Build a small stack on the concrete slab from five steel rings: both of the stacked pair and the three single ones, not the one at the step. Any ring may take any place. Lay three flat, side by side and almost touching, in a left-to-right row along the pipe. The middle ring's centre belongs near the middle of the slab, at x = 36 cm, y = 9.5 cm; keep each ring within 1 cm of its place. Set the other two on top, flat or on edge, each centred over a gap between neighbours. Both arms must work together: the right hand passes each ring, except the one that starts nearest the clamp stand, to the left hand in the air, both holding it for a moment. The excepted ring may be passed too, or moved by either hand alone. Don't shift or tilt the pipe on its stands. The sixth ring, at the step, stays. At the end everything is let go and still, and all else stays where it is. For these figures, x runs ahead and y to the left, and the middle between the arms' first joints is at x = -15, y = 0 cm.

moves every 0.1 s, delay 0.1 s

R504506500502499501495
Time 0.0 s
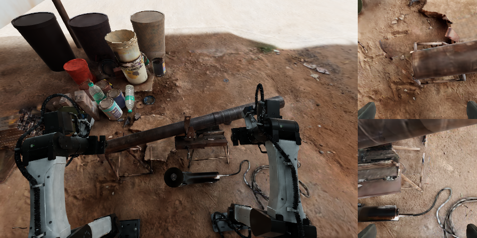C552 R569645334500590543600502495094 L416645329497589546600501506094

R508511499504498503495
R514521499508497505500
R515521500513494507500
R513522505517491508500
R511522513520489508500
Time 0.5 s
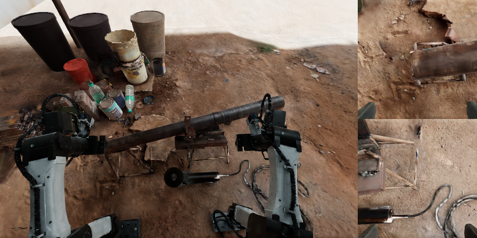C552 R576656332498590544599507491090 L416645329497589546600501506094

R509523519521488507500
R508522523522488507500
R507519527522489506500
R507517529522490505500
R506517533521491504500
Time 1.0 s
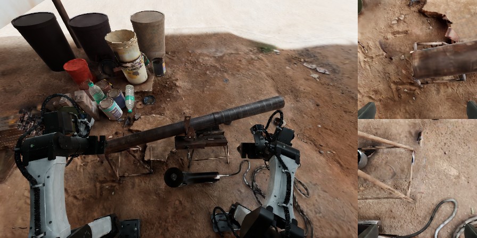C552 R582672335486582556598518498090 L416645329497589546600501506094

R507520534519492505500
R507521537517493505500
R507520538516494505500
R507516540516494504500
R506514541515496505500
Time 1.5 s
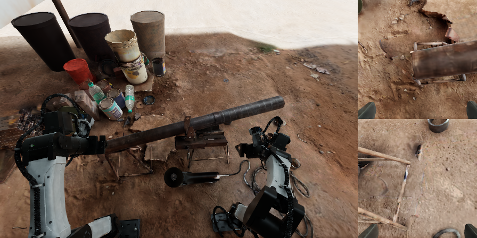C552 R585686346479573565597524505090 L416645329497589546600501506094

R505512543514497505500
R503511544512498506500
R501510545511498506500
R499508546510498506500
R500504549510498505500
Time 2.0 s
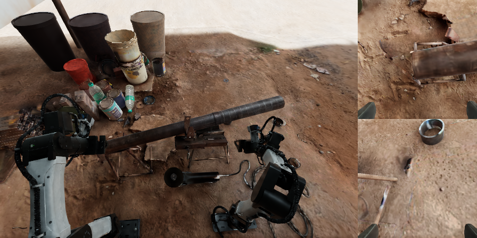C552 R589697360476567570596527507090 L416645329497589546600501506094

R501498552510499504500
R501496554510500502500
R500497553509501501500
R499500552507502499500
R500501549505504496500
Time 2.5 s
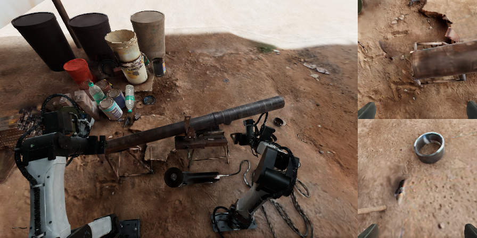C552 R588703376473562573595529509090 L416645329497589546600501506094

R501498537504504496500
R501496533504505494500
R501496530503506492500
R500497531503506491500
R499497528502505492500
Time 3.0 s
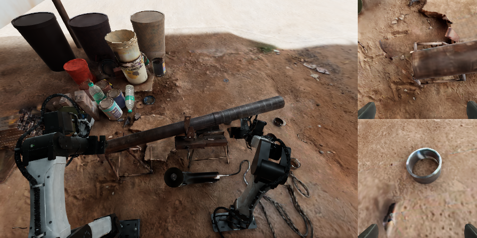C552 R587706388481563575597522506090 L416645329497589546600501506094

R502496521502504495500
R503495518502504495500
R502496517502504495500
R499496518502504494500
R497496518502503494500
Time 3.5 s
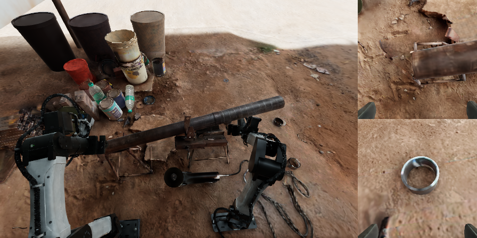C552 R586706393489565575599514503090 L416645329497589546600501506094

R498495518503504494500
R500495518503504494500
R501495516503503496500
R502494514503502497500
R502493512503502499500
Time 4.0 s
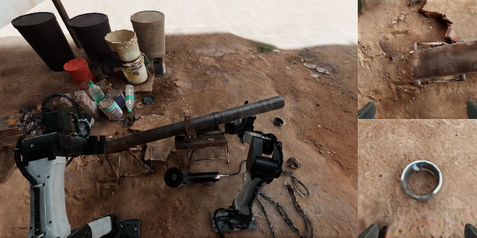C552 R585707395495566575600507500090 L416645329497589546600501506094

R501493511503501499500
R500494510503501500500
R499495510503500500500
R499496508
R499496506
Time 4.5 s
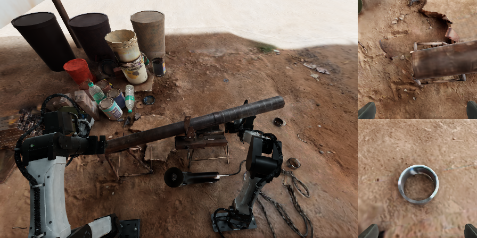C552 R586706397497565576600506499090 L416645329497589546600501506094

R500497503
R500498502
hold
hold
hold
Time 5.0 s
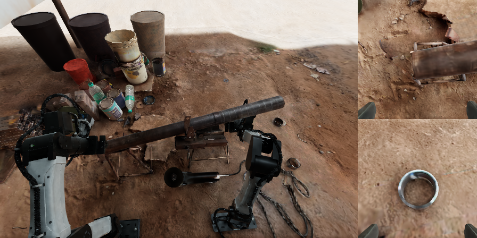C552 R585705398497564577600506499090 L416645329497589546600501506094

R499503505
R498505511
R497510520
R496512522
R497511518
R499511514
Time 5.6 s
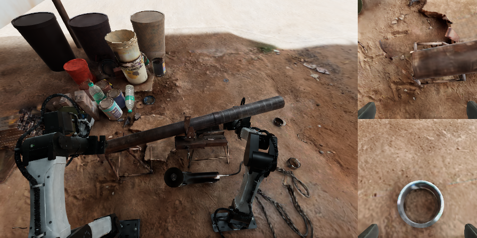C552 R584708404496564577600506500090 L416645329497589546600501506094

R501509512
R502508511
R501508509
R500507507
R500506506
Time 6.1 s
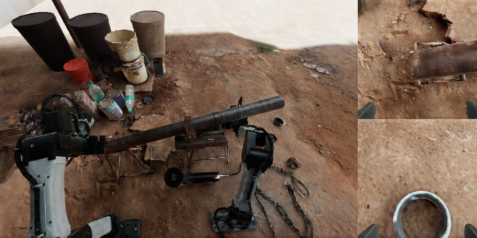C552 R584712410496564577600507500090 L416645329497589546600501506094

R501506506
R501506507
R501505506
R500504503
R500503500
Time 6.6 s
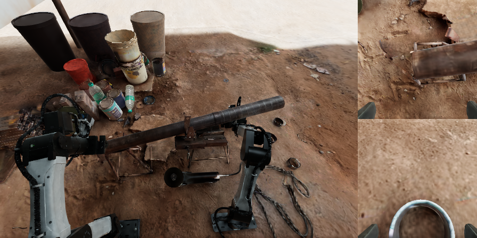C552 R583714413496564577600506500090 L416645329497589546600501506094

R501502499
R501502499
R501502499
R501502499
R501502499
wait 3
R500501499500500500460 L505500500502501498491
R500501499500500500460 L509500500503502496491
R500501499500500500476 L520499498507504491495
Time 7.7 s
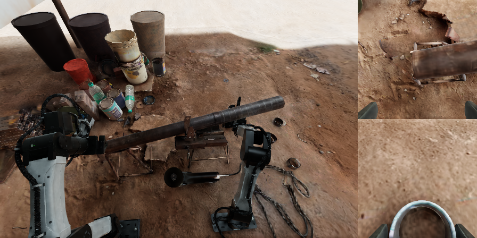C552 R583714413496564577600506499065 L416646329497589545600500505088

R500501499500500500486 L529494497511505487500
R500500497499500500486 L538490496515507484500
R500498495500500500486 L543486498518509481500
R500489487 L545486499518510480500
R501481479 L545486501518511479500
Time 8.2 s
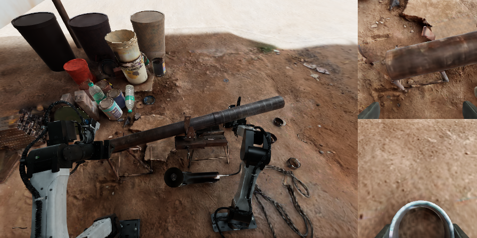C552 R584714413497564577600506499061 L425647327510585552599488499086

R503476466500500505490 L545485501518512480500
R505470457501500509490 L544483501518513480500
R505470467502499508490 L532483502515510485500
R507467468506500513490 L530481501515510485500
R505467467509500519490 L531482500515511485500
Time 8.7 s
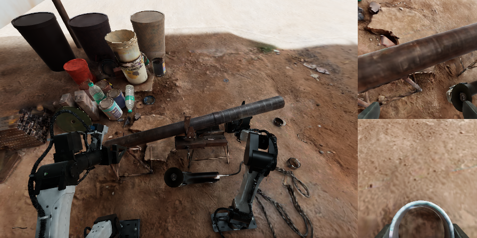C552 R585713401495565576599511497061 L441646327535570563593468483086

R500469472509499517490 L527485498512510488500
R500459475512500517490 L529482497513511487500
R498453474513500517490 L530481497515512487500
R495455477512499515490 L527484496513511488500
R496449476512501514490 L528482495514512488500
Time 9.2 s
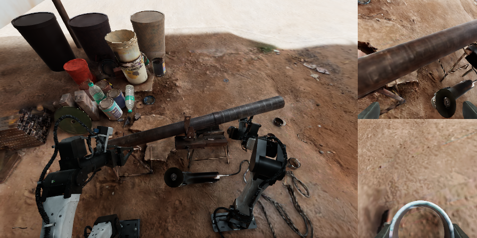C552 R586711387486562577595531492061 L450645326550557565586459469086

R494447475512502514490 L529480495515513487500
R493453476510501512490 L526482494514512489500
R493451475510502512490 L526480493514513488500
R492451473510503513490 L527478492516514488500
R491458475508502511490 L524481492514513490500
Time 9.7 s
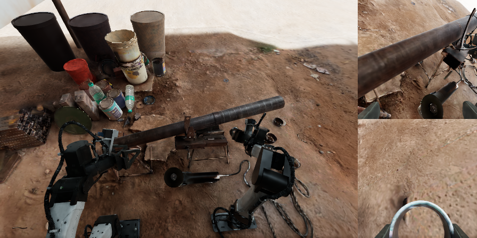C552 R585700378483555581588546488061 L459643325564542564576454454086

R491455474508503511490 L524480490515514490500
R490455472507503512490 L525478490516515489500
R490463472505502511490 L522480490514513490500
R488462471504503512490 L523479488515514490500
R486463469503503513490 L523477487517515490500
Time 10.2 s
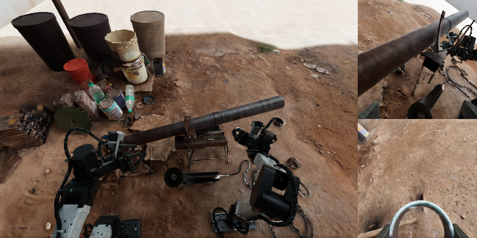C552 R583687369483548586581556485061 L467641322576528558564453439086

R486470471502502512490 L520480487515514492500
R485467470502502512490 L520479485516514492500
R484467469502503512490 L521478483517515491500
R484474471501502511490 L519482484515514492500
R483471470502502511490 L518481483516514492500
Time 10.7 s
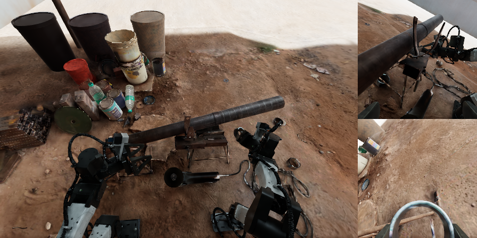C552 R579675361484542589574565482061 L475639319587513548549457424086

R482471469501502512490 L519478483517514492500
R483478472500502511490 L517482485514512494500
R480475471501502511490 L516483484515513494500
R477475470501502512490 L516485483515513493500
R479480473500501511490 L514489484513512494500
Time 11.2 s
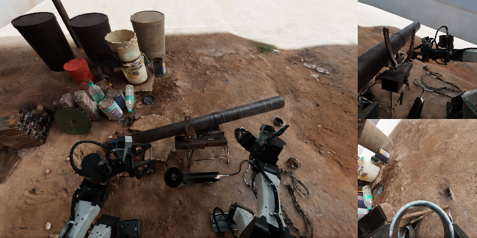C552 R575665354485538591567572481061 L480634315593501538536466413086

R475479473501501510490 L514488482513512494500
R470480474500501511490 L514486481515512493500
R473483477500501509490 L512486482514510494500
R473481476502502509490 L512488481514511493500
R473481475502502510490 L512487480515511493500
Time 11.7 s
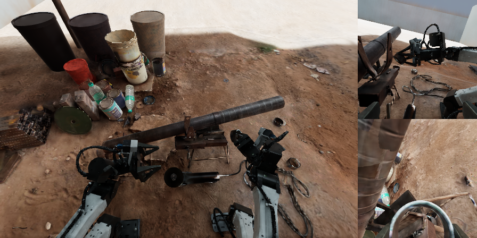C552 R564655345481534592556581482061 L487633310597491521519477404086

R476483478502502508490 L511490482512510494500
R474483477502501509490 L510489482513510494500
R473484477502502510490 L509489481513510493500
R477486480502502509490 L508492483511508494500
R477483478503501510490 L505494485508506495500
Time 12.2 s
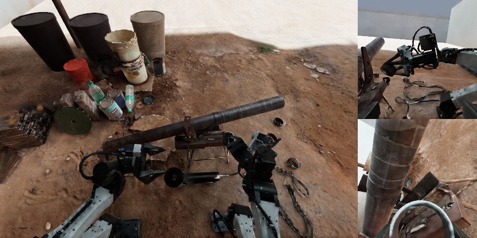C552 R551649337474530592547587485061 L492632305598483507505490401086

R477484478504501512490 L502493488506504496500
R480486480503501510490 L501495492504503497500
R479484478505500511490 L501498495
R480485478504501513490 L501499497
R483488481504500512490 L501500497
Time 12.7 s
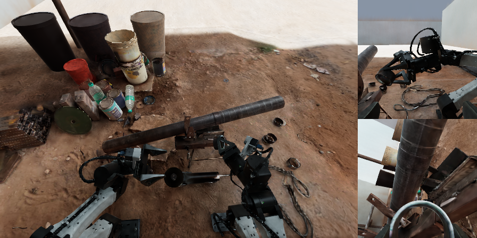C552 R539643329465522591537593491061 L492630302598479501501499400086

R484489481503500513490 L501501498
R484488481503500515490
R486487482504500514490
R485483482505500516490
R486479483506501519490
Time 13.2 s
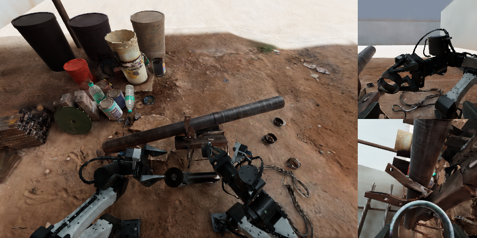C552 R525641320451518586524597494061 L493630301598478500500498400086

R489478485506501518490
R489475485505501520490
R489473485504502522490
R489476486504501520490
R489479487502502520490
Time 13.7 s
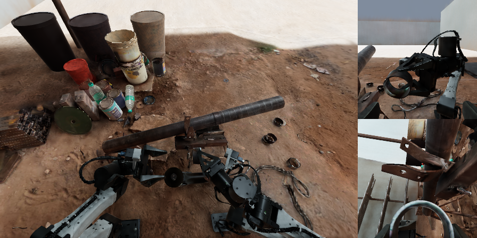C552 R514636311440508580507600496061 L493630301598478500500497400086

R492482491500504519490
R490482489499502518490
R496484494499503515490
R500486496499504514490
R501488495499503512490
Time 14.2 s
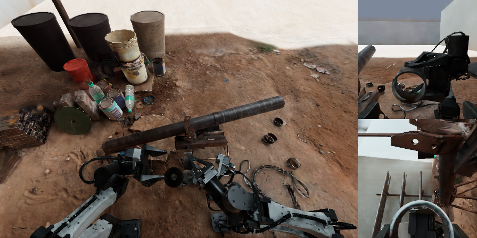C552 R506632305437499578492600494061 L493630301598478500500497400086

R499490494499501511490
R500492495499501509490
R501493496499502508490
R501494496499501507490
R500495496499501506490
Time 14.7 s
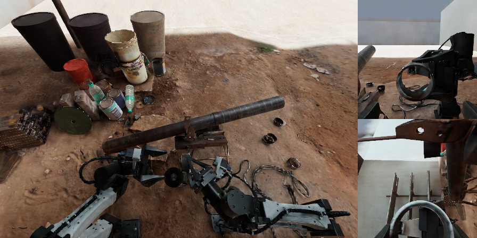C552 R503629302437495578483598492061 L493630301598478500500497400086

R500496496499501506490
R501497497500500505490
R504497499500501504490
R506498501500501503490
R506498500
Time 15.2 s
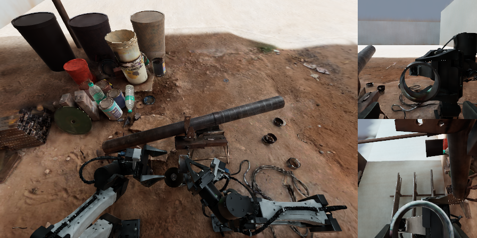C552 R502628301437494578479597491061 L493630301598478500500497400086

R505498500
R505499500
R504499500
R504499500
R503498500
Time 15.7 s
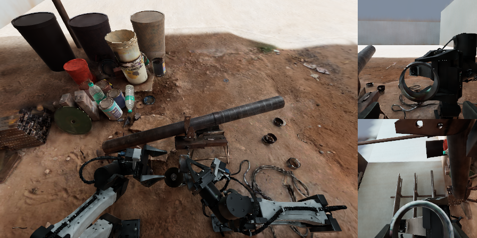C552 R502628301438493578478597491061 L493630301598478500500497400086

R502499500
hold
hold
hold
L505499500
L510498500
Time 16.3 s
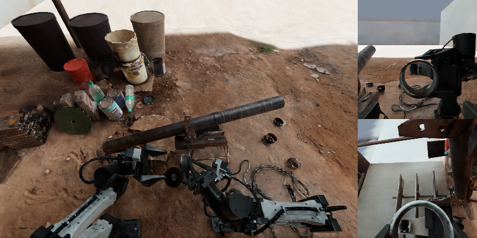C552 R503628301438492578477597491061 L493630301598478500500497400086

L520497500
L524495502
L520492504
L517489507503497500500
L515489507503497500500
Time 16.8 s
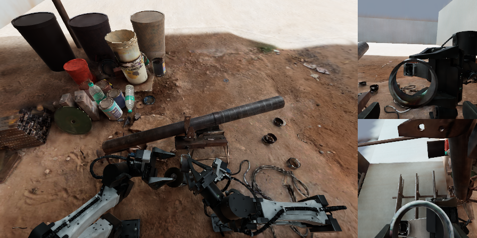C552 R503628301438492578477597491061 L500631299598479498497494400086

L514489504504498499500
L512489503504498499500
L509488503504498499500
L509486503505499499500
L509486502505499498500
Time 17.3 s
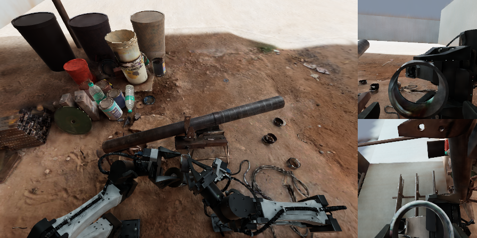C552 R503628301438492578477597491061 L505632300598481500498492400086

L509487501505500498500
L508487500505500498500
L505485500505499498500
L502484500506499498500
L500485500506499498500
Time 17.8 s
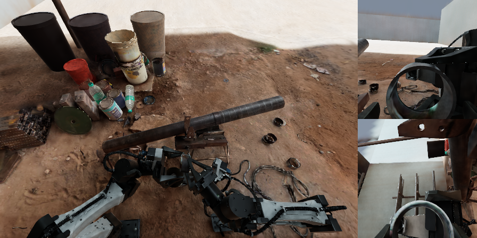C552 R503628301438492578477597491061 L508632300598482500499492400086

L499484499506500497500
L499484499506500497500
L499483499506500497500
L499486499505500497500
L499491498504500498500
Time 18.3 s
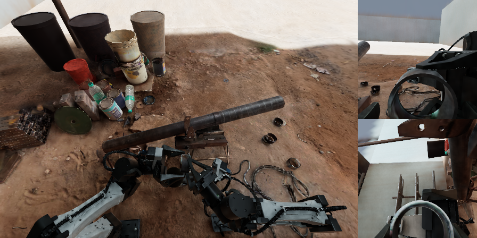C552 R503628301438492578477597491061 L509630301598481500499494400086

L499496498
L499497498
L499497499
L499497498
L499497498
L499497498
L499498499
L499498499
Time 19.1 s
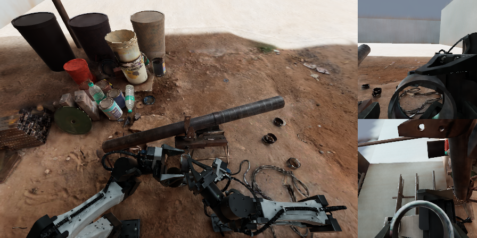C552 R503628301438492578477597491061 L509629301598480500499496400086

L499498499
hold
hold
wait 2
L500500499499501501460
L500500499499501501460
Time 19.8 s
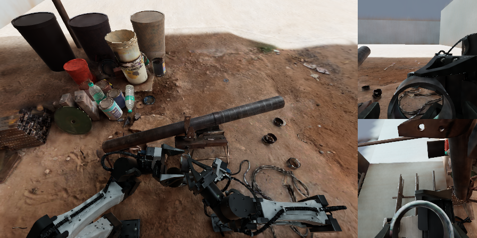C552 R503628301438492578477597491061 L509628301598479500499497400076

L500501499499501501479
L500501499499501501485
L500501498499501501485
L500501498499501501485
hold
hold
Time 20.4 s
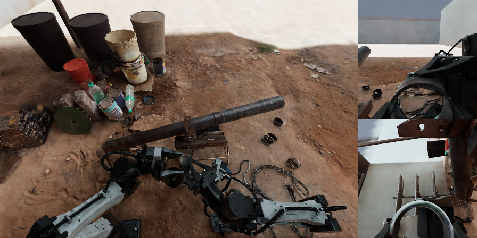C552 R503628301438492578476597491061 L509628301598479500499497400061

R500500500500500500524
R500500500500500500524
R500500500500500500516
L500500502
L501500503
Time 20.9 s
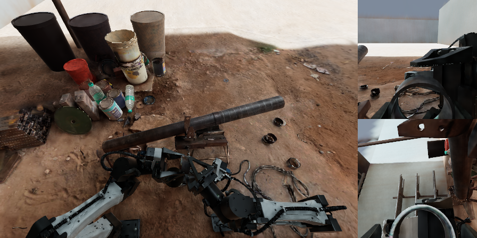C552 R503628301438492578476597491083 L508628300598480498498497400061

L501500503
R507502496 L492500504
R515503493501500499500 L484500505
R527508494501503496500 L474500510499497501490
R536514499502506491500 L467500513499496502490
R539523512503512483500 L470502521497494506490
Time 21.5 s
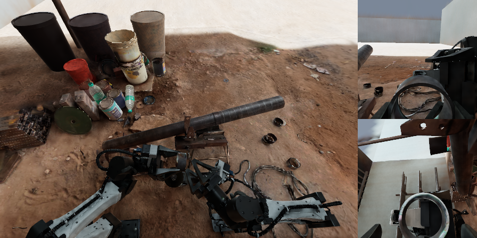C552 R508627299437490577473596490083 L504627303598481502501496400061

R535531523504515475500 L476505528495494509490
R522530520503512475500 L487506522494496508490
R521531520502511473500 L490503527494495508490
R519530518500508473500 L490505533494493510490
R516523514500505478500 L492506529495493508490
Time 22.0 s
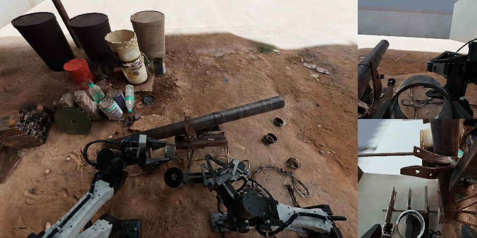C552 R520634307451498587488599496083 L495625312599487511510492401061

R518522514498505478500 L491509534494492509490
R519521514496504477500 L491513538492492511490
R527522518494508476506 L487511547492490512490
R529521518492508476506 L486510549492489513490
R526522517489506476500 L486515547492490513490
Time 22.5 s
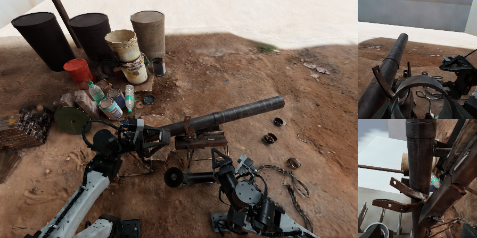C552 R530642317468510594510599493085 L491623325597497522522489403061

R525524518487505475500 L485518547491490513490
R514518510490501481500 L489520535493492510490
R514516509490500483500 L488520536493491510490
R518514510490501484500 L487519539494491511490
R519509510492503487500 L488514535496492510490
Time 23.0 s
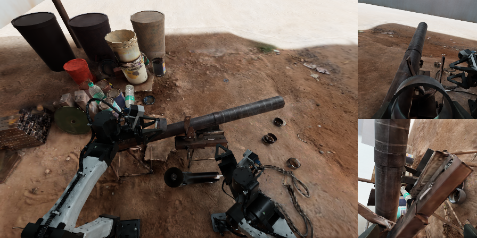C552 R542653326488529595533591476088 L485624340594511532534483407061

R520510511491502487500 L486518537496492511490
R521510511490502487500 L485522538494492512490
R520505509492502489500 L487519533496493510490
R521506510491502488500 L486523535495493510490
R524506512491502488500 L486526536495493511490
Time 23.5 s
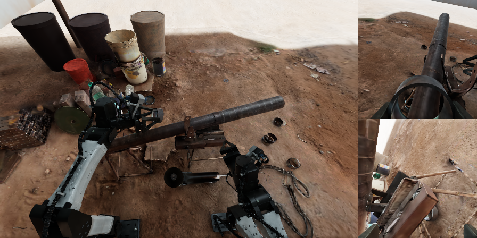C552 R553660332503543590542582460088 L481626354588523541545483412061

R521502510493502490500 L488521532497495510490
R523504511493502490500 L486525533497495511490
R525502513493501489500 L485528534496495512490
R522498511495501491500 L487523529497496510490
R525498514495501491500 L486529530496496511490
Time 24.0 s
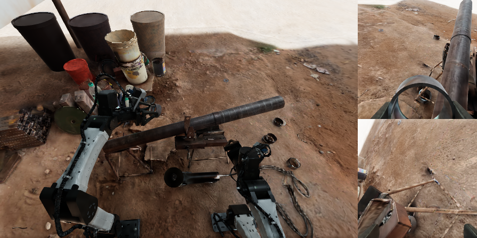C552 R564667336516555582547569445088 L476632366582535546553485416061

R527497516496501490500 L485533531496497512490
R524493514499501491500 L487528527497498510490
R525493516498500490500 L486534527496498512490
R528495518497500490500 L485539525495498513490
R525491516499500491500 L488532522497499511490
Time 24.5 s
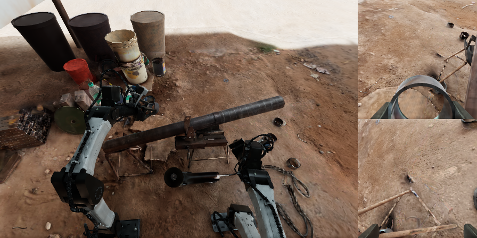C552 R574674340524563574550557435088 L472639376575546548558488420061

R528493518499500490500 L486540520496500512490
R530495518498500490500 L486545519495500513490
R527491517500500491500 L488538517496501511490
R529493518499500490500 L488543515495501512490
R532494520498499489500 L487546514494502513490
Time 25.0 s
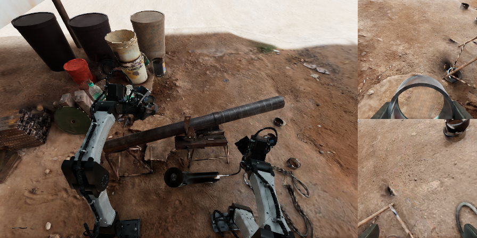C552 R585680344532568566551546427088 L468650382567558546561493421061

R529492518499500491500 L488539512495502511490
R532495518498500490500 L489545511494502512490
R534496519498500489500 L489550508493503513490
R530493518499500490500 L491542507495503510490
R533496518498500490500 L492546505494504511490
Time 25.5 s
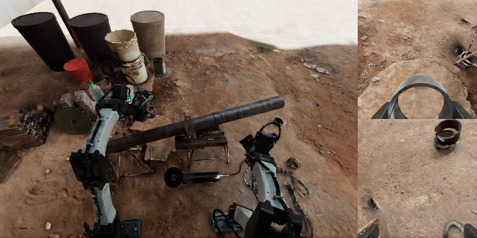C552 R595685348538571559553536423088 L464663386558569543561497421061

R538496518497501488500 L493550504493505512490
R534494516499501489500 L495543503494504510490
R536498516497501489500 L496549502493505511490
R540498516496502488500 L497552500492505512490
R537496515497502489500 L499545500493505509490
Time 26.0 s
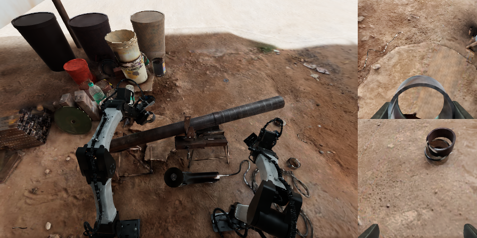C552 R605690353542572555556527421088 L460675388550578538561500421061

R539499515496502488500 L505549499493505509490
R541500516496502487500 L509550499493505508490
R537497515497502488500 L510542498494505507490
R536498514497503489500 L512544498495505505490
R533496513497503489500 L511542499496504503490
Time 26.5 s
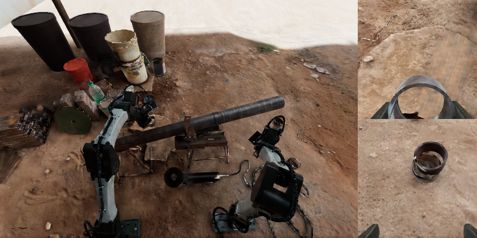C552 R616696357548573549557517419088 L460686388543584532559501419061

R534496515497503489500 L511540500497503502490
R530497511497503491500 L511538500497503501490
R526497509498503492500 L509533500497503501490
R524496508499503493500 L507529500497502501490
R521496508499502493500 L505527499496502500490
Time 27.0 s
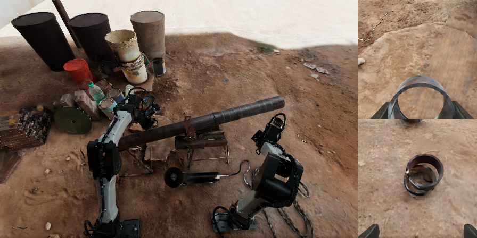C552 R623699361553572545557510418088 L462692388541585532557503418061

R520496507499502494500 L504526498496502500490
R519496507499502494500 L504527497495502500490
R519496507500503494500 L505527497495502500490
R519496507500503494500 L505524496495502500490
R518495506500503495500 L504515496497502500490
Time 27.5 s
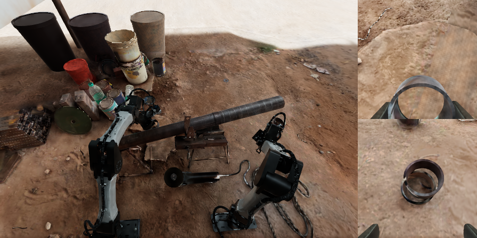C552 R626701363554571544557508418088 L463696388541586530557501418061

R516494504500502495500 L503503498
R514492503500502495500 L502497500
R513492503500502495500 L501496501
R512493502500502496500 L501496500
R512493502500502496500 L501496499
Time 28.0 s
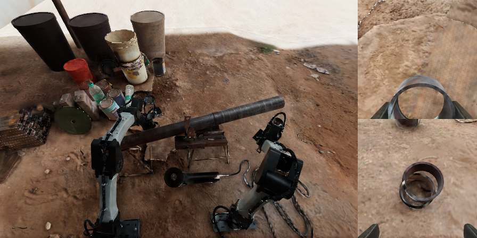C552 R627701364555571544557507418088 L463699387541587528557500418061

R510494502500502496500 L501497499
R507497501500502497500 L501497500
R503499500 L501497499
L501497499
L501497499
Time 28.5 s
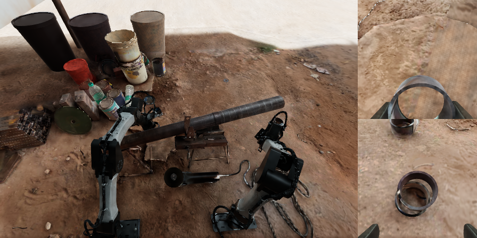C552 R630700365559569543555505417088 L463699387541587528556500417061

L501497499
L500497500
L500497500
L500497500
L495499499500500501490
L490500499499500503490
L481503498497501506490
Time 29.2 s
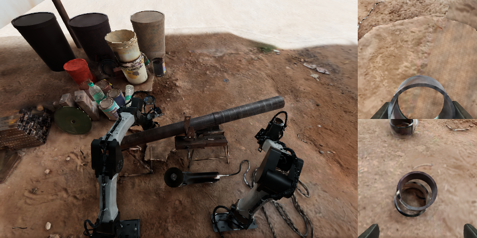C552 R631700364559569543555504417088 L464699387542587528556500417061

L473506496495502508490
L466513497495501510490
L460523497493500512490
L464528496492499511490
L469530496492499511490
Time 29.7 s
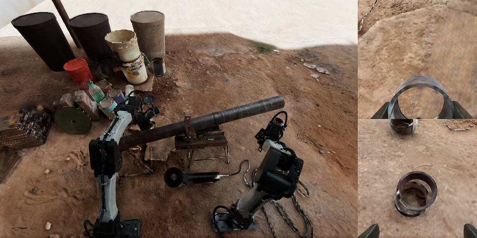C552 R631700364559569543555504417088 L458699387538589526552502415061

L475526496493500510490
L477523497495500509490
L478520499496499508490
L478520498496498507490
L480523498495497506490
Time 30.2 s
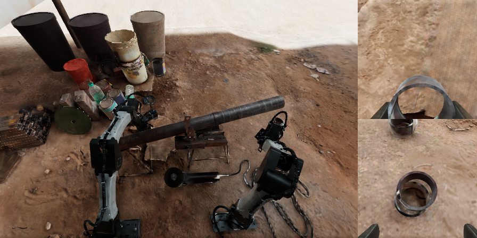C552 R631700364559569543555504417088 L453703386534591522550503413061

L481525497494497506490
L482527495494497506490
L483529495494498506490
L483529496494498506490
L484524498496497505490
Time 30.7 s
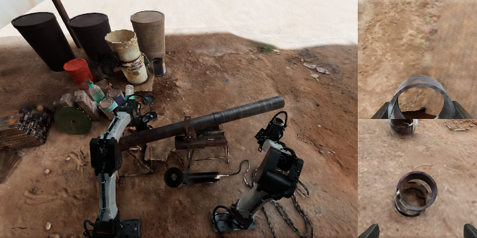C552 R631700364559569543555504417088 L452706385533592521549502413061

L484522499496497505490
L484520499496497505490
L484517500497497505490
L484517500497497505490
L485517500497497505490
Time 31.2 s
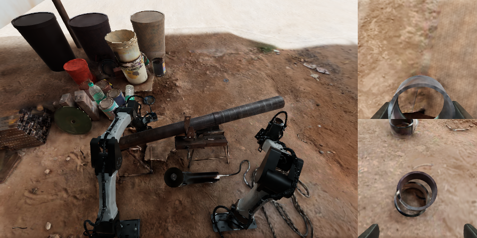C552 R631700364559569543555504417088 L452707385532593520549502413061

L487516499497497504490
L491513499497498503490
L496507499
hold
hold
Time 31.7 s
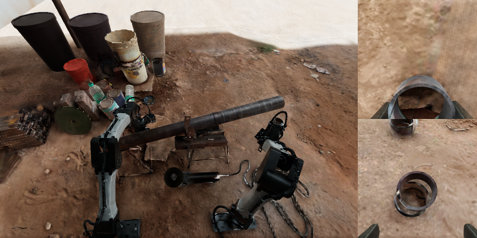C552 R631700364559569543555504417088 L448711384528594518552501414061

hold
L501500499499500500518
L501500499499500500518
L501500500500500500513
L501498500
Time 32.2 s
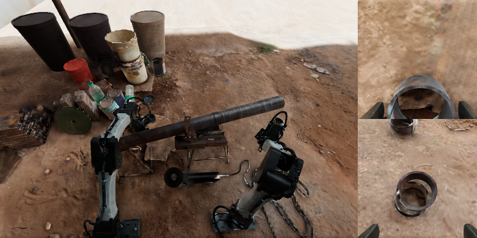C552 R631700364559569543555504417088 L448712384528594518552501414077

L502497501
L502497500
L500493500
L500488500
L499484501
L498481501
L497479498
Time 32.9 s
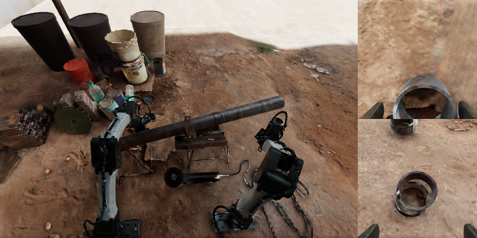C552 R631700364559569543555504417088 L448710386528594520552503414077

L496478497
L495471497499496497500
L495466498499493495500
L496461498500489491500
L498451500502485488500
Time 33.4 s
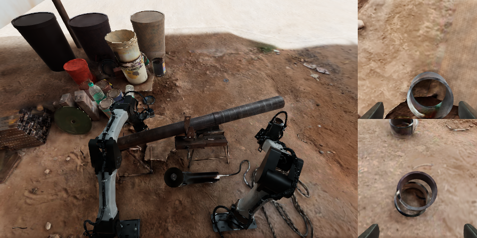C552 R631700364559569543555504417088 L447701388528593523554505416077

L502444500503483484460
L505431501506481482460
L507421501508481481462
L508418500509480480481
L509422496508481479491
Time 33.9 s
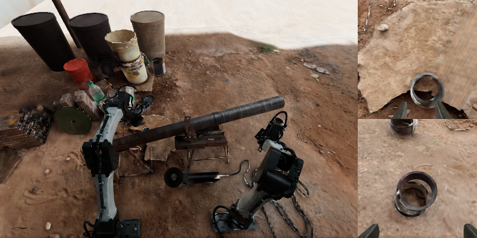C552 R631700364559569543555504417088 L447688389534589530570498429025

L508426494508482478500
L509432489506483478500
L510437485505483478500
L513440481504485478500
L515442477504486479500
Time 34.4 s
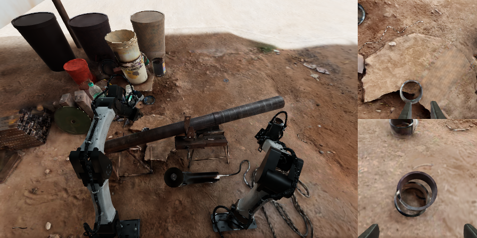C552 R631700364559569543555504417088 L450667386542580543583486446020

L517443474505487479500
L520445471505488479500
L521447469505488479500
L524448468505490480500
L525451467505491480500
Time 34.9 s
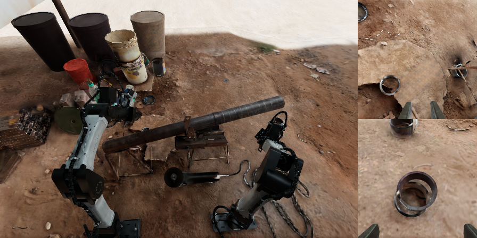C552 R631700364559569543555504417088 L455653376547572551588469463020

L525452466505491479500
L524456464505491478500
L524457464506492478500
L525458463507492477500
L525459463507493477500
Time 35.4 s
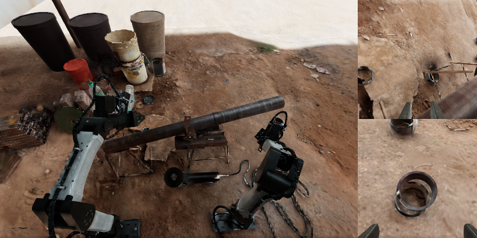C552 R631700364559569543555504417088 L463641363553562558584452475020

L524464462507493476500
L523467463507492475500
L522475463506492474500
L522478465506492473500
L520483467506492472500
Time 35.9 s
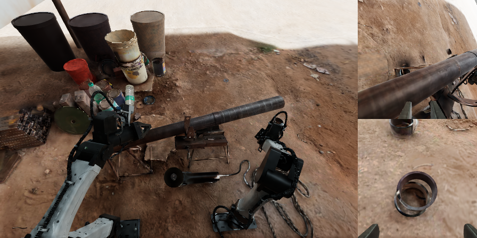C552 R631700364559569543555504417088 L473636348562549562573434480020

L519486469505492472500
L517489471505493471500
L516490473505493469500
L514492475504494468500
L514492476504494467500
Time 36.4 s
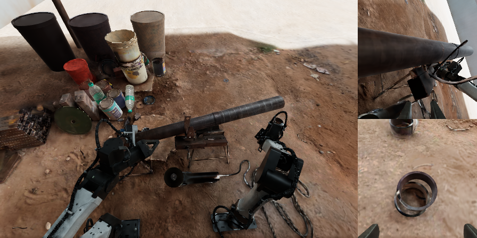C552 R631700364559569543555504417088 L483642332570532564551415487020

L512495479502494467500
L510498482500494469500
L505493489500494473500
L504495493499494475500
L503496496499495476500
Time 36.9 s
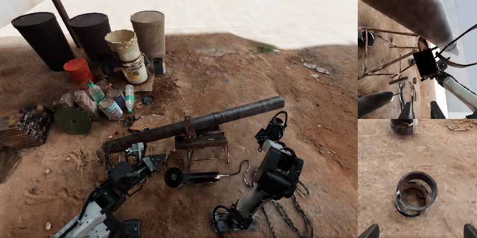C552 R631700364559569543555504417088 L490652323574520564528404498020

L503500495498496478500
L502496497499497481500
L502493499500497483500
L502492499501497485500
L501494499501498487500
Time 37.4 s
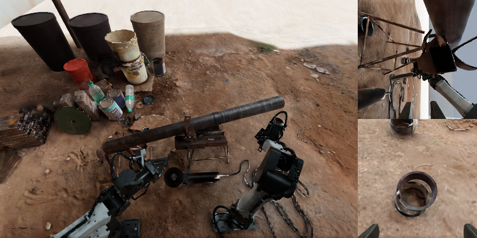C552 R631700364559569543555504417088 L492658322575514565513401507020

L501493499501498488500
L500491499501498489500
L500491498502498490500
L500493498502498491500
L500495498501498491500
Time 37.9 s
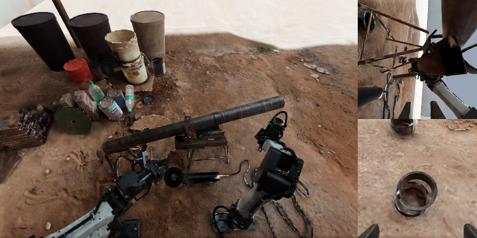C552 R631700364559569543555504417088 L493661323575513565507401512020

L499493498502499492500
L498490498503499492500
L498487498504499492500
L498488498504499493500
L497488498504499494500
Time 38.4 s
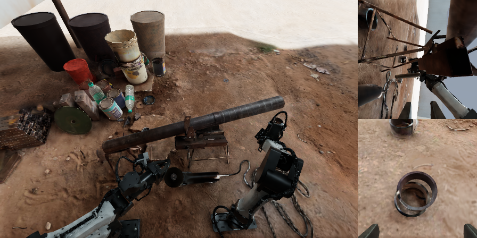C552 R631700364559569543555504417088 L494662323575513565504401514020

L497489498504499494500
L498489498504499495500
L498488499504499495500
L499488499504499496500
L499492499502500498500
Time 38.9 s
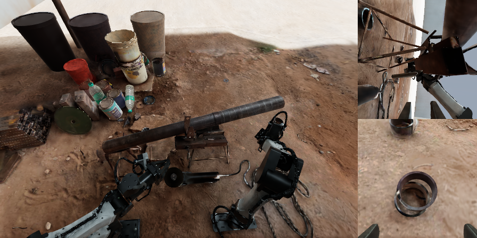C552 R631700364559569543555504417088 L493661322575508566501401512020

L500497499
hold
L500503500
L500503500
L500503500
L501503500
L500503500
L500503500
L501503500
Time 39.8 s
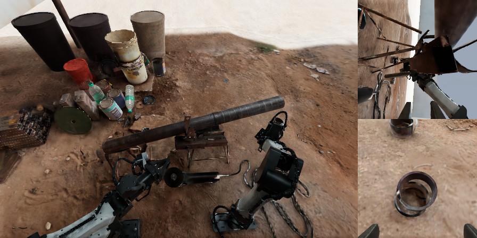C552 R631700364559569543555504417088 L493659322575506566499401510020

L501502500
hold
hold
hold
hold
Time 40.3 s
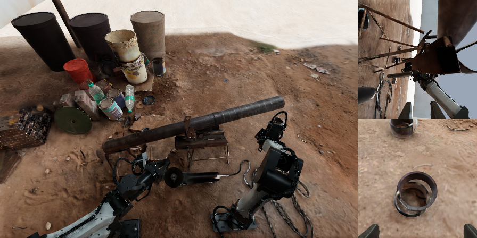C552 R631700364559569543555504417088 L493659322575507566499401511020

hold
L507500506
L512500512501500499500
L514501516
L514494518503500496500
L513487517505500494500
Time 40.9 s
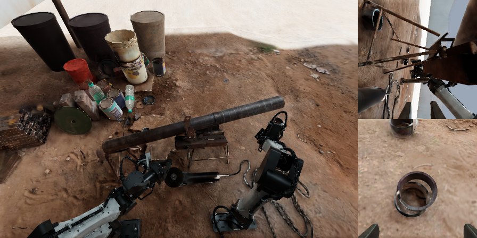C552 R631700364559569543555504417088 L496668325574515565505402517020

L512485519505499493500
L511487520505499493500
L511489521505498493500
L509486523506498492500
L508483524508497492500
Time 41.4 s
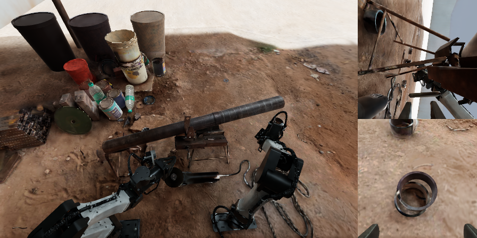C552 R631700364559569543555504417088 L500672331574516565505402519020

L504482526507497493500
L502484526506497494500
L500487526504496495500
L500492525503496496500
L500495524502497497500
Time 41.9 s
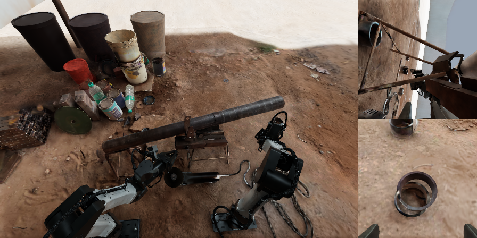C552 R631700364559569543555504417088 L501673340572514568502402517020

L499497524502497498500
L498497524504497500500
L498498524506497502500
L498499524508498504500
L497499524509498505500
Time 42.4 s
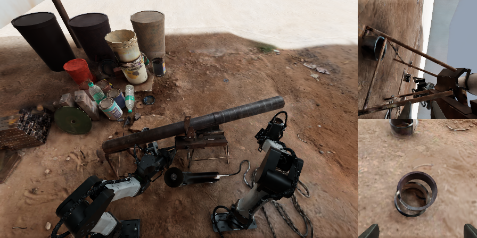C552 R631700364559569543555504417088 L500676348569517571504402519020

L497500523510498506500
L496501522510498507500
L499503519509500507500
L502504517509501508500
L506505514509502508507
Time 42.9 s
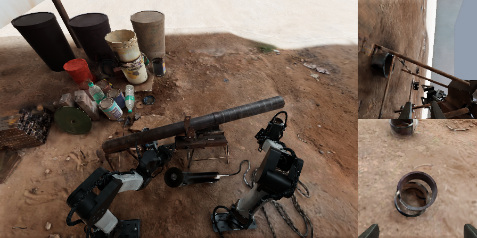C552 R631700364559569543555504417088 L499682354566521572513402516020

L508507513509503508507
L508509511509503508512
L509509510509504508509
L510508509509504508511
L511507509509505508507
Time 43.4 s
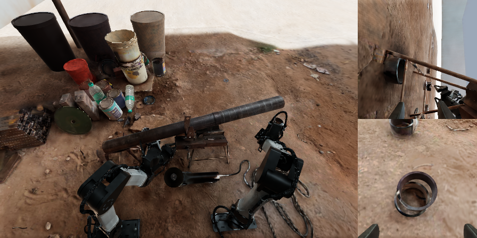C552 R631700364559569543555504417088 L502689357566526571524404513036

L512508507509506507511
L513509506509507507508
L513510504508507507511
L513509504508507506507
L513506507509507506500
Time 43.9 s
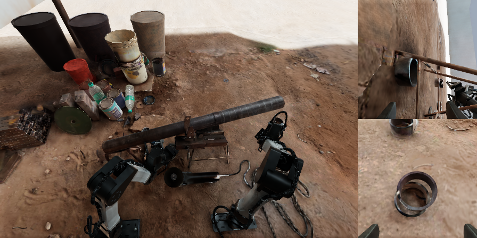C552 R631700364559569543555504417088 L505696358567530568533406509052

L513506510510507505500
L514502513511507505500
L515499514512506504500
L515496514512506503500
L514495513512506502500
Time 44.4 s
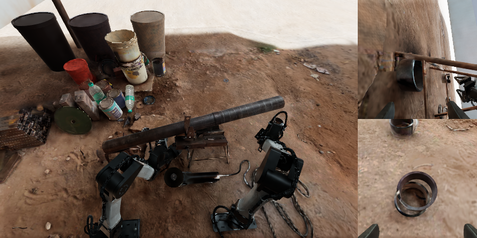C552 R631700365559569543555504417088 L509700361570531564540408501055

L511496510510505502500
L509496509510504502500
L508496509509503502500
L508497509509503502500
L509497509509503502500
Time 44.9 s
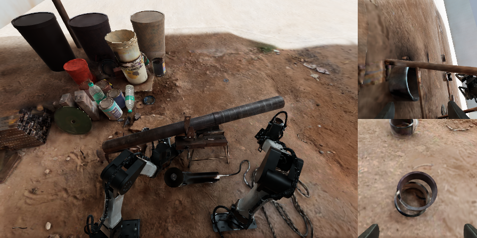C552 R631700365559569543555504417088 L513700364573529563543410492055

L509497509509504502500
L507497507508503501500
L505498505507502501500
L503499504505501501500
L503498504505501500500
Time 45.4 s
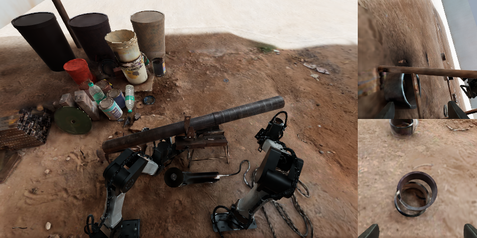C552 R631700365559569543555504417088 L515700366574527562544411487055

L503497504505501500500
L502498503505501500500
L502498502504501500500
L501498502
L501497502
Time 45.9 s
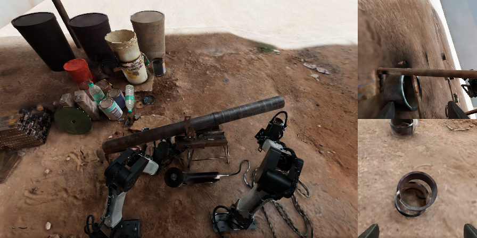C552 R631700365559569543555504417088 L516700366574526562545412484055

L500498501
hold
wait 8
L500507504499499504500
L502513508498497507500
L502513508498497507500
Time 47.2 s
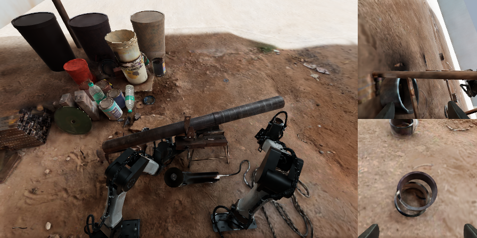C552 R631700365559569543555505417088 L516699367574524562544412481055

L502514508498497508500
L501515507499496510500
L503515508499496511500
L503514508499495511500
L503515508499495511500
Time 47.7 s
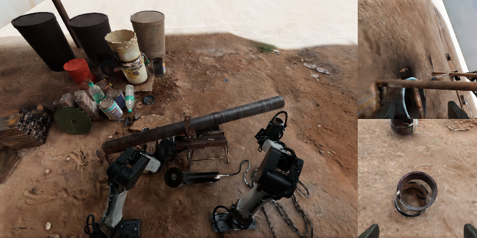C552 R631700365559569543555505417088 L517702370572529563550416481055

L504515505499496511500
L506514503499497511500
L506512501500497510500
L506508501500497509500
L505506500501497508500
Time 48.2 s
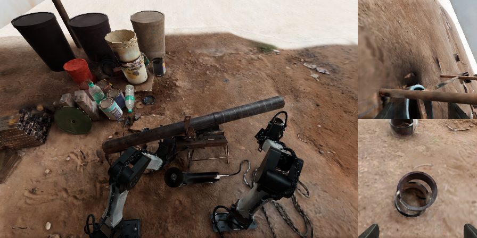C552 R631700365559569543555505417088 L519704373568534565557420481055

L503506500500497506500
L502506500500497505500
L501506500499497504500
L502505500499498504500
L502505499499498504500
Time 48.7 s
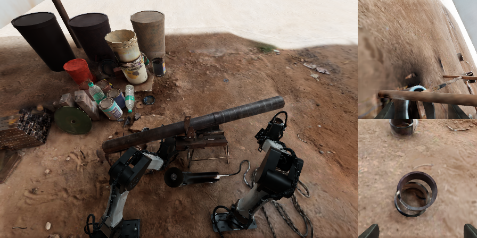C552 R631700365559569543555505417088 L519704373567535566560422480055

L502505499499498503500
L501505499499498503500
L500503500
L499502501
hold
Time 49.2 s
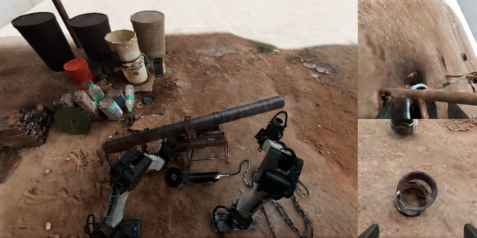C552 R631700365559569543555505417088 L520706373565537566562424481055

hold
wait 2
L503499499500502499500
L505499497499504499500
L505498495500505499500
L505496493500506499500
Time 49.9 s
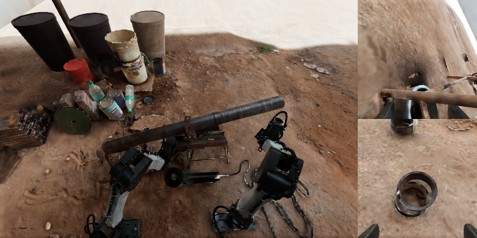C552 R631700365559569543555505417088 L520706373564538567563425482055

L504496491500507499500
L504496489500507499500
L504496488500508499500
L503496487500508499500
L502496486499508499500
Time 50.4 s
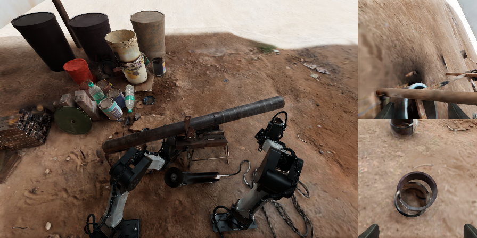C552 R631700365559569543555505417088 L520705372566538565563425480055

L502497485499508499500
L501497483499509499500
L501497483499509499500
L501496483499508498500
L501495484499508498500
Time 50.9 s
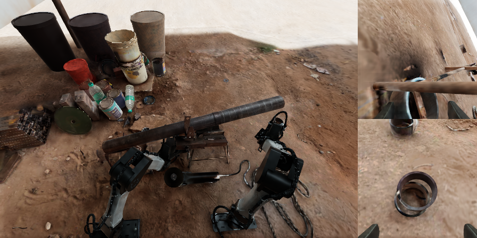C552 R631700365559569543555505417088 L522706370569538562562426476055

L500496485499508498500
L500497485498508499500
L500497485498507499500
L500497486498506499500
L499497487498505498500
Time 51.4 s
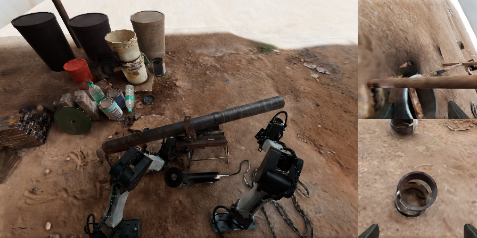C552 R631700365559569543555505417088 L522706369571538559562426474055

L498497488498505498500
L498497488498505498500
L498497488498505498500
L499497490498504499500
L500497494
L500496498
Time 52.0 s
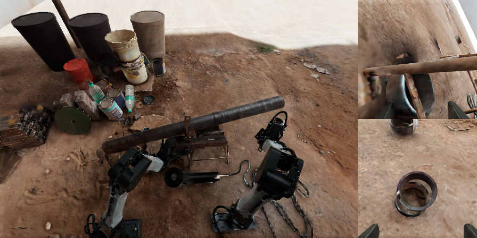C552 R631700365559569543555505417088 L523707365574538555560425472055

L499496501
L499496502
L499495502
L499496502
L499497502
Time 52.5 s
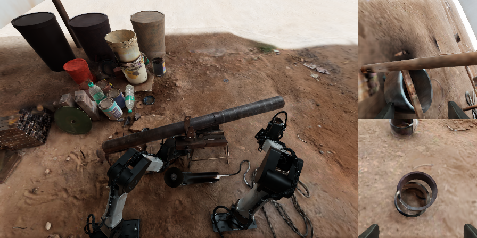C552 R631700365559569543555505417088 L523706364575538554559424472055

L499499502
L499500502
L499500502
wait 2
L497502503500498498493
L494505504499497497493
L494502507500496496500
L495499511501496495500
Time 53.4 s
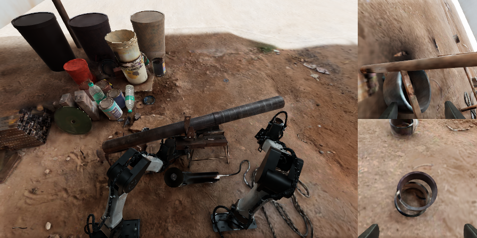C552 R631700365559569543555505417088 L522706364575538555559424473049

L497498512501496494500
L498499512501496494500
L499502513500497494500
L500504513499497495500
L501507514498498495500
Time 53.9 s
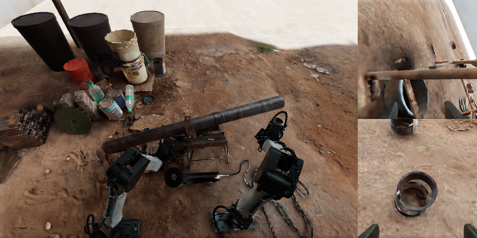C552 R631700365559569543555505417088 L521703367575535557555420476049

L503509514498499496500
L504509513497500496500
L504509511497500496500
L505508509497501496500
L506508508498502497500
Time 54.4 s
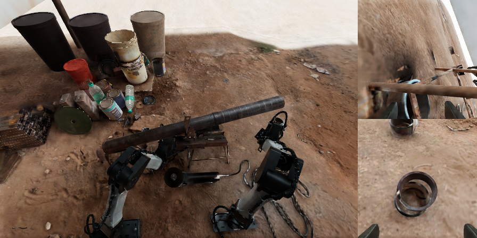C552 R631700365559569543555505417088 L521703370574533558553417480049

L505507508498502497500
L505506507498502497500
L504508506498502498500
L504511505
L503512504
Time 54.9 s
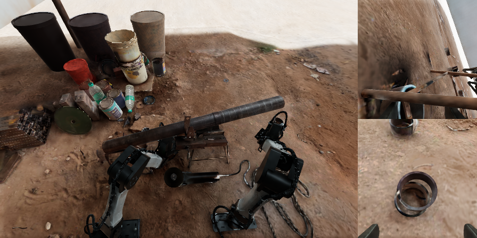C552 R631700365559569543555505417088 L521701371576531557549415480049

L503513504
L503513504
L502513504
L501511503
L501505502
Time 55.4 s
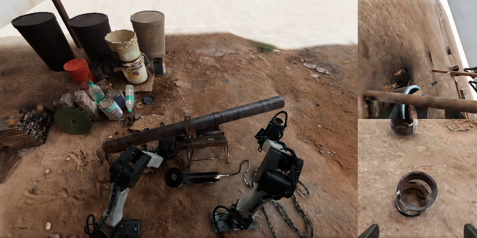C552 R631700365559569543555505417088 L522703372577532556549415481049

L502499502
L502496501
L501497500
hold
hold
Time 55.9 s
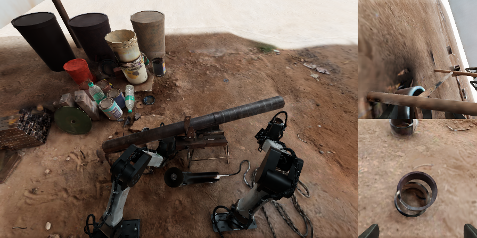C552 R631700365559569543555505417088 L522704372577532555549415481049

L502499497501502499500
L504500495500504499500
L504499492500505499500
L504498491500505499500
L504498491501505499500
L503498490501504500500
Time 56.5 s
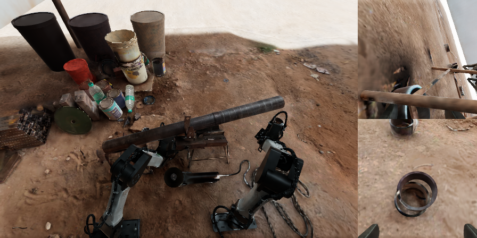C552 R631700365559569543555505417088 L523703371579531553547414480049

L502499490501504500500
L501500489500504500500
L501500488500504501500
L501501487500504501500
L500502487500504501500
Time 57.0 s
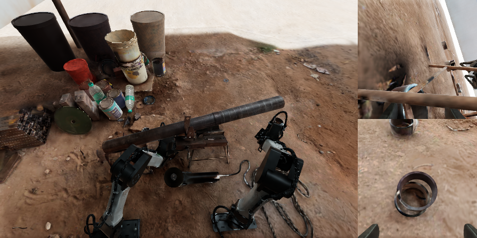C552 R631700365559569543555505417088 L524703370581530551546414478049

L499503488500503502500
L499504489501502502500
L498504490501502503500
L498503491501502502500
L499503491501502502500
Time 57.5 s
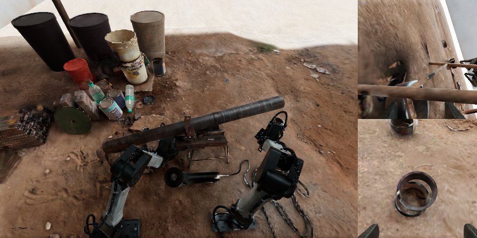C552 R631700365559569543555505417088 L524703369581530550546414478049

L499502492
L499502492
L499502492
L499501493
L500497496
L500498497
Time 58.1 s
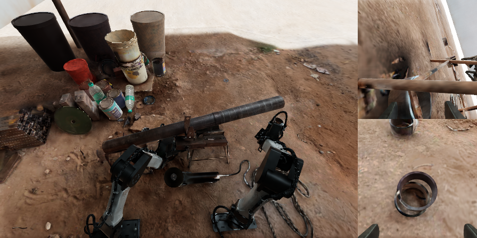C552 R631700365559569543555505417088 L523705368582531549546414477049

L500498498
L500498499
hold
hold
hold
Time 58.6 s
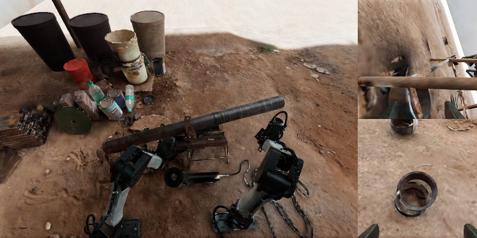C552 R631700365559569543555505417088 L523705367582531549547415476049

hold
hold
hold
hold
L500501503500500501500
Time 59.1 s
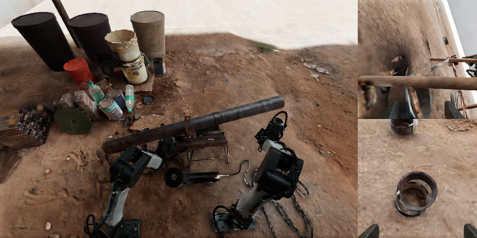C552 R631700365559569543555505417088 L523705367581532549547415477049

L499503504500501502500
L500503506501502502500
L502501506502503502500
L503501508502503502500
L503501510502503502500
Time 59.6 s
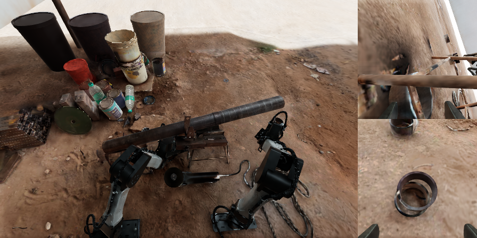C552 R631700365559569543555505417088 L523705367582533547548416476049

L503500511503502502500
L503501510503502502500
L503503509503502502500
L503504509502503501500
L503503509502503501500
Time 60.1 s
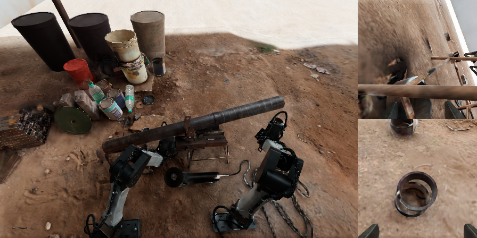C552 R631700365559569543555505417088 L524704368582534546550418473049

L503503508502503501500
L503504505502503500500
L503504503501503500500
L504504501501504499500
L505503499500505498500
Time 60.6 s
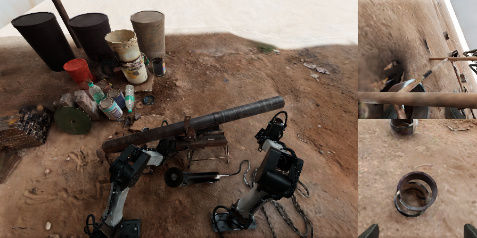C552 R631700365559569543555505417088 L525703368583533545550419469049

L506503497500507498500
L507502495499508497500
L506505496499507498500
L506507497498507498500
L504507501497506498500
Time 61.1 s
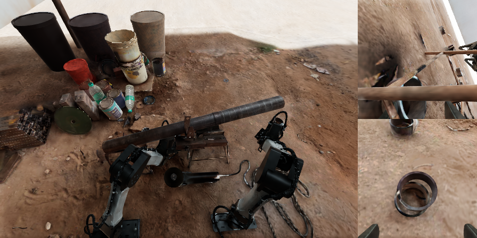C552 R631700365559569543555505417088 L526703366586532540546418467049

L503507504496505498500
L502508507495504498507
L503508508495504498507
L503509508494504497500
L503510509493503497500
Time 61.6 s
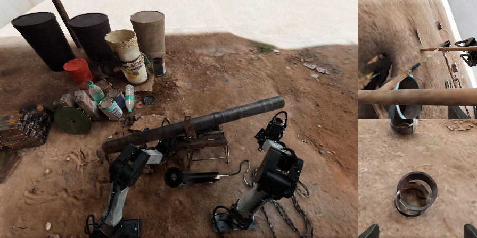C552 R631700365559569543555505417088 L527701365588532534543416467055

L503510508493503497507
L504510507493503497507
L503510507493503497500
L503510507493503497500
L503508506494503497500
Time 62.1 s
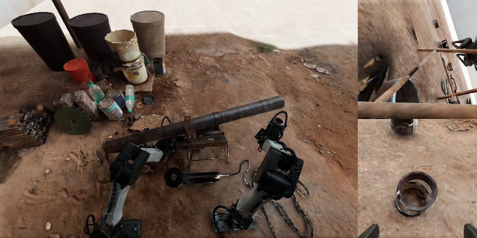C552 R631700365559569543555505417088 L528700366590531530540414469062

L503507506494502497500
L503507506495502498500
L503508506496501498500
L503508505497501498500
L503508505498501498500
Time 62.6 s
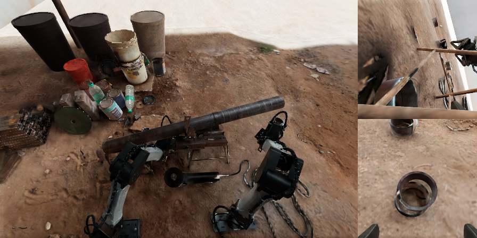C552 R631700365559569543555505417088 L528700366591531528539412472062

L503508505
L502508504
L500507502
L499504501
hold
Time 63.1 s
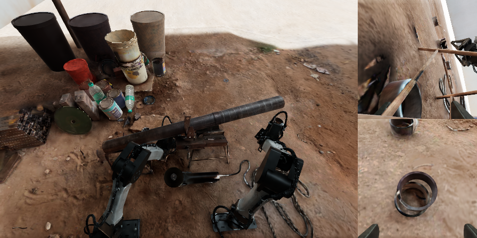C552 R631700365559569543555505417088 L528702367592531526537411473062

L499499502
L499499502
hold
hold
hold
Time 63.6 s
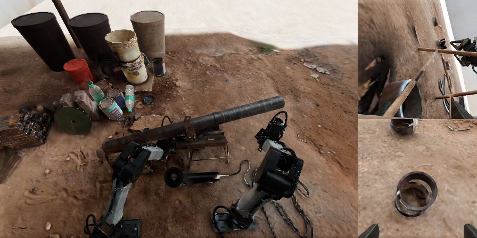C552 R631700365559569543555505417088 L528702367592530526537411473062

hold
L501501501
L502501501500498501500
L503502502500497501500
L504503502500495502500
L504503502500494502500
L504503503500494502500
L503503505500493502500
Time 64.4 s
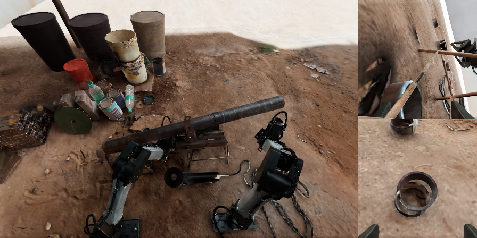C552 R631700365559569543555505417088 L528702368591530527537411474062

L503503505501493502500
L503503504501493502500
L503503504501494502500
L502502503501495501500
L502501503502495501500
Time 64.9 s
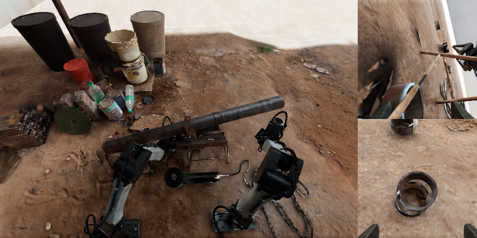C552 R631700365559569543555505417088 L529702369590531530538411476062

L502501503502496501500
L502501503502496501500
L501501503502496501500
L500500502502497501500
hold
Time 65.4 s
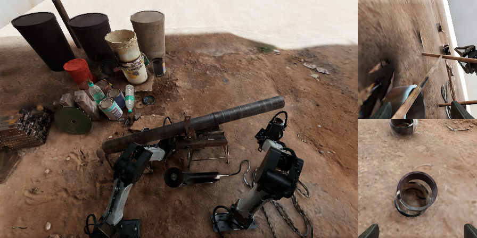C552 R631700365559569543555505417088 L530703369589532532540411477062

hold
L499499501
hold
hold
hold
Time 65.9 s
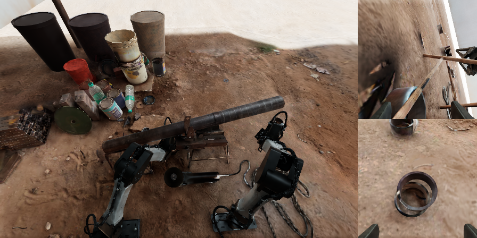C552 R631700365559569543555505417088 L530703369588532534541412477062

hold
L500499498
L501498496500503499500
L502498494500504499500
L504497491499506499500
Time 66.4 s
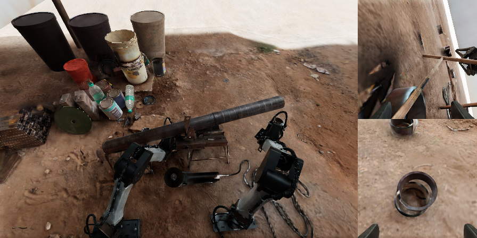C552 R631700365559569543555505417088 L530703369588532534541412477062

L505497488499508498500
L505497486498509498500
L506496485498510497500
L506497483497511497500
L506498482496511498500
L505500484496510498500
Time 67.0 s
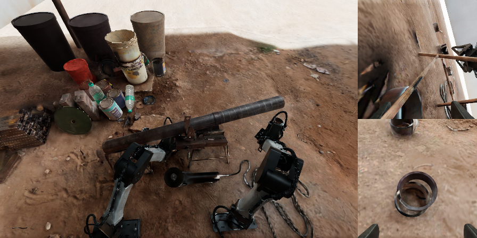C552 R631700365559569543555505417088 L531702368590529532538411474062

L504502485495509499500
L503502487495508500500
L503503487495507500500
L502504488495507500500
L502504488495507500500
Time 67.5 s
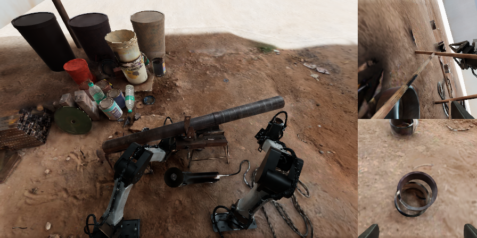C552 R631700365559569543555505417088 L531701367591528529536411472062

L502504489495506500500
L502504490495505500500
L501504493496504501500
L500503496497502501500
L500503499
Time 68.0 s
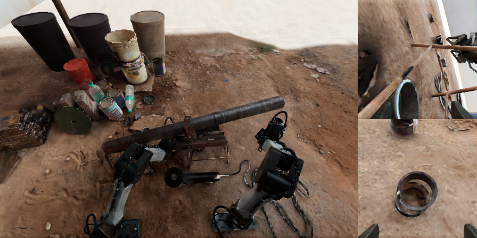C552 R631700365559569543555505417088 L532701364593528524534410472062

hold
L499500502
L500499503
L500498503
L500498503
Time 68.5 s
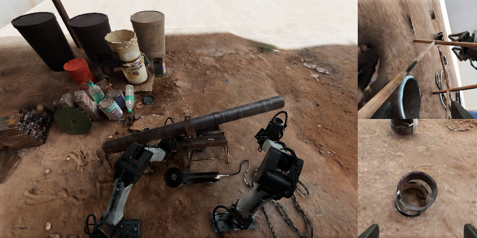C552 R631700365559569543555505417088 L532702363593529521534410474062

L500497503
L500497503
L500497503
L500497503
L499497506501498499500
L499497509502497498500
L499497509502497498500
L499497511501497497500
L498497511501497497500
L499498511501497496500
L498500510500498496500
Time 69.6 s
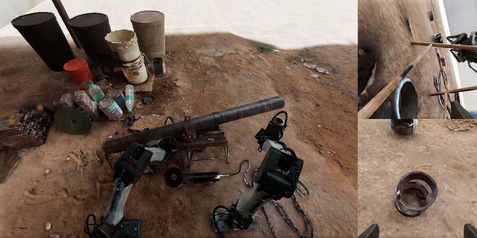C552 R631700365559569543555505417088 L532701364593528522533409474062

L499501510500498495500
L499500510500499495500
L499500508500499495500
L499500507500499495500
L499501505499500496500
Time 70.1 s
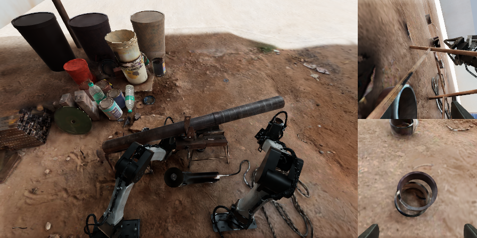C552 R631700365559569543555505417088 L533700366594525523531408475062

L499501505499500496500
L500500504499500496500
L500500503499500496500
L499500503500500497500
L499501502500501497500
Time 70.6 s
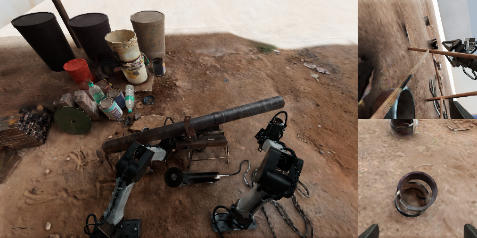C552 R631700365559569543555505417088 L533700366594523523529407476062

L499501503
L499501502
L499501502
L499501502
L499501501
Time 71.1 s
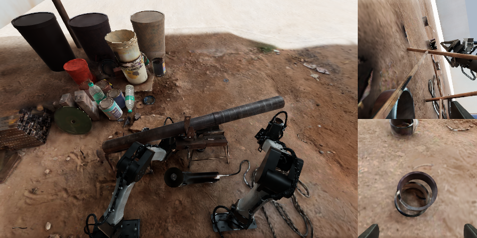C552 R631700365559569543555505417088 L533700367595522523527407476062

L499500501
hold
hold
hold
L501502498498501500500
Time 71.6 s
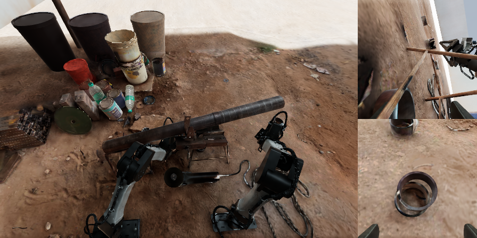C552 R631700365559569543555505417088 L533700367595521522526406476062

L502503495497502499500
L503504493495503499500
L504504490494505498500
L505504488493506498500
L506504486493506498500
L506503486493506499500
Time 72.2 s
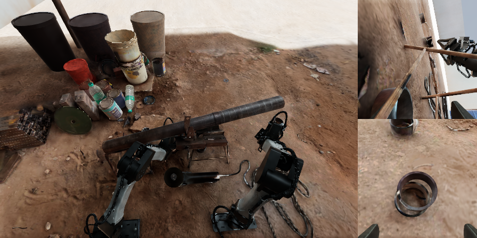C552 R631700365559569543555505417088 L533699366596519519523405479062

L506502485494507499500
L506502485495507500500
L506502485496507500500
L506502486496506500500
L506502487496505500500
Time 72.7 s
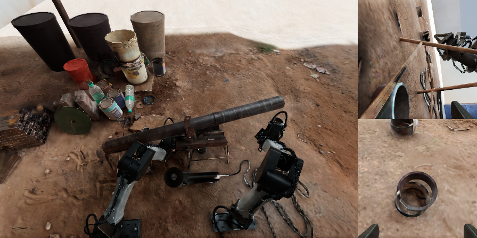C552 R631700365559569543555505417088 L534698363598517514520404482062

L505502489496504500500
L505503490497503501500
L505503491498503501500
L505503491498503501500
L504503491498503501500
L503503493498502501500
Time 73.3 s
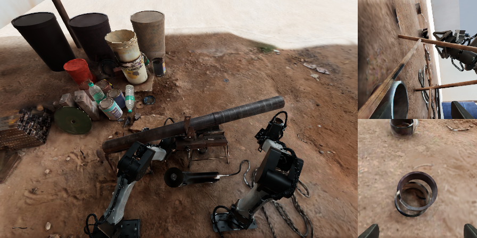C552 R631700365559569543555505417088 L534698362598517511519403483062

L502503494
L502503495
L502503495
L502503496
L502503496
L501502498
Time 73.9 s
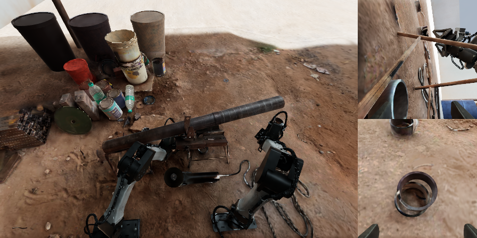C552 R631700365559569543555505417088 L535698361598517510519403483062

L499502499
hold
hold
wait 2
L496497500499497500500
L493495499498494499500
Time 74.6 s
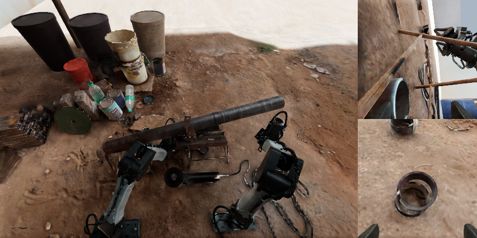C552 R631700365559569543555505417088 L535699360598518509519403484062

L491494500497492499500
L491489503497491499500
L491490505497489499500
L491490505496488499500
L490491505496487499500
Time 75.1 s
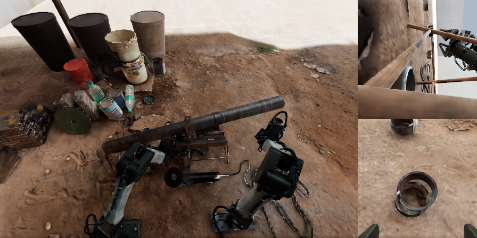C552 R631700365559569543555505417088 L532701358597520512521402494062

L489491505496486499500
L488490506497486499500
L488489507498485499500
L487487508501484499500
L485486508503483499500
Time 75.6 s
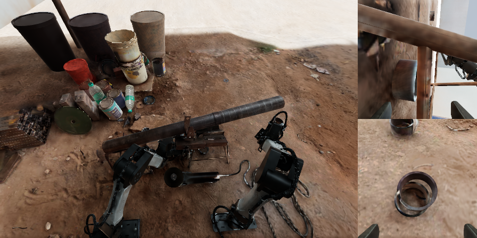C552 R631700365559569543555505417088 L528703357595524522523403506062

L482485508505483499500
L481484509506482499500
L480482511506482499500
L480480511507482499500
L480477512507482498500
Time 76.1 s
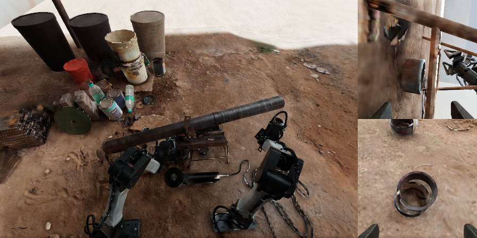C552 R631700365559569543555505417088 L523704356590527535525404510062

L479474512509481497500
L479470512510482496500
L479466513511482496500
L479462513511482495500
L479460513512483494500
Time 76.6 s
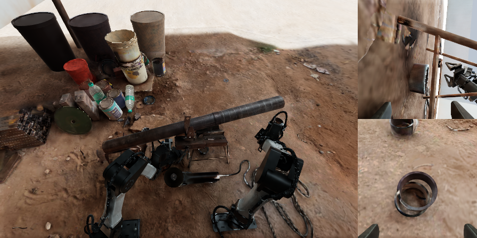C552 R631700365559569543555505417088 L515703356582529549526404513062

L477462512510483495500
L476466511509483496500
L475465508508484496495
L474464505508486495495
L475461502507489494473
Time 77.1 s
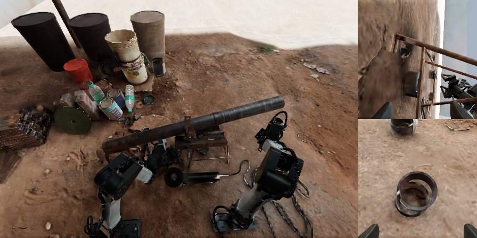C552 R631700365559569543555505417088 L508698355574527561524404514059

L475460501507491493476
L475458500508492492463
L473461499507492492475
L472463497506492491479
L475461494506494490492
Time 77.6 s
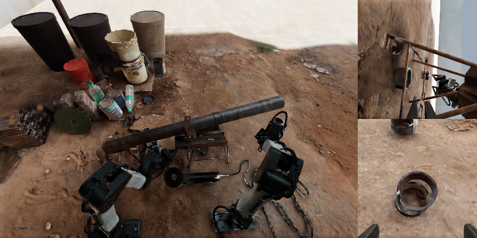C552 R631700365559569543555505417088 L502690351573523565519403513004

L483460489505496489500
L490460485504498487500
L496462482503501486500
L500465478502502486500
L502466476501503486500
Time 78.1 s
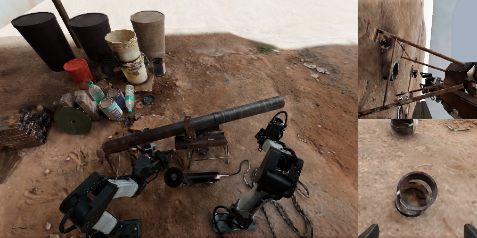C552 R631700365559569543555505417088 L497681344573516566509401515000

L502465476501503486500
L500468475502502488500
L500474473502501491500
L501483470504501497500
L500489472505499502500
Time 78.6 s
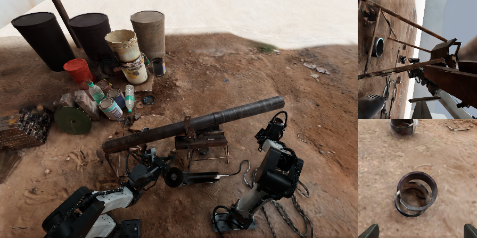C552 R631700365559569543555505417088 L499672331580508560498401515000

L496494486505496503500
L498492492508495507500
L500490497510495509500
L502487496511496509500
L502487498512496510500
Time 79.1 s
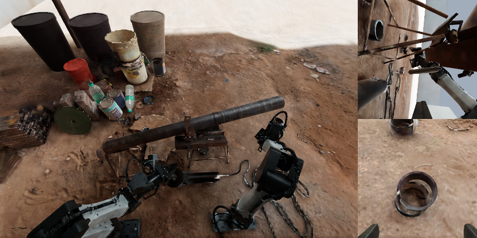C552 R631700365559569543555505417088 L502671321582510556504401512000

L502489501512496511500
L503487502512496510500
L501484505511496507500
L501483505512497507500
L502483505512497507500
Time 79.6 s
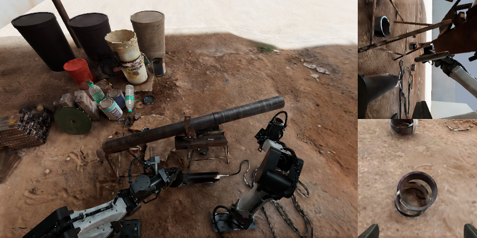C552 R631700365559569543555505417088 L505673317582518554518402505000

L504482503513498508500
L504481504512498507500
L501480507511497504500
L499480510509496501500
L498480510508495499500
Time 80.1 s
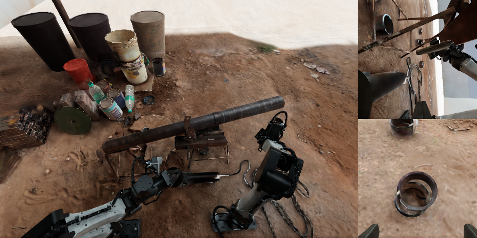C552 R631700365559569543555505417088 L506675314582523552528404499000

L499479510508495498500
L499478510508495498500
L500480509506496497500
L500485506504497498500
L499493503
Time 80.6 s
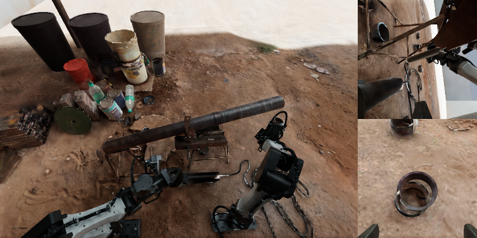C552 R631700365559569543555505417088 L506671316580520556528404495000

L499498501
hold
hold
hold
L503501497502502503500
L505500496504503506500
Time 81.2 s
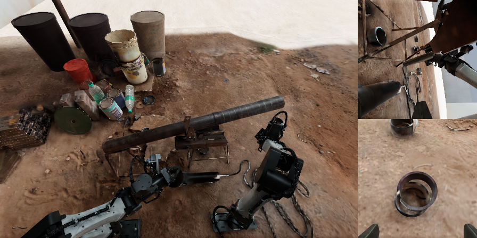C552 R631700365559569543555505417088 L506669317579519558528404494000

L508499493507504512500
L509498491509505517500
L509499490511505521500
L508503491512505523500
L507509493512505526500
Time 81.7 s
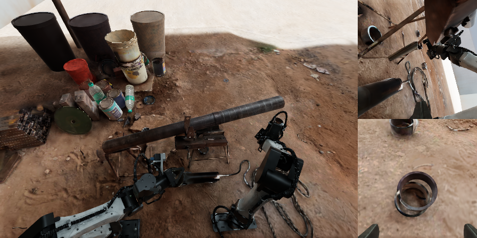C552 R631700365559569543555505417088 L511666313580524555540410481000

L506512494512506527500
L507512495511506527500
L508515496511506527500
L509519498510507528500
L509523500510507529500
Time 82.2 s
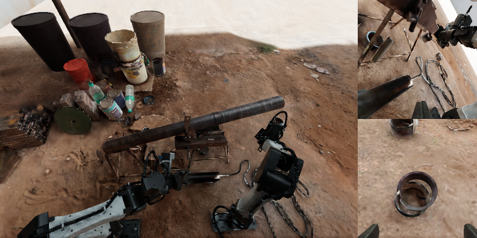C552 R631700365559569543555505417088 L515665310577536553559428464000

L510523502510507529500
L510522502510507529500
L510523503510508529500
L510524505510508529500
L510526506510508529500
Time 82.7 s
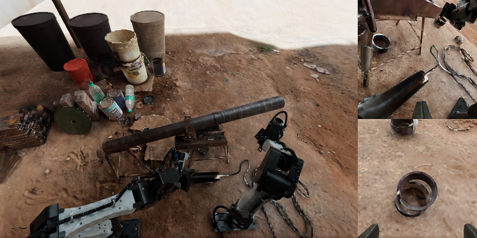C552 R631700365559569543555505417088 L520669311570550551572452450000

L510527507509508529500
L509527507509508529500
L509527509509508528500
L508529509509508528500
L508530510509508529500
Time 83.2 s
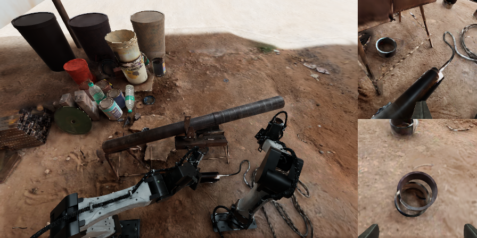C552 R631700365559569543555505417088 L527675314557564552576484437000

L508531511509508529500
L507531512510507529500
L506532514510507529500
L505533514510507529500
L504533515510507529500
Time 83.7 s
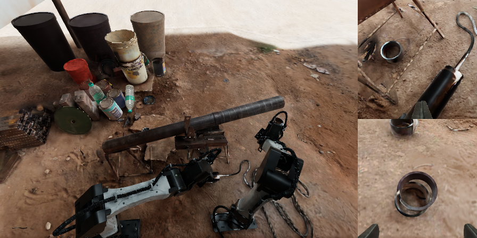C552 R631700365559569543555505417088 L532682319542572556569515429000

L503533515510507530500
L502533516510507530500
L501533517510507530500
L499533518510507530500
L499533519510507530500
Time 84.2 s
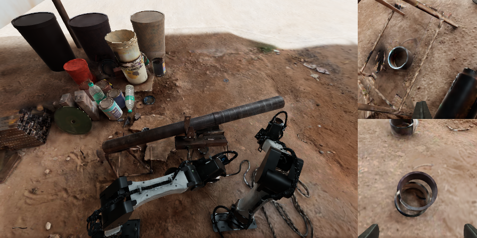C552 R631700365559569543555505417088 L535689327527574562553543427000

L498532522509507531500
L497530523509507530500
L493526518506505524500
L489525517504504522500
L489524516503503521500
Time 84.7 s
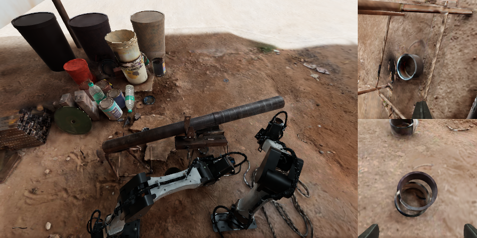C552 R631700365559569543555505417088 L538695334515571569531563428000

L490524519503502519500
L488526519502501518500
L485526515500500516500
L485524514500499514500
L486523513500499513500
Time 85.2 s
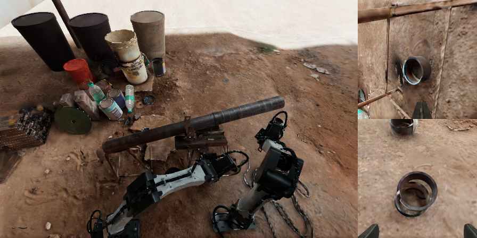C552 R631700365559569543555505417088 L538696339509570571518569430000

L487524514500499513500
L487525515500499513500
L486525514499499513500
L486524511499498511500
L486522508498497509500
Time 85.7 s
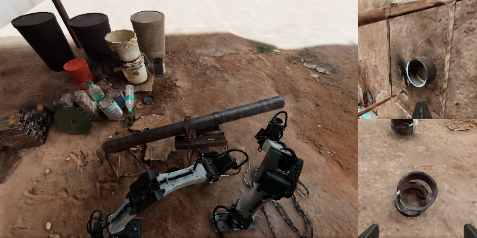C552 R631700365559569543555505417088 L538697342507569572511572431000

L486522506498497508500
L486521506498497508500
L487522506498497508500
L488519505498497507500
L492512503499498504500
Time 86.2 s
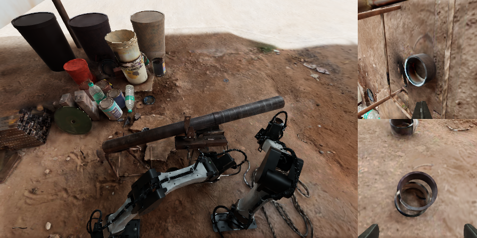C552 R631700365559569543555505417088 L536700343502569572508572431000

L496503501
hold
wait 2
L500501506
L500503512
L500506518500501499500
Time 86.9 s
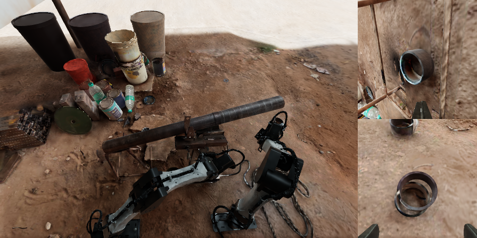C552 R631700365559569543555505417088 L534703344499570571506571430000

L502508521501502498500
L505510521503503497500
L508512518505504496500
L508516515506504497500
L506518512506504498500
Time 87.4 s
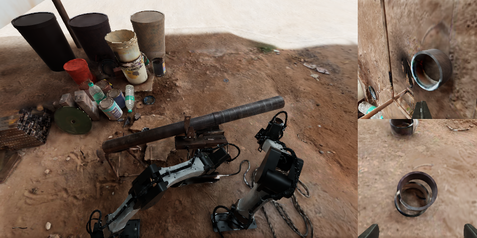C552 R631700365559569543555505417088 L532704352499567574507574433000

L506514511505503498500
L505512510504502498500
L504511510504501498500
L502513509504501499500
L501514506
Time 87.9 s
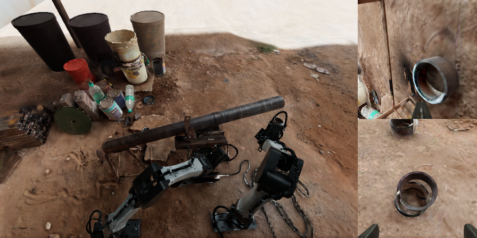C552 R631700365559569543555505417088 L533706355502564577507577436000

L501515507
L501515507503500500500
L501513506
L501511504
L501510502
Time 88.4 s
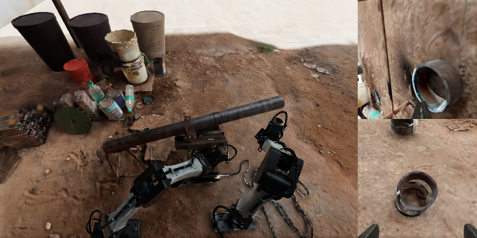C552 R631700365559569543555505417088 L533708357502562579507578438000

L500509502
L500509501
L500510501
L500509501
L500506501
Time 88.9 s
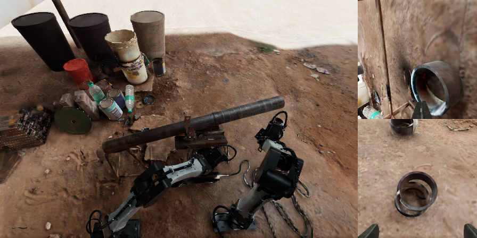C552 R631700365559569543555505417088 L533709358502561579507579439000

L500502501
hold
hold
hold
hold
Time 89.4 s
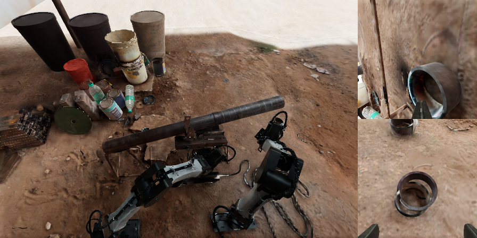C552 R631700365559569543555505417088 L533711358502561579507579439000

hold
L500502500
L500504501499500500500
L500507502498499501500
L500509502
L501511502497499501500
L502507501497499501500
L502507501496499501500
L500509500495499501500
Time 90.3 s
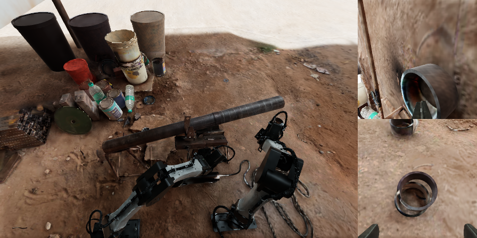C552 R631700365559569543555505417088 L532714359500561579506579439000

L500509498495499501500
L500509498495499501500
L500509498495499501500
L500509498495499500500
L496510498495497502500
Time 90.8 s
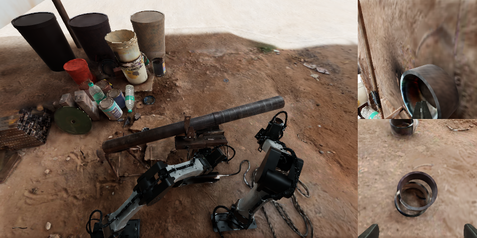C552 R631700365559569543555505417088 L532714359499562578505578438000

L492512497495495505500
L489512496494493506500
L487512496495492506500
L484511495495492507500
L482511494495492508500
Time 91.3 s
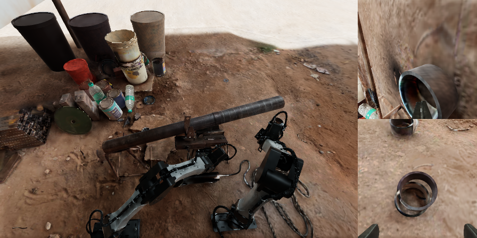C552 R631700365559569543555505417088 L532714359495565576506576435000

L480511493495491508500
L479511493496490508500
L478511493496490508500
L478510493496490508500
L478510492496490508500
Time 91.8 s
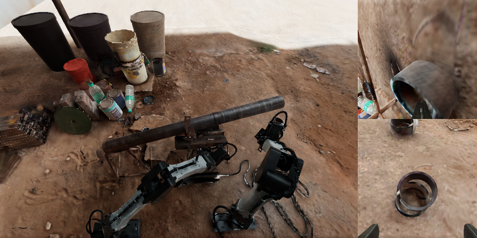C552 R631700365559569543555505417088 L529714358487567573508574434000

L477509492496490509500
L476508491496491510500
L475508491496491511500
L473507490497491512500
L473507490497491512500
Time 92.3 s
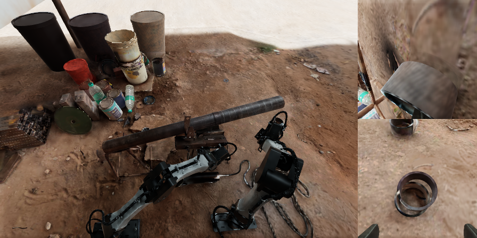C552 R631700365559569543555505417088 L526714356480568570513573433000

L475507491498493512500
L477505492499493512500
L477503492499493512500
L478500493500493511500
L478498493500492511500
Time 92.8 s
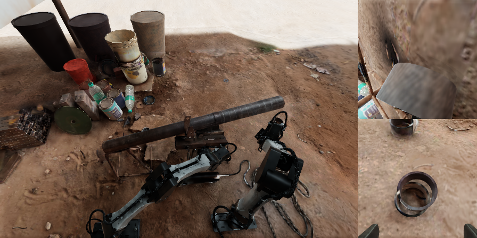C552 R631700365559569543555505417088 L524714355474568569516573434000

L480499494500494510500
L483499494500496509500
L484500495500497508500
L485500495500498509500
L485500495500498509500
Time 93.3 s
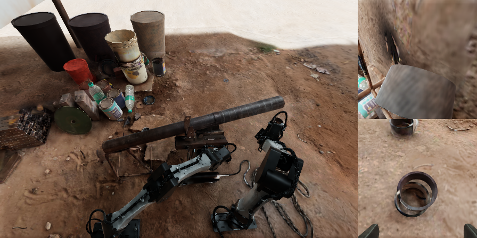C552 R631700365559569543555505417088 L522713355470567567518574435000

L485500495500498509500
L488501496500498507500
L491501497499499505500
L496501498499500503500
L498502499
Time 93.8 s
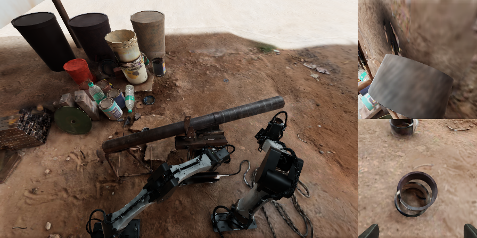C552 R631700365559569543555505417088 L519713353464565567514575435000

hold
hold
L501502500
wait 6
L503497503502501498500
L504493506505501497500
L504493507506502496500
L504493508507503496500
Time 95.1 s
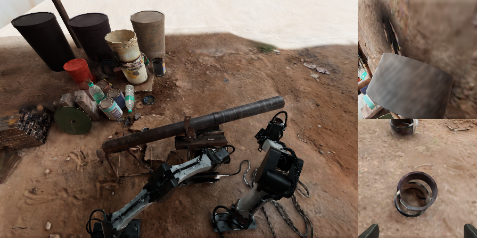C552 R631700365559569543555505417088 L518713353463564568513575436000

L505493508506504496500
L506495508504504496500
L506495508503505496500
L506495508503505496500
L506495508503505496500
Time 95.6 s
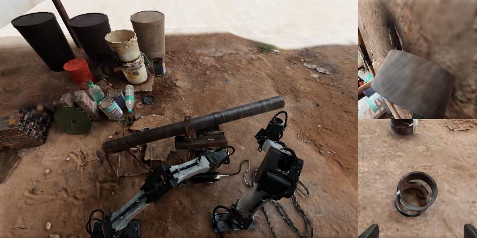C552 R631700365559569543555505417088 L519712354467561572511578438000

L506495508502505496500
L506495508502506495500
L506495508502506495500
L506496508502506495500
L506496508501506495500
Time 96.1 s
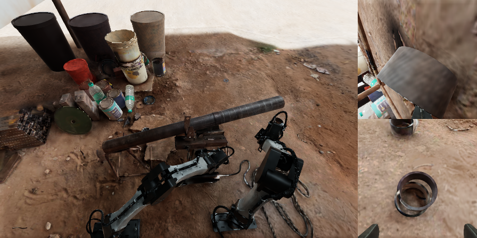C552 R631700365559569543555505417088 L520712356472559576507580440000

L505495509501506494500
L505495509501506494500
L504494509501505495500
L503494508501504496500
L503493507502502496500
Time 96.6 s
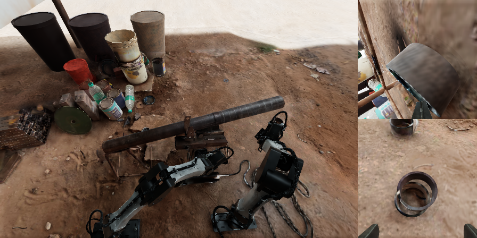C552 R631700365559569543555505417088 L521712357477557579504581442000

L504492505502501496500
L503493505502500496500
L503493505502500496500
L503493505502500496500
L503493505502500496500
L503493505502500496500
L503493505502500496500
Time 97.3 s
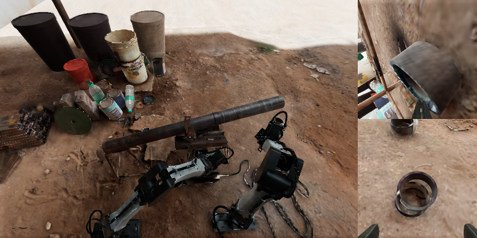C552 R631700365559569543555505417088 L521712357478557579502582442000

L503493505502500496500
L502493504501500496500
L501494504501500497500
L500494504501499497500
L500494504501499497500
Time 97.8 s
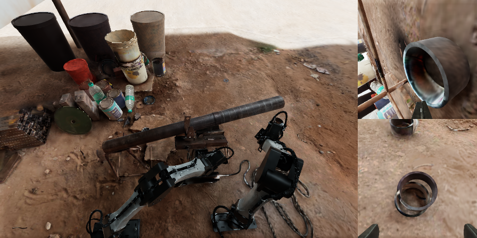C552 R631700365559569543555505417088 L522711357479556580503582443000

L501494504501499497500
L501494504
L501494504501499497500
L500494504
L501494503
L501494503
L500494503
L502488500499501496500
L503482496497503495500
L507477494496504494500
L510473492496505494500
L514481488495505495500
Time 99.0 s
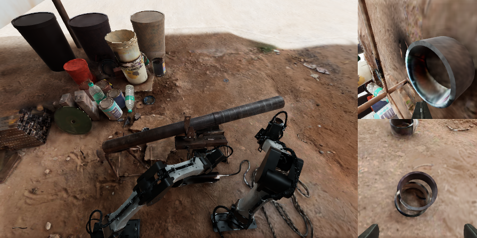C552 R631700365559569543555505417088 L521711358481559578506580441000

L515490484493506497500
L516491481491506497514
L517491480490506497507
L518491480490505497508
L516496477489505498500
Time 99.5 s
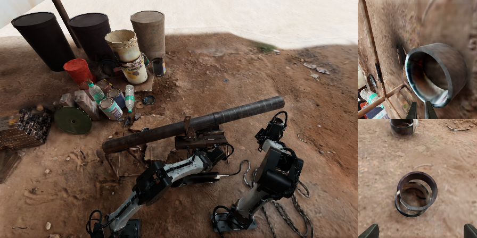C552 R631700365559569543555505417088 L524711357486565575507576435008

L515498478489505498500
L514502478489505499500
L514505478489504500500
L514506480489504501500
L512509483491503501500
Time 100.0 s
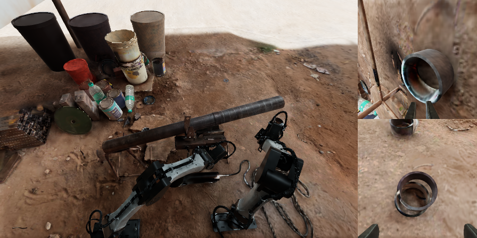C552 R631700365559569543555505417088 L527709354490572569509570429011

L510513484491503502500
L507513487493502502500
L507509490495502501500
L505505490496502501500
L506504489497502501500
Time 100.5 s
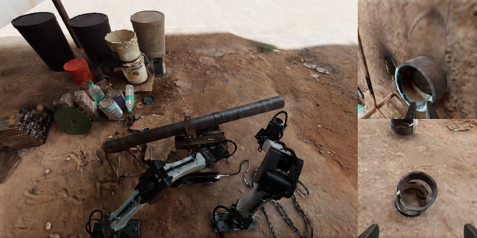C552 R631700365559569543555505417088 L529712354491575566509566426011

L506503489497502502500
L506504489497502502500
L506503489497502502500
L506504489497502502500
L505504489497502501500
L504504490498502501500
L502504493
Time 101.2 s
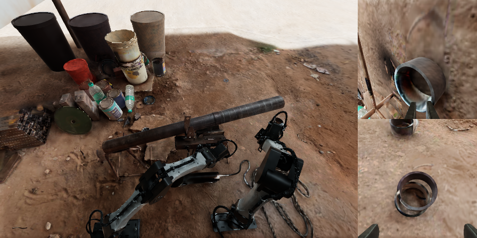C552 R631700365559569543555505417088 L529712354491576564509565425011

L502503494
L502503495
L502502495
L502502496
L501502498
L498502501
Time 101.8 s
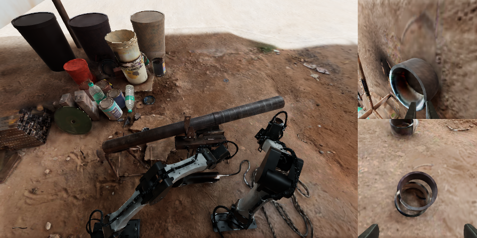C552 R631700365559569543555505417088 L530712352492577564508564424011

L497501502
L497501502
L497501502
L498500502
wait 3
L499503501499500501500
L499506501
L500506500
L500506501498499501500
L500508501497499501500
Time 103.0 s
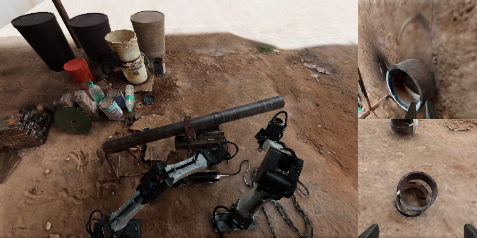C552 R631700365559569543555505417088 L530713351492577564508564424011

L500508502498499501500
L500507503499500501500
L499506504500500502500
L499506505501500502500
L498505504
L498504504
L498504504
L498504504
L498504504
L498504504
L498504504
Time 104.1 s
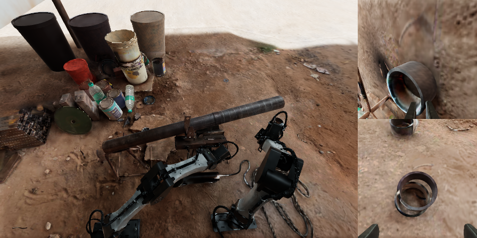C552 R631700365559569543555505417088 L531713352492576564509564424011

L498503503
L498503502
L498502501
L498502501
L499501500
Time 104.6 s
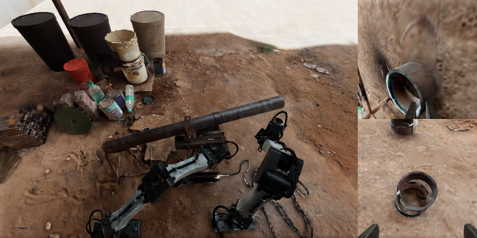C552 R631700365559569543555505417088 L531714353491576565509565425011

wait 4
L499504498
L499506497
L499506498
L499506498
L499505497499500500489
L499504497499500500489
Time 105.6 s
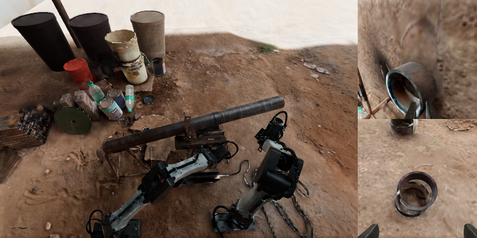C552 R631700365559569543555505417088 L531714353491576565508565425009

L499504498499499500494
L499504498499499499494
L499504498499499499494
L499504498
L499504498
L499504498
L499504498
L499504497
L499504498
L499504498
L499504498
L499503498
L498504498
L497495497500498500494
L496487495
L494485495501496500494
L492484493500494500494
L490488491500493501494
L487492490499492503494
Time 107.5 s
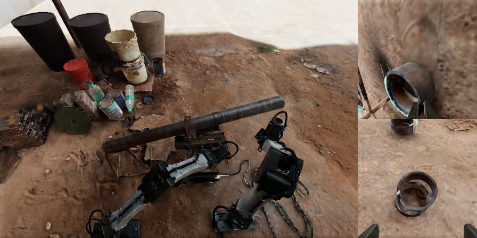C552 R631700365559569543555505417089 L531714353490575565510566426007

L485494489498492504494
L483495489497492505494
L484495490498492505494
L487495491498492504494
L489494492498493503494
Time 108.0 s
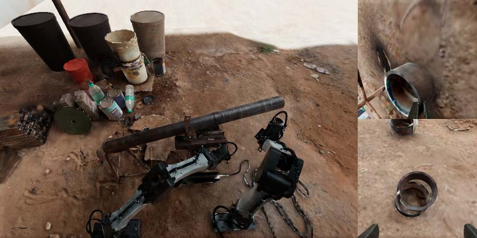C552 R631700365559569543555505417089 L527714352483576563516565426007

L490494492499493503494
L489494491499493503494
L490493492499493503494
L490494492499493503494
L491494492499493503494
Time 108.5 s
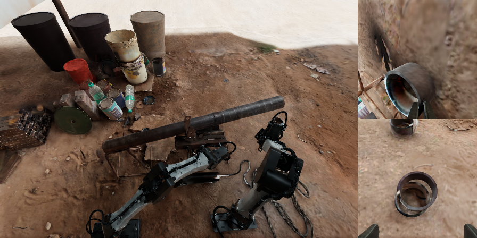C552 R631700365559569543555505417089 L524713351478576561520565427007

L491494492498493503494
L491494492498493503494
L491493492498493503494
L491492492499494503494
L492491492499494502494
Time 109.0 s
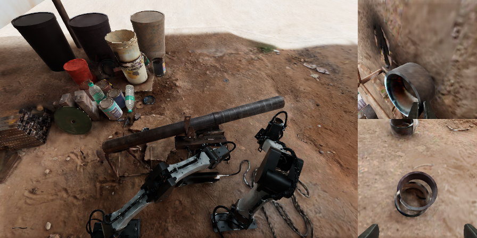C552 R631700365559569543555505417089 L522713350473576559525565428007

L493490492499494501494
L494490493499495501494
L494490493499496501494
L495491492499496501494
L495491492499497501494
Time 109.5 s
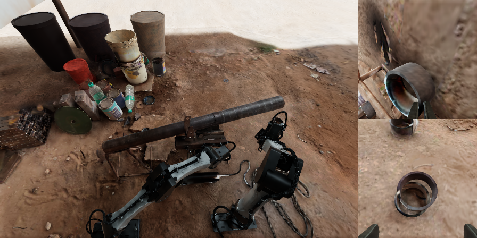C552 R631700365559569543555505417089 L521713350470576558526565429007

L495490492499497501494
L495491492499497501494
L494491493499497501494
L494491494499497501494
L494491493499497501494
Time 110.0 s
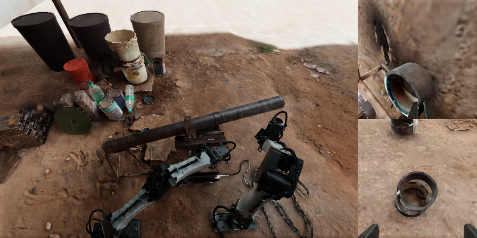C552 R631700365559569543555505417089 L521713350470576558527565429007

L494491493499497501494
L494491494499497501494
L494491493499497501494
L494491494499497501494
L500489497502500500494
L506487501504503498494
L508484499505504498494
L509480498506506498494
L512478496506507498494
L514475494506509497494
L515473493506510497494
L517470492506511496494
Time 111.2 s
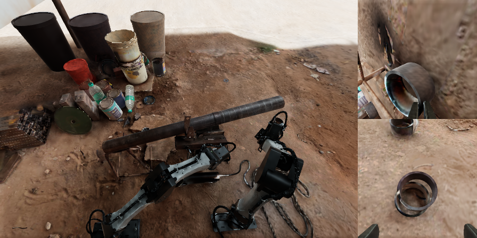C552 R631700365559569543555505417089 L522713351471574561525568431007

L518470491505511496494
L520469490504511496494
L520468490504511496494
L521468490504511496494
L520468490504509495494
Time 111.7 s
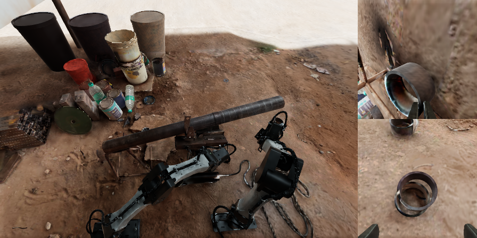C552 R631700365559569543555505417089 L522712350475572564518569430007

L520468491504508494494
L519469492504506493494
L519469493504506493494
L519469493504506493494
L519469493504506493494
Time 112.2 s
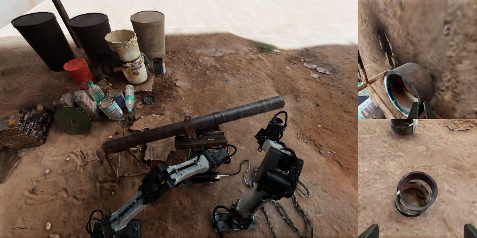C552 R631700365559569543555505417089 L522712349475572565515569429007

L516471494504505493494
L510475500504502494494
L503481508504500496494
L499487511504498497494
L497492511503498499494
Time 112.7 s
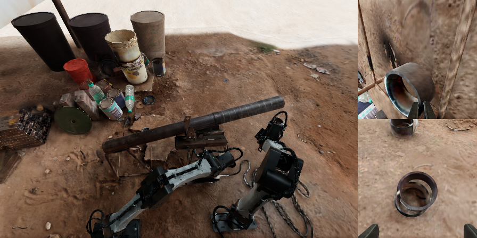C552 R631700365559569543555505417089 L528706344484573566513568428006

L497493510503498499494
L497493509503498499494
L499494506503498499494
L500494503
L501494502
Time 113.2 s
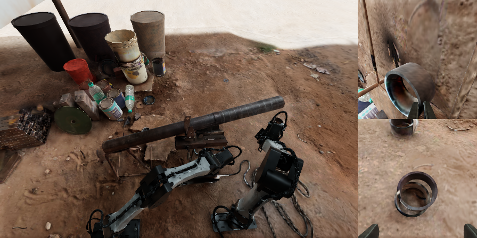C552 R631700365559569543555505417089 L528706346483572567515569429006

L501495501
L501496501
L501497500
L501498500
hold
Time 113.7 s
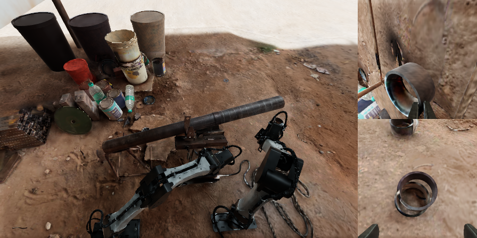C552 R631700365559569543555505417089 L527705347483571568515570431006

hold
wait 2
L505493496501503498494
L510486494502507496495
L513479488502511496495
L513480484501515497495
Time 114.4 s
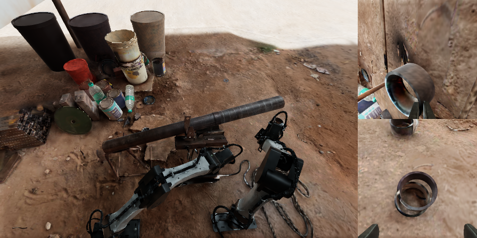C552 R631700365559569543555505417089 L529700348486570570517572432005

L514487476499517499495
L515491473497518498495
L509495469494519501495
L504498467491519503495
L500497465489518503495
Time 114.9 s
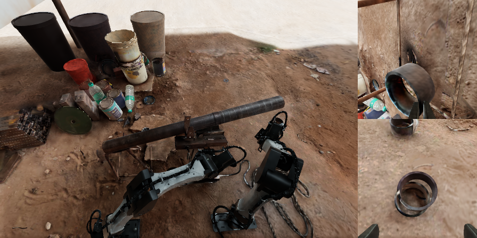C552 R631700365559569543555505417089 L531690341500569573508572431005

L499498463487518503495
L497495460485518503495
L495493458484519504495
L490495457483518506495
L486497456482518507495
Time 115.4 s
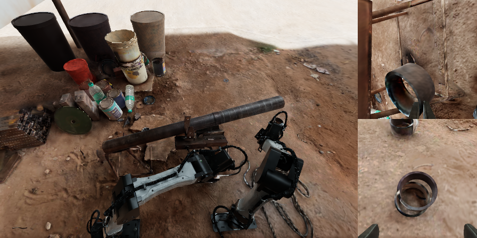C552 R631700365559569543555505417089 L530678332514574566500567425005

L483498457481517508495
L482496458481516508495
L482492460483515507495
L482487463484515506495
L480483465486514505495
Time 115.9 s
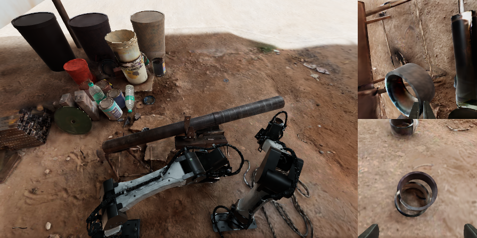C552 R631700365559569543555505417089 L523670321519583553487556418005

L480482468487514505495
L478482471488513505495
L478483474489512504495
L477484477490512504495
L476484480491511503495
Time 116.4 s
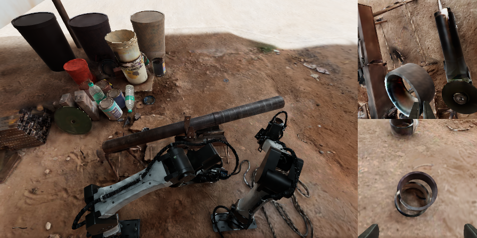C552 R631700365559569543555505417089 L516656313524586546478551417005

L474483485492510503495
L474483488493509502495
L474484491494509501495
L475485493495509501495
L477487499496508500495
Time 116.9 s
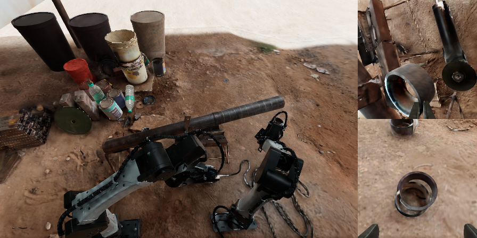C552 R631700365559569543555505417089 L505644311528585545475551418005

L480488503497508499495
L487496504496507499495
L495502501496507500495
L502506498495507500495
L505508498495507500495
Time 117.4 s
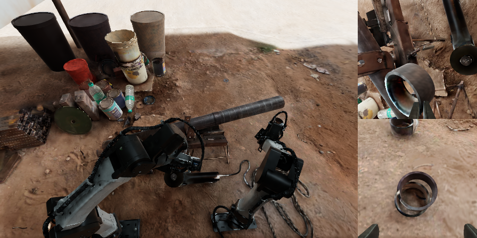C552 R631700365559569543555505417089 L495636315530582548476555420005

L504507499495507500495
L503506500495506499495
L504506499495506499495
L507507497495506499495
L509508495494506499495
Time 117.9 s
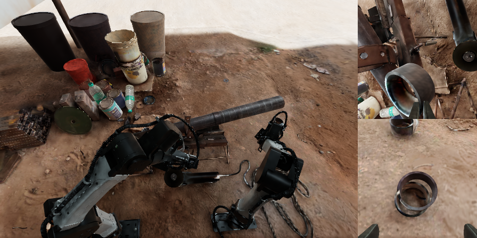C552 R631700365559569543555505417089 L493635317530582549476556421005

L511509495494506499495
L511509495494506499495
L510509495494506499495
L510508496495505500495
L508508497496504500495
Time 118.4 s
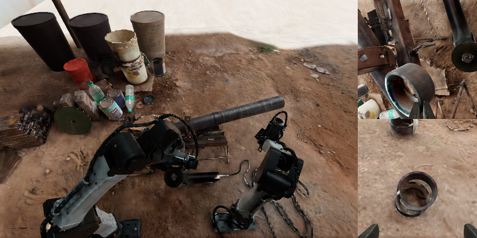C552 R631700365559569543555505417089 L493635317531582548474556421005

L507507499496502501495
L506507500497501501495
L504506501
L501504501
hold
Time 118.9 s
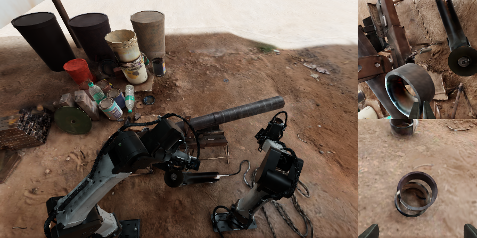C552 R631700365559569543555505417089 L495637316533584543472553420005

hold
L500503496502501500495
L501504491504503499495
L503510482507506499496
L505507475510509497496
L507506470514511496495
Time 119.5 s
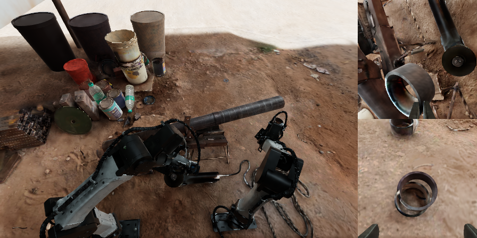C552 R631700365559569543555505417089 L495643312532586540467550420005

L508507473516511495496
L509512477516510495496
L510514480516509495496
L511515482514506494496
L512515482512504494496
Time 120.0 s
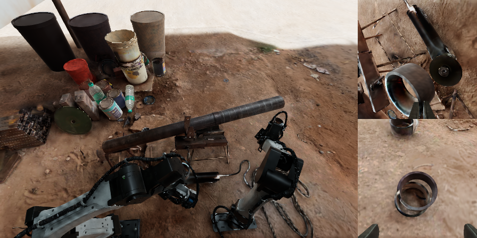C552 R631700365559569543555505417089 L497653299538582542453556432005

L512517484509501493496
L512518485507498492496
L510521486506495492496
L510521486505494492496
R501501502 L510524489505494492496
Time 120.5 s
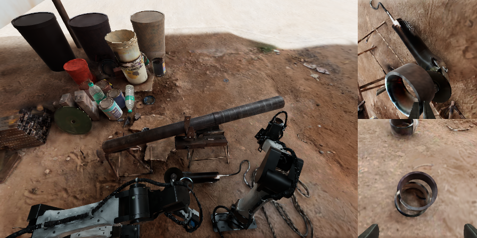C552 R631700365559569543555505417089 L500666289540581543447559439005

R502502503 L510526491505493493496
R503502503 L508517496504493493496
R505504505 L508517497504494492496
R507506508 L508522497504494493496
R509508511 L506532494504495494496
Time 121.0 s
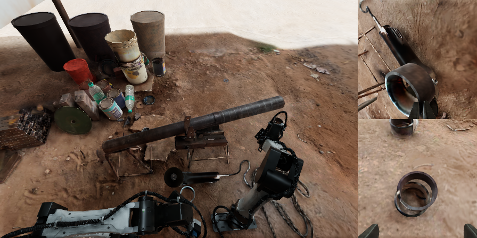C552 R631700365559569543555504417089 L502678284540580544448560439005

R512508514 L507534493504496495496
R514509515 L508535495502496495500
R516509516 L507538496501496496500
R517509515 L505541497500496497500
R500500500500500500500 L500500500500500500500
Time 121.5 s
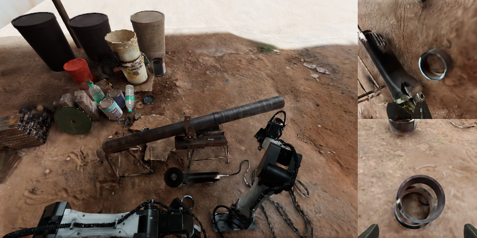C552 R633704368558570541555504417089 L503692281540580544448560439000

R500500500 L500500500
R499499499 L501493499
R500498499 L498500498
R499498499 L497500498
R499498499 L497500499
R501500501 L497501499499497500540
R504501503 L497502500497493500540
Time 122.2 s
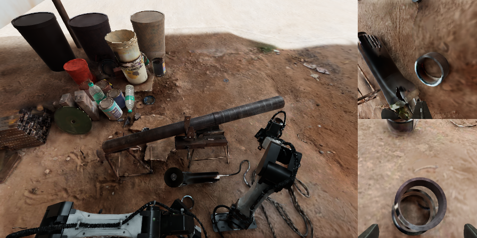C552 R634706369558570541555503416089 L504696281540581544448559438008

R506503505 L497503500495487498540
R508504507 L497504500492481497540
R510506509501499499500 L498504500491477496538
R512507509 L498502501490475495518
R512507509 L498502502490473494500
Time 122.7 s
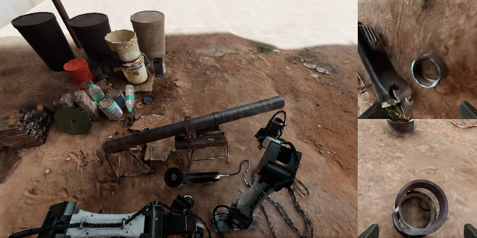C552 R635707370558570541555503416089 L504697280536582544461556427083

R513505510502499499500 L497502503490472494500
R513503511503499499500 L497503502491472494500
R512503510503499499500 L496503502491472495500
R511503510502499499500 L496503503492471495500
R510503510502498499500 L496502503492471494500
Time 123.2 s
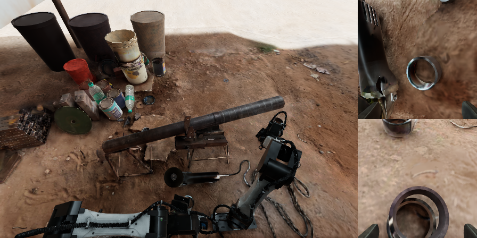C552 R637709371559570541554504416089 L505698279531585543490547412084

R508503509 L496502503493471494500
R507502507 L495502504493471494500
R506502506 L496502504494471495500
R506502506 L496502504494470495500
R506502506 L496502504495470495500
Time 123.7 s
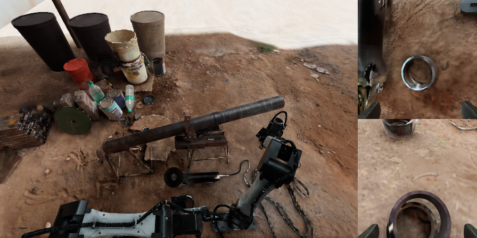C552 R638709372559570541554504416089 L507699278525588541523536409084

R505502504 L495503504495470495500
R503500503 L494503505495470495500
R501499502 L494503505496471495500
R500499502 L494503505496471496500
L494503504496470496500
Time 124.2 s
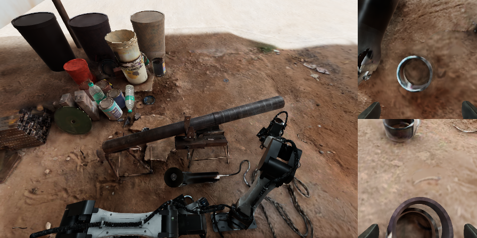C552 R640709373559569543555505417089 L509700277521589540554523419084

L494504504496470496500
L493504504497470496500
L492505504497470497500
L492506505497470497500
L495506505497470496500
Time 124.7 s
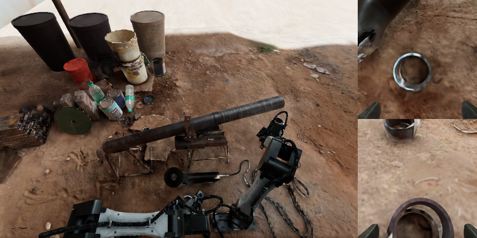C552 R640709373559569543555505417089 L511702277516591538579512439084

L497507506497470495500
L495514508497470496500
L492521511497470498500
L492522512498477500500
L494521512500485500500
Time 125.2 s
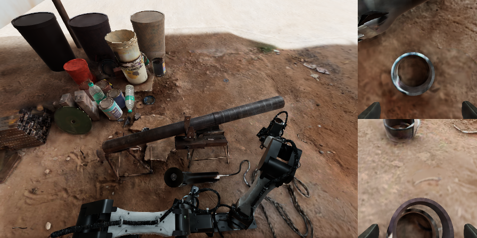C552 R640709373559569543555505417089 L512705279511592537593503464084

L496519510501492500500
L495519509501495501500
L492519507501496503500
L491519507501497504500
L491517506501497504500
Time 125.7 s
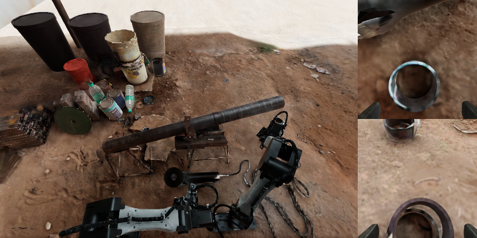C552 R640709373559569543555505417089 L513710282510593537597500475084

L490518507501498505500
L490518507501498505500
L490518507501498505500
L489516506501499505500
L489514505502499505500
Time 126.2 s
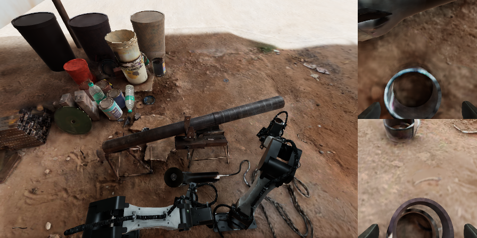C552 R640709373559569543555505417089 L514713284510593536597499477084

L489512505502500505500
L489511505502500505500
L488511504502500506500
L487511504502500506500
L487511503502500506500
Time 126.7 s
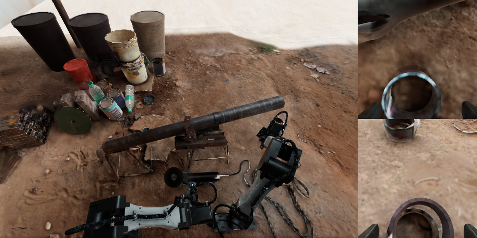C552 R640709373559569543555505417089 L515714285511592537597498477084

L487511503502500507500
L489509503502500506500
L492505503502500504500
L495501504
L497499504
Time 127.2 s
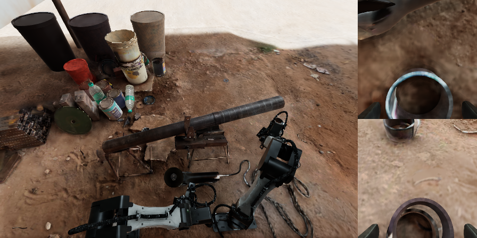C552 R640709373559569543555505417089 L512717284507593536597502477084

L499498503
L499498502
hold
hold
hold
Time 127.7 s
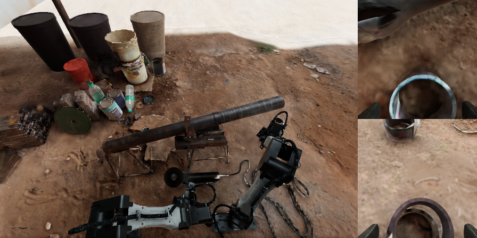C552 R640709373559569543555505417089 L512717286507592538597503477084

hold
L505495500505502495507
L510492502511503490507
L512489501515505487500
L517483500517506484500
L521478500517506482500
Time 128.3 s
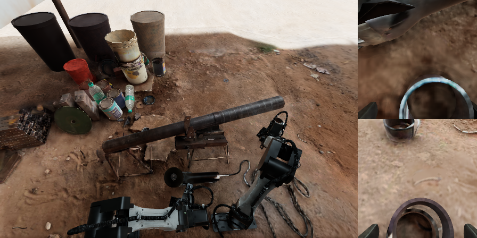C552 R640709373559569543555505417089 L509719287506589544597505476091

L520478501517505482500
L517481501517505483500
L516482501517505484500
L515485500517505485500
L515487500517505485500
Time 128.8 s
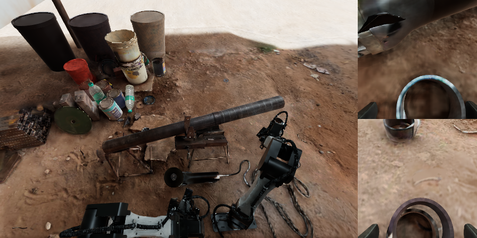C552 R640709373559569543555505417089 L511717288520576562595501468091

L514487500516505485500
L514487500516505486500
L514487499515505486500
L514489498514505487500
L511493498512504490500
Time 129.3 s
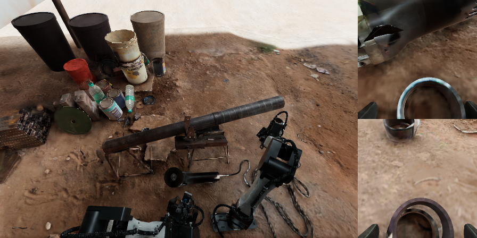C552 R640709373559569543555505417089 L512716290530561573592500462091

L509495498511504492500
L509494498508503492500
L507494497507503493500
L507495496507504494500
L506495496507504495500
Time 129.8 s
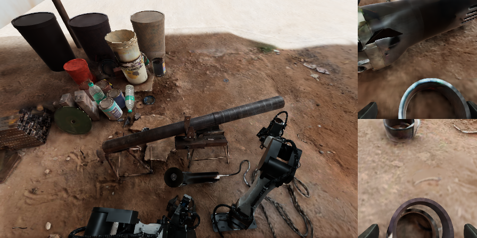C552 R640709373559569543555505417089 L511717291534552578591503458091

L506496495506504496500
L507494496504503495500
L508494495502502494500
L507495495501501495500
L506496495501501495500
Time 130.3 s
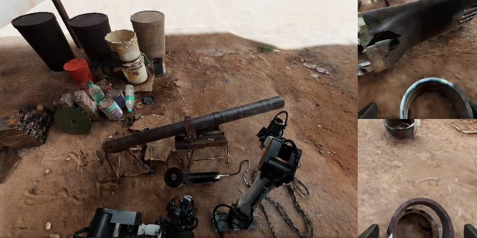C552 R640709373559569543555505417089 L511717291536547580590505456091

L506496495501501495500
L506496495500501495500
L505497496500501496500
L503498498
L502499499
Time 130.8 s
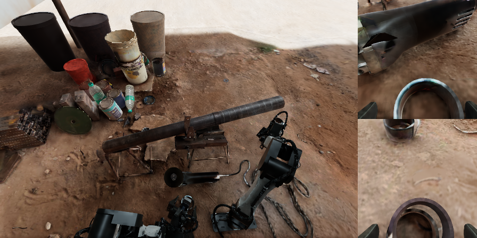C552 R640709373559569543555505417089 L513716290539545580590503456091

hold
hold
hold
L501500499500500501483
L503500498500500501483
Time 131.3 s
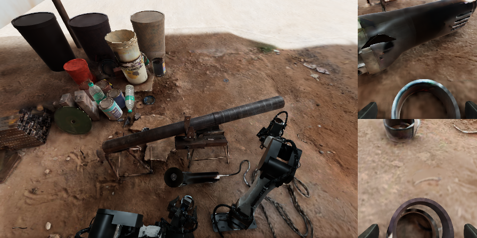C552 R640709373559569543555505417089 L513716290539545580590502456087

L503500498500500501462
L503500499500500501470
L503499500500500500485
L503499500500500500485
L503499500500500500485
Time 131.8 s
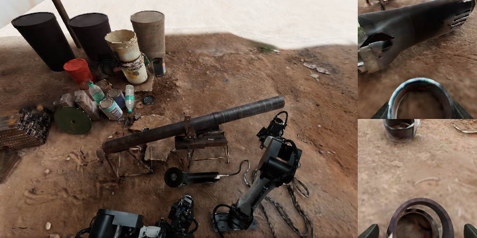C552 R640709373559569543555505417089 L513716289539545580589502455060

L504490499
L505481499
L504469497
L503457494
L504448495499501497490
L502448498500502498490
L498450505501503500490
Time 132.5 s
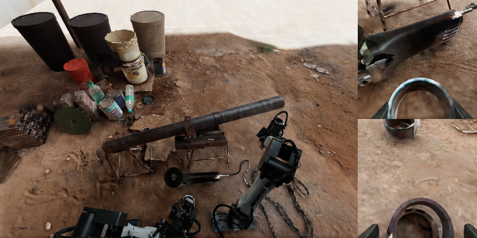C552 R640709373559569543555505417089 L514707288540545580588503453060

L497452508501504502490
L495455512502506504490
L494457516502507505490
L493459522502508503490
L495460524502509501490
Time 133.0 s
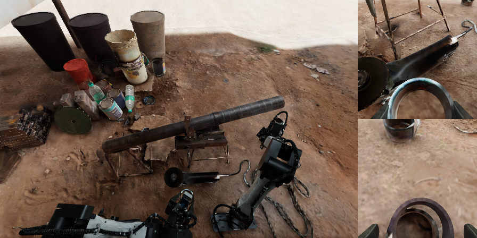C552 R640709373558569543555505417089 L511690292543543580586507450060

L493465528502509501490
L491471529502510502490
L489477529503511503490
L489480529504512502490
L490481528504513501490
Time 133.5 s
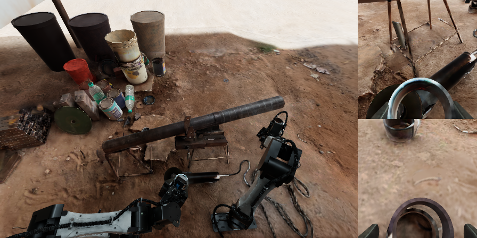C552 R640709373558569543555505417089 L504680305543543580584513448060

L492479528505513499490
L493477528507514497490
L493476527508514496490
L493483527508514497490
L496488525508514498490
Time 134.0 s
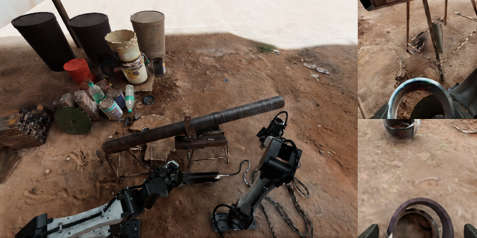C552 R640709373558569543555505417089 L494680320541545579580523445060

L502487515508514496490
L504488512508514496490
L505489511508513496490
L503490513507510495490
L504488510507509495490
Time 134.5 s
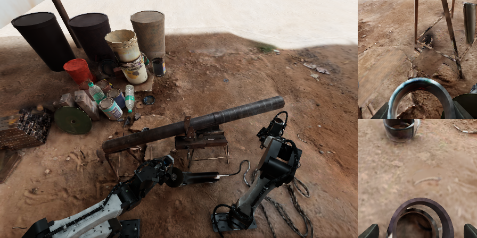C552 R640709373558569543555505417089 L488684328543546578575529441060

L506485508508509493490
L507482508508508493490
L506482508508506493490
L506481507507506492490
L506481507507505492490
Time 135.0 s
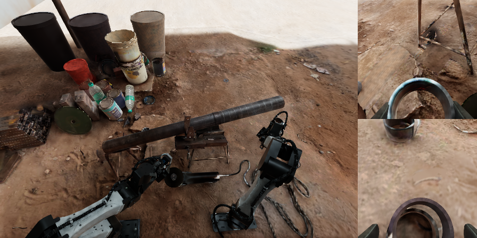C552 R640709373558569543555505417089 L485687331543546577573532440060

L505482508507505492490
L506483507507505493490
L507481505507505492490
L508479503506506492490
L509478502506506492490
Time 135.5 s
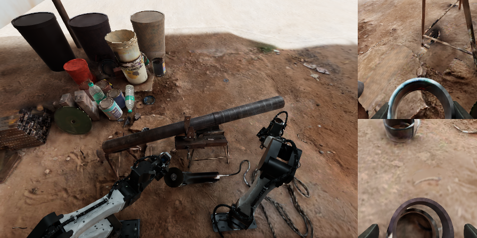C552 R640709373558569543555505417089 L484688334543546578573534440060

L508479501506505492490
L509479501506505492490
L509479501506505492490
L507480501505504492490
L505483501505503494490
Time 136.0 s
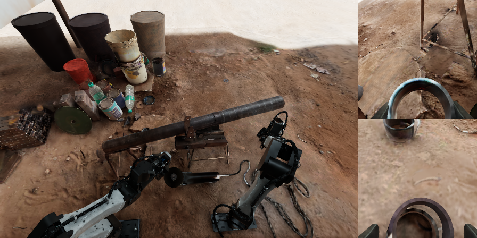C552 R640709373558569543555505417089 L485687334545544578572533439060

L504487500504502496490
L502491499502501497490
L500496499
hold
hold
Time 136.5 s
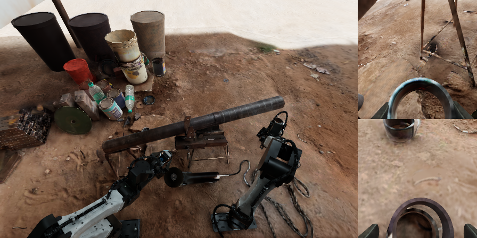C552 R640709373558569543555505417089 L487682335550538578572532439060

L499502500
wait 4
L496508508501499501490
L493515516502498501490
L491519523504497501490
L493520524505498501490
L496513523507499500490
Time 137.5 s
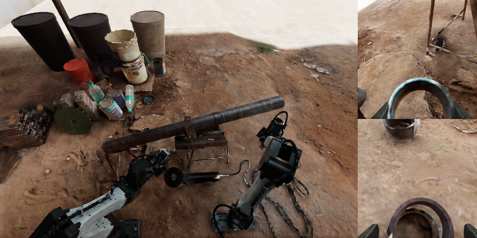C552 R640709373558569543555505417089 L483688339546539580575532442060

L499507524509498499490
L503505524510498499490
L505506523509498498490
L506508522508498498490
L506508522508497497490
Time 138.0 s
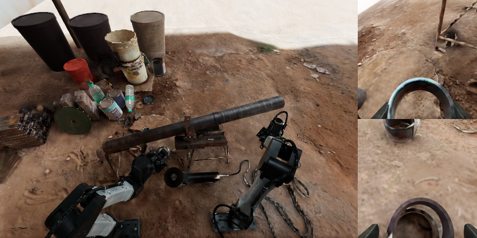C552 R640709373558569543555505417089 L482696347543536583576535445060

L508507523507495496490
L509505526507494495490
L510501530507491493490
L511499531507490490490
L510499532505488488490
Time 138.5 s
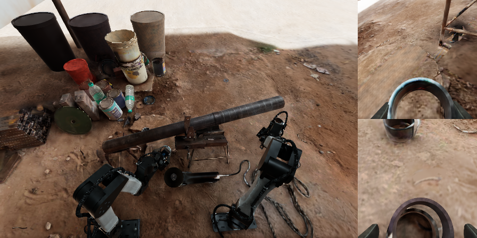C552 R640709373558569543555505417089 L483705354540534585579535449060

L509499532503487487490
L507500532501486487490
L505504532499485488490
L501506532498484488490
L498507533497484489490
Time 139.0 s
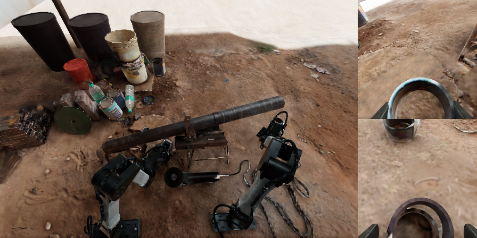C552 R640709373558569543555505417089 L486706366531529590589525461060

L495506533497483489490
L493506533497482490490
L491509532497481492490
L488512532497481493490
L486514532498480495490
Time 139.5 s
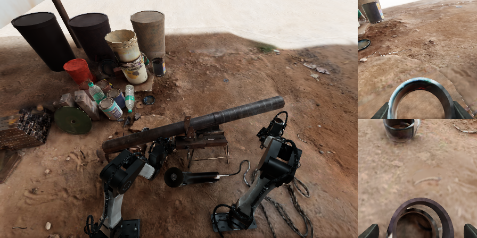C552 R640709373558569543555505417089 L486703378520523595596513477060

L485514532498480496490
L484514531499479497490
L483514530500479497490
L483516529500479498490
L482517527499479498490
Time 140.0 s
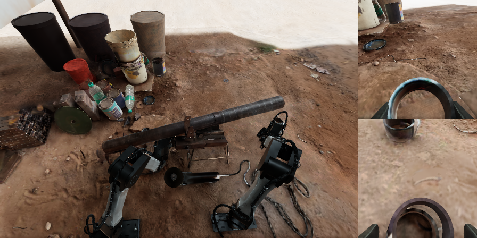C552 R640709373558569543555505417089 L484702391503519598600506496060

L482517524498478499490
L483517521497478500490
L485519514495479500490
L487522509493479501490
L491518502492480500490
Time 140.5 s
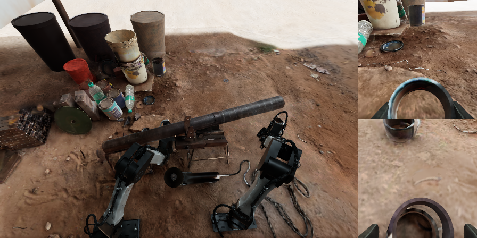C552 R640709373558569543555505417089 L480701400485516598599502515060

L494512498492481499490
L497513492491483499490
L501514487491485499490
L502513485491487500490
L502510486492489500490
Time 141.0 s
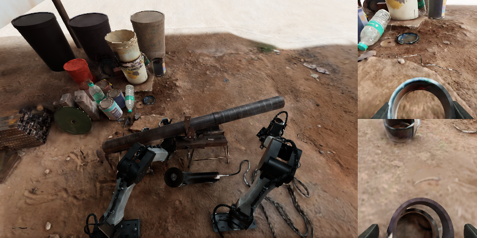C552 R640709373558569543555505417089 L477703401467523591594500534060

L501506488494490500490
L500503489495491500490
L501501489496491500490
L501500489496492501490
L501497491498493501490
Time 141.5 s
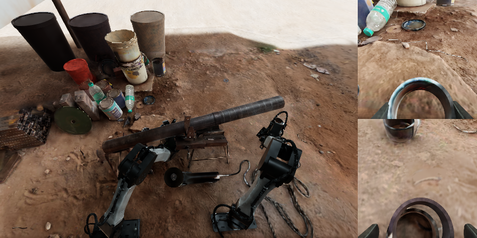C552 R640709373558569543555505417089 L477708397461531587592501540060

L501495493499494502490
L501495494499496503490
L501495494498496503490
L501495494498496503490
L501495494498496503490
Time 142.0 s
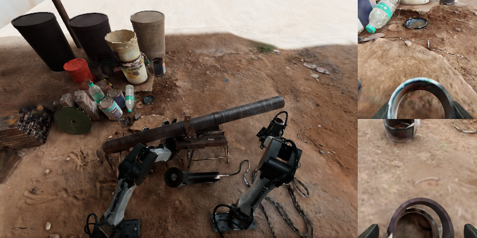C552 R640709373558569543555505417089 L477708397460532586590499543060

L501495495499497503490
L500495497500498502490
L499495499
L498495501
L499495501
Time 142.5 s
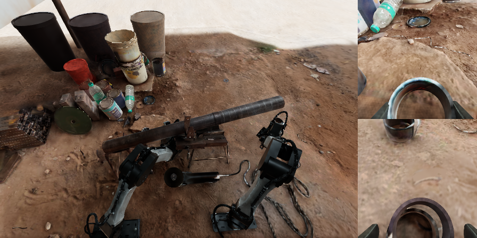C552 R640709373558569543555505417089 L477708395457532584589503545060

L500496502
L500498502
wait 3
L502501502
L504502503499500499490
L505503504
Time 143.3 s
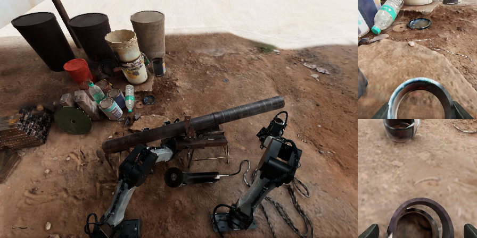C552 R640709373558569543555505417089 L477706396456532584589502545060

L504508503497500500490
L502515500495500501490
L501520498494500502490
L500522497494500502490
L499524497494500502490
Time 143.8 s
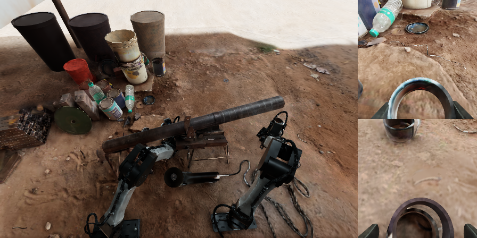C552 R640709373558569543555505417089 L479703398457531584589499546060

L499524496494500502490
L499524497494501503490
L500523497495501503490
L500522497495501503490
L500522497495501503490
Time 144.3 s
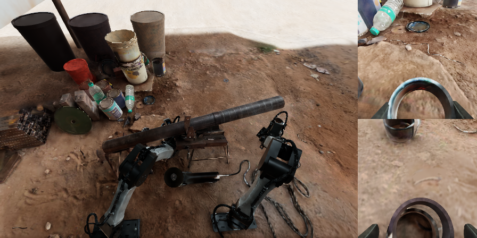C552 R640710373558569543555505417089 L479704397456532584588499547060

L500522497495501503490
L500522498495501503490
L500520498496501502490
L501515498497501502490
L501507499
L501503500
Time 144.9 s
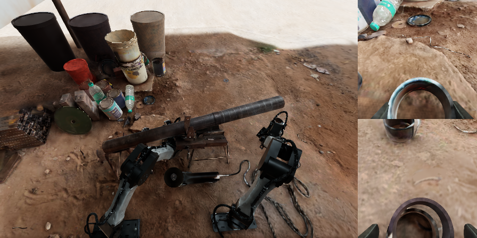C552 R640710373558569543555505417089 L478708397455534583588502547060

L501503500
L501503500
L501503500
L501503500
L501503500
L501503500
L501503500
L501503500
L501503500
L502505499
L504506499
L504506499
L504506499
R500499500500500500460 L504506499499501500532
R501499500500500500460 L504506499498501500532
R500500500500500500476 L502504499499501500522
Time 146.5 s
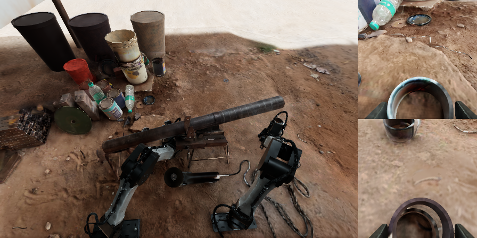C552 R639710373558569543556505417065 L479710396456534583589503546080

R500500500500500500486 L500494500
R500500500500500500486 L497494500
R500500500500500500486 L497494500
L497494500
R499494499 L494491503504500501500
R498489498 L492487507507502502500
R494482495 L492484510509504503500
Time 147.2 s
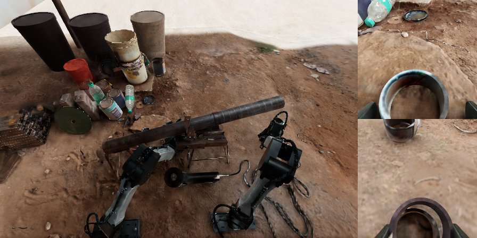C552 R639710373558569543556505417061 L480711397458534584590502544091

R489475491 L493483511510506504500
R483468486 L492483513511507503500
R479462483502499499490 L491483514511508503500
R475459485504498499490 L493480512512510503500
R473460486505497500490 L496476510513512503500
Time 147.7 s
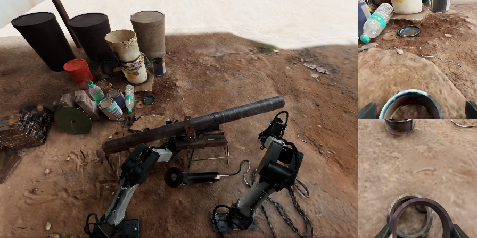C552 R635705368557572541556503417061 L480706400463524590593502538091

R472463487506495501490 L499479505512514503500
R470467487506493503490 L501481501511515502500
R469469488507491504490 L502484496509516502500
R467469490507490505490 L503484493508517502500
R465470491508489505490 L504481489506518501500
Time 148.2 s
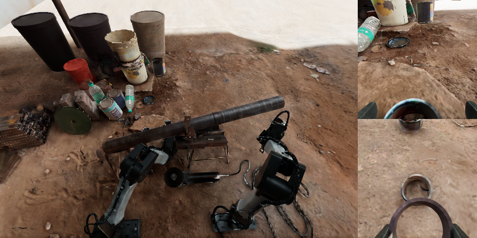C552 R626696362551572547561508421061 L481705400477516596597504522091

R464471491508488505490 L505476487506518500500
R463473491508488506490 L506473484505518499500
R463473492508487506490 L507475481504518499500
R462474492509487506490 L506478479502517499500
R461474491509487506490 L505481477501516500500
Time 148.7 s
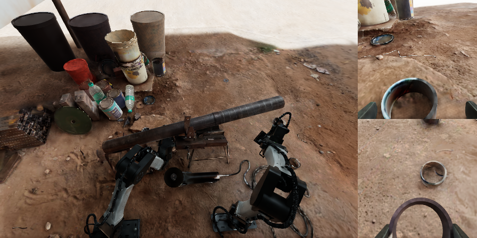C552 R615688357539573557568519429061 L483707392496519598600507503091

R461475490509488506490 L504482477501516500491
R461475491509488506490 L504482477501515500491
R461475491509489507490 L505481477501515500488
R460476491509490508490 L505481477502515500493
R460477490510491509490 L505481477502515501488
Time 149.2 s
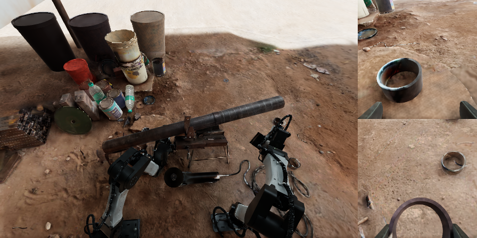C552 R603681352526570566574530439061 L486708382512527596598509485078

R460478489510492510490 L505482476503515502491
R461478488510493510490 L505481476504515503487
R462477489510494510490 L505480477505514504492
R471482492508496508490 L504478484506511502500
R473484493507496508490 L504478486506510502490
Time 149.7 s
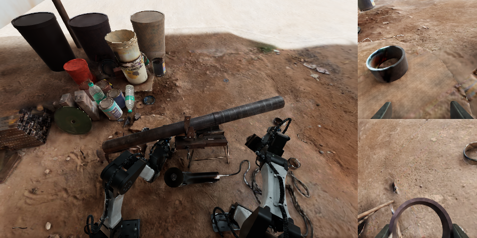C552 R591674348514566573575541448061 L487710372525532591594513469060

R475487493506497508490 L503480486506509502490
R475487492506497508490 L501481485506508502494
R479487494506497506490 L501482488506507501500
R482487495506498505490 L501480491506506500500
R483489495506498505490 L501479492507506500500
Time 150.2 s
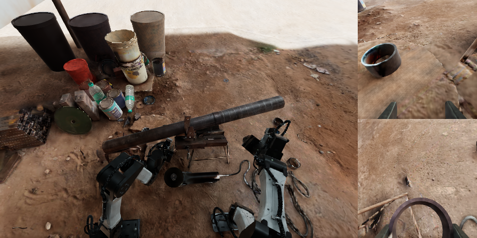C552 R585670345508565576572548451061 L488710367530534589591517462050

R484489495506498505490 L500478492507506500500
R484489495506497505490 L500479492507506500500
R485488496506497504490 L499479492507505500500
R484489496506497504490 L498479493507505500500
R485490497505497504490 L498479494507505499500
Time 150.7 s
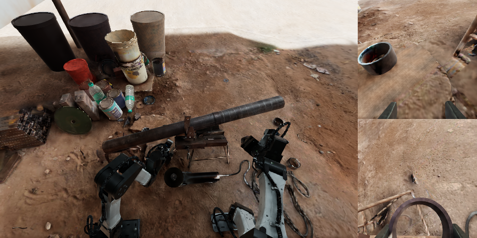C552 R582669343505563577571552452061 L488710364533535587588520458050

R488491498505498503490 L499478496507504498500
R491492499504498502490 L499479498506503497500
R492492500504498501490 L498478499506502497500
R493492500505498501490 L498478500506502497500
R493491500505498501490 L497479499506501497500
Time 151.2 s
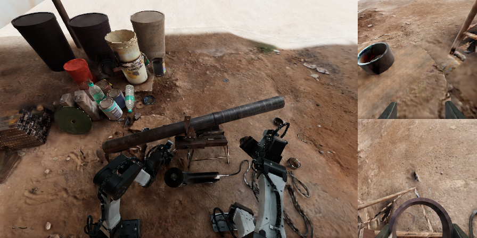C552 R580668342503563577570554453061 L488710363535535587587521456050

R495492500505499501490 L498483500506501498500
R497493502504499500490 L499489500504501498500
R499496502 L499494501
R500497503 L499497501
R501497503 L500498500
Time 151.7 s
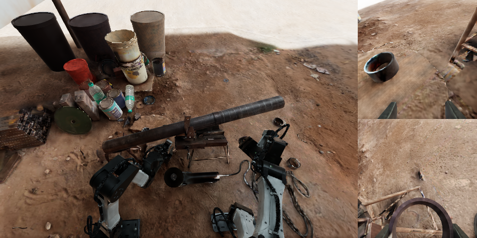C552 R578667342501561579570556455061 L488705363537530588587522456050

R501497502
R502497502
R501498501
hold
hold
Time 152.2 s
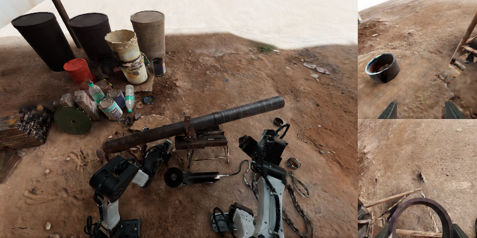C552 R578666343502560580570556456061 L488705363537529588587522456050

hold
R497498498500500501490 L498501492499503503500
R494496496501500502490 L495502484498506506500
R488493493502499504490 L493501480498509508500
R484492491502499505490 L492504481498510510500
R479493488501498508490 L492506482497509511500
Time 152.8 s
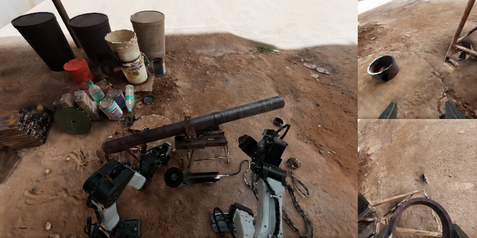C552 R577664342501557582570558459061 L486702359541529586584525451050

R476495485500498510490 L493507482497509511500
R474498483499498511490 L495504482497508510500
R473499482499498512490 L495503483497507510500
R473499482499498512490 L495503484496506509500
R474500482498498513490 L496503484495506509500
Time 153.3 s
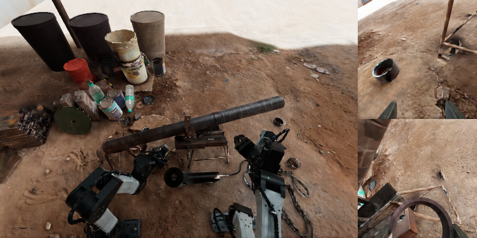C552 R567657338494550587566567467061 L484697353547530583576533445050

R474500482498498513490 L495504485494504508500
R475501483498498513490 L495504485494503507500
R474501484497498512490 L495505485493502506500
R475501484497498512490 L497505485492501506500
R477501485498499512490 L500503484492501505500
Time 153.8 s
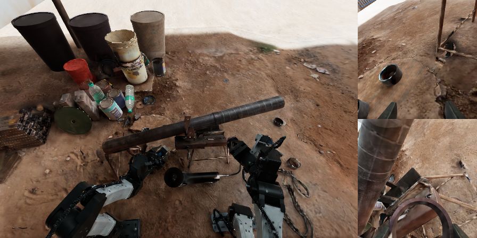C552 R556652332482543588559577475061 L483690348549530582573537443050

R480501486498500512490 L501503483492501504500
R481502487498501512490 L503502482492501504500
R482501489498501511490 L503502483492499503500
R484500491498501511490 L503501483492498503500
R486499493499502511490 L502500484491497502500
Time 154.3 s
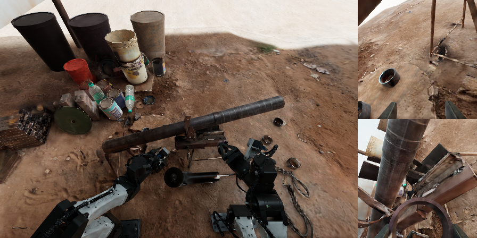C552 R543647325466536587549586484061 L485684342552531580571537440050

R486496494501502511490 L502500482490496501500
R485493495502502512490 L503500481490497500500
R485489496504502512490 L504496479489499496500
R486486498504503513490 L502493480488501491500
R487485499505504513490 L503484482490505486535
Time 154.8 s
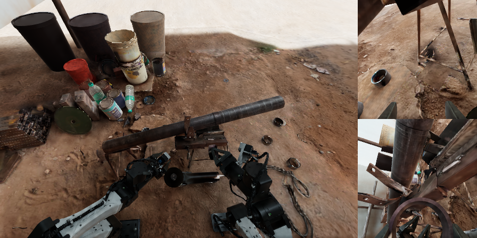C552 R532646319452530583537592489061 L487679333555533577570532436050

R488484499505504514490 L507478483492509482535
R489483499504505515490 L510480482492513481517
R490482499504505515490 L509482482491515481500
R489481499504505516490 L508481482492517481500
R489482500504506516490 L509477480493518481500
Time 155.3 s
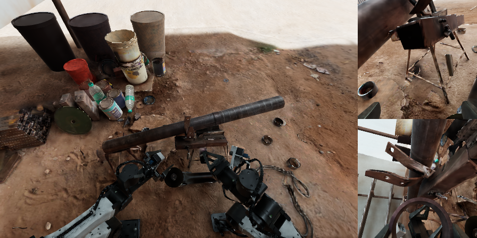C552 R522642314442520579524597493061 L490669327568523570568516429084

R489481499503506516490 L510476480494520482500
R490480499502507517490 L510477480494521483500
R491480499501507517490 L509474481495522483500
R489483499500507516490 L508471480496523484500
R488486499499507515490 L507469479497523484500
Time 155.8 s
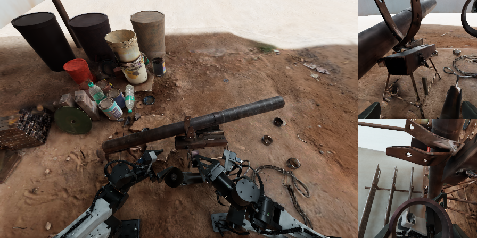C552 R512635307433505574503600496061 L492656319585506552552500414084

R487487498498507514490 L506468478498524486500
R488487497497508514490 L504466477499524487500
R489486496497508514490 L503464477500524488500
R496491501497508510490 L502472483500518491500
R499493503497509509490 L501472485500516493500
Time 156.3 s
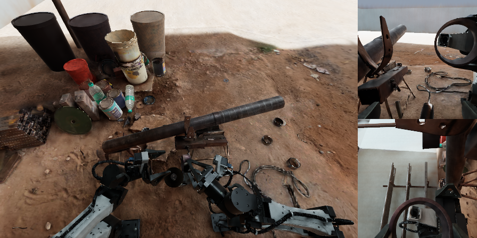C552 R504630301430496571488599494061 L493645311595490529529495404084

R500495503497508507490 L500473487500515494500
R497498500497506506490 L500474490500513495500
R497502501498505503490 L500480494499510497500
R500504504498506500490 L500482496498508498500
R502505506499506499490 L500485499497507498500
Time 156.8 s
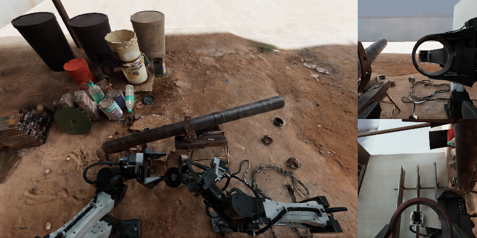C552 R502626299432490573476597491061 L493636303598481510510499401084

R501506505499505498490 L501487501496506499500
R500507505499504497490 L501489502496505499500
R499508504499504496490 L501488503496504499500
R499508504499503496490 L501489504496504499500
R499506503499502497490 L501490506495504500500
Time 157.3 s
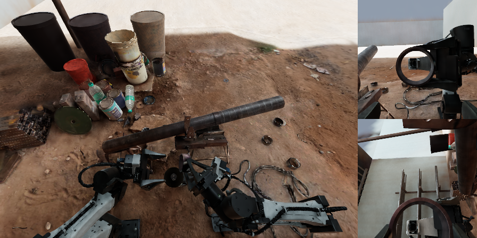C552 R503626300435490575475596491061 L492632298598479502503502400084

R500504501 L501493508494502500500
R500503501 L501494509494501500500
R500503501 L502496510494500501500
R499503500 L502497512493500501500
R499502500 L503498513493499501500
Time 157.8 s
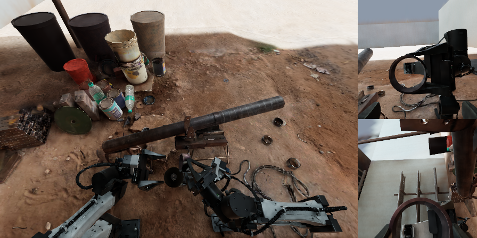C552 R503626300436491576476597491061 L492631297598478498499504400084

L503498513493499501500
L502499511493499501500
L502502510494499501500
L501503508495499501500
L501502505496499500500
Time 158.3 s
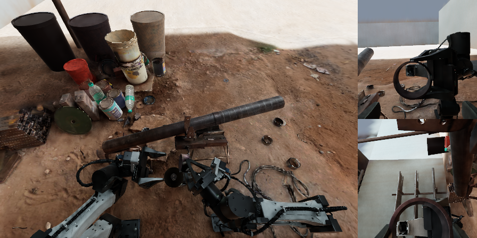C552 R502627300436492576478597491061 L492630299598478499499501400084

L500500503
hold
L500498501
hold
hold
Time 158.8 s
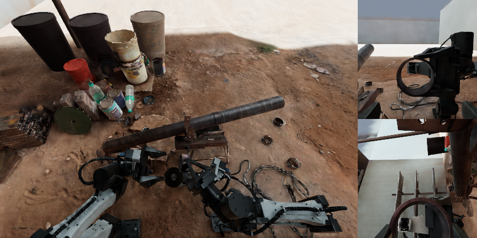C552 R502627300436492576478597491061 L492630300598479500499497400084

hold
hold
hold
hold
hold
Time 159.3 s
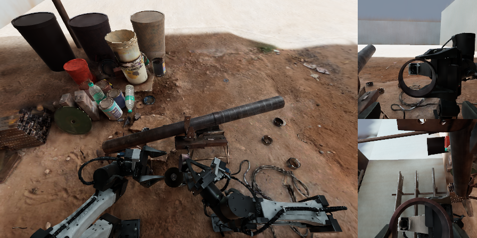C552 R502627300436492576478597491061 L492630300598479501500497400084

L504499499
L508499499501500501500
L517497500501499502500
L523497499502499503500
L519498499502498503500
L516499500502497503500
L514500501502497503500
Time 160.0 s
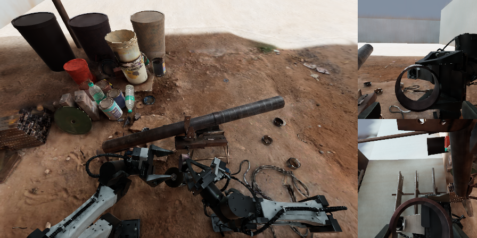C552 R502627300436492576478597491061 L499629301598481501500496400084

L515498499503498503500
L513498499503499502500
L510499498503499502500
L509500498503499502500
L509500498502499502500
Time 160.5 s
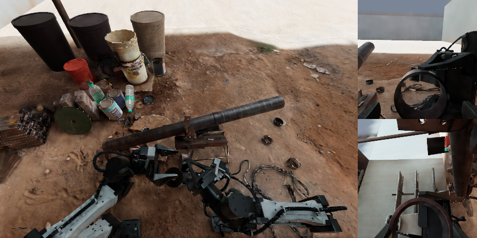C552 R502627300436492576477597491061 L503629301599484503502496400084

L510499498503500502500
L509498498503500501500
L507499498503500501500
L504500497
L502500497
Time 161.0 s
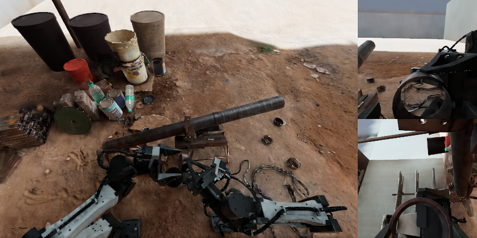C552 R502627300436492576477597491061 L506629302599485504504495400084

L502499496503502500500
L502498495503502500500
L501498495503502500500
L501498496503502500500
L501498496
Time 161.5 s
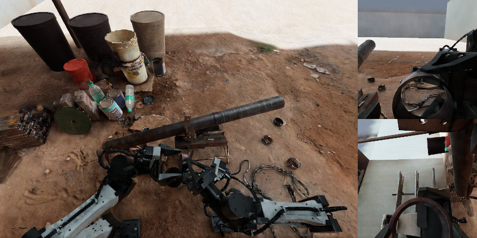C552 R502627300436492576477597491061 L507629302599486505504496400084

L501499497
L500500497
L500501498
L500501498
L500501498
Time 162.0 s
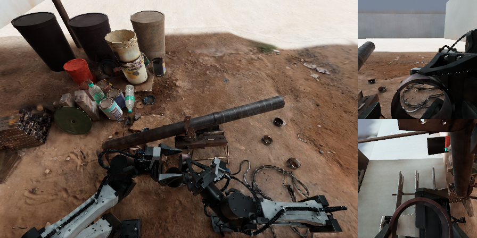C552 R502627300436492576477597491061 L507628301599486504504498400084

hold
hold
hold
hold
hold
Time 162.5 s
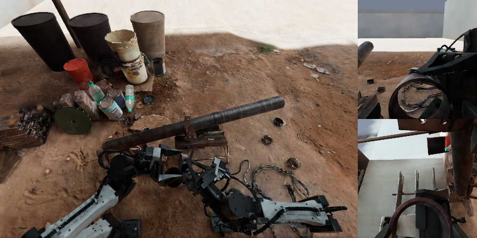C552 R502627300436492576477597491061 L507628301599486503503498400084

L502500500
L504500499
L503500499500500500461
L502500500500499499461
L501499501500499499480
L501500498500500500485
L501500499500500500485
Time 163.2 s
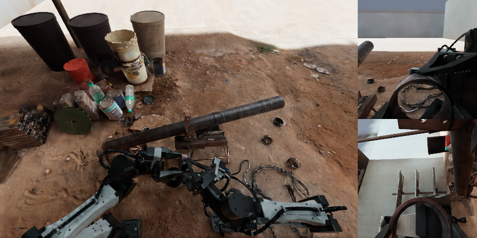C552 R502627300435492576477597491061 L507628301599486503503498400061

L501500499500500500485
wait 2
R501500500500501500524
R501500500500501500524
R501501501500501500517
R501504501 L498498503
R500505501 L497497503
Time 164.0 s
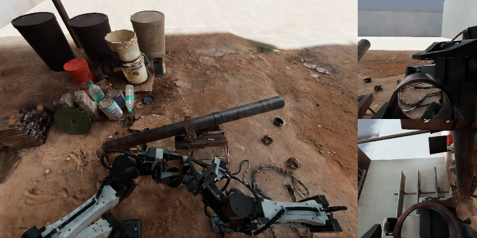C552 R502626300436491576476597491083 L508629299599487502501497400061

R500505501 L497497503
R509507497 L489497503
R517509494500501497500 L480496504
R530515497501503493500 L471496512500496502490
R538525504502506486500 L467495515499495504490
R536535516502510477500 L475498524496493508490
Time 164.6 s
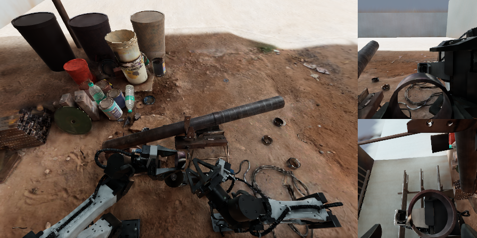C552 R509624299436488576471595490083 L503628304599487507507499400061

R529543523502511469500 L485498531494493510490
R517541520501508470500 L493498524495495509490
R516536516499504471500 L496503530495493511490
R517531515496502472500 L496509535493492513490
R514524510497500477500 L496508530494493510490
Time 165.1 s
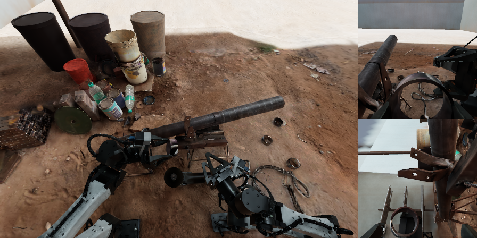C552 R521634309450502587492599494083 L497625316598497518518497402061

R514526510494499477506 L495507533495491511490
R513530510491498475506 L493508537495489512490
R511525508493499480500 L494505532497490509490
R511527508490498479500 L491506534497489510490
R512530509487497478500 L491508536496489512490
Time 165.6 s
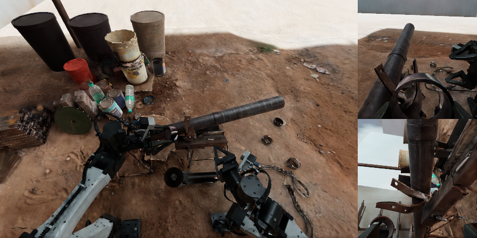C552 R531640317463516592512598487088 L496626328595509528529496404061

R514524509489500481500 L492504533497490510490
R514524509488498482500 L489504535498490511490
R514525508487496483500 L488508536497490512490
R518521509489499485500 L488506533497491511490
R517521509488497485500 L487508535497490512490
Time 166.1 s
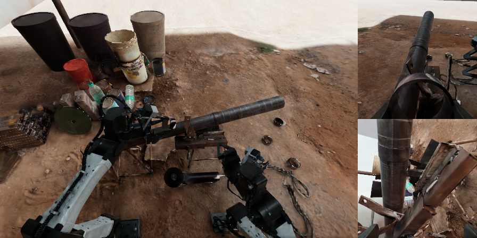C552 R542648324479535591529591471088 L493626342590522539540498408061

R517522509487496486500 L485510536497490513490
R517517508489497488500 L487508533498492511490
R519518508489496488500 L484512535498492512490
R521518509489495488500 L483516535497492513490
R520514508491496490500 L485512530498493511490
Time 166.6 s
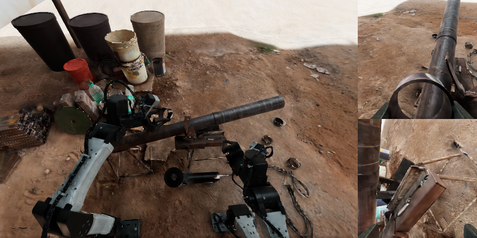C552 R552656330489551585540581457088 L488628356581535548550503413061

R521516508491496490500 L484516531498493511490
R522516508491495490500 L483519532498494512490
R520512507492496492500 L485516529499495510490
R523513508492495492500 L483520530498495511490
R524514509492494492500 L482524529497495512490
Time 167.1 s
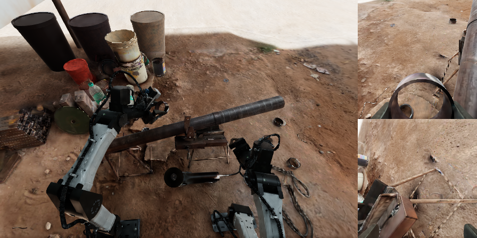C552 R564662335499562578546570445088 L482634369570547553556509418061

R522511507493495493500 L484519526498496510490
R522512509493494493500 L483525525497497511490
R525513510493494492500 L482530524496498511490
R523509509495495493500 L484526521496499510490
R525510511495494492500 L483532519495500510490
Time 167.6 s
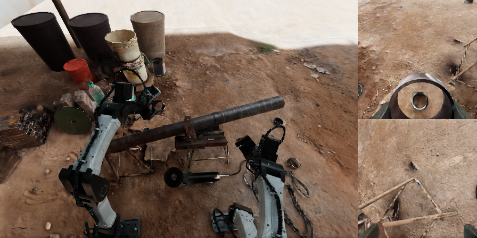C552 R576670339504572569550558436088 L477643380561558555558515420061

R527510513496493492500 L483535517494500511490
R525507513498494493500 L486530513495501509490
R527508514497494492500 L486535512493502510490
R529509515497493492500 L485539510492503511490
R527506514498494493500 L487534508493503509490
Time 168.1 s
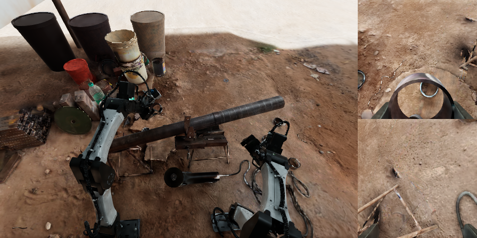C552 R586677342508578561555548432088 L471654385553568551555518419061

R529510513497494492500 L486540504490503510490
R531511514497494492500 L486543502489504510490
R528509513498494493500 L488536502490504508490
R531512513496495492500 L487541499488504508490
R533513513496494491500 L487545497487505509490
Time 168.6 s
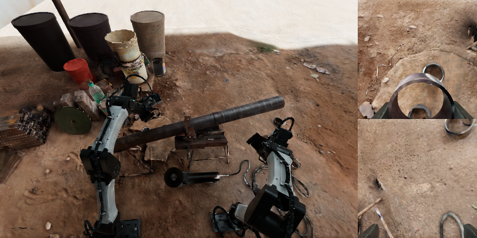C552 R598683347511582556560540431088 L467668388545579542550517415061

R531510512496495492500 L489539496488504508490
R534513511495496491500 L489543495486505508490
R536515512494496491500 L489546493485505508490
R532513511495496491500 L490540493487504506490
R534516511493496491500 L492545490486503506490
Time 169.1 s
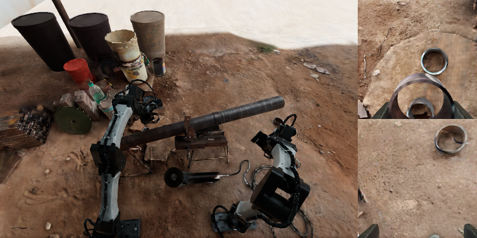C552 R609689352514584552566531431088 L464681389538587530543513410061

R536516511492496491500 L494546491486503506490
R533513511493497491500 L496539493489503504490
R532516510492497491500 L499537493490502503490
R528516508491498492500 L502532491492501501490
R528515510491498492500 L504531490492501500490
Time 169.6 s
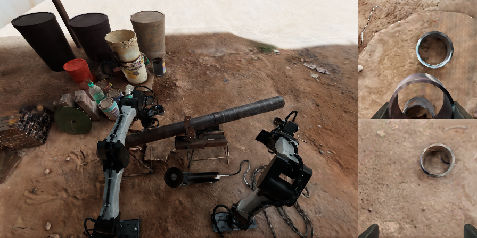C552 R620695358520587546570520432088 L461693388533592522539508408061

R522513506492498494500 L503530492493501500490
R517512503492498495500 L503518496496501499490
R514511502492498496500 L504513497497501499490
R511512501492499496500 L503513495496500499490
R508514499491499497500 L503514494496500499490
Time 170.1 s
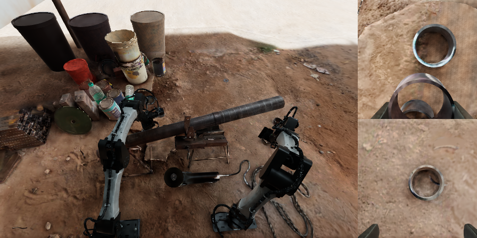C552 R629697364526587542572512431088 L461698388532593519539505408061

R506515497491499498500 L503515493495500499490
R506513498491499499500 L504513493495500499490
R504513498491498499500 L504507495497500499490
R502513497492498500500 L504506495497500499490
R499514495492498500500 L504506495497500499490
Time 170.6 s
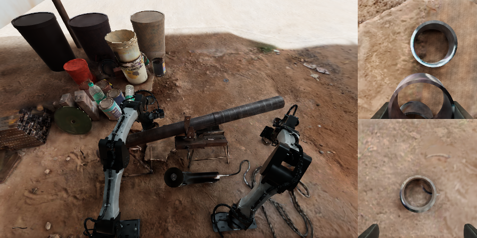C552 R633698366531587539571506430088 L461700387532593518539504408061

R496513494493498501500 L504505496497500498490
R495512494493498501500 L503505496
R495511494494498502500 L502504497
R495511494494498502500 L502504497
R495511495494498502500 L503501499
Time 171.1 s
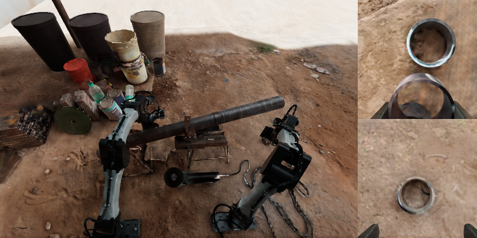C552 R634699365531587538572504430088 L461702386532593516539503408061

R496509495495498501500 L502501499
R497506496496499501500 L502501499
R498502498
hold
hold
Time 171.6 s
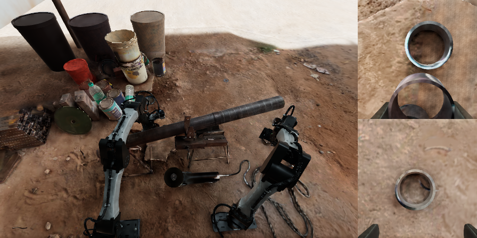C552 R632701364529589534573502431088 L462701386533593516539502408061

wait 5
R501502502 L500502501
R501504504 L500504501
R502507507 L500506502
R503508509 L500508502
R504509512 L500508503
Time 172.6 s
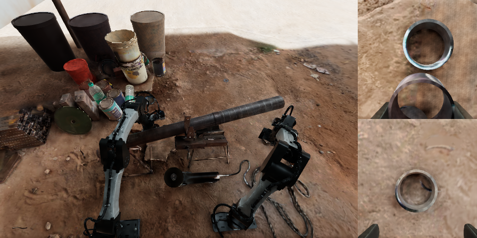C552 R632703365529590532573501432088 L462703385533593515539500408061

R505510514 L500508503
R507512515503501499500 L500507504
R508513514503501498500 L500507504
R508508512504501498500 L500504503
R509505512504501498500 L500504503
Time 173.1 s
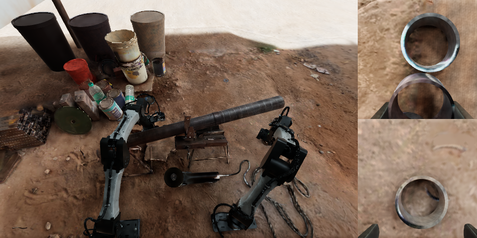C552 R633709368527591531574501432088 L462707385533593514539500408061

R509503512505501497500 L500503503
R509502512505501497500 L500502503
R508504510504501498500 L500502503
R507505509503501498500 L500501503
R507503509504501498500 L500501503
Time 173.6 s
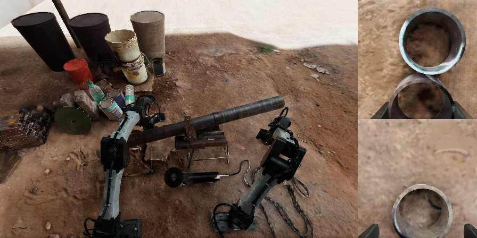C552 R634713370528591531574501432088 L462710386533593514539500408061

R507502508504501498500 L500501503
R507502509504501498500 L500501503
R506501508504501498500 L500502502
R506500507503501498500 L500503502
R505497506503501498500 L500502501
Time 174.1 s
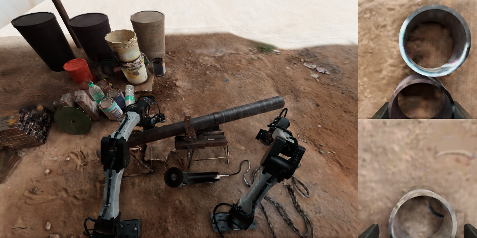C552 R635715371528591531574501432088 L462711386533593514539500408061

R505497506504501498500 L500502501
R504497505503501499500 L500502502
R504498505503501499500 L500502502
R503498504503501499500 L500502502
R503499503 L500502501
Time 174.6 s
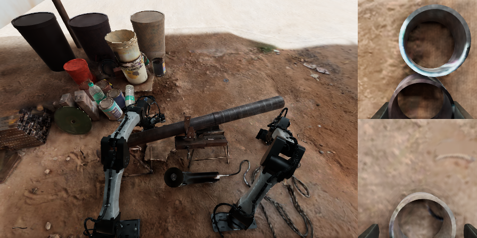C552 R635715371529590532574501432088 L462711386533593515539500408061

R502499502 L500502501
L500502502
R499502499 L500502501
R499502498 L500502501
R499502498 L500502501
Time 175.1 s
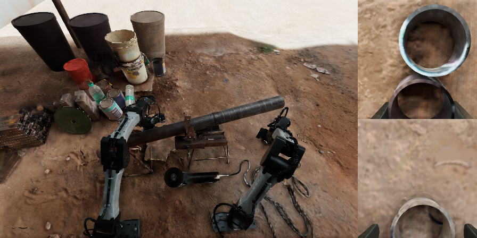C552 R636714373530589534573501432088 L462711386533593515539501408061

R499502498 L500502501
R499502498 L500502502
R499502498 L500502501
R499502498 L500502501
R499502498 L500502501
R499504498499500501486 L500502501
R499506498499500501486 L500502501
R499505498499500501463 L500502501501500501523
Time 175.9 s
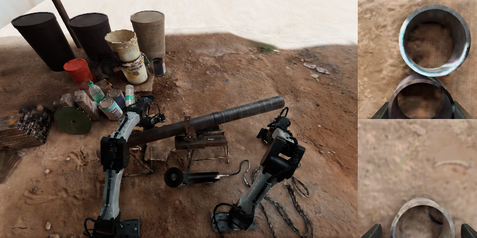C552 R636714373530589534573502432079 L462711386533593515539501408061

R498505498499500500470 L500502502501500501523
R498504499499500500485 L500500501501500501517
R498504499499500500486 L500496501
R499504498499500501486 L499496500
R499504498 L499497499
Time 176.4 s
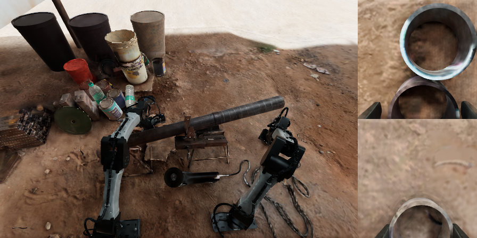C552 R636714373530589534573501432060 L462713387534593516539502408082

R499493498 L497491499
R498481499 L496484500
R497466496501500502490 L495478501
R497452494502499504490 L494473502
R498453496503499503490 L493483498
R491442491509497506490 L493481496498499498500
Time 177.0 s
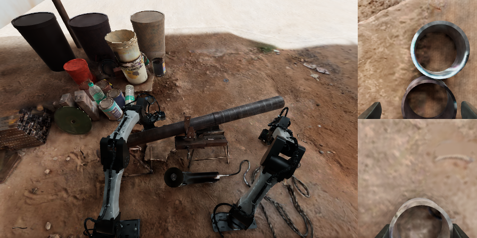C552 R635713371527591531573502432060 L463706389534592520539505408082

R487434485514497509490 L493479494497498496500
R477430480518496511490 L496465496500496491500
R468433478519496513490 L498451500503494487500
R457442481517495513490 L498441500505492483500
R452447484516495512490 L499427501508490480500
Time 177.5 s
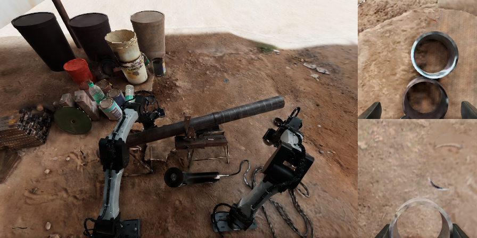C552 R629699364516589542572519434060 L464701388539590519542501409082

R452451486515496511490 L501420500509491478500
R454451487515497510490 L503422502510491477500
R464457493513498507490 L503440503509494481500
R464458493513498506490 L502446501507494482500
R461459491513497506490 L502444500508494481500
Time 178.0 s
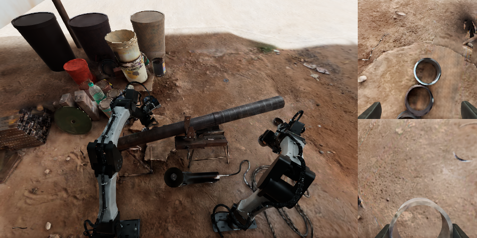C552 R615689357505585553570535437060 L467681389555578530551497414082

R464462493512497505490 L501447500508495483500
R462458494514496505490 L501438498510496482500
R460457493514496506490 L501432498511496480500
R464463493513496505490 L500441496510497482500
R462460493514496505490 L500439493510498481500
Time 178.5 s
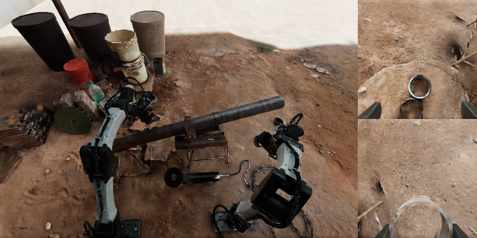C552 R604682352500580560567545441060 L470668388566566536555490417082

R458460492514496505490 L502437490511499481500
R463464493512496505490 L501443490510499483500
R461461493514495505490 L502441485511500483500
R460461490514495506490 L503439481512501482500
R463467490512495505490 L501446483511501484500
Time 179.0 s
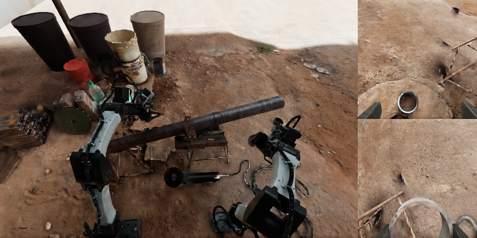C552 R594675349496574567565553446060 L473657385575553540555484418082

R461463490514495505490 L502448478512503485500
R458463489514495506490 L503450473513504485500
R463468490513495505490 L502458474511504488500
R461464489514494505490 L504457470512505488500
R460464488515494506490 L506456467514506488500
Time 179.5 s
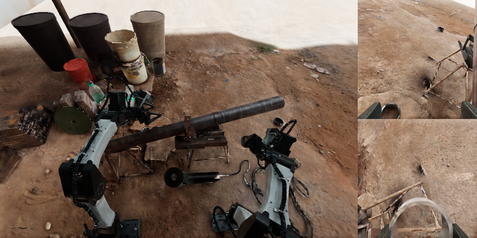C552 R581667344489566574562563453060 L477646376584537540550478416082

R464468489513494505490 L505463469512506490500
R462465488515493505490 L506461467513506490500
R460464487516492505490 L507461464514507489500
R464468488514493505490 L507467466512506491500
R462464488516492505490 L509465462513507491500
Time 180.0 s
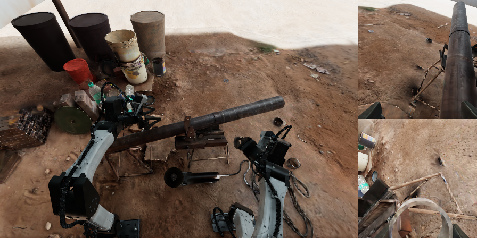C552 R568662338482558580559571462060 L479640365589525538543477413082

R461463487517491506490 L509465460514508491500
R465468489516492505490 L507470464513507492500
R464465487518491506490 L507469462514507492500
R461463487519490506490 L507470459514507492500
R466465489518491505490 L506474463512506493500
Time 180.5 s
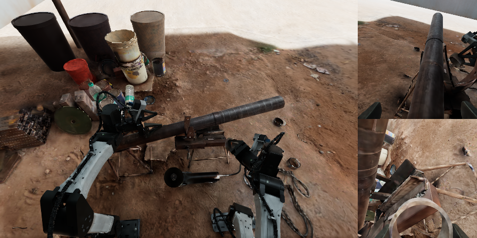C552 R556657333472547583555579474060 L483635353594514532535480408082

R464462487519490506490 L506473461513506492500
R465461486520490508490 L506474459513506492500
R470465487519491507490 L505478463511506493500
R470462485520491508490 L505477461512506493500
R469459483522491510490 L504478459513506492500
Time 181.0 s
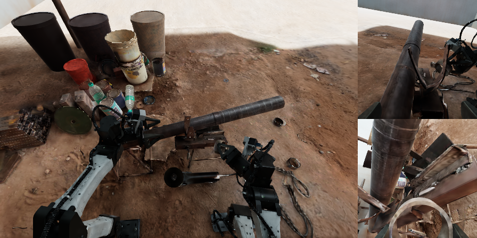C552 R542652328456533583548587491060 L487632340597505525526483405082

R473462485520492508490 L503483463511505493500
R473460483521491510490 L503483461511505492500
R473457482522491512490 L503483459511505492500
R477460483520493511490 L502486465510504493500
R477457481521492514490 L502485463510505492500
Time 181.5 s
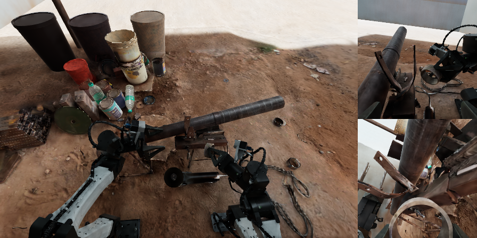C552 R529648321439518577537592508060 L490631326599497517516487402082

R477454480522492516490 L502487462510505491500
R483458482520494514490 L501490468508503493500
R482454479520492517490 L500489467509503492500
R482451477521492520490 L499489465509503490500
R487455480519494517490 L499491472507502492500
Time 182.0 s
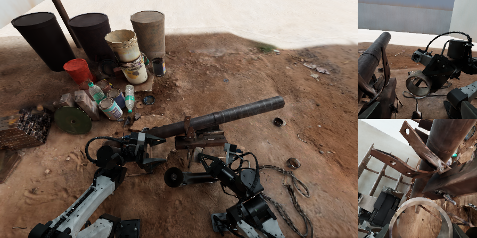C552 R518645315427504569524595520060 L492631315599491509508490401082

R488453478518493518490 L498489474507501491500
R493450480517495520490 L497486477507500491500
R490454479516494520490 L497490477506500491500
R495460483514496516490 L496488485506498492500
R499462487512498515490 L495487492505497492500
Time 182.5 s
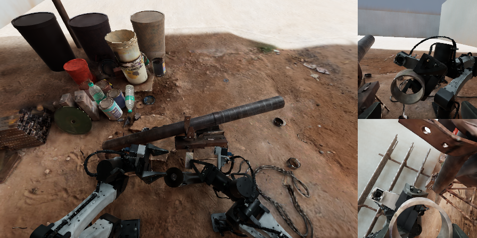C552 R508641307418486555505595531060 L493633303599485499498493400082

R502462487512499515490 L495486496504496493500
R501464485511498515490 L496488498503495494500
R502466486510498514490 L497489499502495494500
R504467488509499513490 L496490500502495495500
R505467489509499513490 L496490501502495495500
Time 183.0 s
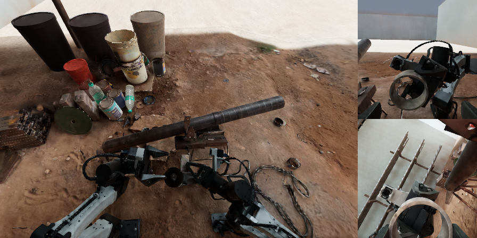C552 R504638304416478550496594534060 L493633301599483497496495400082

R504469488509499513490 L496490501502495495500
R504470488508499512490 L496490500502495495500
R506471490508500511490 L496491500502495495500
R509471493508501511490 L498494501501497496500
R511472494508502510490 L499497502
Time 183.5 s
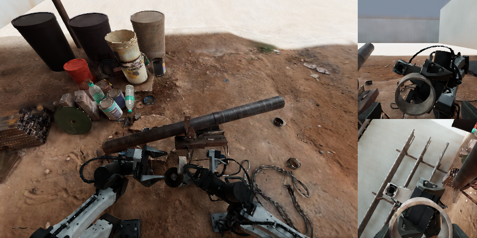C552 R502636301415474546490593535060 L493630300598480500499497400082

R510474494507502509490 L500499502
R510475494507502508490 L501501503
R510475494507501508490 L501502503
R509477494506501507490 L501503502
R508481495505501506490 L501502502
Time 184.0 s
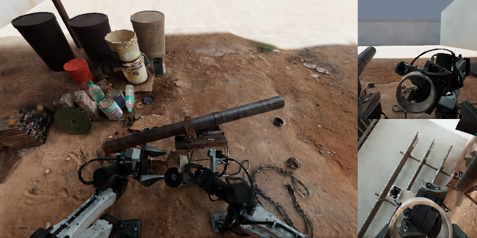C552 R502634301417470546487592537060 L492629301598478501500498400082

R505487497503501504490
R503491498502500502490
R501494498
R500497499
R500498500
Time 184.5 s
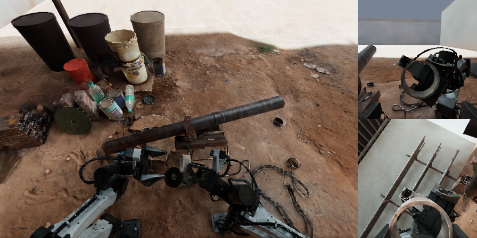C552 R504630300419464546483590540060 L493630301598478501500497400082

hold
hold
hold
R499502500
R498503500
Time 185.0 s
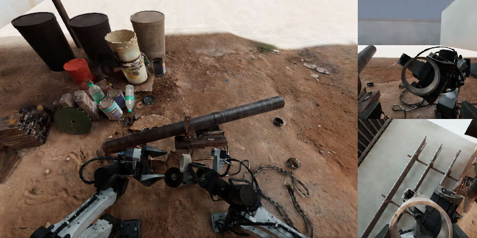C552 R504629300419463546482590541060 L493630301598478501500497400083

R498503500
R498503500
R499503500
R499502500
hold
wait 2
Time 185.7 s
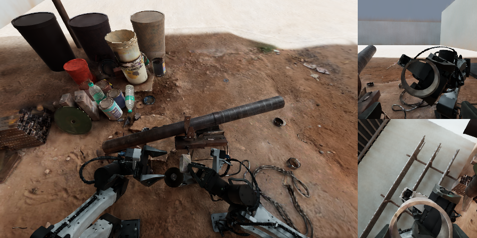C552 R504630300419464546483590540060 L493630301598478501500497400083

hold
L504499499
L509498499501499501500
L518497500501498502500
L523495502501497503500
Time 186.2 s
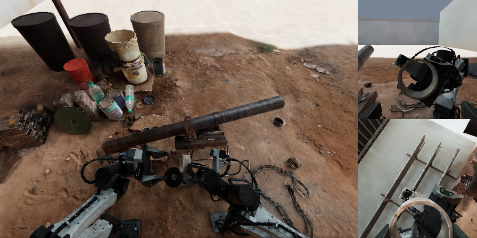C552 R504630300418464545483590540060 L495630300598479499498496400083

L518494503502496502500
L515496505502495502500
L514498506502494503500
L514495503503495502500
L512494503503496502500
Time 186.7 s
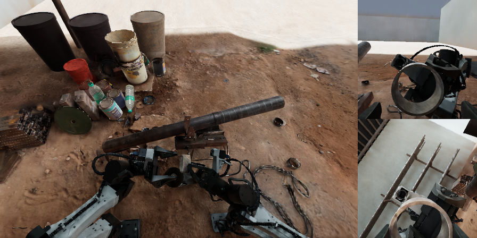C552 R504630300419464546483590540060 L503630300598482500499495400083

L508495503503496501500
L507495503503496501500
L508495502503497501500
L508494501504498501500
L508495502504498501500
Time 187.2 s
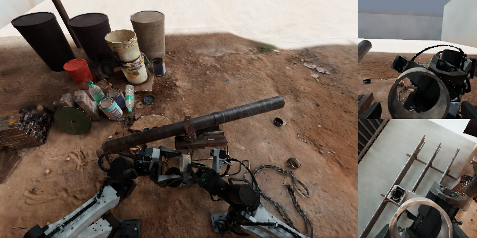C552 R504630300419464546483590540060 L507630300599484502501495400083

L505497502503498501500
L503498503503498501500
L501497502503498500500
L501496501503499500500
L500495501503499500500
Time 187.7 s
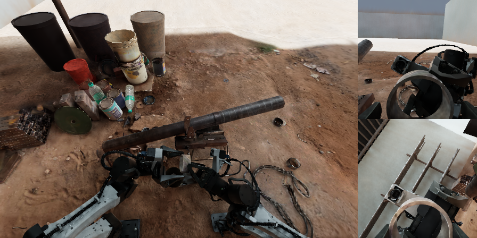C552 R504630300419464546483590540060 L508630300599485503503495400083

L500495500503499500500
L500496500503500500500
L500497500
hold
hold
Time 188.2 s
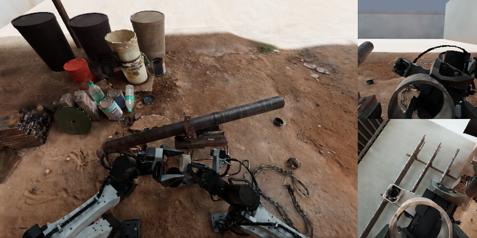C552 R504630300419464546483590540060 L509629301599485504503497400083

hold
hold
L499501499500500500462
L499501499500500500462
L499501499500500500481
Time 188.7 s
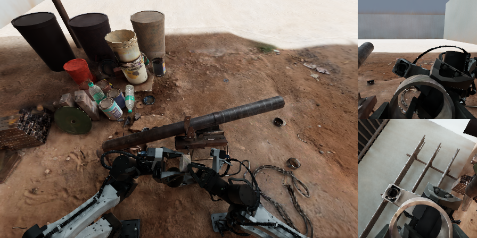C552 R504630300419464546483590540060 L509628301599485504503498400063

L500501499500500500485
L499501499500500500485
L499501499500500500485
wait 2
R500500500500500500524
R500500500500500500524
R500500500500500500517
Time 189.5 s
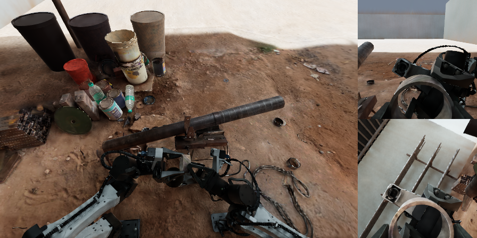C552 R504629300419464546483590540074 L509629301599485504503497400061

hold
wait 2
R509505498 L491499500
R519509497499501499500 L482499501
R529518501497505495500 L475497508500498501490
R531532505493507490500 L471495514499496503490
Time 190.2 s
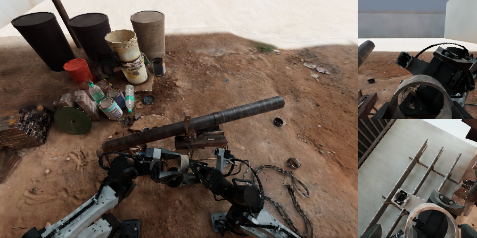C552 R510626300422459547481588545083 L506629301599485505505498400061

R514539508489504487500 L481496510498499503490
R505549516483505483500 L489498517496497506490
R505550520480507482500 L493497525494495508490
R516544523480513482500 L493493537495491509490
R522539523481515482500 L494492543496490510490
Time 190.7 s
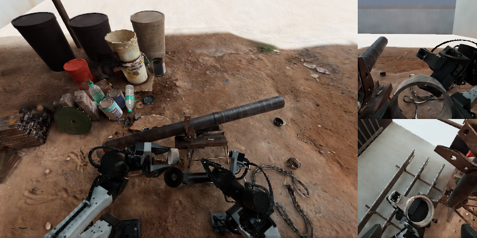C552 R520633305427470562497591541083 L498628308599490513513497401061

R522540521481515482506 L496498545495489512490
R522543520480515482506 L495502546495488512490
R523544519479514482500 L494503547495488513490
R525545520478515483500 L493503549496486513490
R529545520476515483500 L491503550496486513490
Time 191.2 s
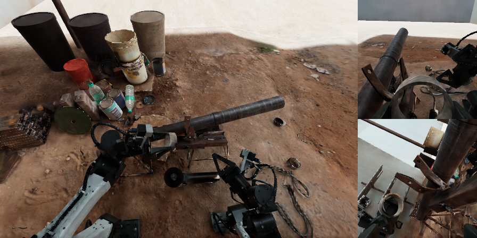C552 R532640314443494582521595522088 L496626324597504526526496403061

R529545518476514484500 L490503549497486513490
R532543516476514486500 L488504549497486514490
R532542513477513487500 L487505549497487514490
R534540510477513488500 L485506548497488514490
R535538508477512488500 L484508547498488514490
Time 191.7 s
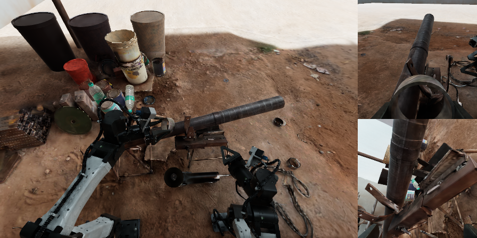C552 R546650323467523592538592490088 L492626342590519540541499409061

R524531504482508491500 L487507534498491511490
R525530503482507491500 L487508533498492511490
R530530503482509491500 L486508535498492512490
R530525503484509492500 L487505534499493510490
R533527502483510492500 L484510535499493511490
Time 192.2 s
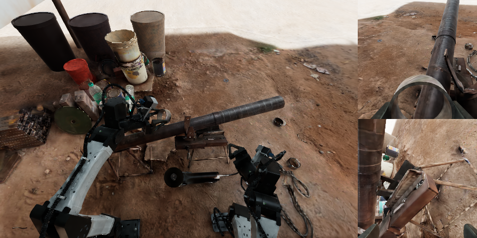C552 R557657327483543589543584467088 L487629355581532549551503414061

R535528500482510492500 L482514535498493512490
R534525500483509493500 L484512533499494511490
R536526499482509493500 L483515534498494512490
R537527498481509493500 L482518533497495512490
R533524497483508493500 L483515531498496511490
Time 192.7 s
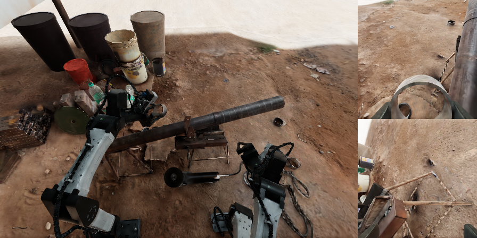C552 R571663331498558581542574448088 L481634367572544554556509418061

R535524496483508493500 L482520530497496511490
R537525495482509493500 L482524529496496511490
R534522494483508494500 L484521526496496510490
R535522493483508494500 L484526526495496510490
R538523492483508495500 L484529526494497511490
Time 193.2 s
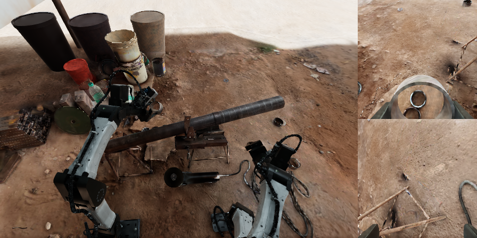C552 R584669333510570571538563432088 L475641376563555555559513420061

R534522492484507495500 L486527524495498509490
R535523492483507495500 L487532522494498510490
R536522492483506495500 L487536519492498510490
R534519492484506495500 L489531517493498509490
R536521492484507495500 L490535516491499509490
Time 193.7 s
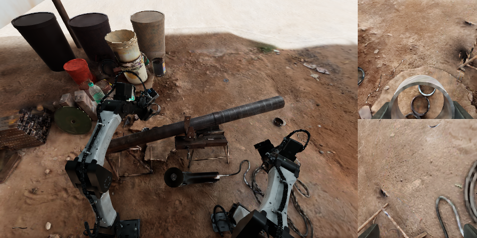C552 R600676334521580557532549419088 L470653384553567552559514421061

R538520492484507495500 L490539514490499509490
R535518492485506495500 L492535512491499508490
R537519492485506495500 L493540508489499508490
R539519492485506495500 L495542507488500509490
R536518493486506495500 L497536506489501508490
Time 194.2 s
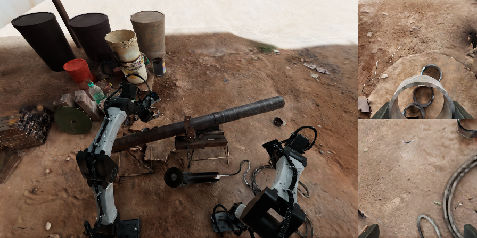C552 R613681334529586543526536410088 L466666387545578545559512420061

R537520492485506495500 L499540504488501508490
R538520492485506495500 L500544500486501508490
R536518492486506495500 L502540499487501507490
R537521490485506495500 L507543498487502506490
R538522489484506496500 L511545496487502506490
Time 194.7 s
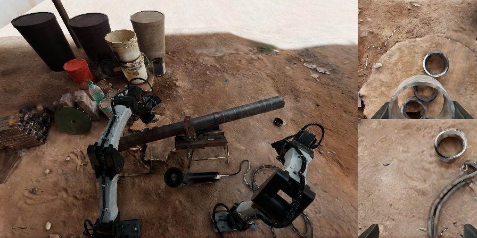C552 R628687335536588530519524405088 L464678389537586535558508419061

R534520490486505496500 L511540496489502505490
R533522489486505497500 L513537497491502503490
R529522489486505497500 L513533497493501502490
R528521490487505497500 L512529499495500501490
R522520489488504498500 L512529500495500501490
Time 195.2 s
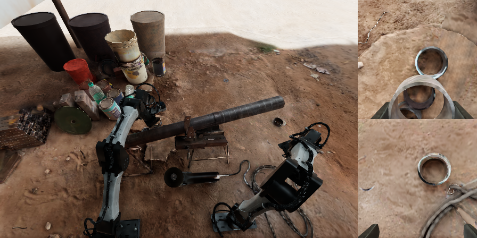C552 R642692336542589518513514402088 L467689388533591527556504417061

R516519488489503499500 L509526501495500500490
R513518489490502499500 L507522502496499500490
R511518491491501499500 L506520502496499500490
R508519491491501500500 L506518502497499499490
R507518491491501500500 L506518501496499499490
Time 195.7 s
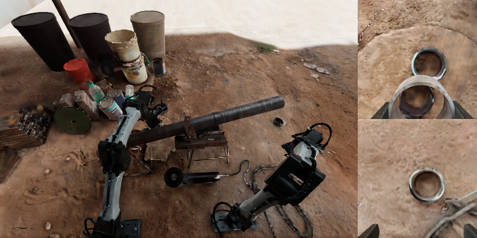C552 R648696336544589513510509401088 L469692388532591526555504417061

R507517491491501500500 L506519501496499499490
R507516491492501500500 L506519500496499499490
R507517490492501500500 L507519500496499499490
R504515490492501501500 L506517499496499499490
R502513490492500501500 L505514499496499499490
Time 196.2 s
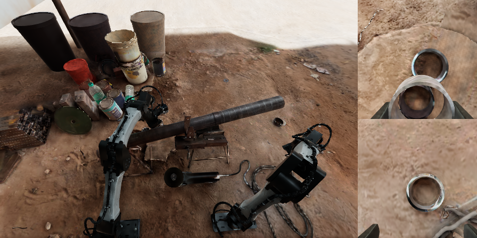C552 R651698336545588511509508401088 L469693388532591525555504417061

R500512491492500501500 L504513499497498499490
R499512490492500501500 L503513499496498499490
R499512490492500501500 L503511499497499499490
R499512490493500501500 L503506500
R498511492494500502500 L502500500
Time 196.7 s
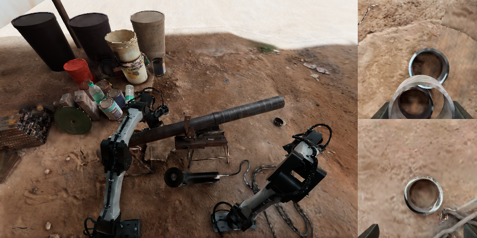C552 R652699335546588509509506401088 L470697388532592523556501417061

R497508493495500502500 L502497500
R497505495497500502500 L501497500
R497503496 L501497500
R496502497 L501497500
R497502497 L501497500
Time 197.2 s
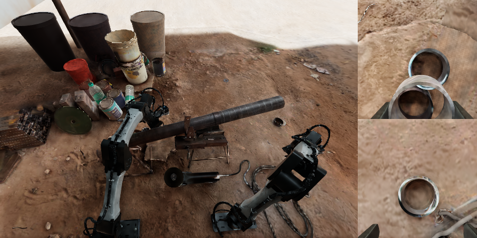C552 R652701334546589506509502400088 L470697388532592523556501417061

R497502498 L501497500
R498501499 L501497500
L501497500
L501497500
L501497500
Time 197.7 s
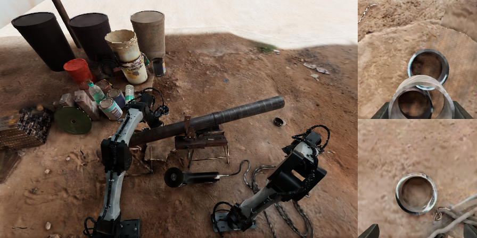C552 R652701333545589505509501400088 L470697388532592523556501417061

L500498500
R503504502 L500503500500499500490
R506509503 L501508501500498501490
R511516506 L501513501
R515519508 L501517500500497501490
R516514510502499497500 L500515500500497501490
R516509511503499496500 L499508501501496501490
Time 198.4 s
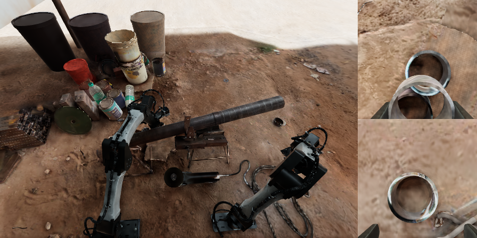C552 R652708333541591502508498400088 L471702387532592522557499418061

R516505511504499495500 L499499504503497501490
R516504510504499495500 L498498503503497501490
R515504509504499496500 L498498502502498502490
R513503509504499496500 L497498500502498502490
R513502509504499496500 L497496500502498502490
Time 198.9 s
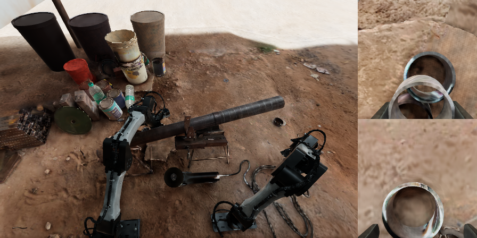C552 R655713333542591502508498400088 L472704388533592522558499419061

R512502510504499497500 L497496500502498502490
R512504509503499497500 L497496500502498502490
R511502509503499497500 L497496500502498502490
R509499509504499497500 L497496500502498502490
R508496509504499497500 L497496500501499503490
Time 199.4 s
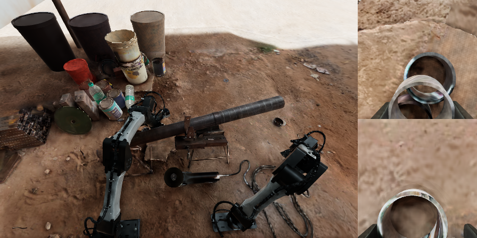C552 R657715334542591502508498400088 L472704388533592523559499419061

R508495509504499497500 L497496500
R508495508504499497500 L497496500
R507496508504499497500 L497496500
R506497507503499497500 L497496500
R504498506503499498500 L498496500
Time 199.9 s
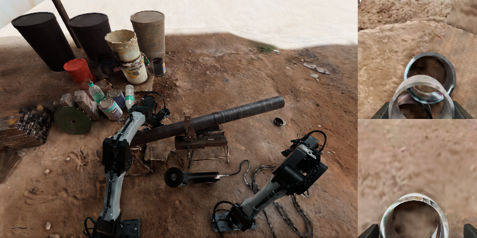C552 R658715335544590503508499400088 L472704388531592524559501420061

R502499504 L498496500
R500501503 L499497500
R499501501 L500497500
R498502500
R498502499
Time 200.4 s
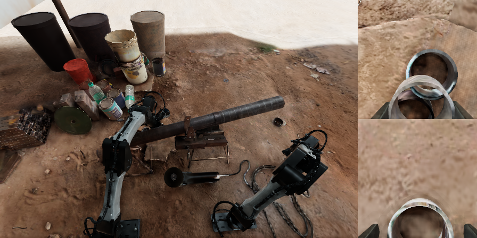C552 R659714336545589506509502400088 L471704388529593524560502420061

R498502499
R498502499
R498502499
R498502499
R498502499
R498502499
R498502499
R498503499499500501490
R498505499499500501490
R498505499499500501461 L501500500500500499518
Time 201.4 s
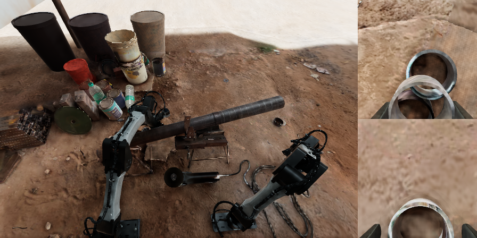C552 R659714336545589506509502400082 L471703388529592524560502420061

R498504499499500501466 L501500500500500499518
R498503499499500501483 L501500500500500499514
R498503498499501501485
R498503499499501501485
R498503499499500501485
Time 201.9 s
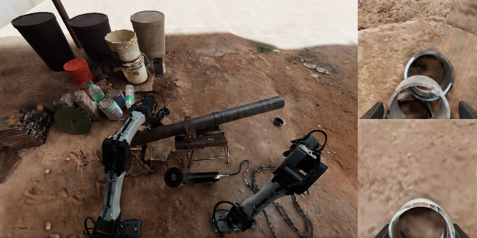C552 R659715336545589506509502400061 L472703388531592524560501420078

R498489499 L498494501
R499476498 L497488501
R495460499500500501490 L495479500
R492444500501499500490 L494477497499500500500
R481435503506497500490 L491475494498499497500
R471427504509496499490 L488473493498499494500
R463431505512495499490 L486470494499498491500
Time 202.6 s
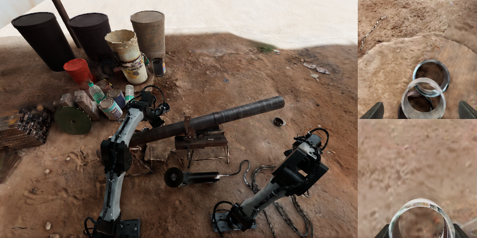C552 R656710334540592503509499400061 L473694391533590529559504420078

R455444505512493500490 L487465497501498488500
R456463504510494503490 L491468497502498488500
R456471504510494504490 L494468497502498487500
R456470504511494503490 L496470497502498486500
R459469504511495502490 L496479498501498486500
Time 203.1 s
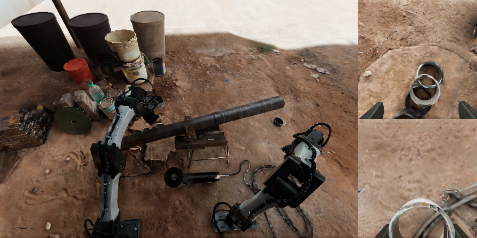C552 R644694335539591515517509402061 L469679390543583534561501421078

R458465505513495501490 L496480499501497485507
R458464506514495501490 L497478499502497484507
R460469504513495502490 L499479500502497485500
R458469505513495502490 L500474499503497485500
R456470504514494503490 L501472497503497484500
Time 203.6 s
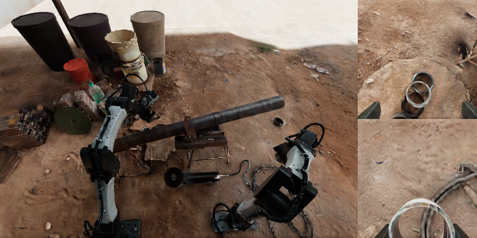C552 R628687334533590528524521405061 L469666389557572540562494422084

R458473503513494503490 L501477497502498485500
R456471503514494503490 L501475494502498485500
R455471503515494503490 L502474493502499484500
R457474503514494503490 L502478492501499485500
R456473503515493504490 L503477489502500485500
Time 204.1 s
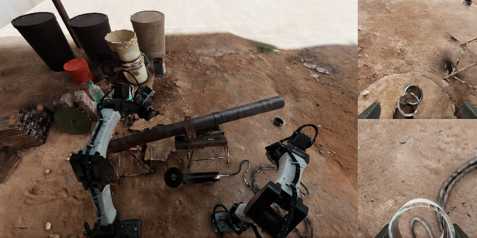C552 R613681334527587541531532411061 L471653385568559544561488422084

R455473503515493504490 L504478486503501485500
R457475502514493504490 L503482486502501487500
R455473501515493504490 L504482484503502487500
R454473501516492504490 L504483482503502488500
R457476500515493505490 L504489483502502489500
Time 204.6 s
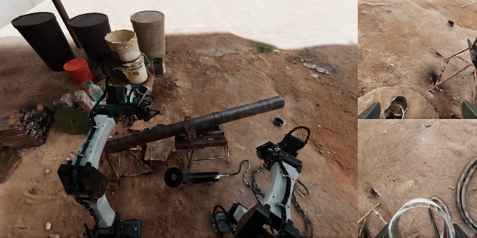C552 R599676334520582554537545419061 L475642377577546545557482420084

R455475500516492505490 L505488481503503489500
R454474500516491506490 L506489478504504489500
R457476500515491505490 L506493480503504491500
R456474499516491505490 L507491478504504491500
R455474498517490506490 L508491477505505490500
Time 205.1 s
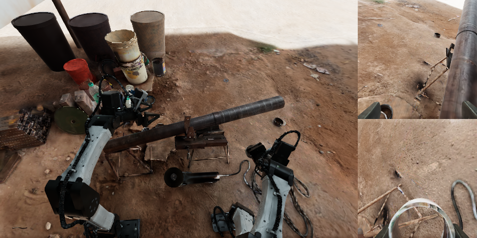C552 R584670332510574566543557430061 L477635366583534544551481417084

R458475498516491506490 L508495478504505491500
R457472497518490506490 L508495477504505491500
R455471497519489507490 L510495476505506491500
R459473497518489506490 L510498477504506492500
R459468498520488507490 L510497475504506492500
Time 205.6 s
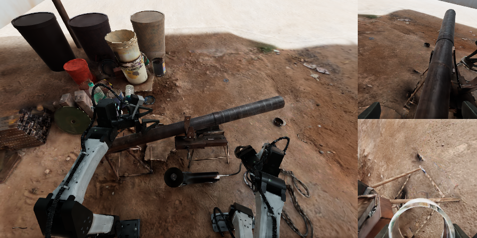C552 R568666329496565576547568444061 L479631355589522541545482412084

R459466498521488507490 L510497474505507492500
R462466499521488507490 L509499476504506493500
R460463497522487508490 L510498475504506493500
R459461496524487509490 L510499474504506493500
R464463496522488508490 L508502479503505494500
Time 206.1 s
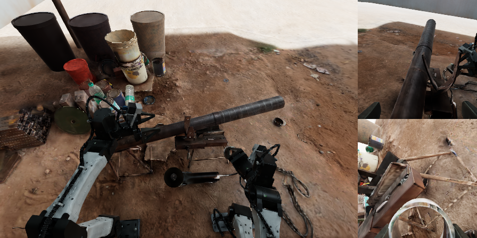C552 R554662326480552583548579462061 L483627343593511535536486408084

R464461494523487509490 L508502478503506493500
R464457494524487511490 L508503476503506493500
R469461494522488509490 L508505481501505494500
R468457491523487511490 L508503478502505494500
R467454490524487513490 L508503476502506493500
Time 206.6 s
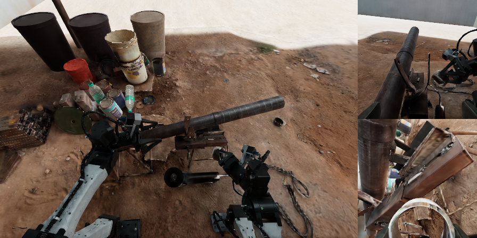C552 R541657323461537584545588483061 L486625332596502527527490404084

R472458490522489511490 L506507483500504494500
R471455488523488513490 L507507481501505494500
R472452487524488515490 L507506479501505493500
R467449483525486517490 L509510471501507492500
R465445479526484520490 L509510469501507492500
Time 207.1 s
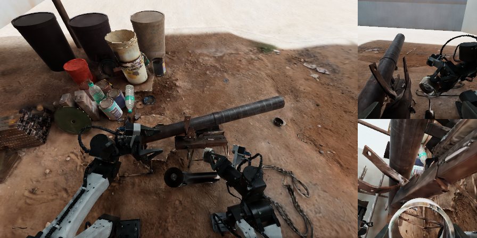C552 R527653318441521578536593503061 L488625320598494518517493402084

R468442478526485522490 L508510469502507491500
R471440477525486524490 L507510469502507491500
R475439475524487525490 L506510472501507491500
R480441477522489525490 L504508477500505491500
R486446480518492523490 L502506483500503492500
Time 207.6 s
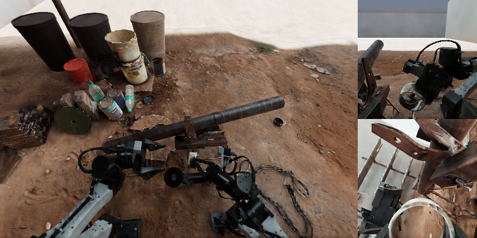C552 R512646310421497561515596524061 L492628305599485504504498400084

R497453486515497519490 L501504492498501494500
R501454486513498519490 L501504499497499495500
R502457487512498518490 L501505503496498496500
R500462486511496517490 L501508505494498497500
R501465487509497515490 L501509507493497498500
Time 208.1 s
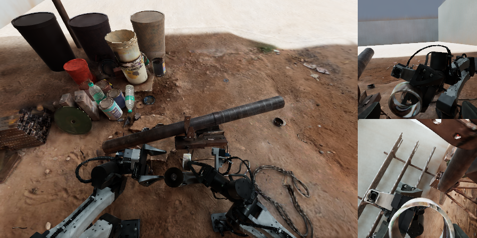C552 R506639305417483552501594533061 L492628299598481498498504400084

R503466487509497515490 L502510508492497498500
R503465486509497515490 L502511509492497498500
R504467487509497515490 L502510509492497498500
R504468488508497514490 L502510509492497498500
R506469489507498513490 L502510510492497499500
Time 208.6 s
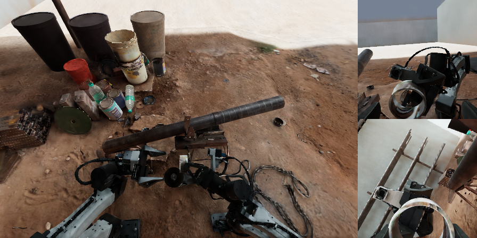C552 R502637303415477547494593535061 L492628298598480497498504400084

R508470490507499512490 L502510510492497499500
R509472491506500512490 L502508511493497498500
R510473492506500511490 L502505510494497498500
R509475492505500510490 L501503507496497499500
R509476493505501510490 L500499503
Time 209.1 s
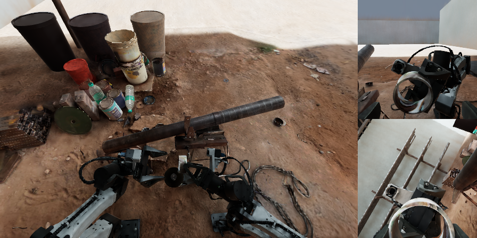C552 R502635302415473545491593537061 L493630300598479500499498400084

R509478493505501509490
R508482495504500507490
R506488497503500504490
R503493498
R501498499
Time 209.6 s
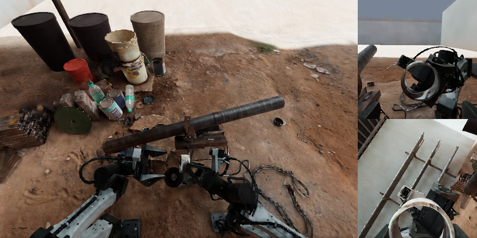C552 R504630300417465544483590540061 L493630301598478502501496400084

hold
hold
hold
hold
hold
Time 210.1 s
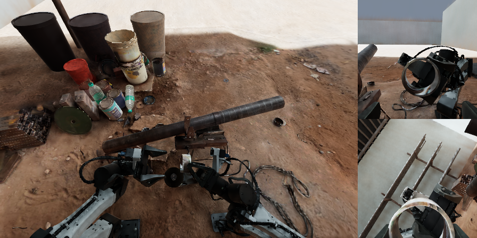C552 R504629300418464545483590541061 L493630301598479502501496400084

R498501499
R498501499
R498501499 L505498499
R498501499 L510498498501501499500
L520496499
L524494502
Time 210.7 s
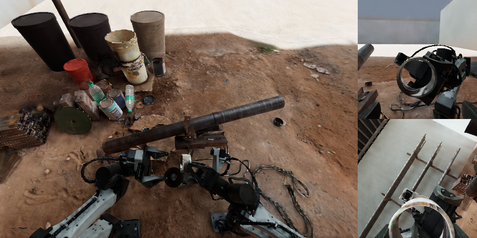C552 R504629300418464545483590541061 L494631300598479500499497400084

L520493506500497498500
L517492511500496498500
L516493512499496498500
L516492510500496498500
L514492509501497498500
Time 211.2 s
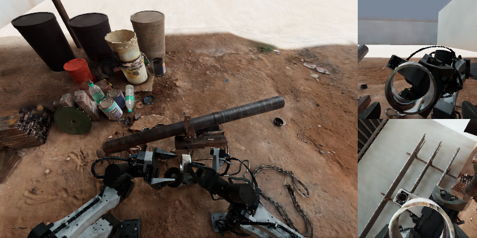C552 R504630300418464544483590541061 L502630298598478498497496400084

L511492509501497498500
L510492509501497498500
L510492507501497498500
R501498500 L510491506501498498500
R501498500 L510491506501498498500
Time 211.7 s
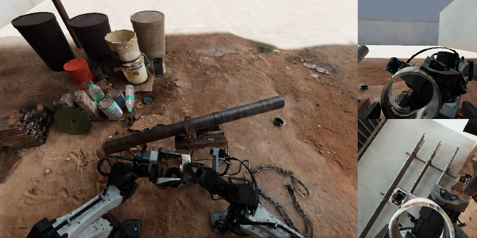C552 R504630301418465545484590540061 L506630298598478499498496400084

R501498500 L507492507
R500498499 L505492507501498498500
L503492507
L502492506
L502492505
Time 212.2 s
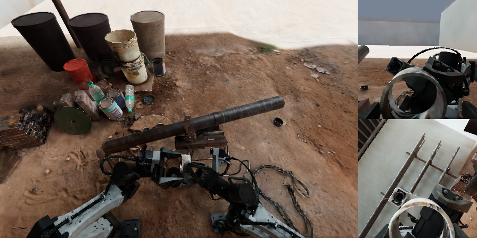C552 R504630300417465544483590540061 L508630299597478500499496400084

L502491505
L502493504
L501495502
L500497501
L499498500
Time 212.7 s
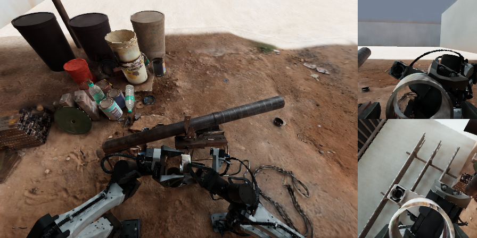C552 R504630300417465544483590540061 L509629300597477501500496400084

L499498499
L499498499
L499498499
L499498499
hold
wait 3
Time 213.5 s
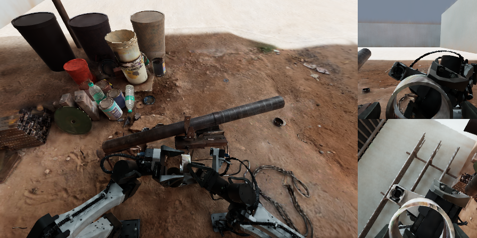C552 R504630300417465544483590540061 L508628300597476501500497400084

hold
L500500500500500500461
L500500500500500500461
L500500500500500500480
L500501499500501500485
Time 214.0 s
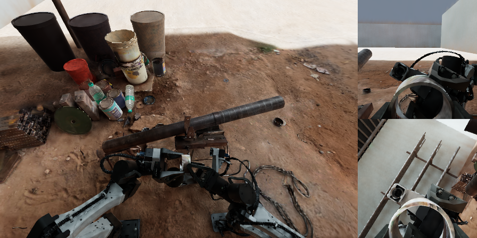C552 R504630300417465544483590541061 L508628300597476501501497400061

L500501499500501500485
L500500499500501500485
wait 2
R501500501500501501523
R501500501500501501523
R501500501500501500517
L500499498
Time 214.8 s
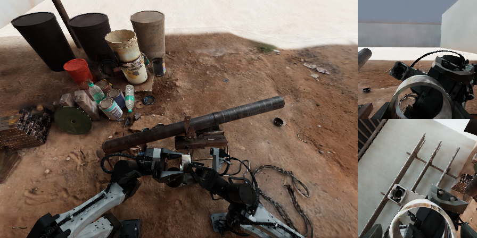C552 R504629300418465544483590541082 L509628301597476501500497400061

L500499498
hold
R503502499 L492500500
R507503498 L484501501
R514506495 L476501507500498502490
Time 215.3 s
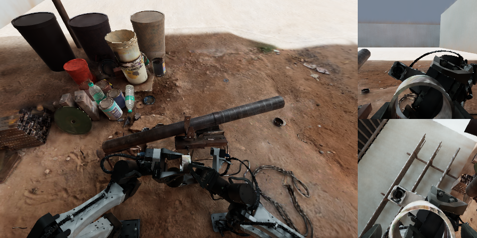C552 R505629300418463544482589541082 L508628300597476500499497400061

R517513495 L470502513499495504490
R517522500496500494500 L476502523497492507490
R513533506493501490500 L486503532494491511490
R505542515489503485500 L496504541491489514490
R501544519488504483500 L498501547492487515490
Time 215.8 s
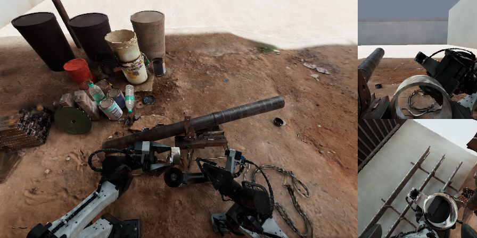C552 R516625301425458550484586548083 L499625309598480508508499400061

R499543522487505482500 L498506550492486516490
R502537523489507483500 L497513554490484517490
R504531522490508483500 L495517556490483518490
R506528523491509483500 L492516556491482519490
R507529525491509483500 L488515555492481520490
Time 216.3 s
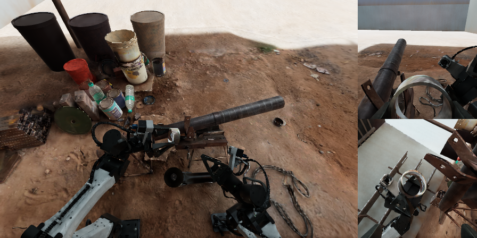C552 R519634310428475565504592540083 L499621326597495523523497403061

R508530525491509483500 L484516553493482520490
R508530525490509483500 L481519550493483521490
R509527523490509483500 L478522548493483521490
R509524521491508485500 L476525546493484522490
R511524519492508486500 L474526543493486522490
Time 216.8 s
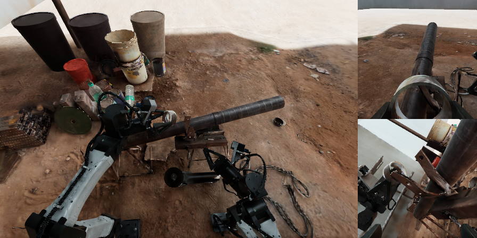C552 R523640320436492576524592530083 L493621347590516541542499409061

R508521513494505490500 L472528542493487522490
R504516508495503493500 L471529539493488522490
R501512503497501495500 L471533536493489521490
R500509502497500496500 L471534534493490521490
R501509502497500497500 L478529521494493516490
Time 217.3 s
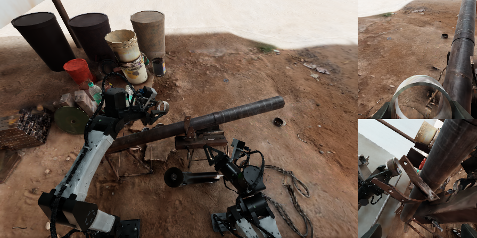C552 R526643323440500580533591525083 L484627365576536553555505417061

R500509502497500497500 L477530520494494515490
R500508502498500497500 L476530520494495516490
R499506501 L480523517496496513490
R499503500 L478528519495496513490
L476533518493496514490
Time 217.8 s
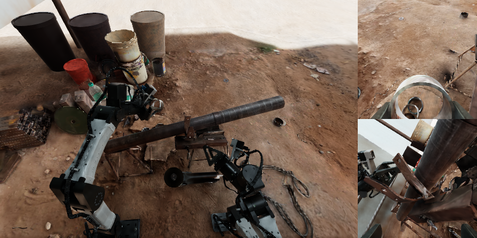C552 R526645324440504580536591523083 L476635375565550557561510421061

L480526515495498512490
L478532514494498513490
L477537512492499514490
L482530509493500511490
L480536509492501512490
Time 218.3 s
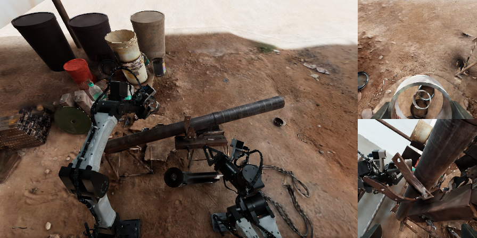C552 R526645324440504580536590523083 L469645382556561556562514423061

L478541506490502513490
L482533503492502511490
L480537502490503511490
L479541499489504512490
L477546500487506513490
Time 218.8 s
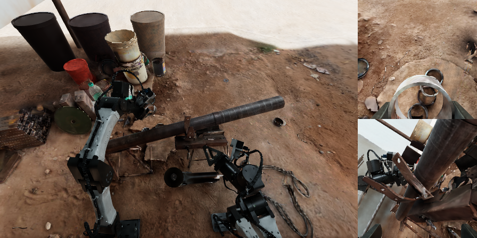C552 R526645324440504580536590523083 L463656386549571551560515421061

L475553498485506514490
L475556495484508514490
L476556491483508513490
L478554488482509512490
L480552487483509511490
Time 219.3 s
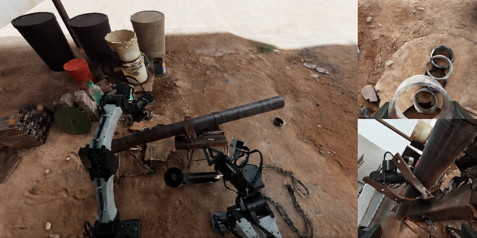C552 R526645324440504580536590523083 L455673389540583538553513416061

L485539485485508508490
L490536483486507506490
L495532483488506505490
L497532484488505504490
L498531485489504503490
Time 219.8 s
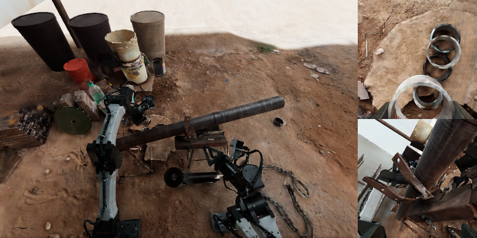C552 R526645324440504580536590523083 L451684389536589529546510412061

L501532485489504502490
L503529484490503502490
L504527486491503501490
L503524488492502501490
L505519490494502501490
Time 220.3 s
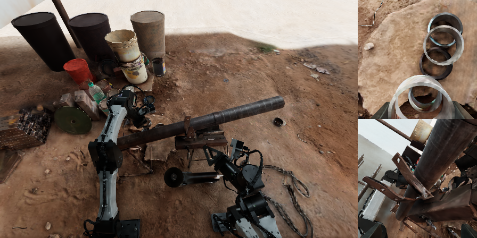C552 R526645324440504580536590523083 L451690388534591524546506411061

L507520490494502501490
L508521488494502501490
L507517488494502501490
L504512488494502500490
L503505489495501500490
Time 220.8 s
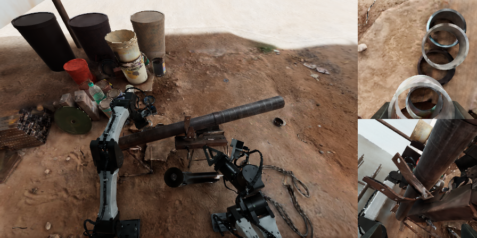C552 R526645324440504580536590523083 L452695388534591523545506411061

L502505489495501500490
L502505489495501500490
L502505488495501500490
L502505489495501500490
L502505489495501500490
L502502491496501500490
L501501493497501500490
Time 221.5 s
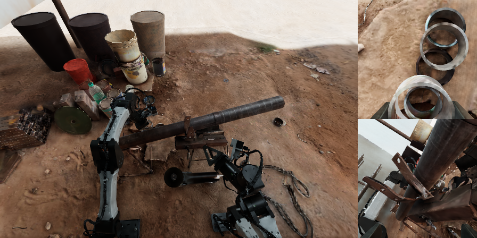C552 R526645324440504580536590523083 L452696387534592522544505411061

L500501494
L500500496
L500500498
hold
hold
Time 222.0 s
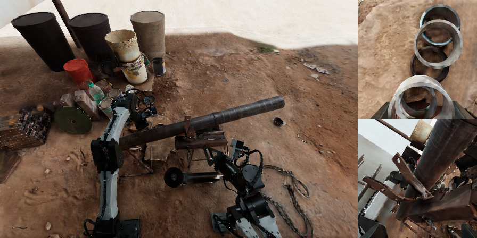C552 R526645324440504580536590523083 L453696386533592519544502410061

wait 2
L501505500
L501511500500500499490
L502509501
L503503506503500499490
L504499510505499499490
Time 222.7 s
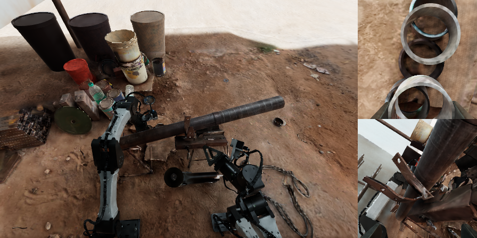C552 R526645324440504580536590523083 L452701382533593513544497410061

L504502508504499499490
L505505507503499499490
L504502507504499499490
L504502508504499499490
L504502508504498499490
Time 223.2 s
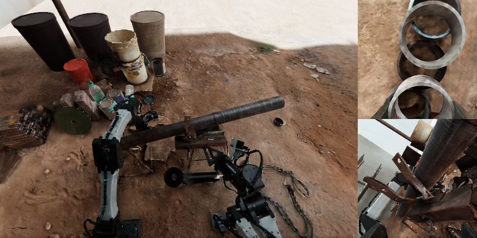C552 R526645324440504580536590523083 L453704382533593513544497410061

L503502507503498499490
L503502507503498499490
L503502507503498499490
L503502507503498499490
L503502507503498499490
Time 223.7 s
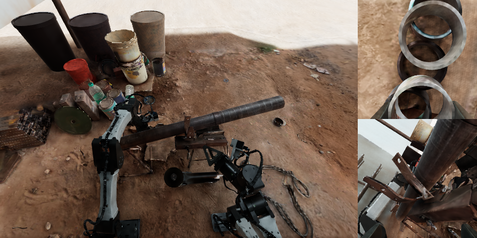C552 R526645324440504580536590523083 L453704383533593514544498410061

L503502507502498499490
L503502507502498499490
L503502507
L502501505
L501501503
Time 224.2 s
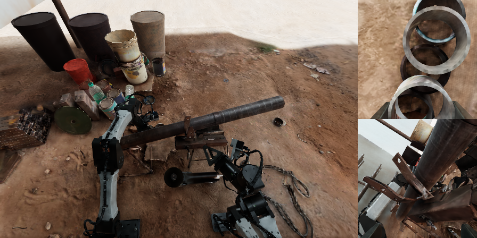C552 R526645324440504580536590523083 L454704384534593516545500411061

hold
hold
hold
hold
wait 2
L499501500500500500522
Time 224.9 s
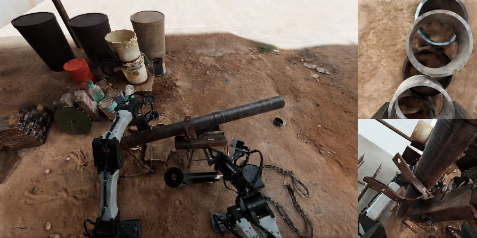C552 R526645324440504580536590523083 L454704385534593517545500411061

L499501500500500500522
L499501500500500500516
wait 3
L498495500
L497489500
L495477501500500499500
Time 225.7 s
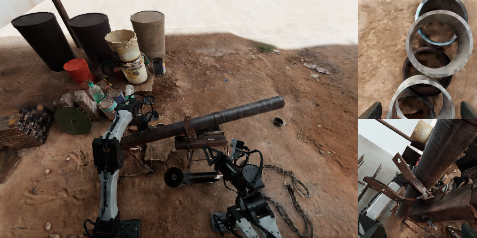C552 R526645324440504580536590523083 L454703385534592518545501411081

L494469499500500498500
L493464495500498495500
L491464491500496492500
L489464490500495490500
L489455491503493488500
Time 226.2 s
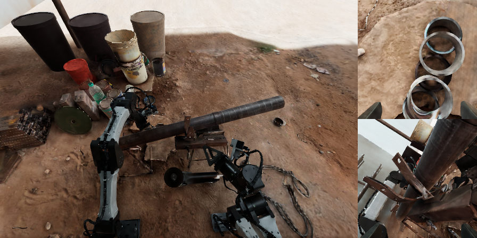C552 R526645324440504580536590523083 L454694388538590522547502412081

L493457491503495491500
L497463491503496494500
L500474493502498496500
L499481493501499497500
L499482494
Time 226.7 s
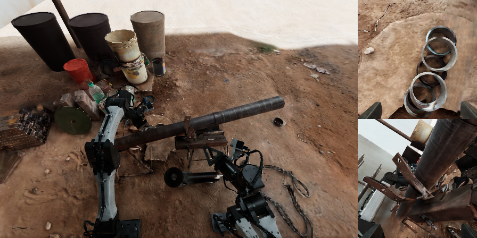C552 R526645324440504580536590523083 L452687388543586525551500414081

L498482494
L497483494
L497485495
L497492497
L499501498
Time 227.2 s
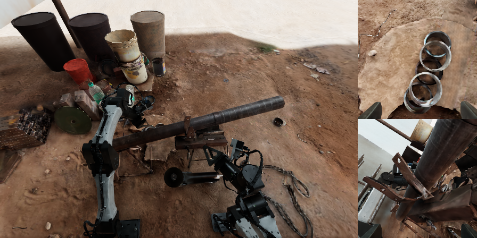C552 R526645324440504580536590523083 L453683387545585527551500414081

L500507499
L500508499
L500507500
L500506500
L500505501
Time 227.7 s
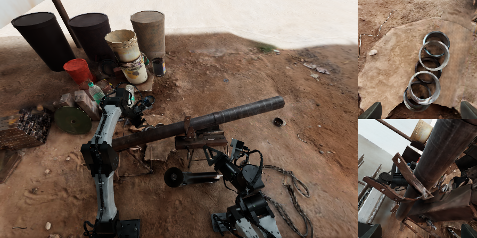C552 R526645324440504580536590523083 L452681386545585527551500414081

L500505501
L500505501
L500505501
L500505501
L500505501
L500505501
L500504501
L500504501
L500504501
L500504501
L500502501
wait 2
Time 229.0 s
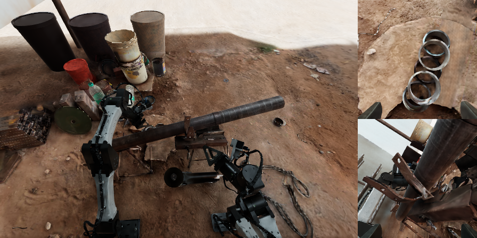C552 R526645324440504580536590523083 L452683386545585527551499414081

hold
hold
hold
hold
hold
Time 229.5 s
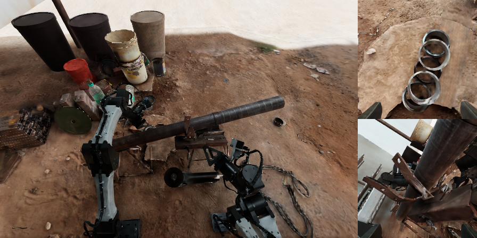C552 R526645324440504580536590523083 L452683386545585526551499414081

done
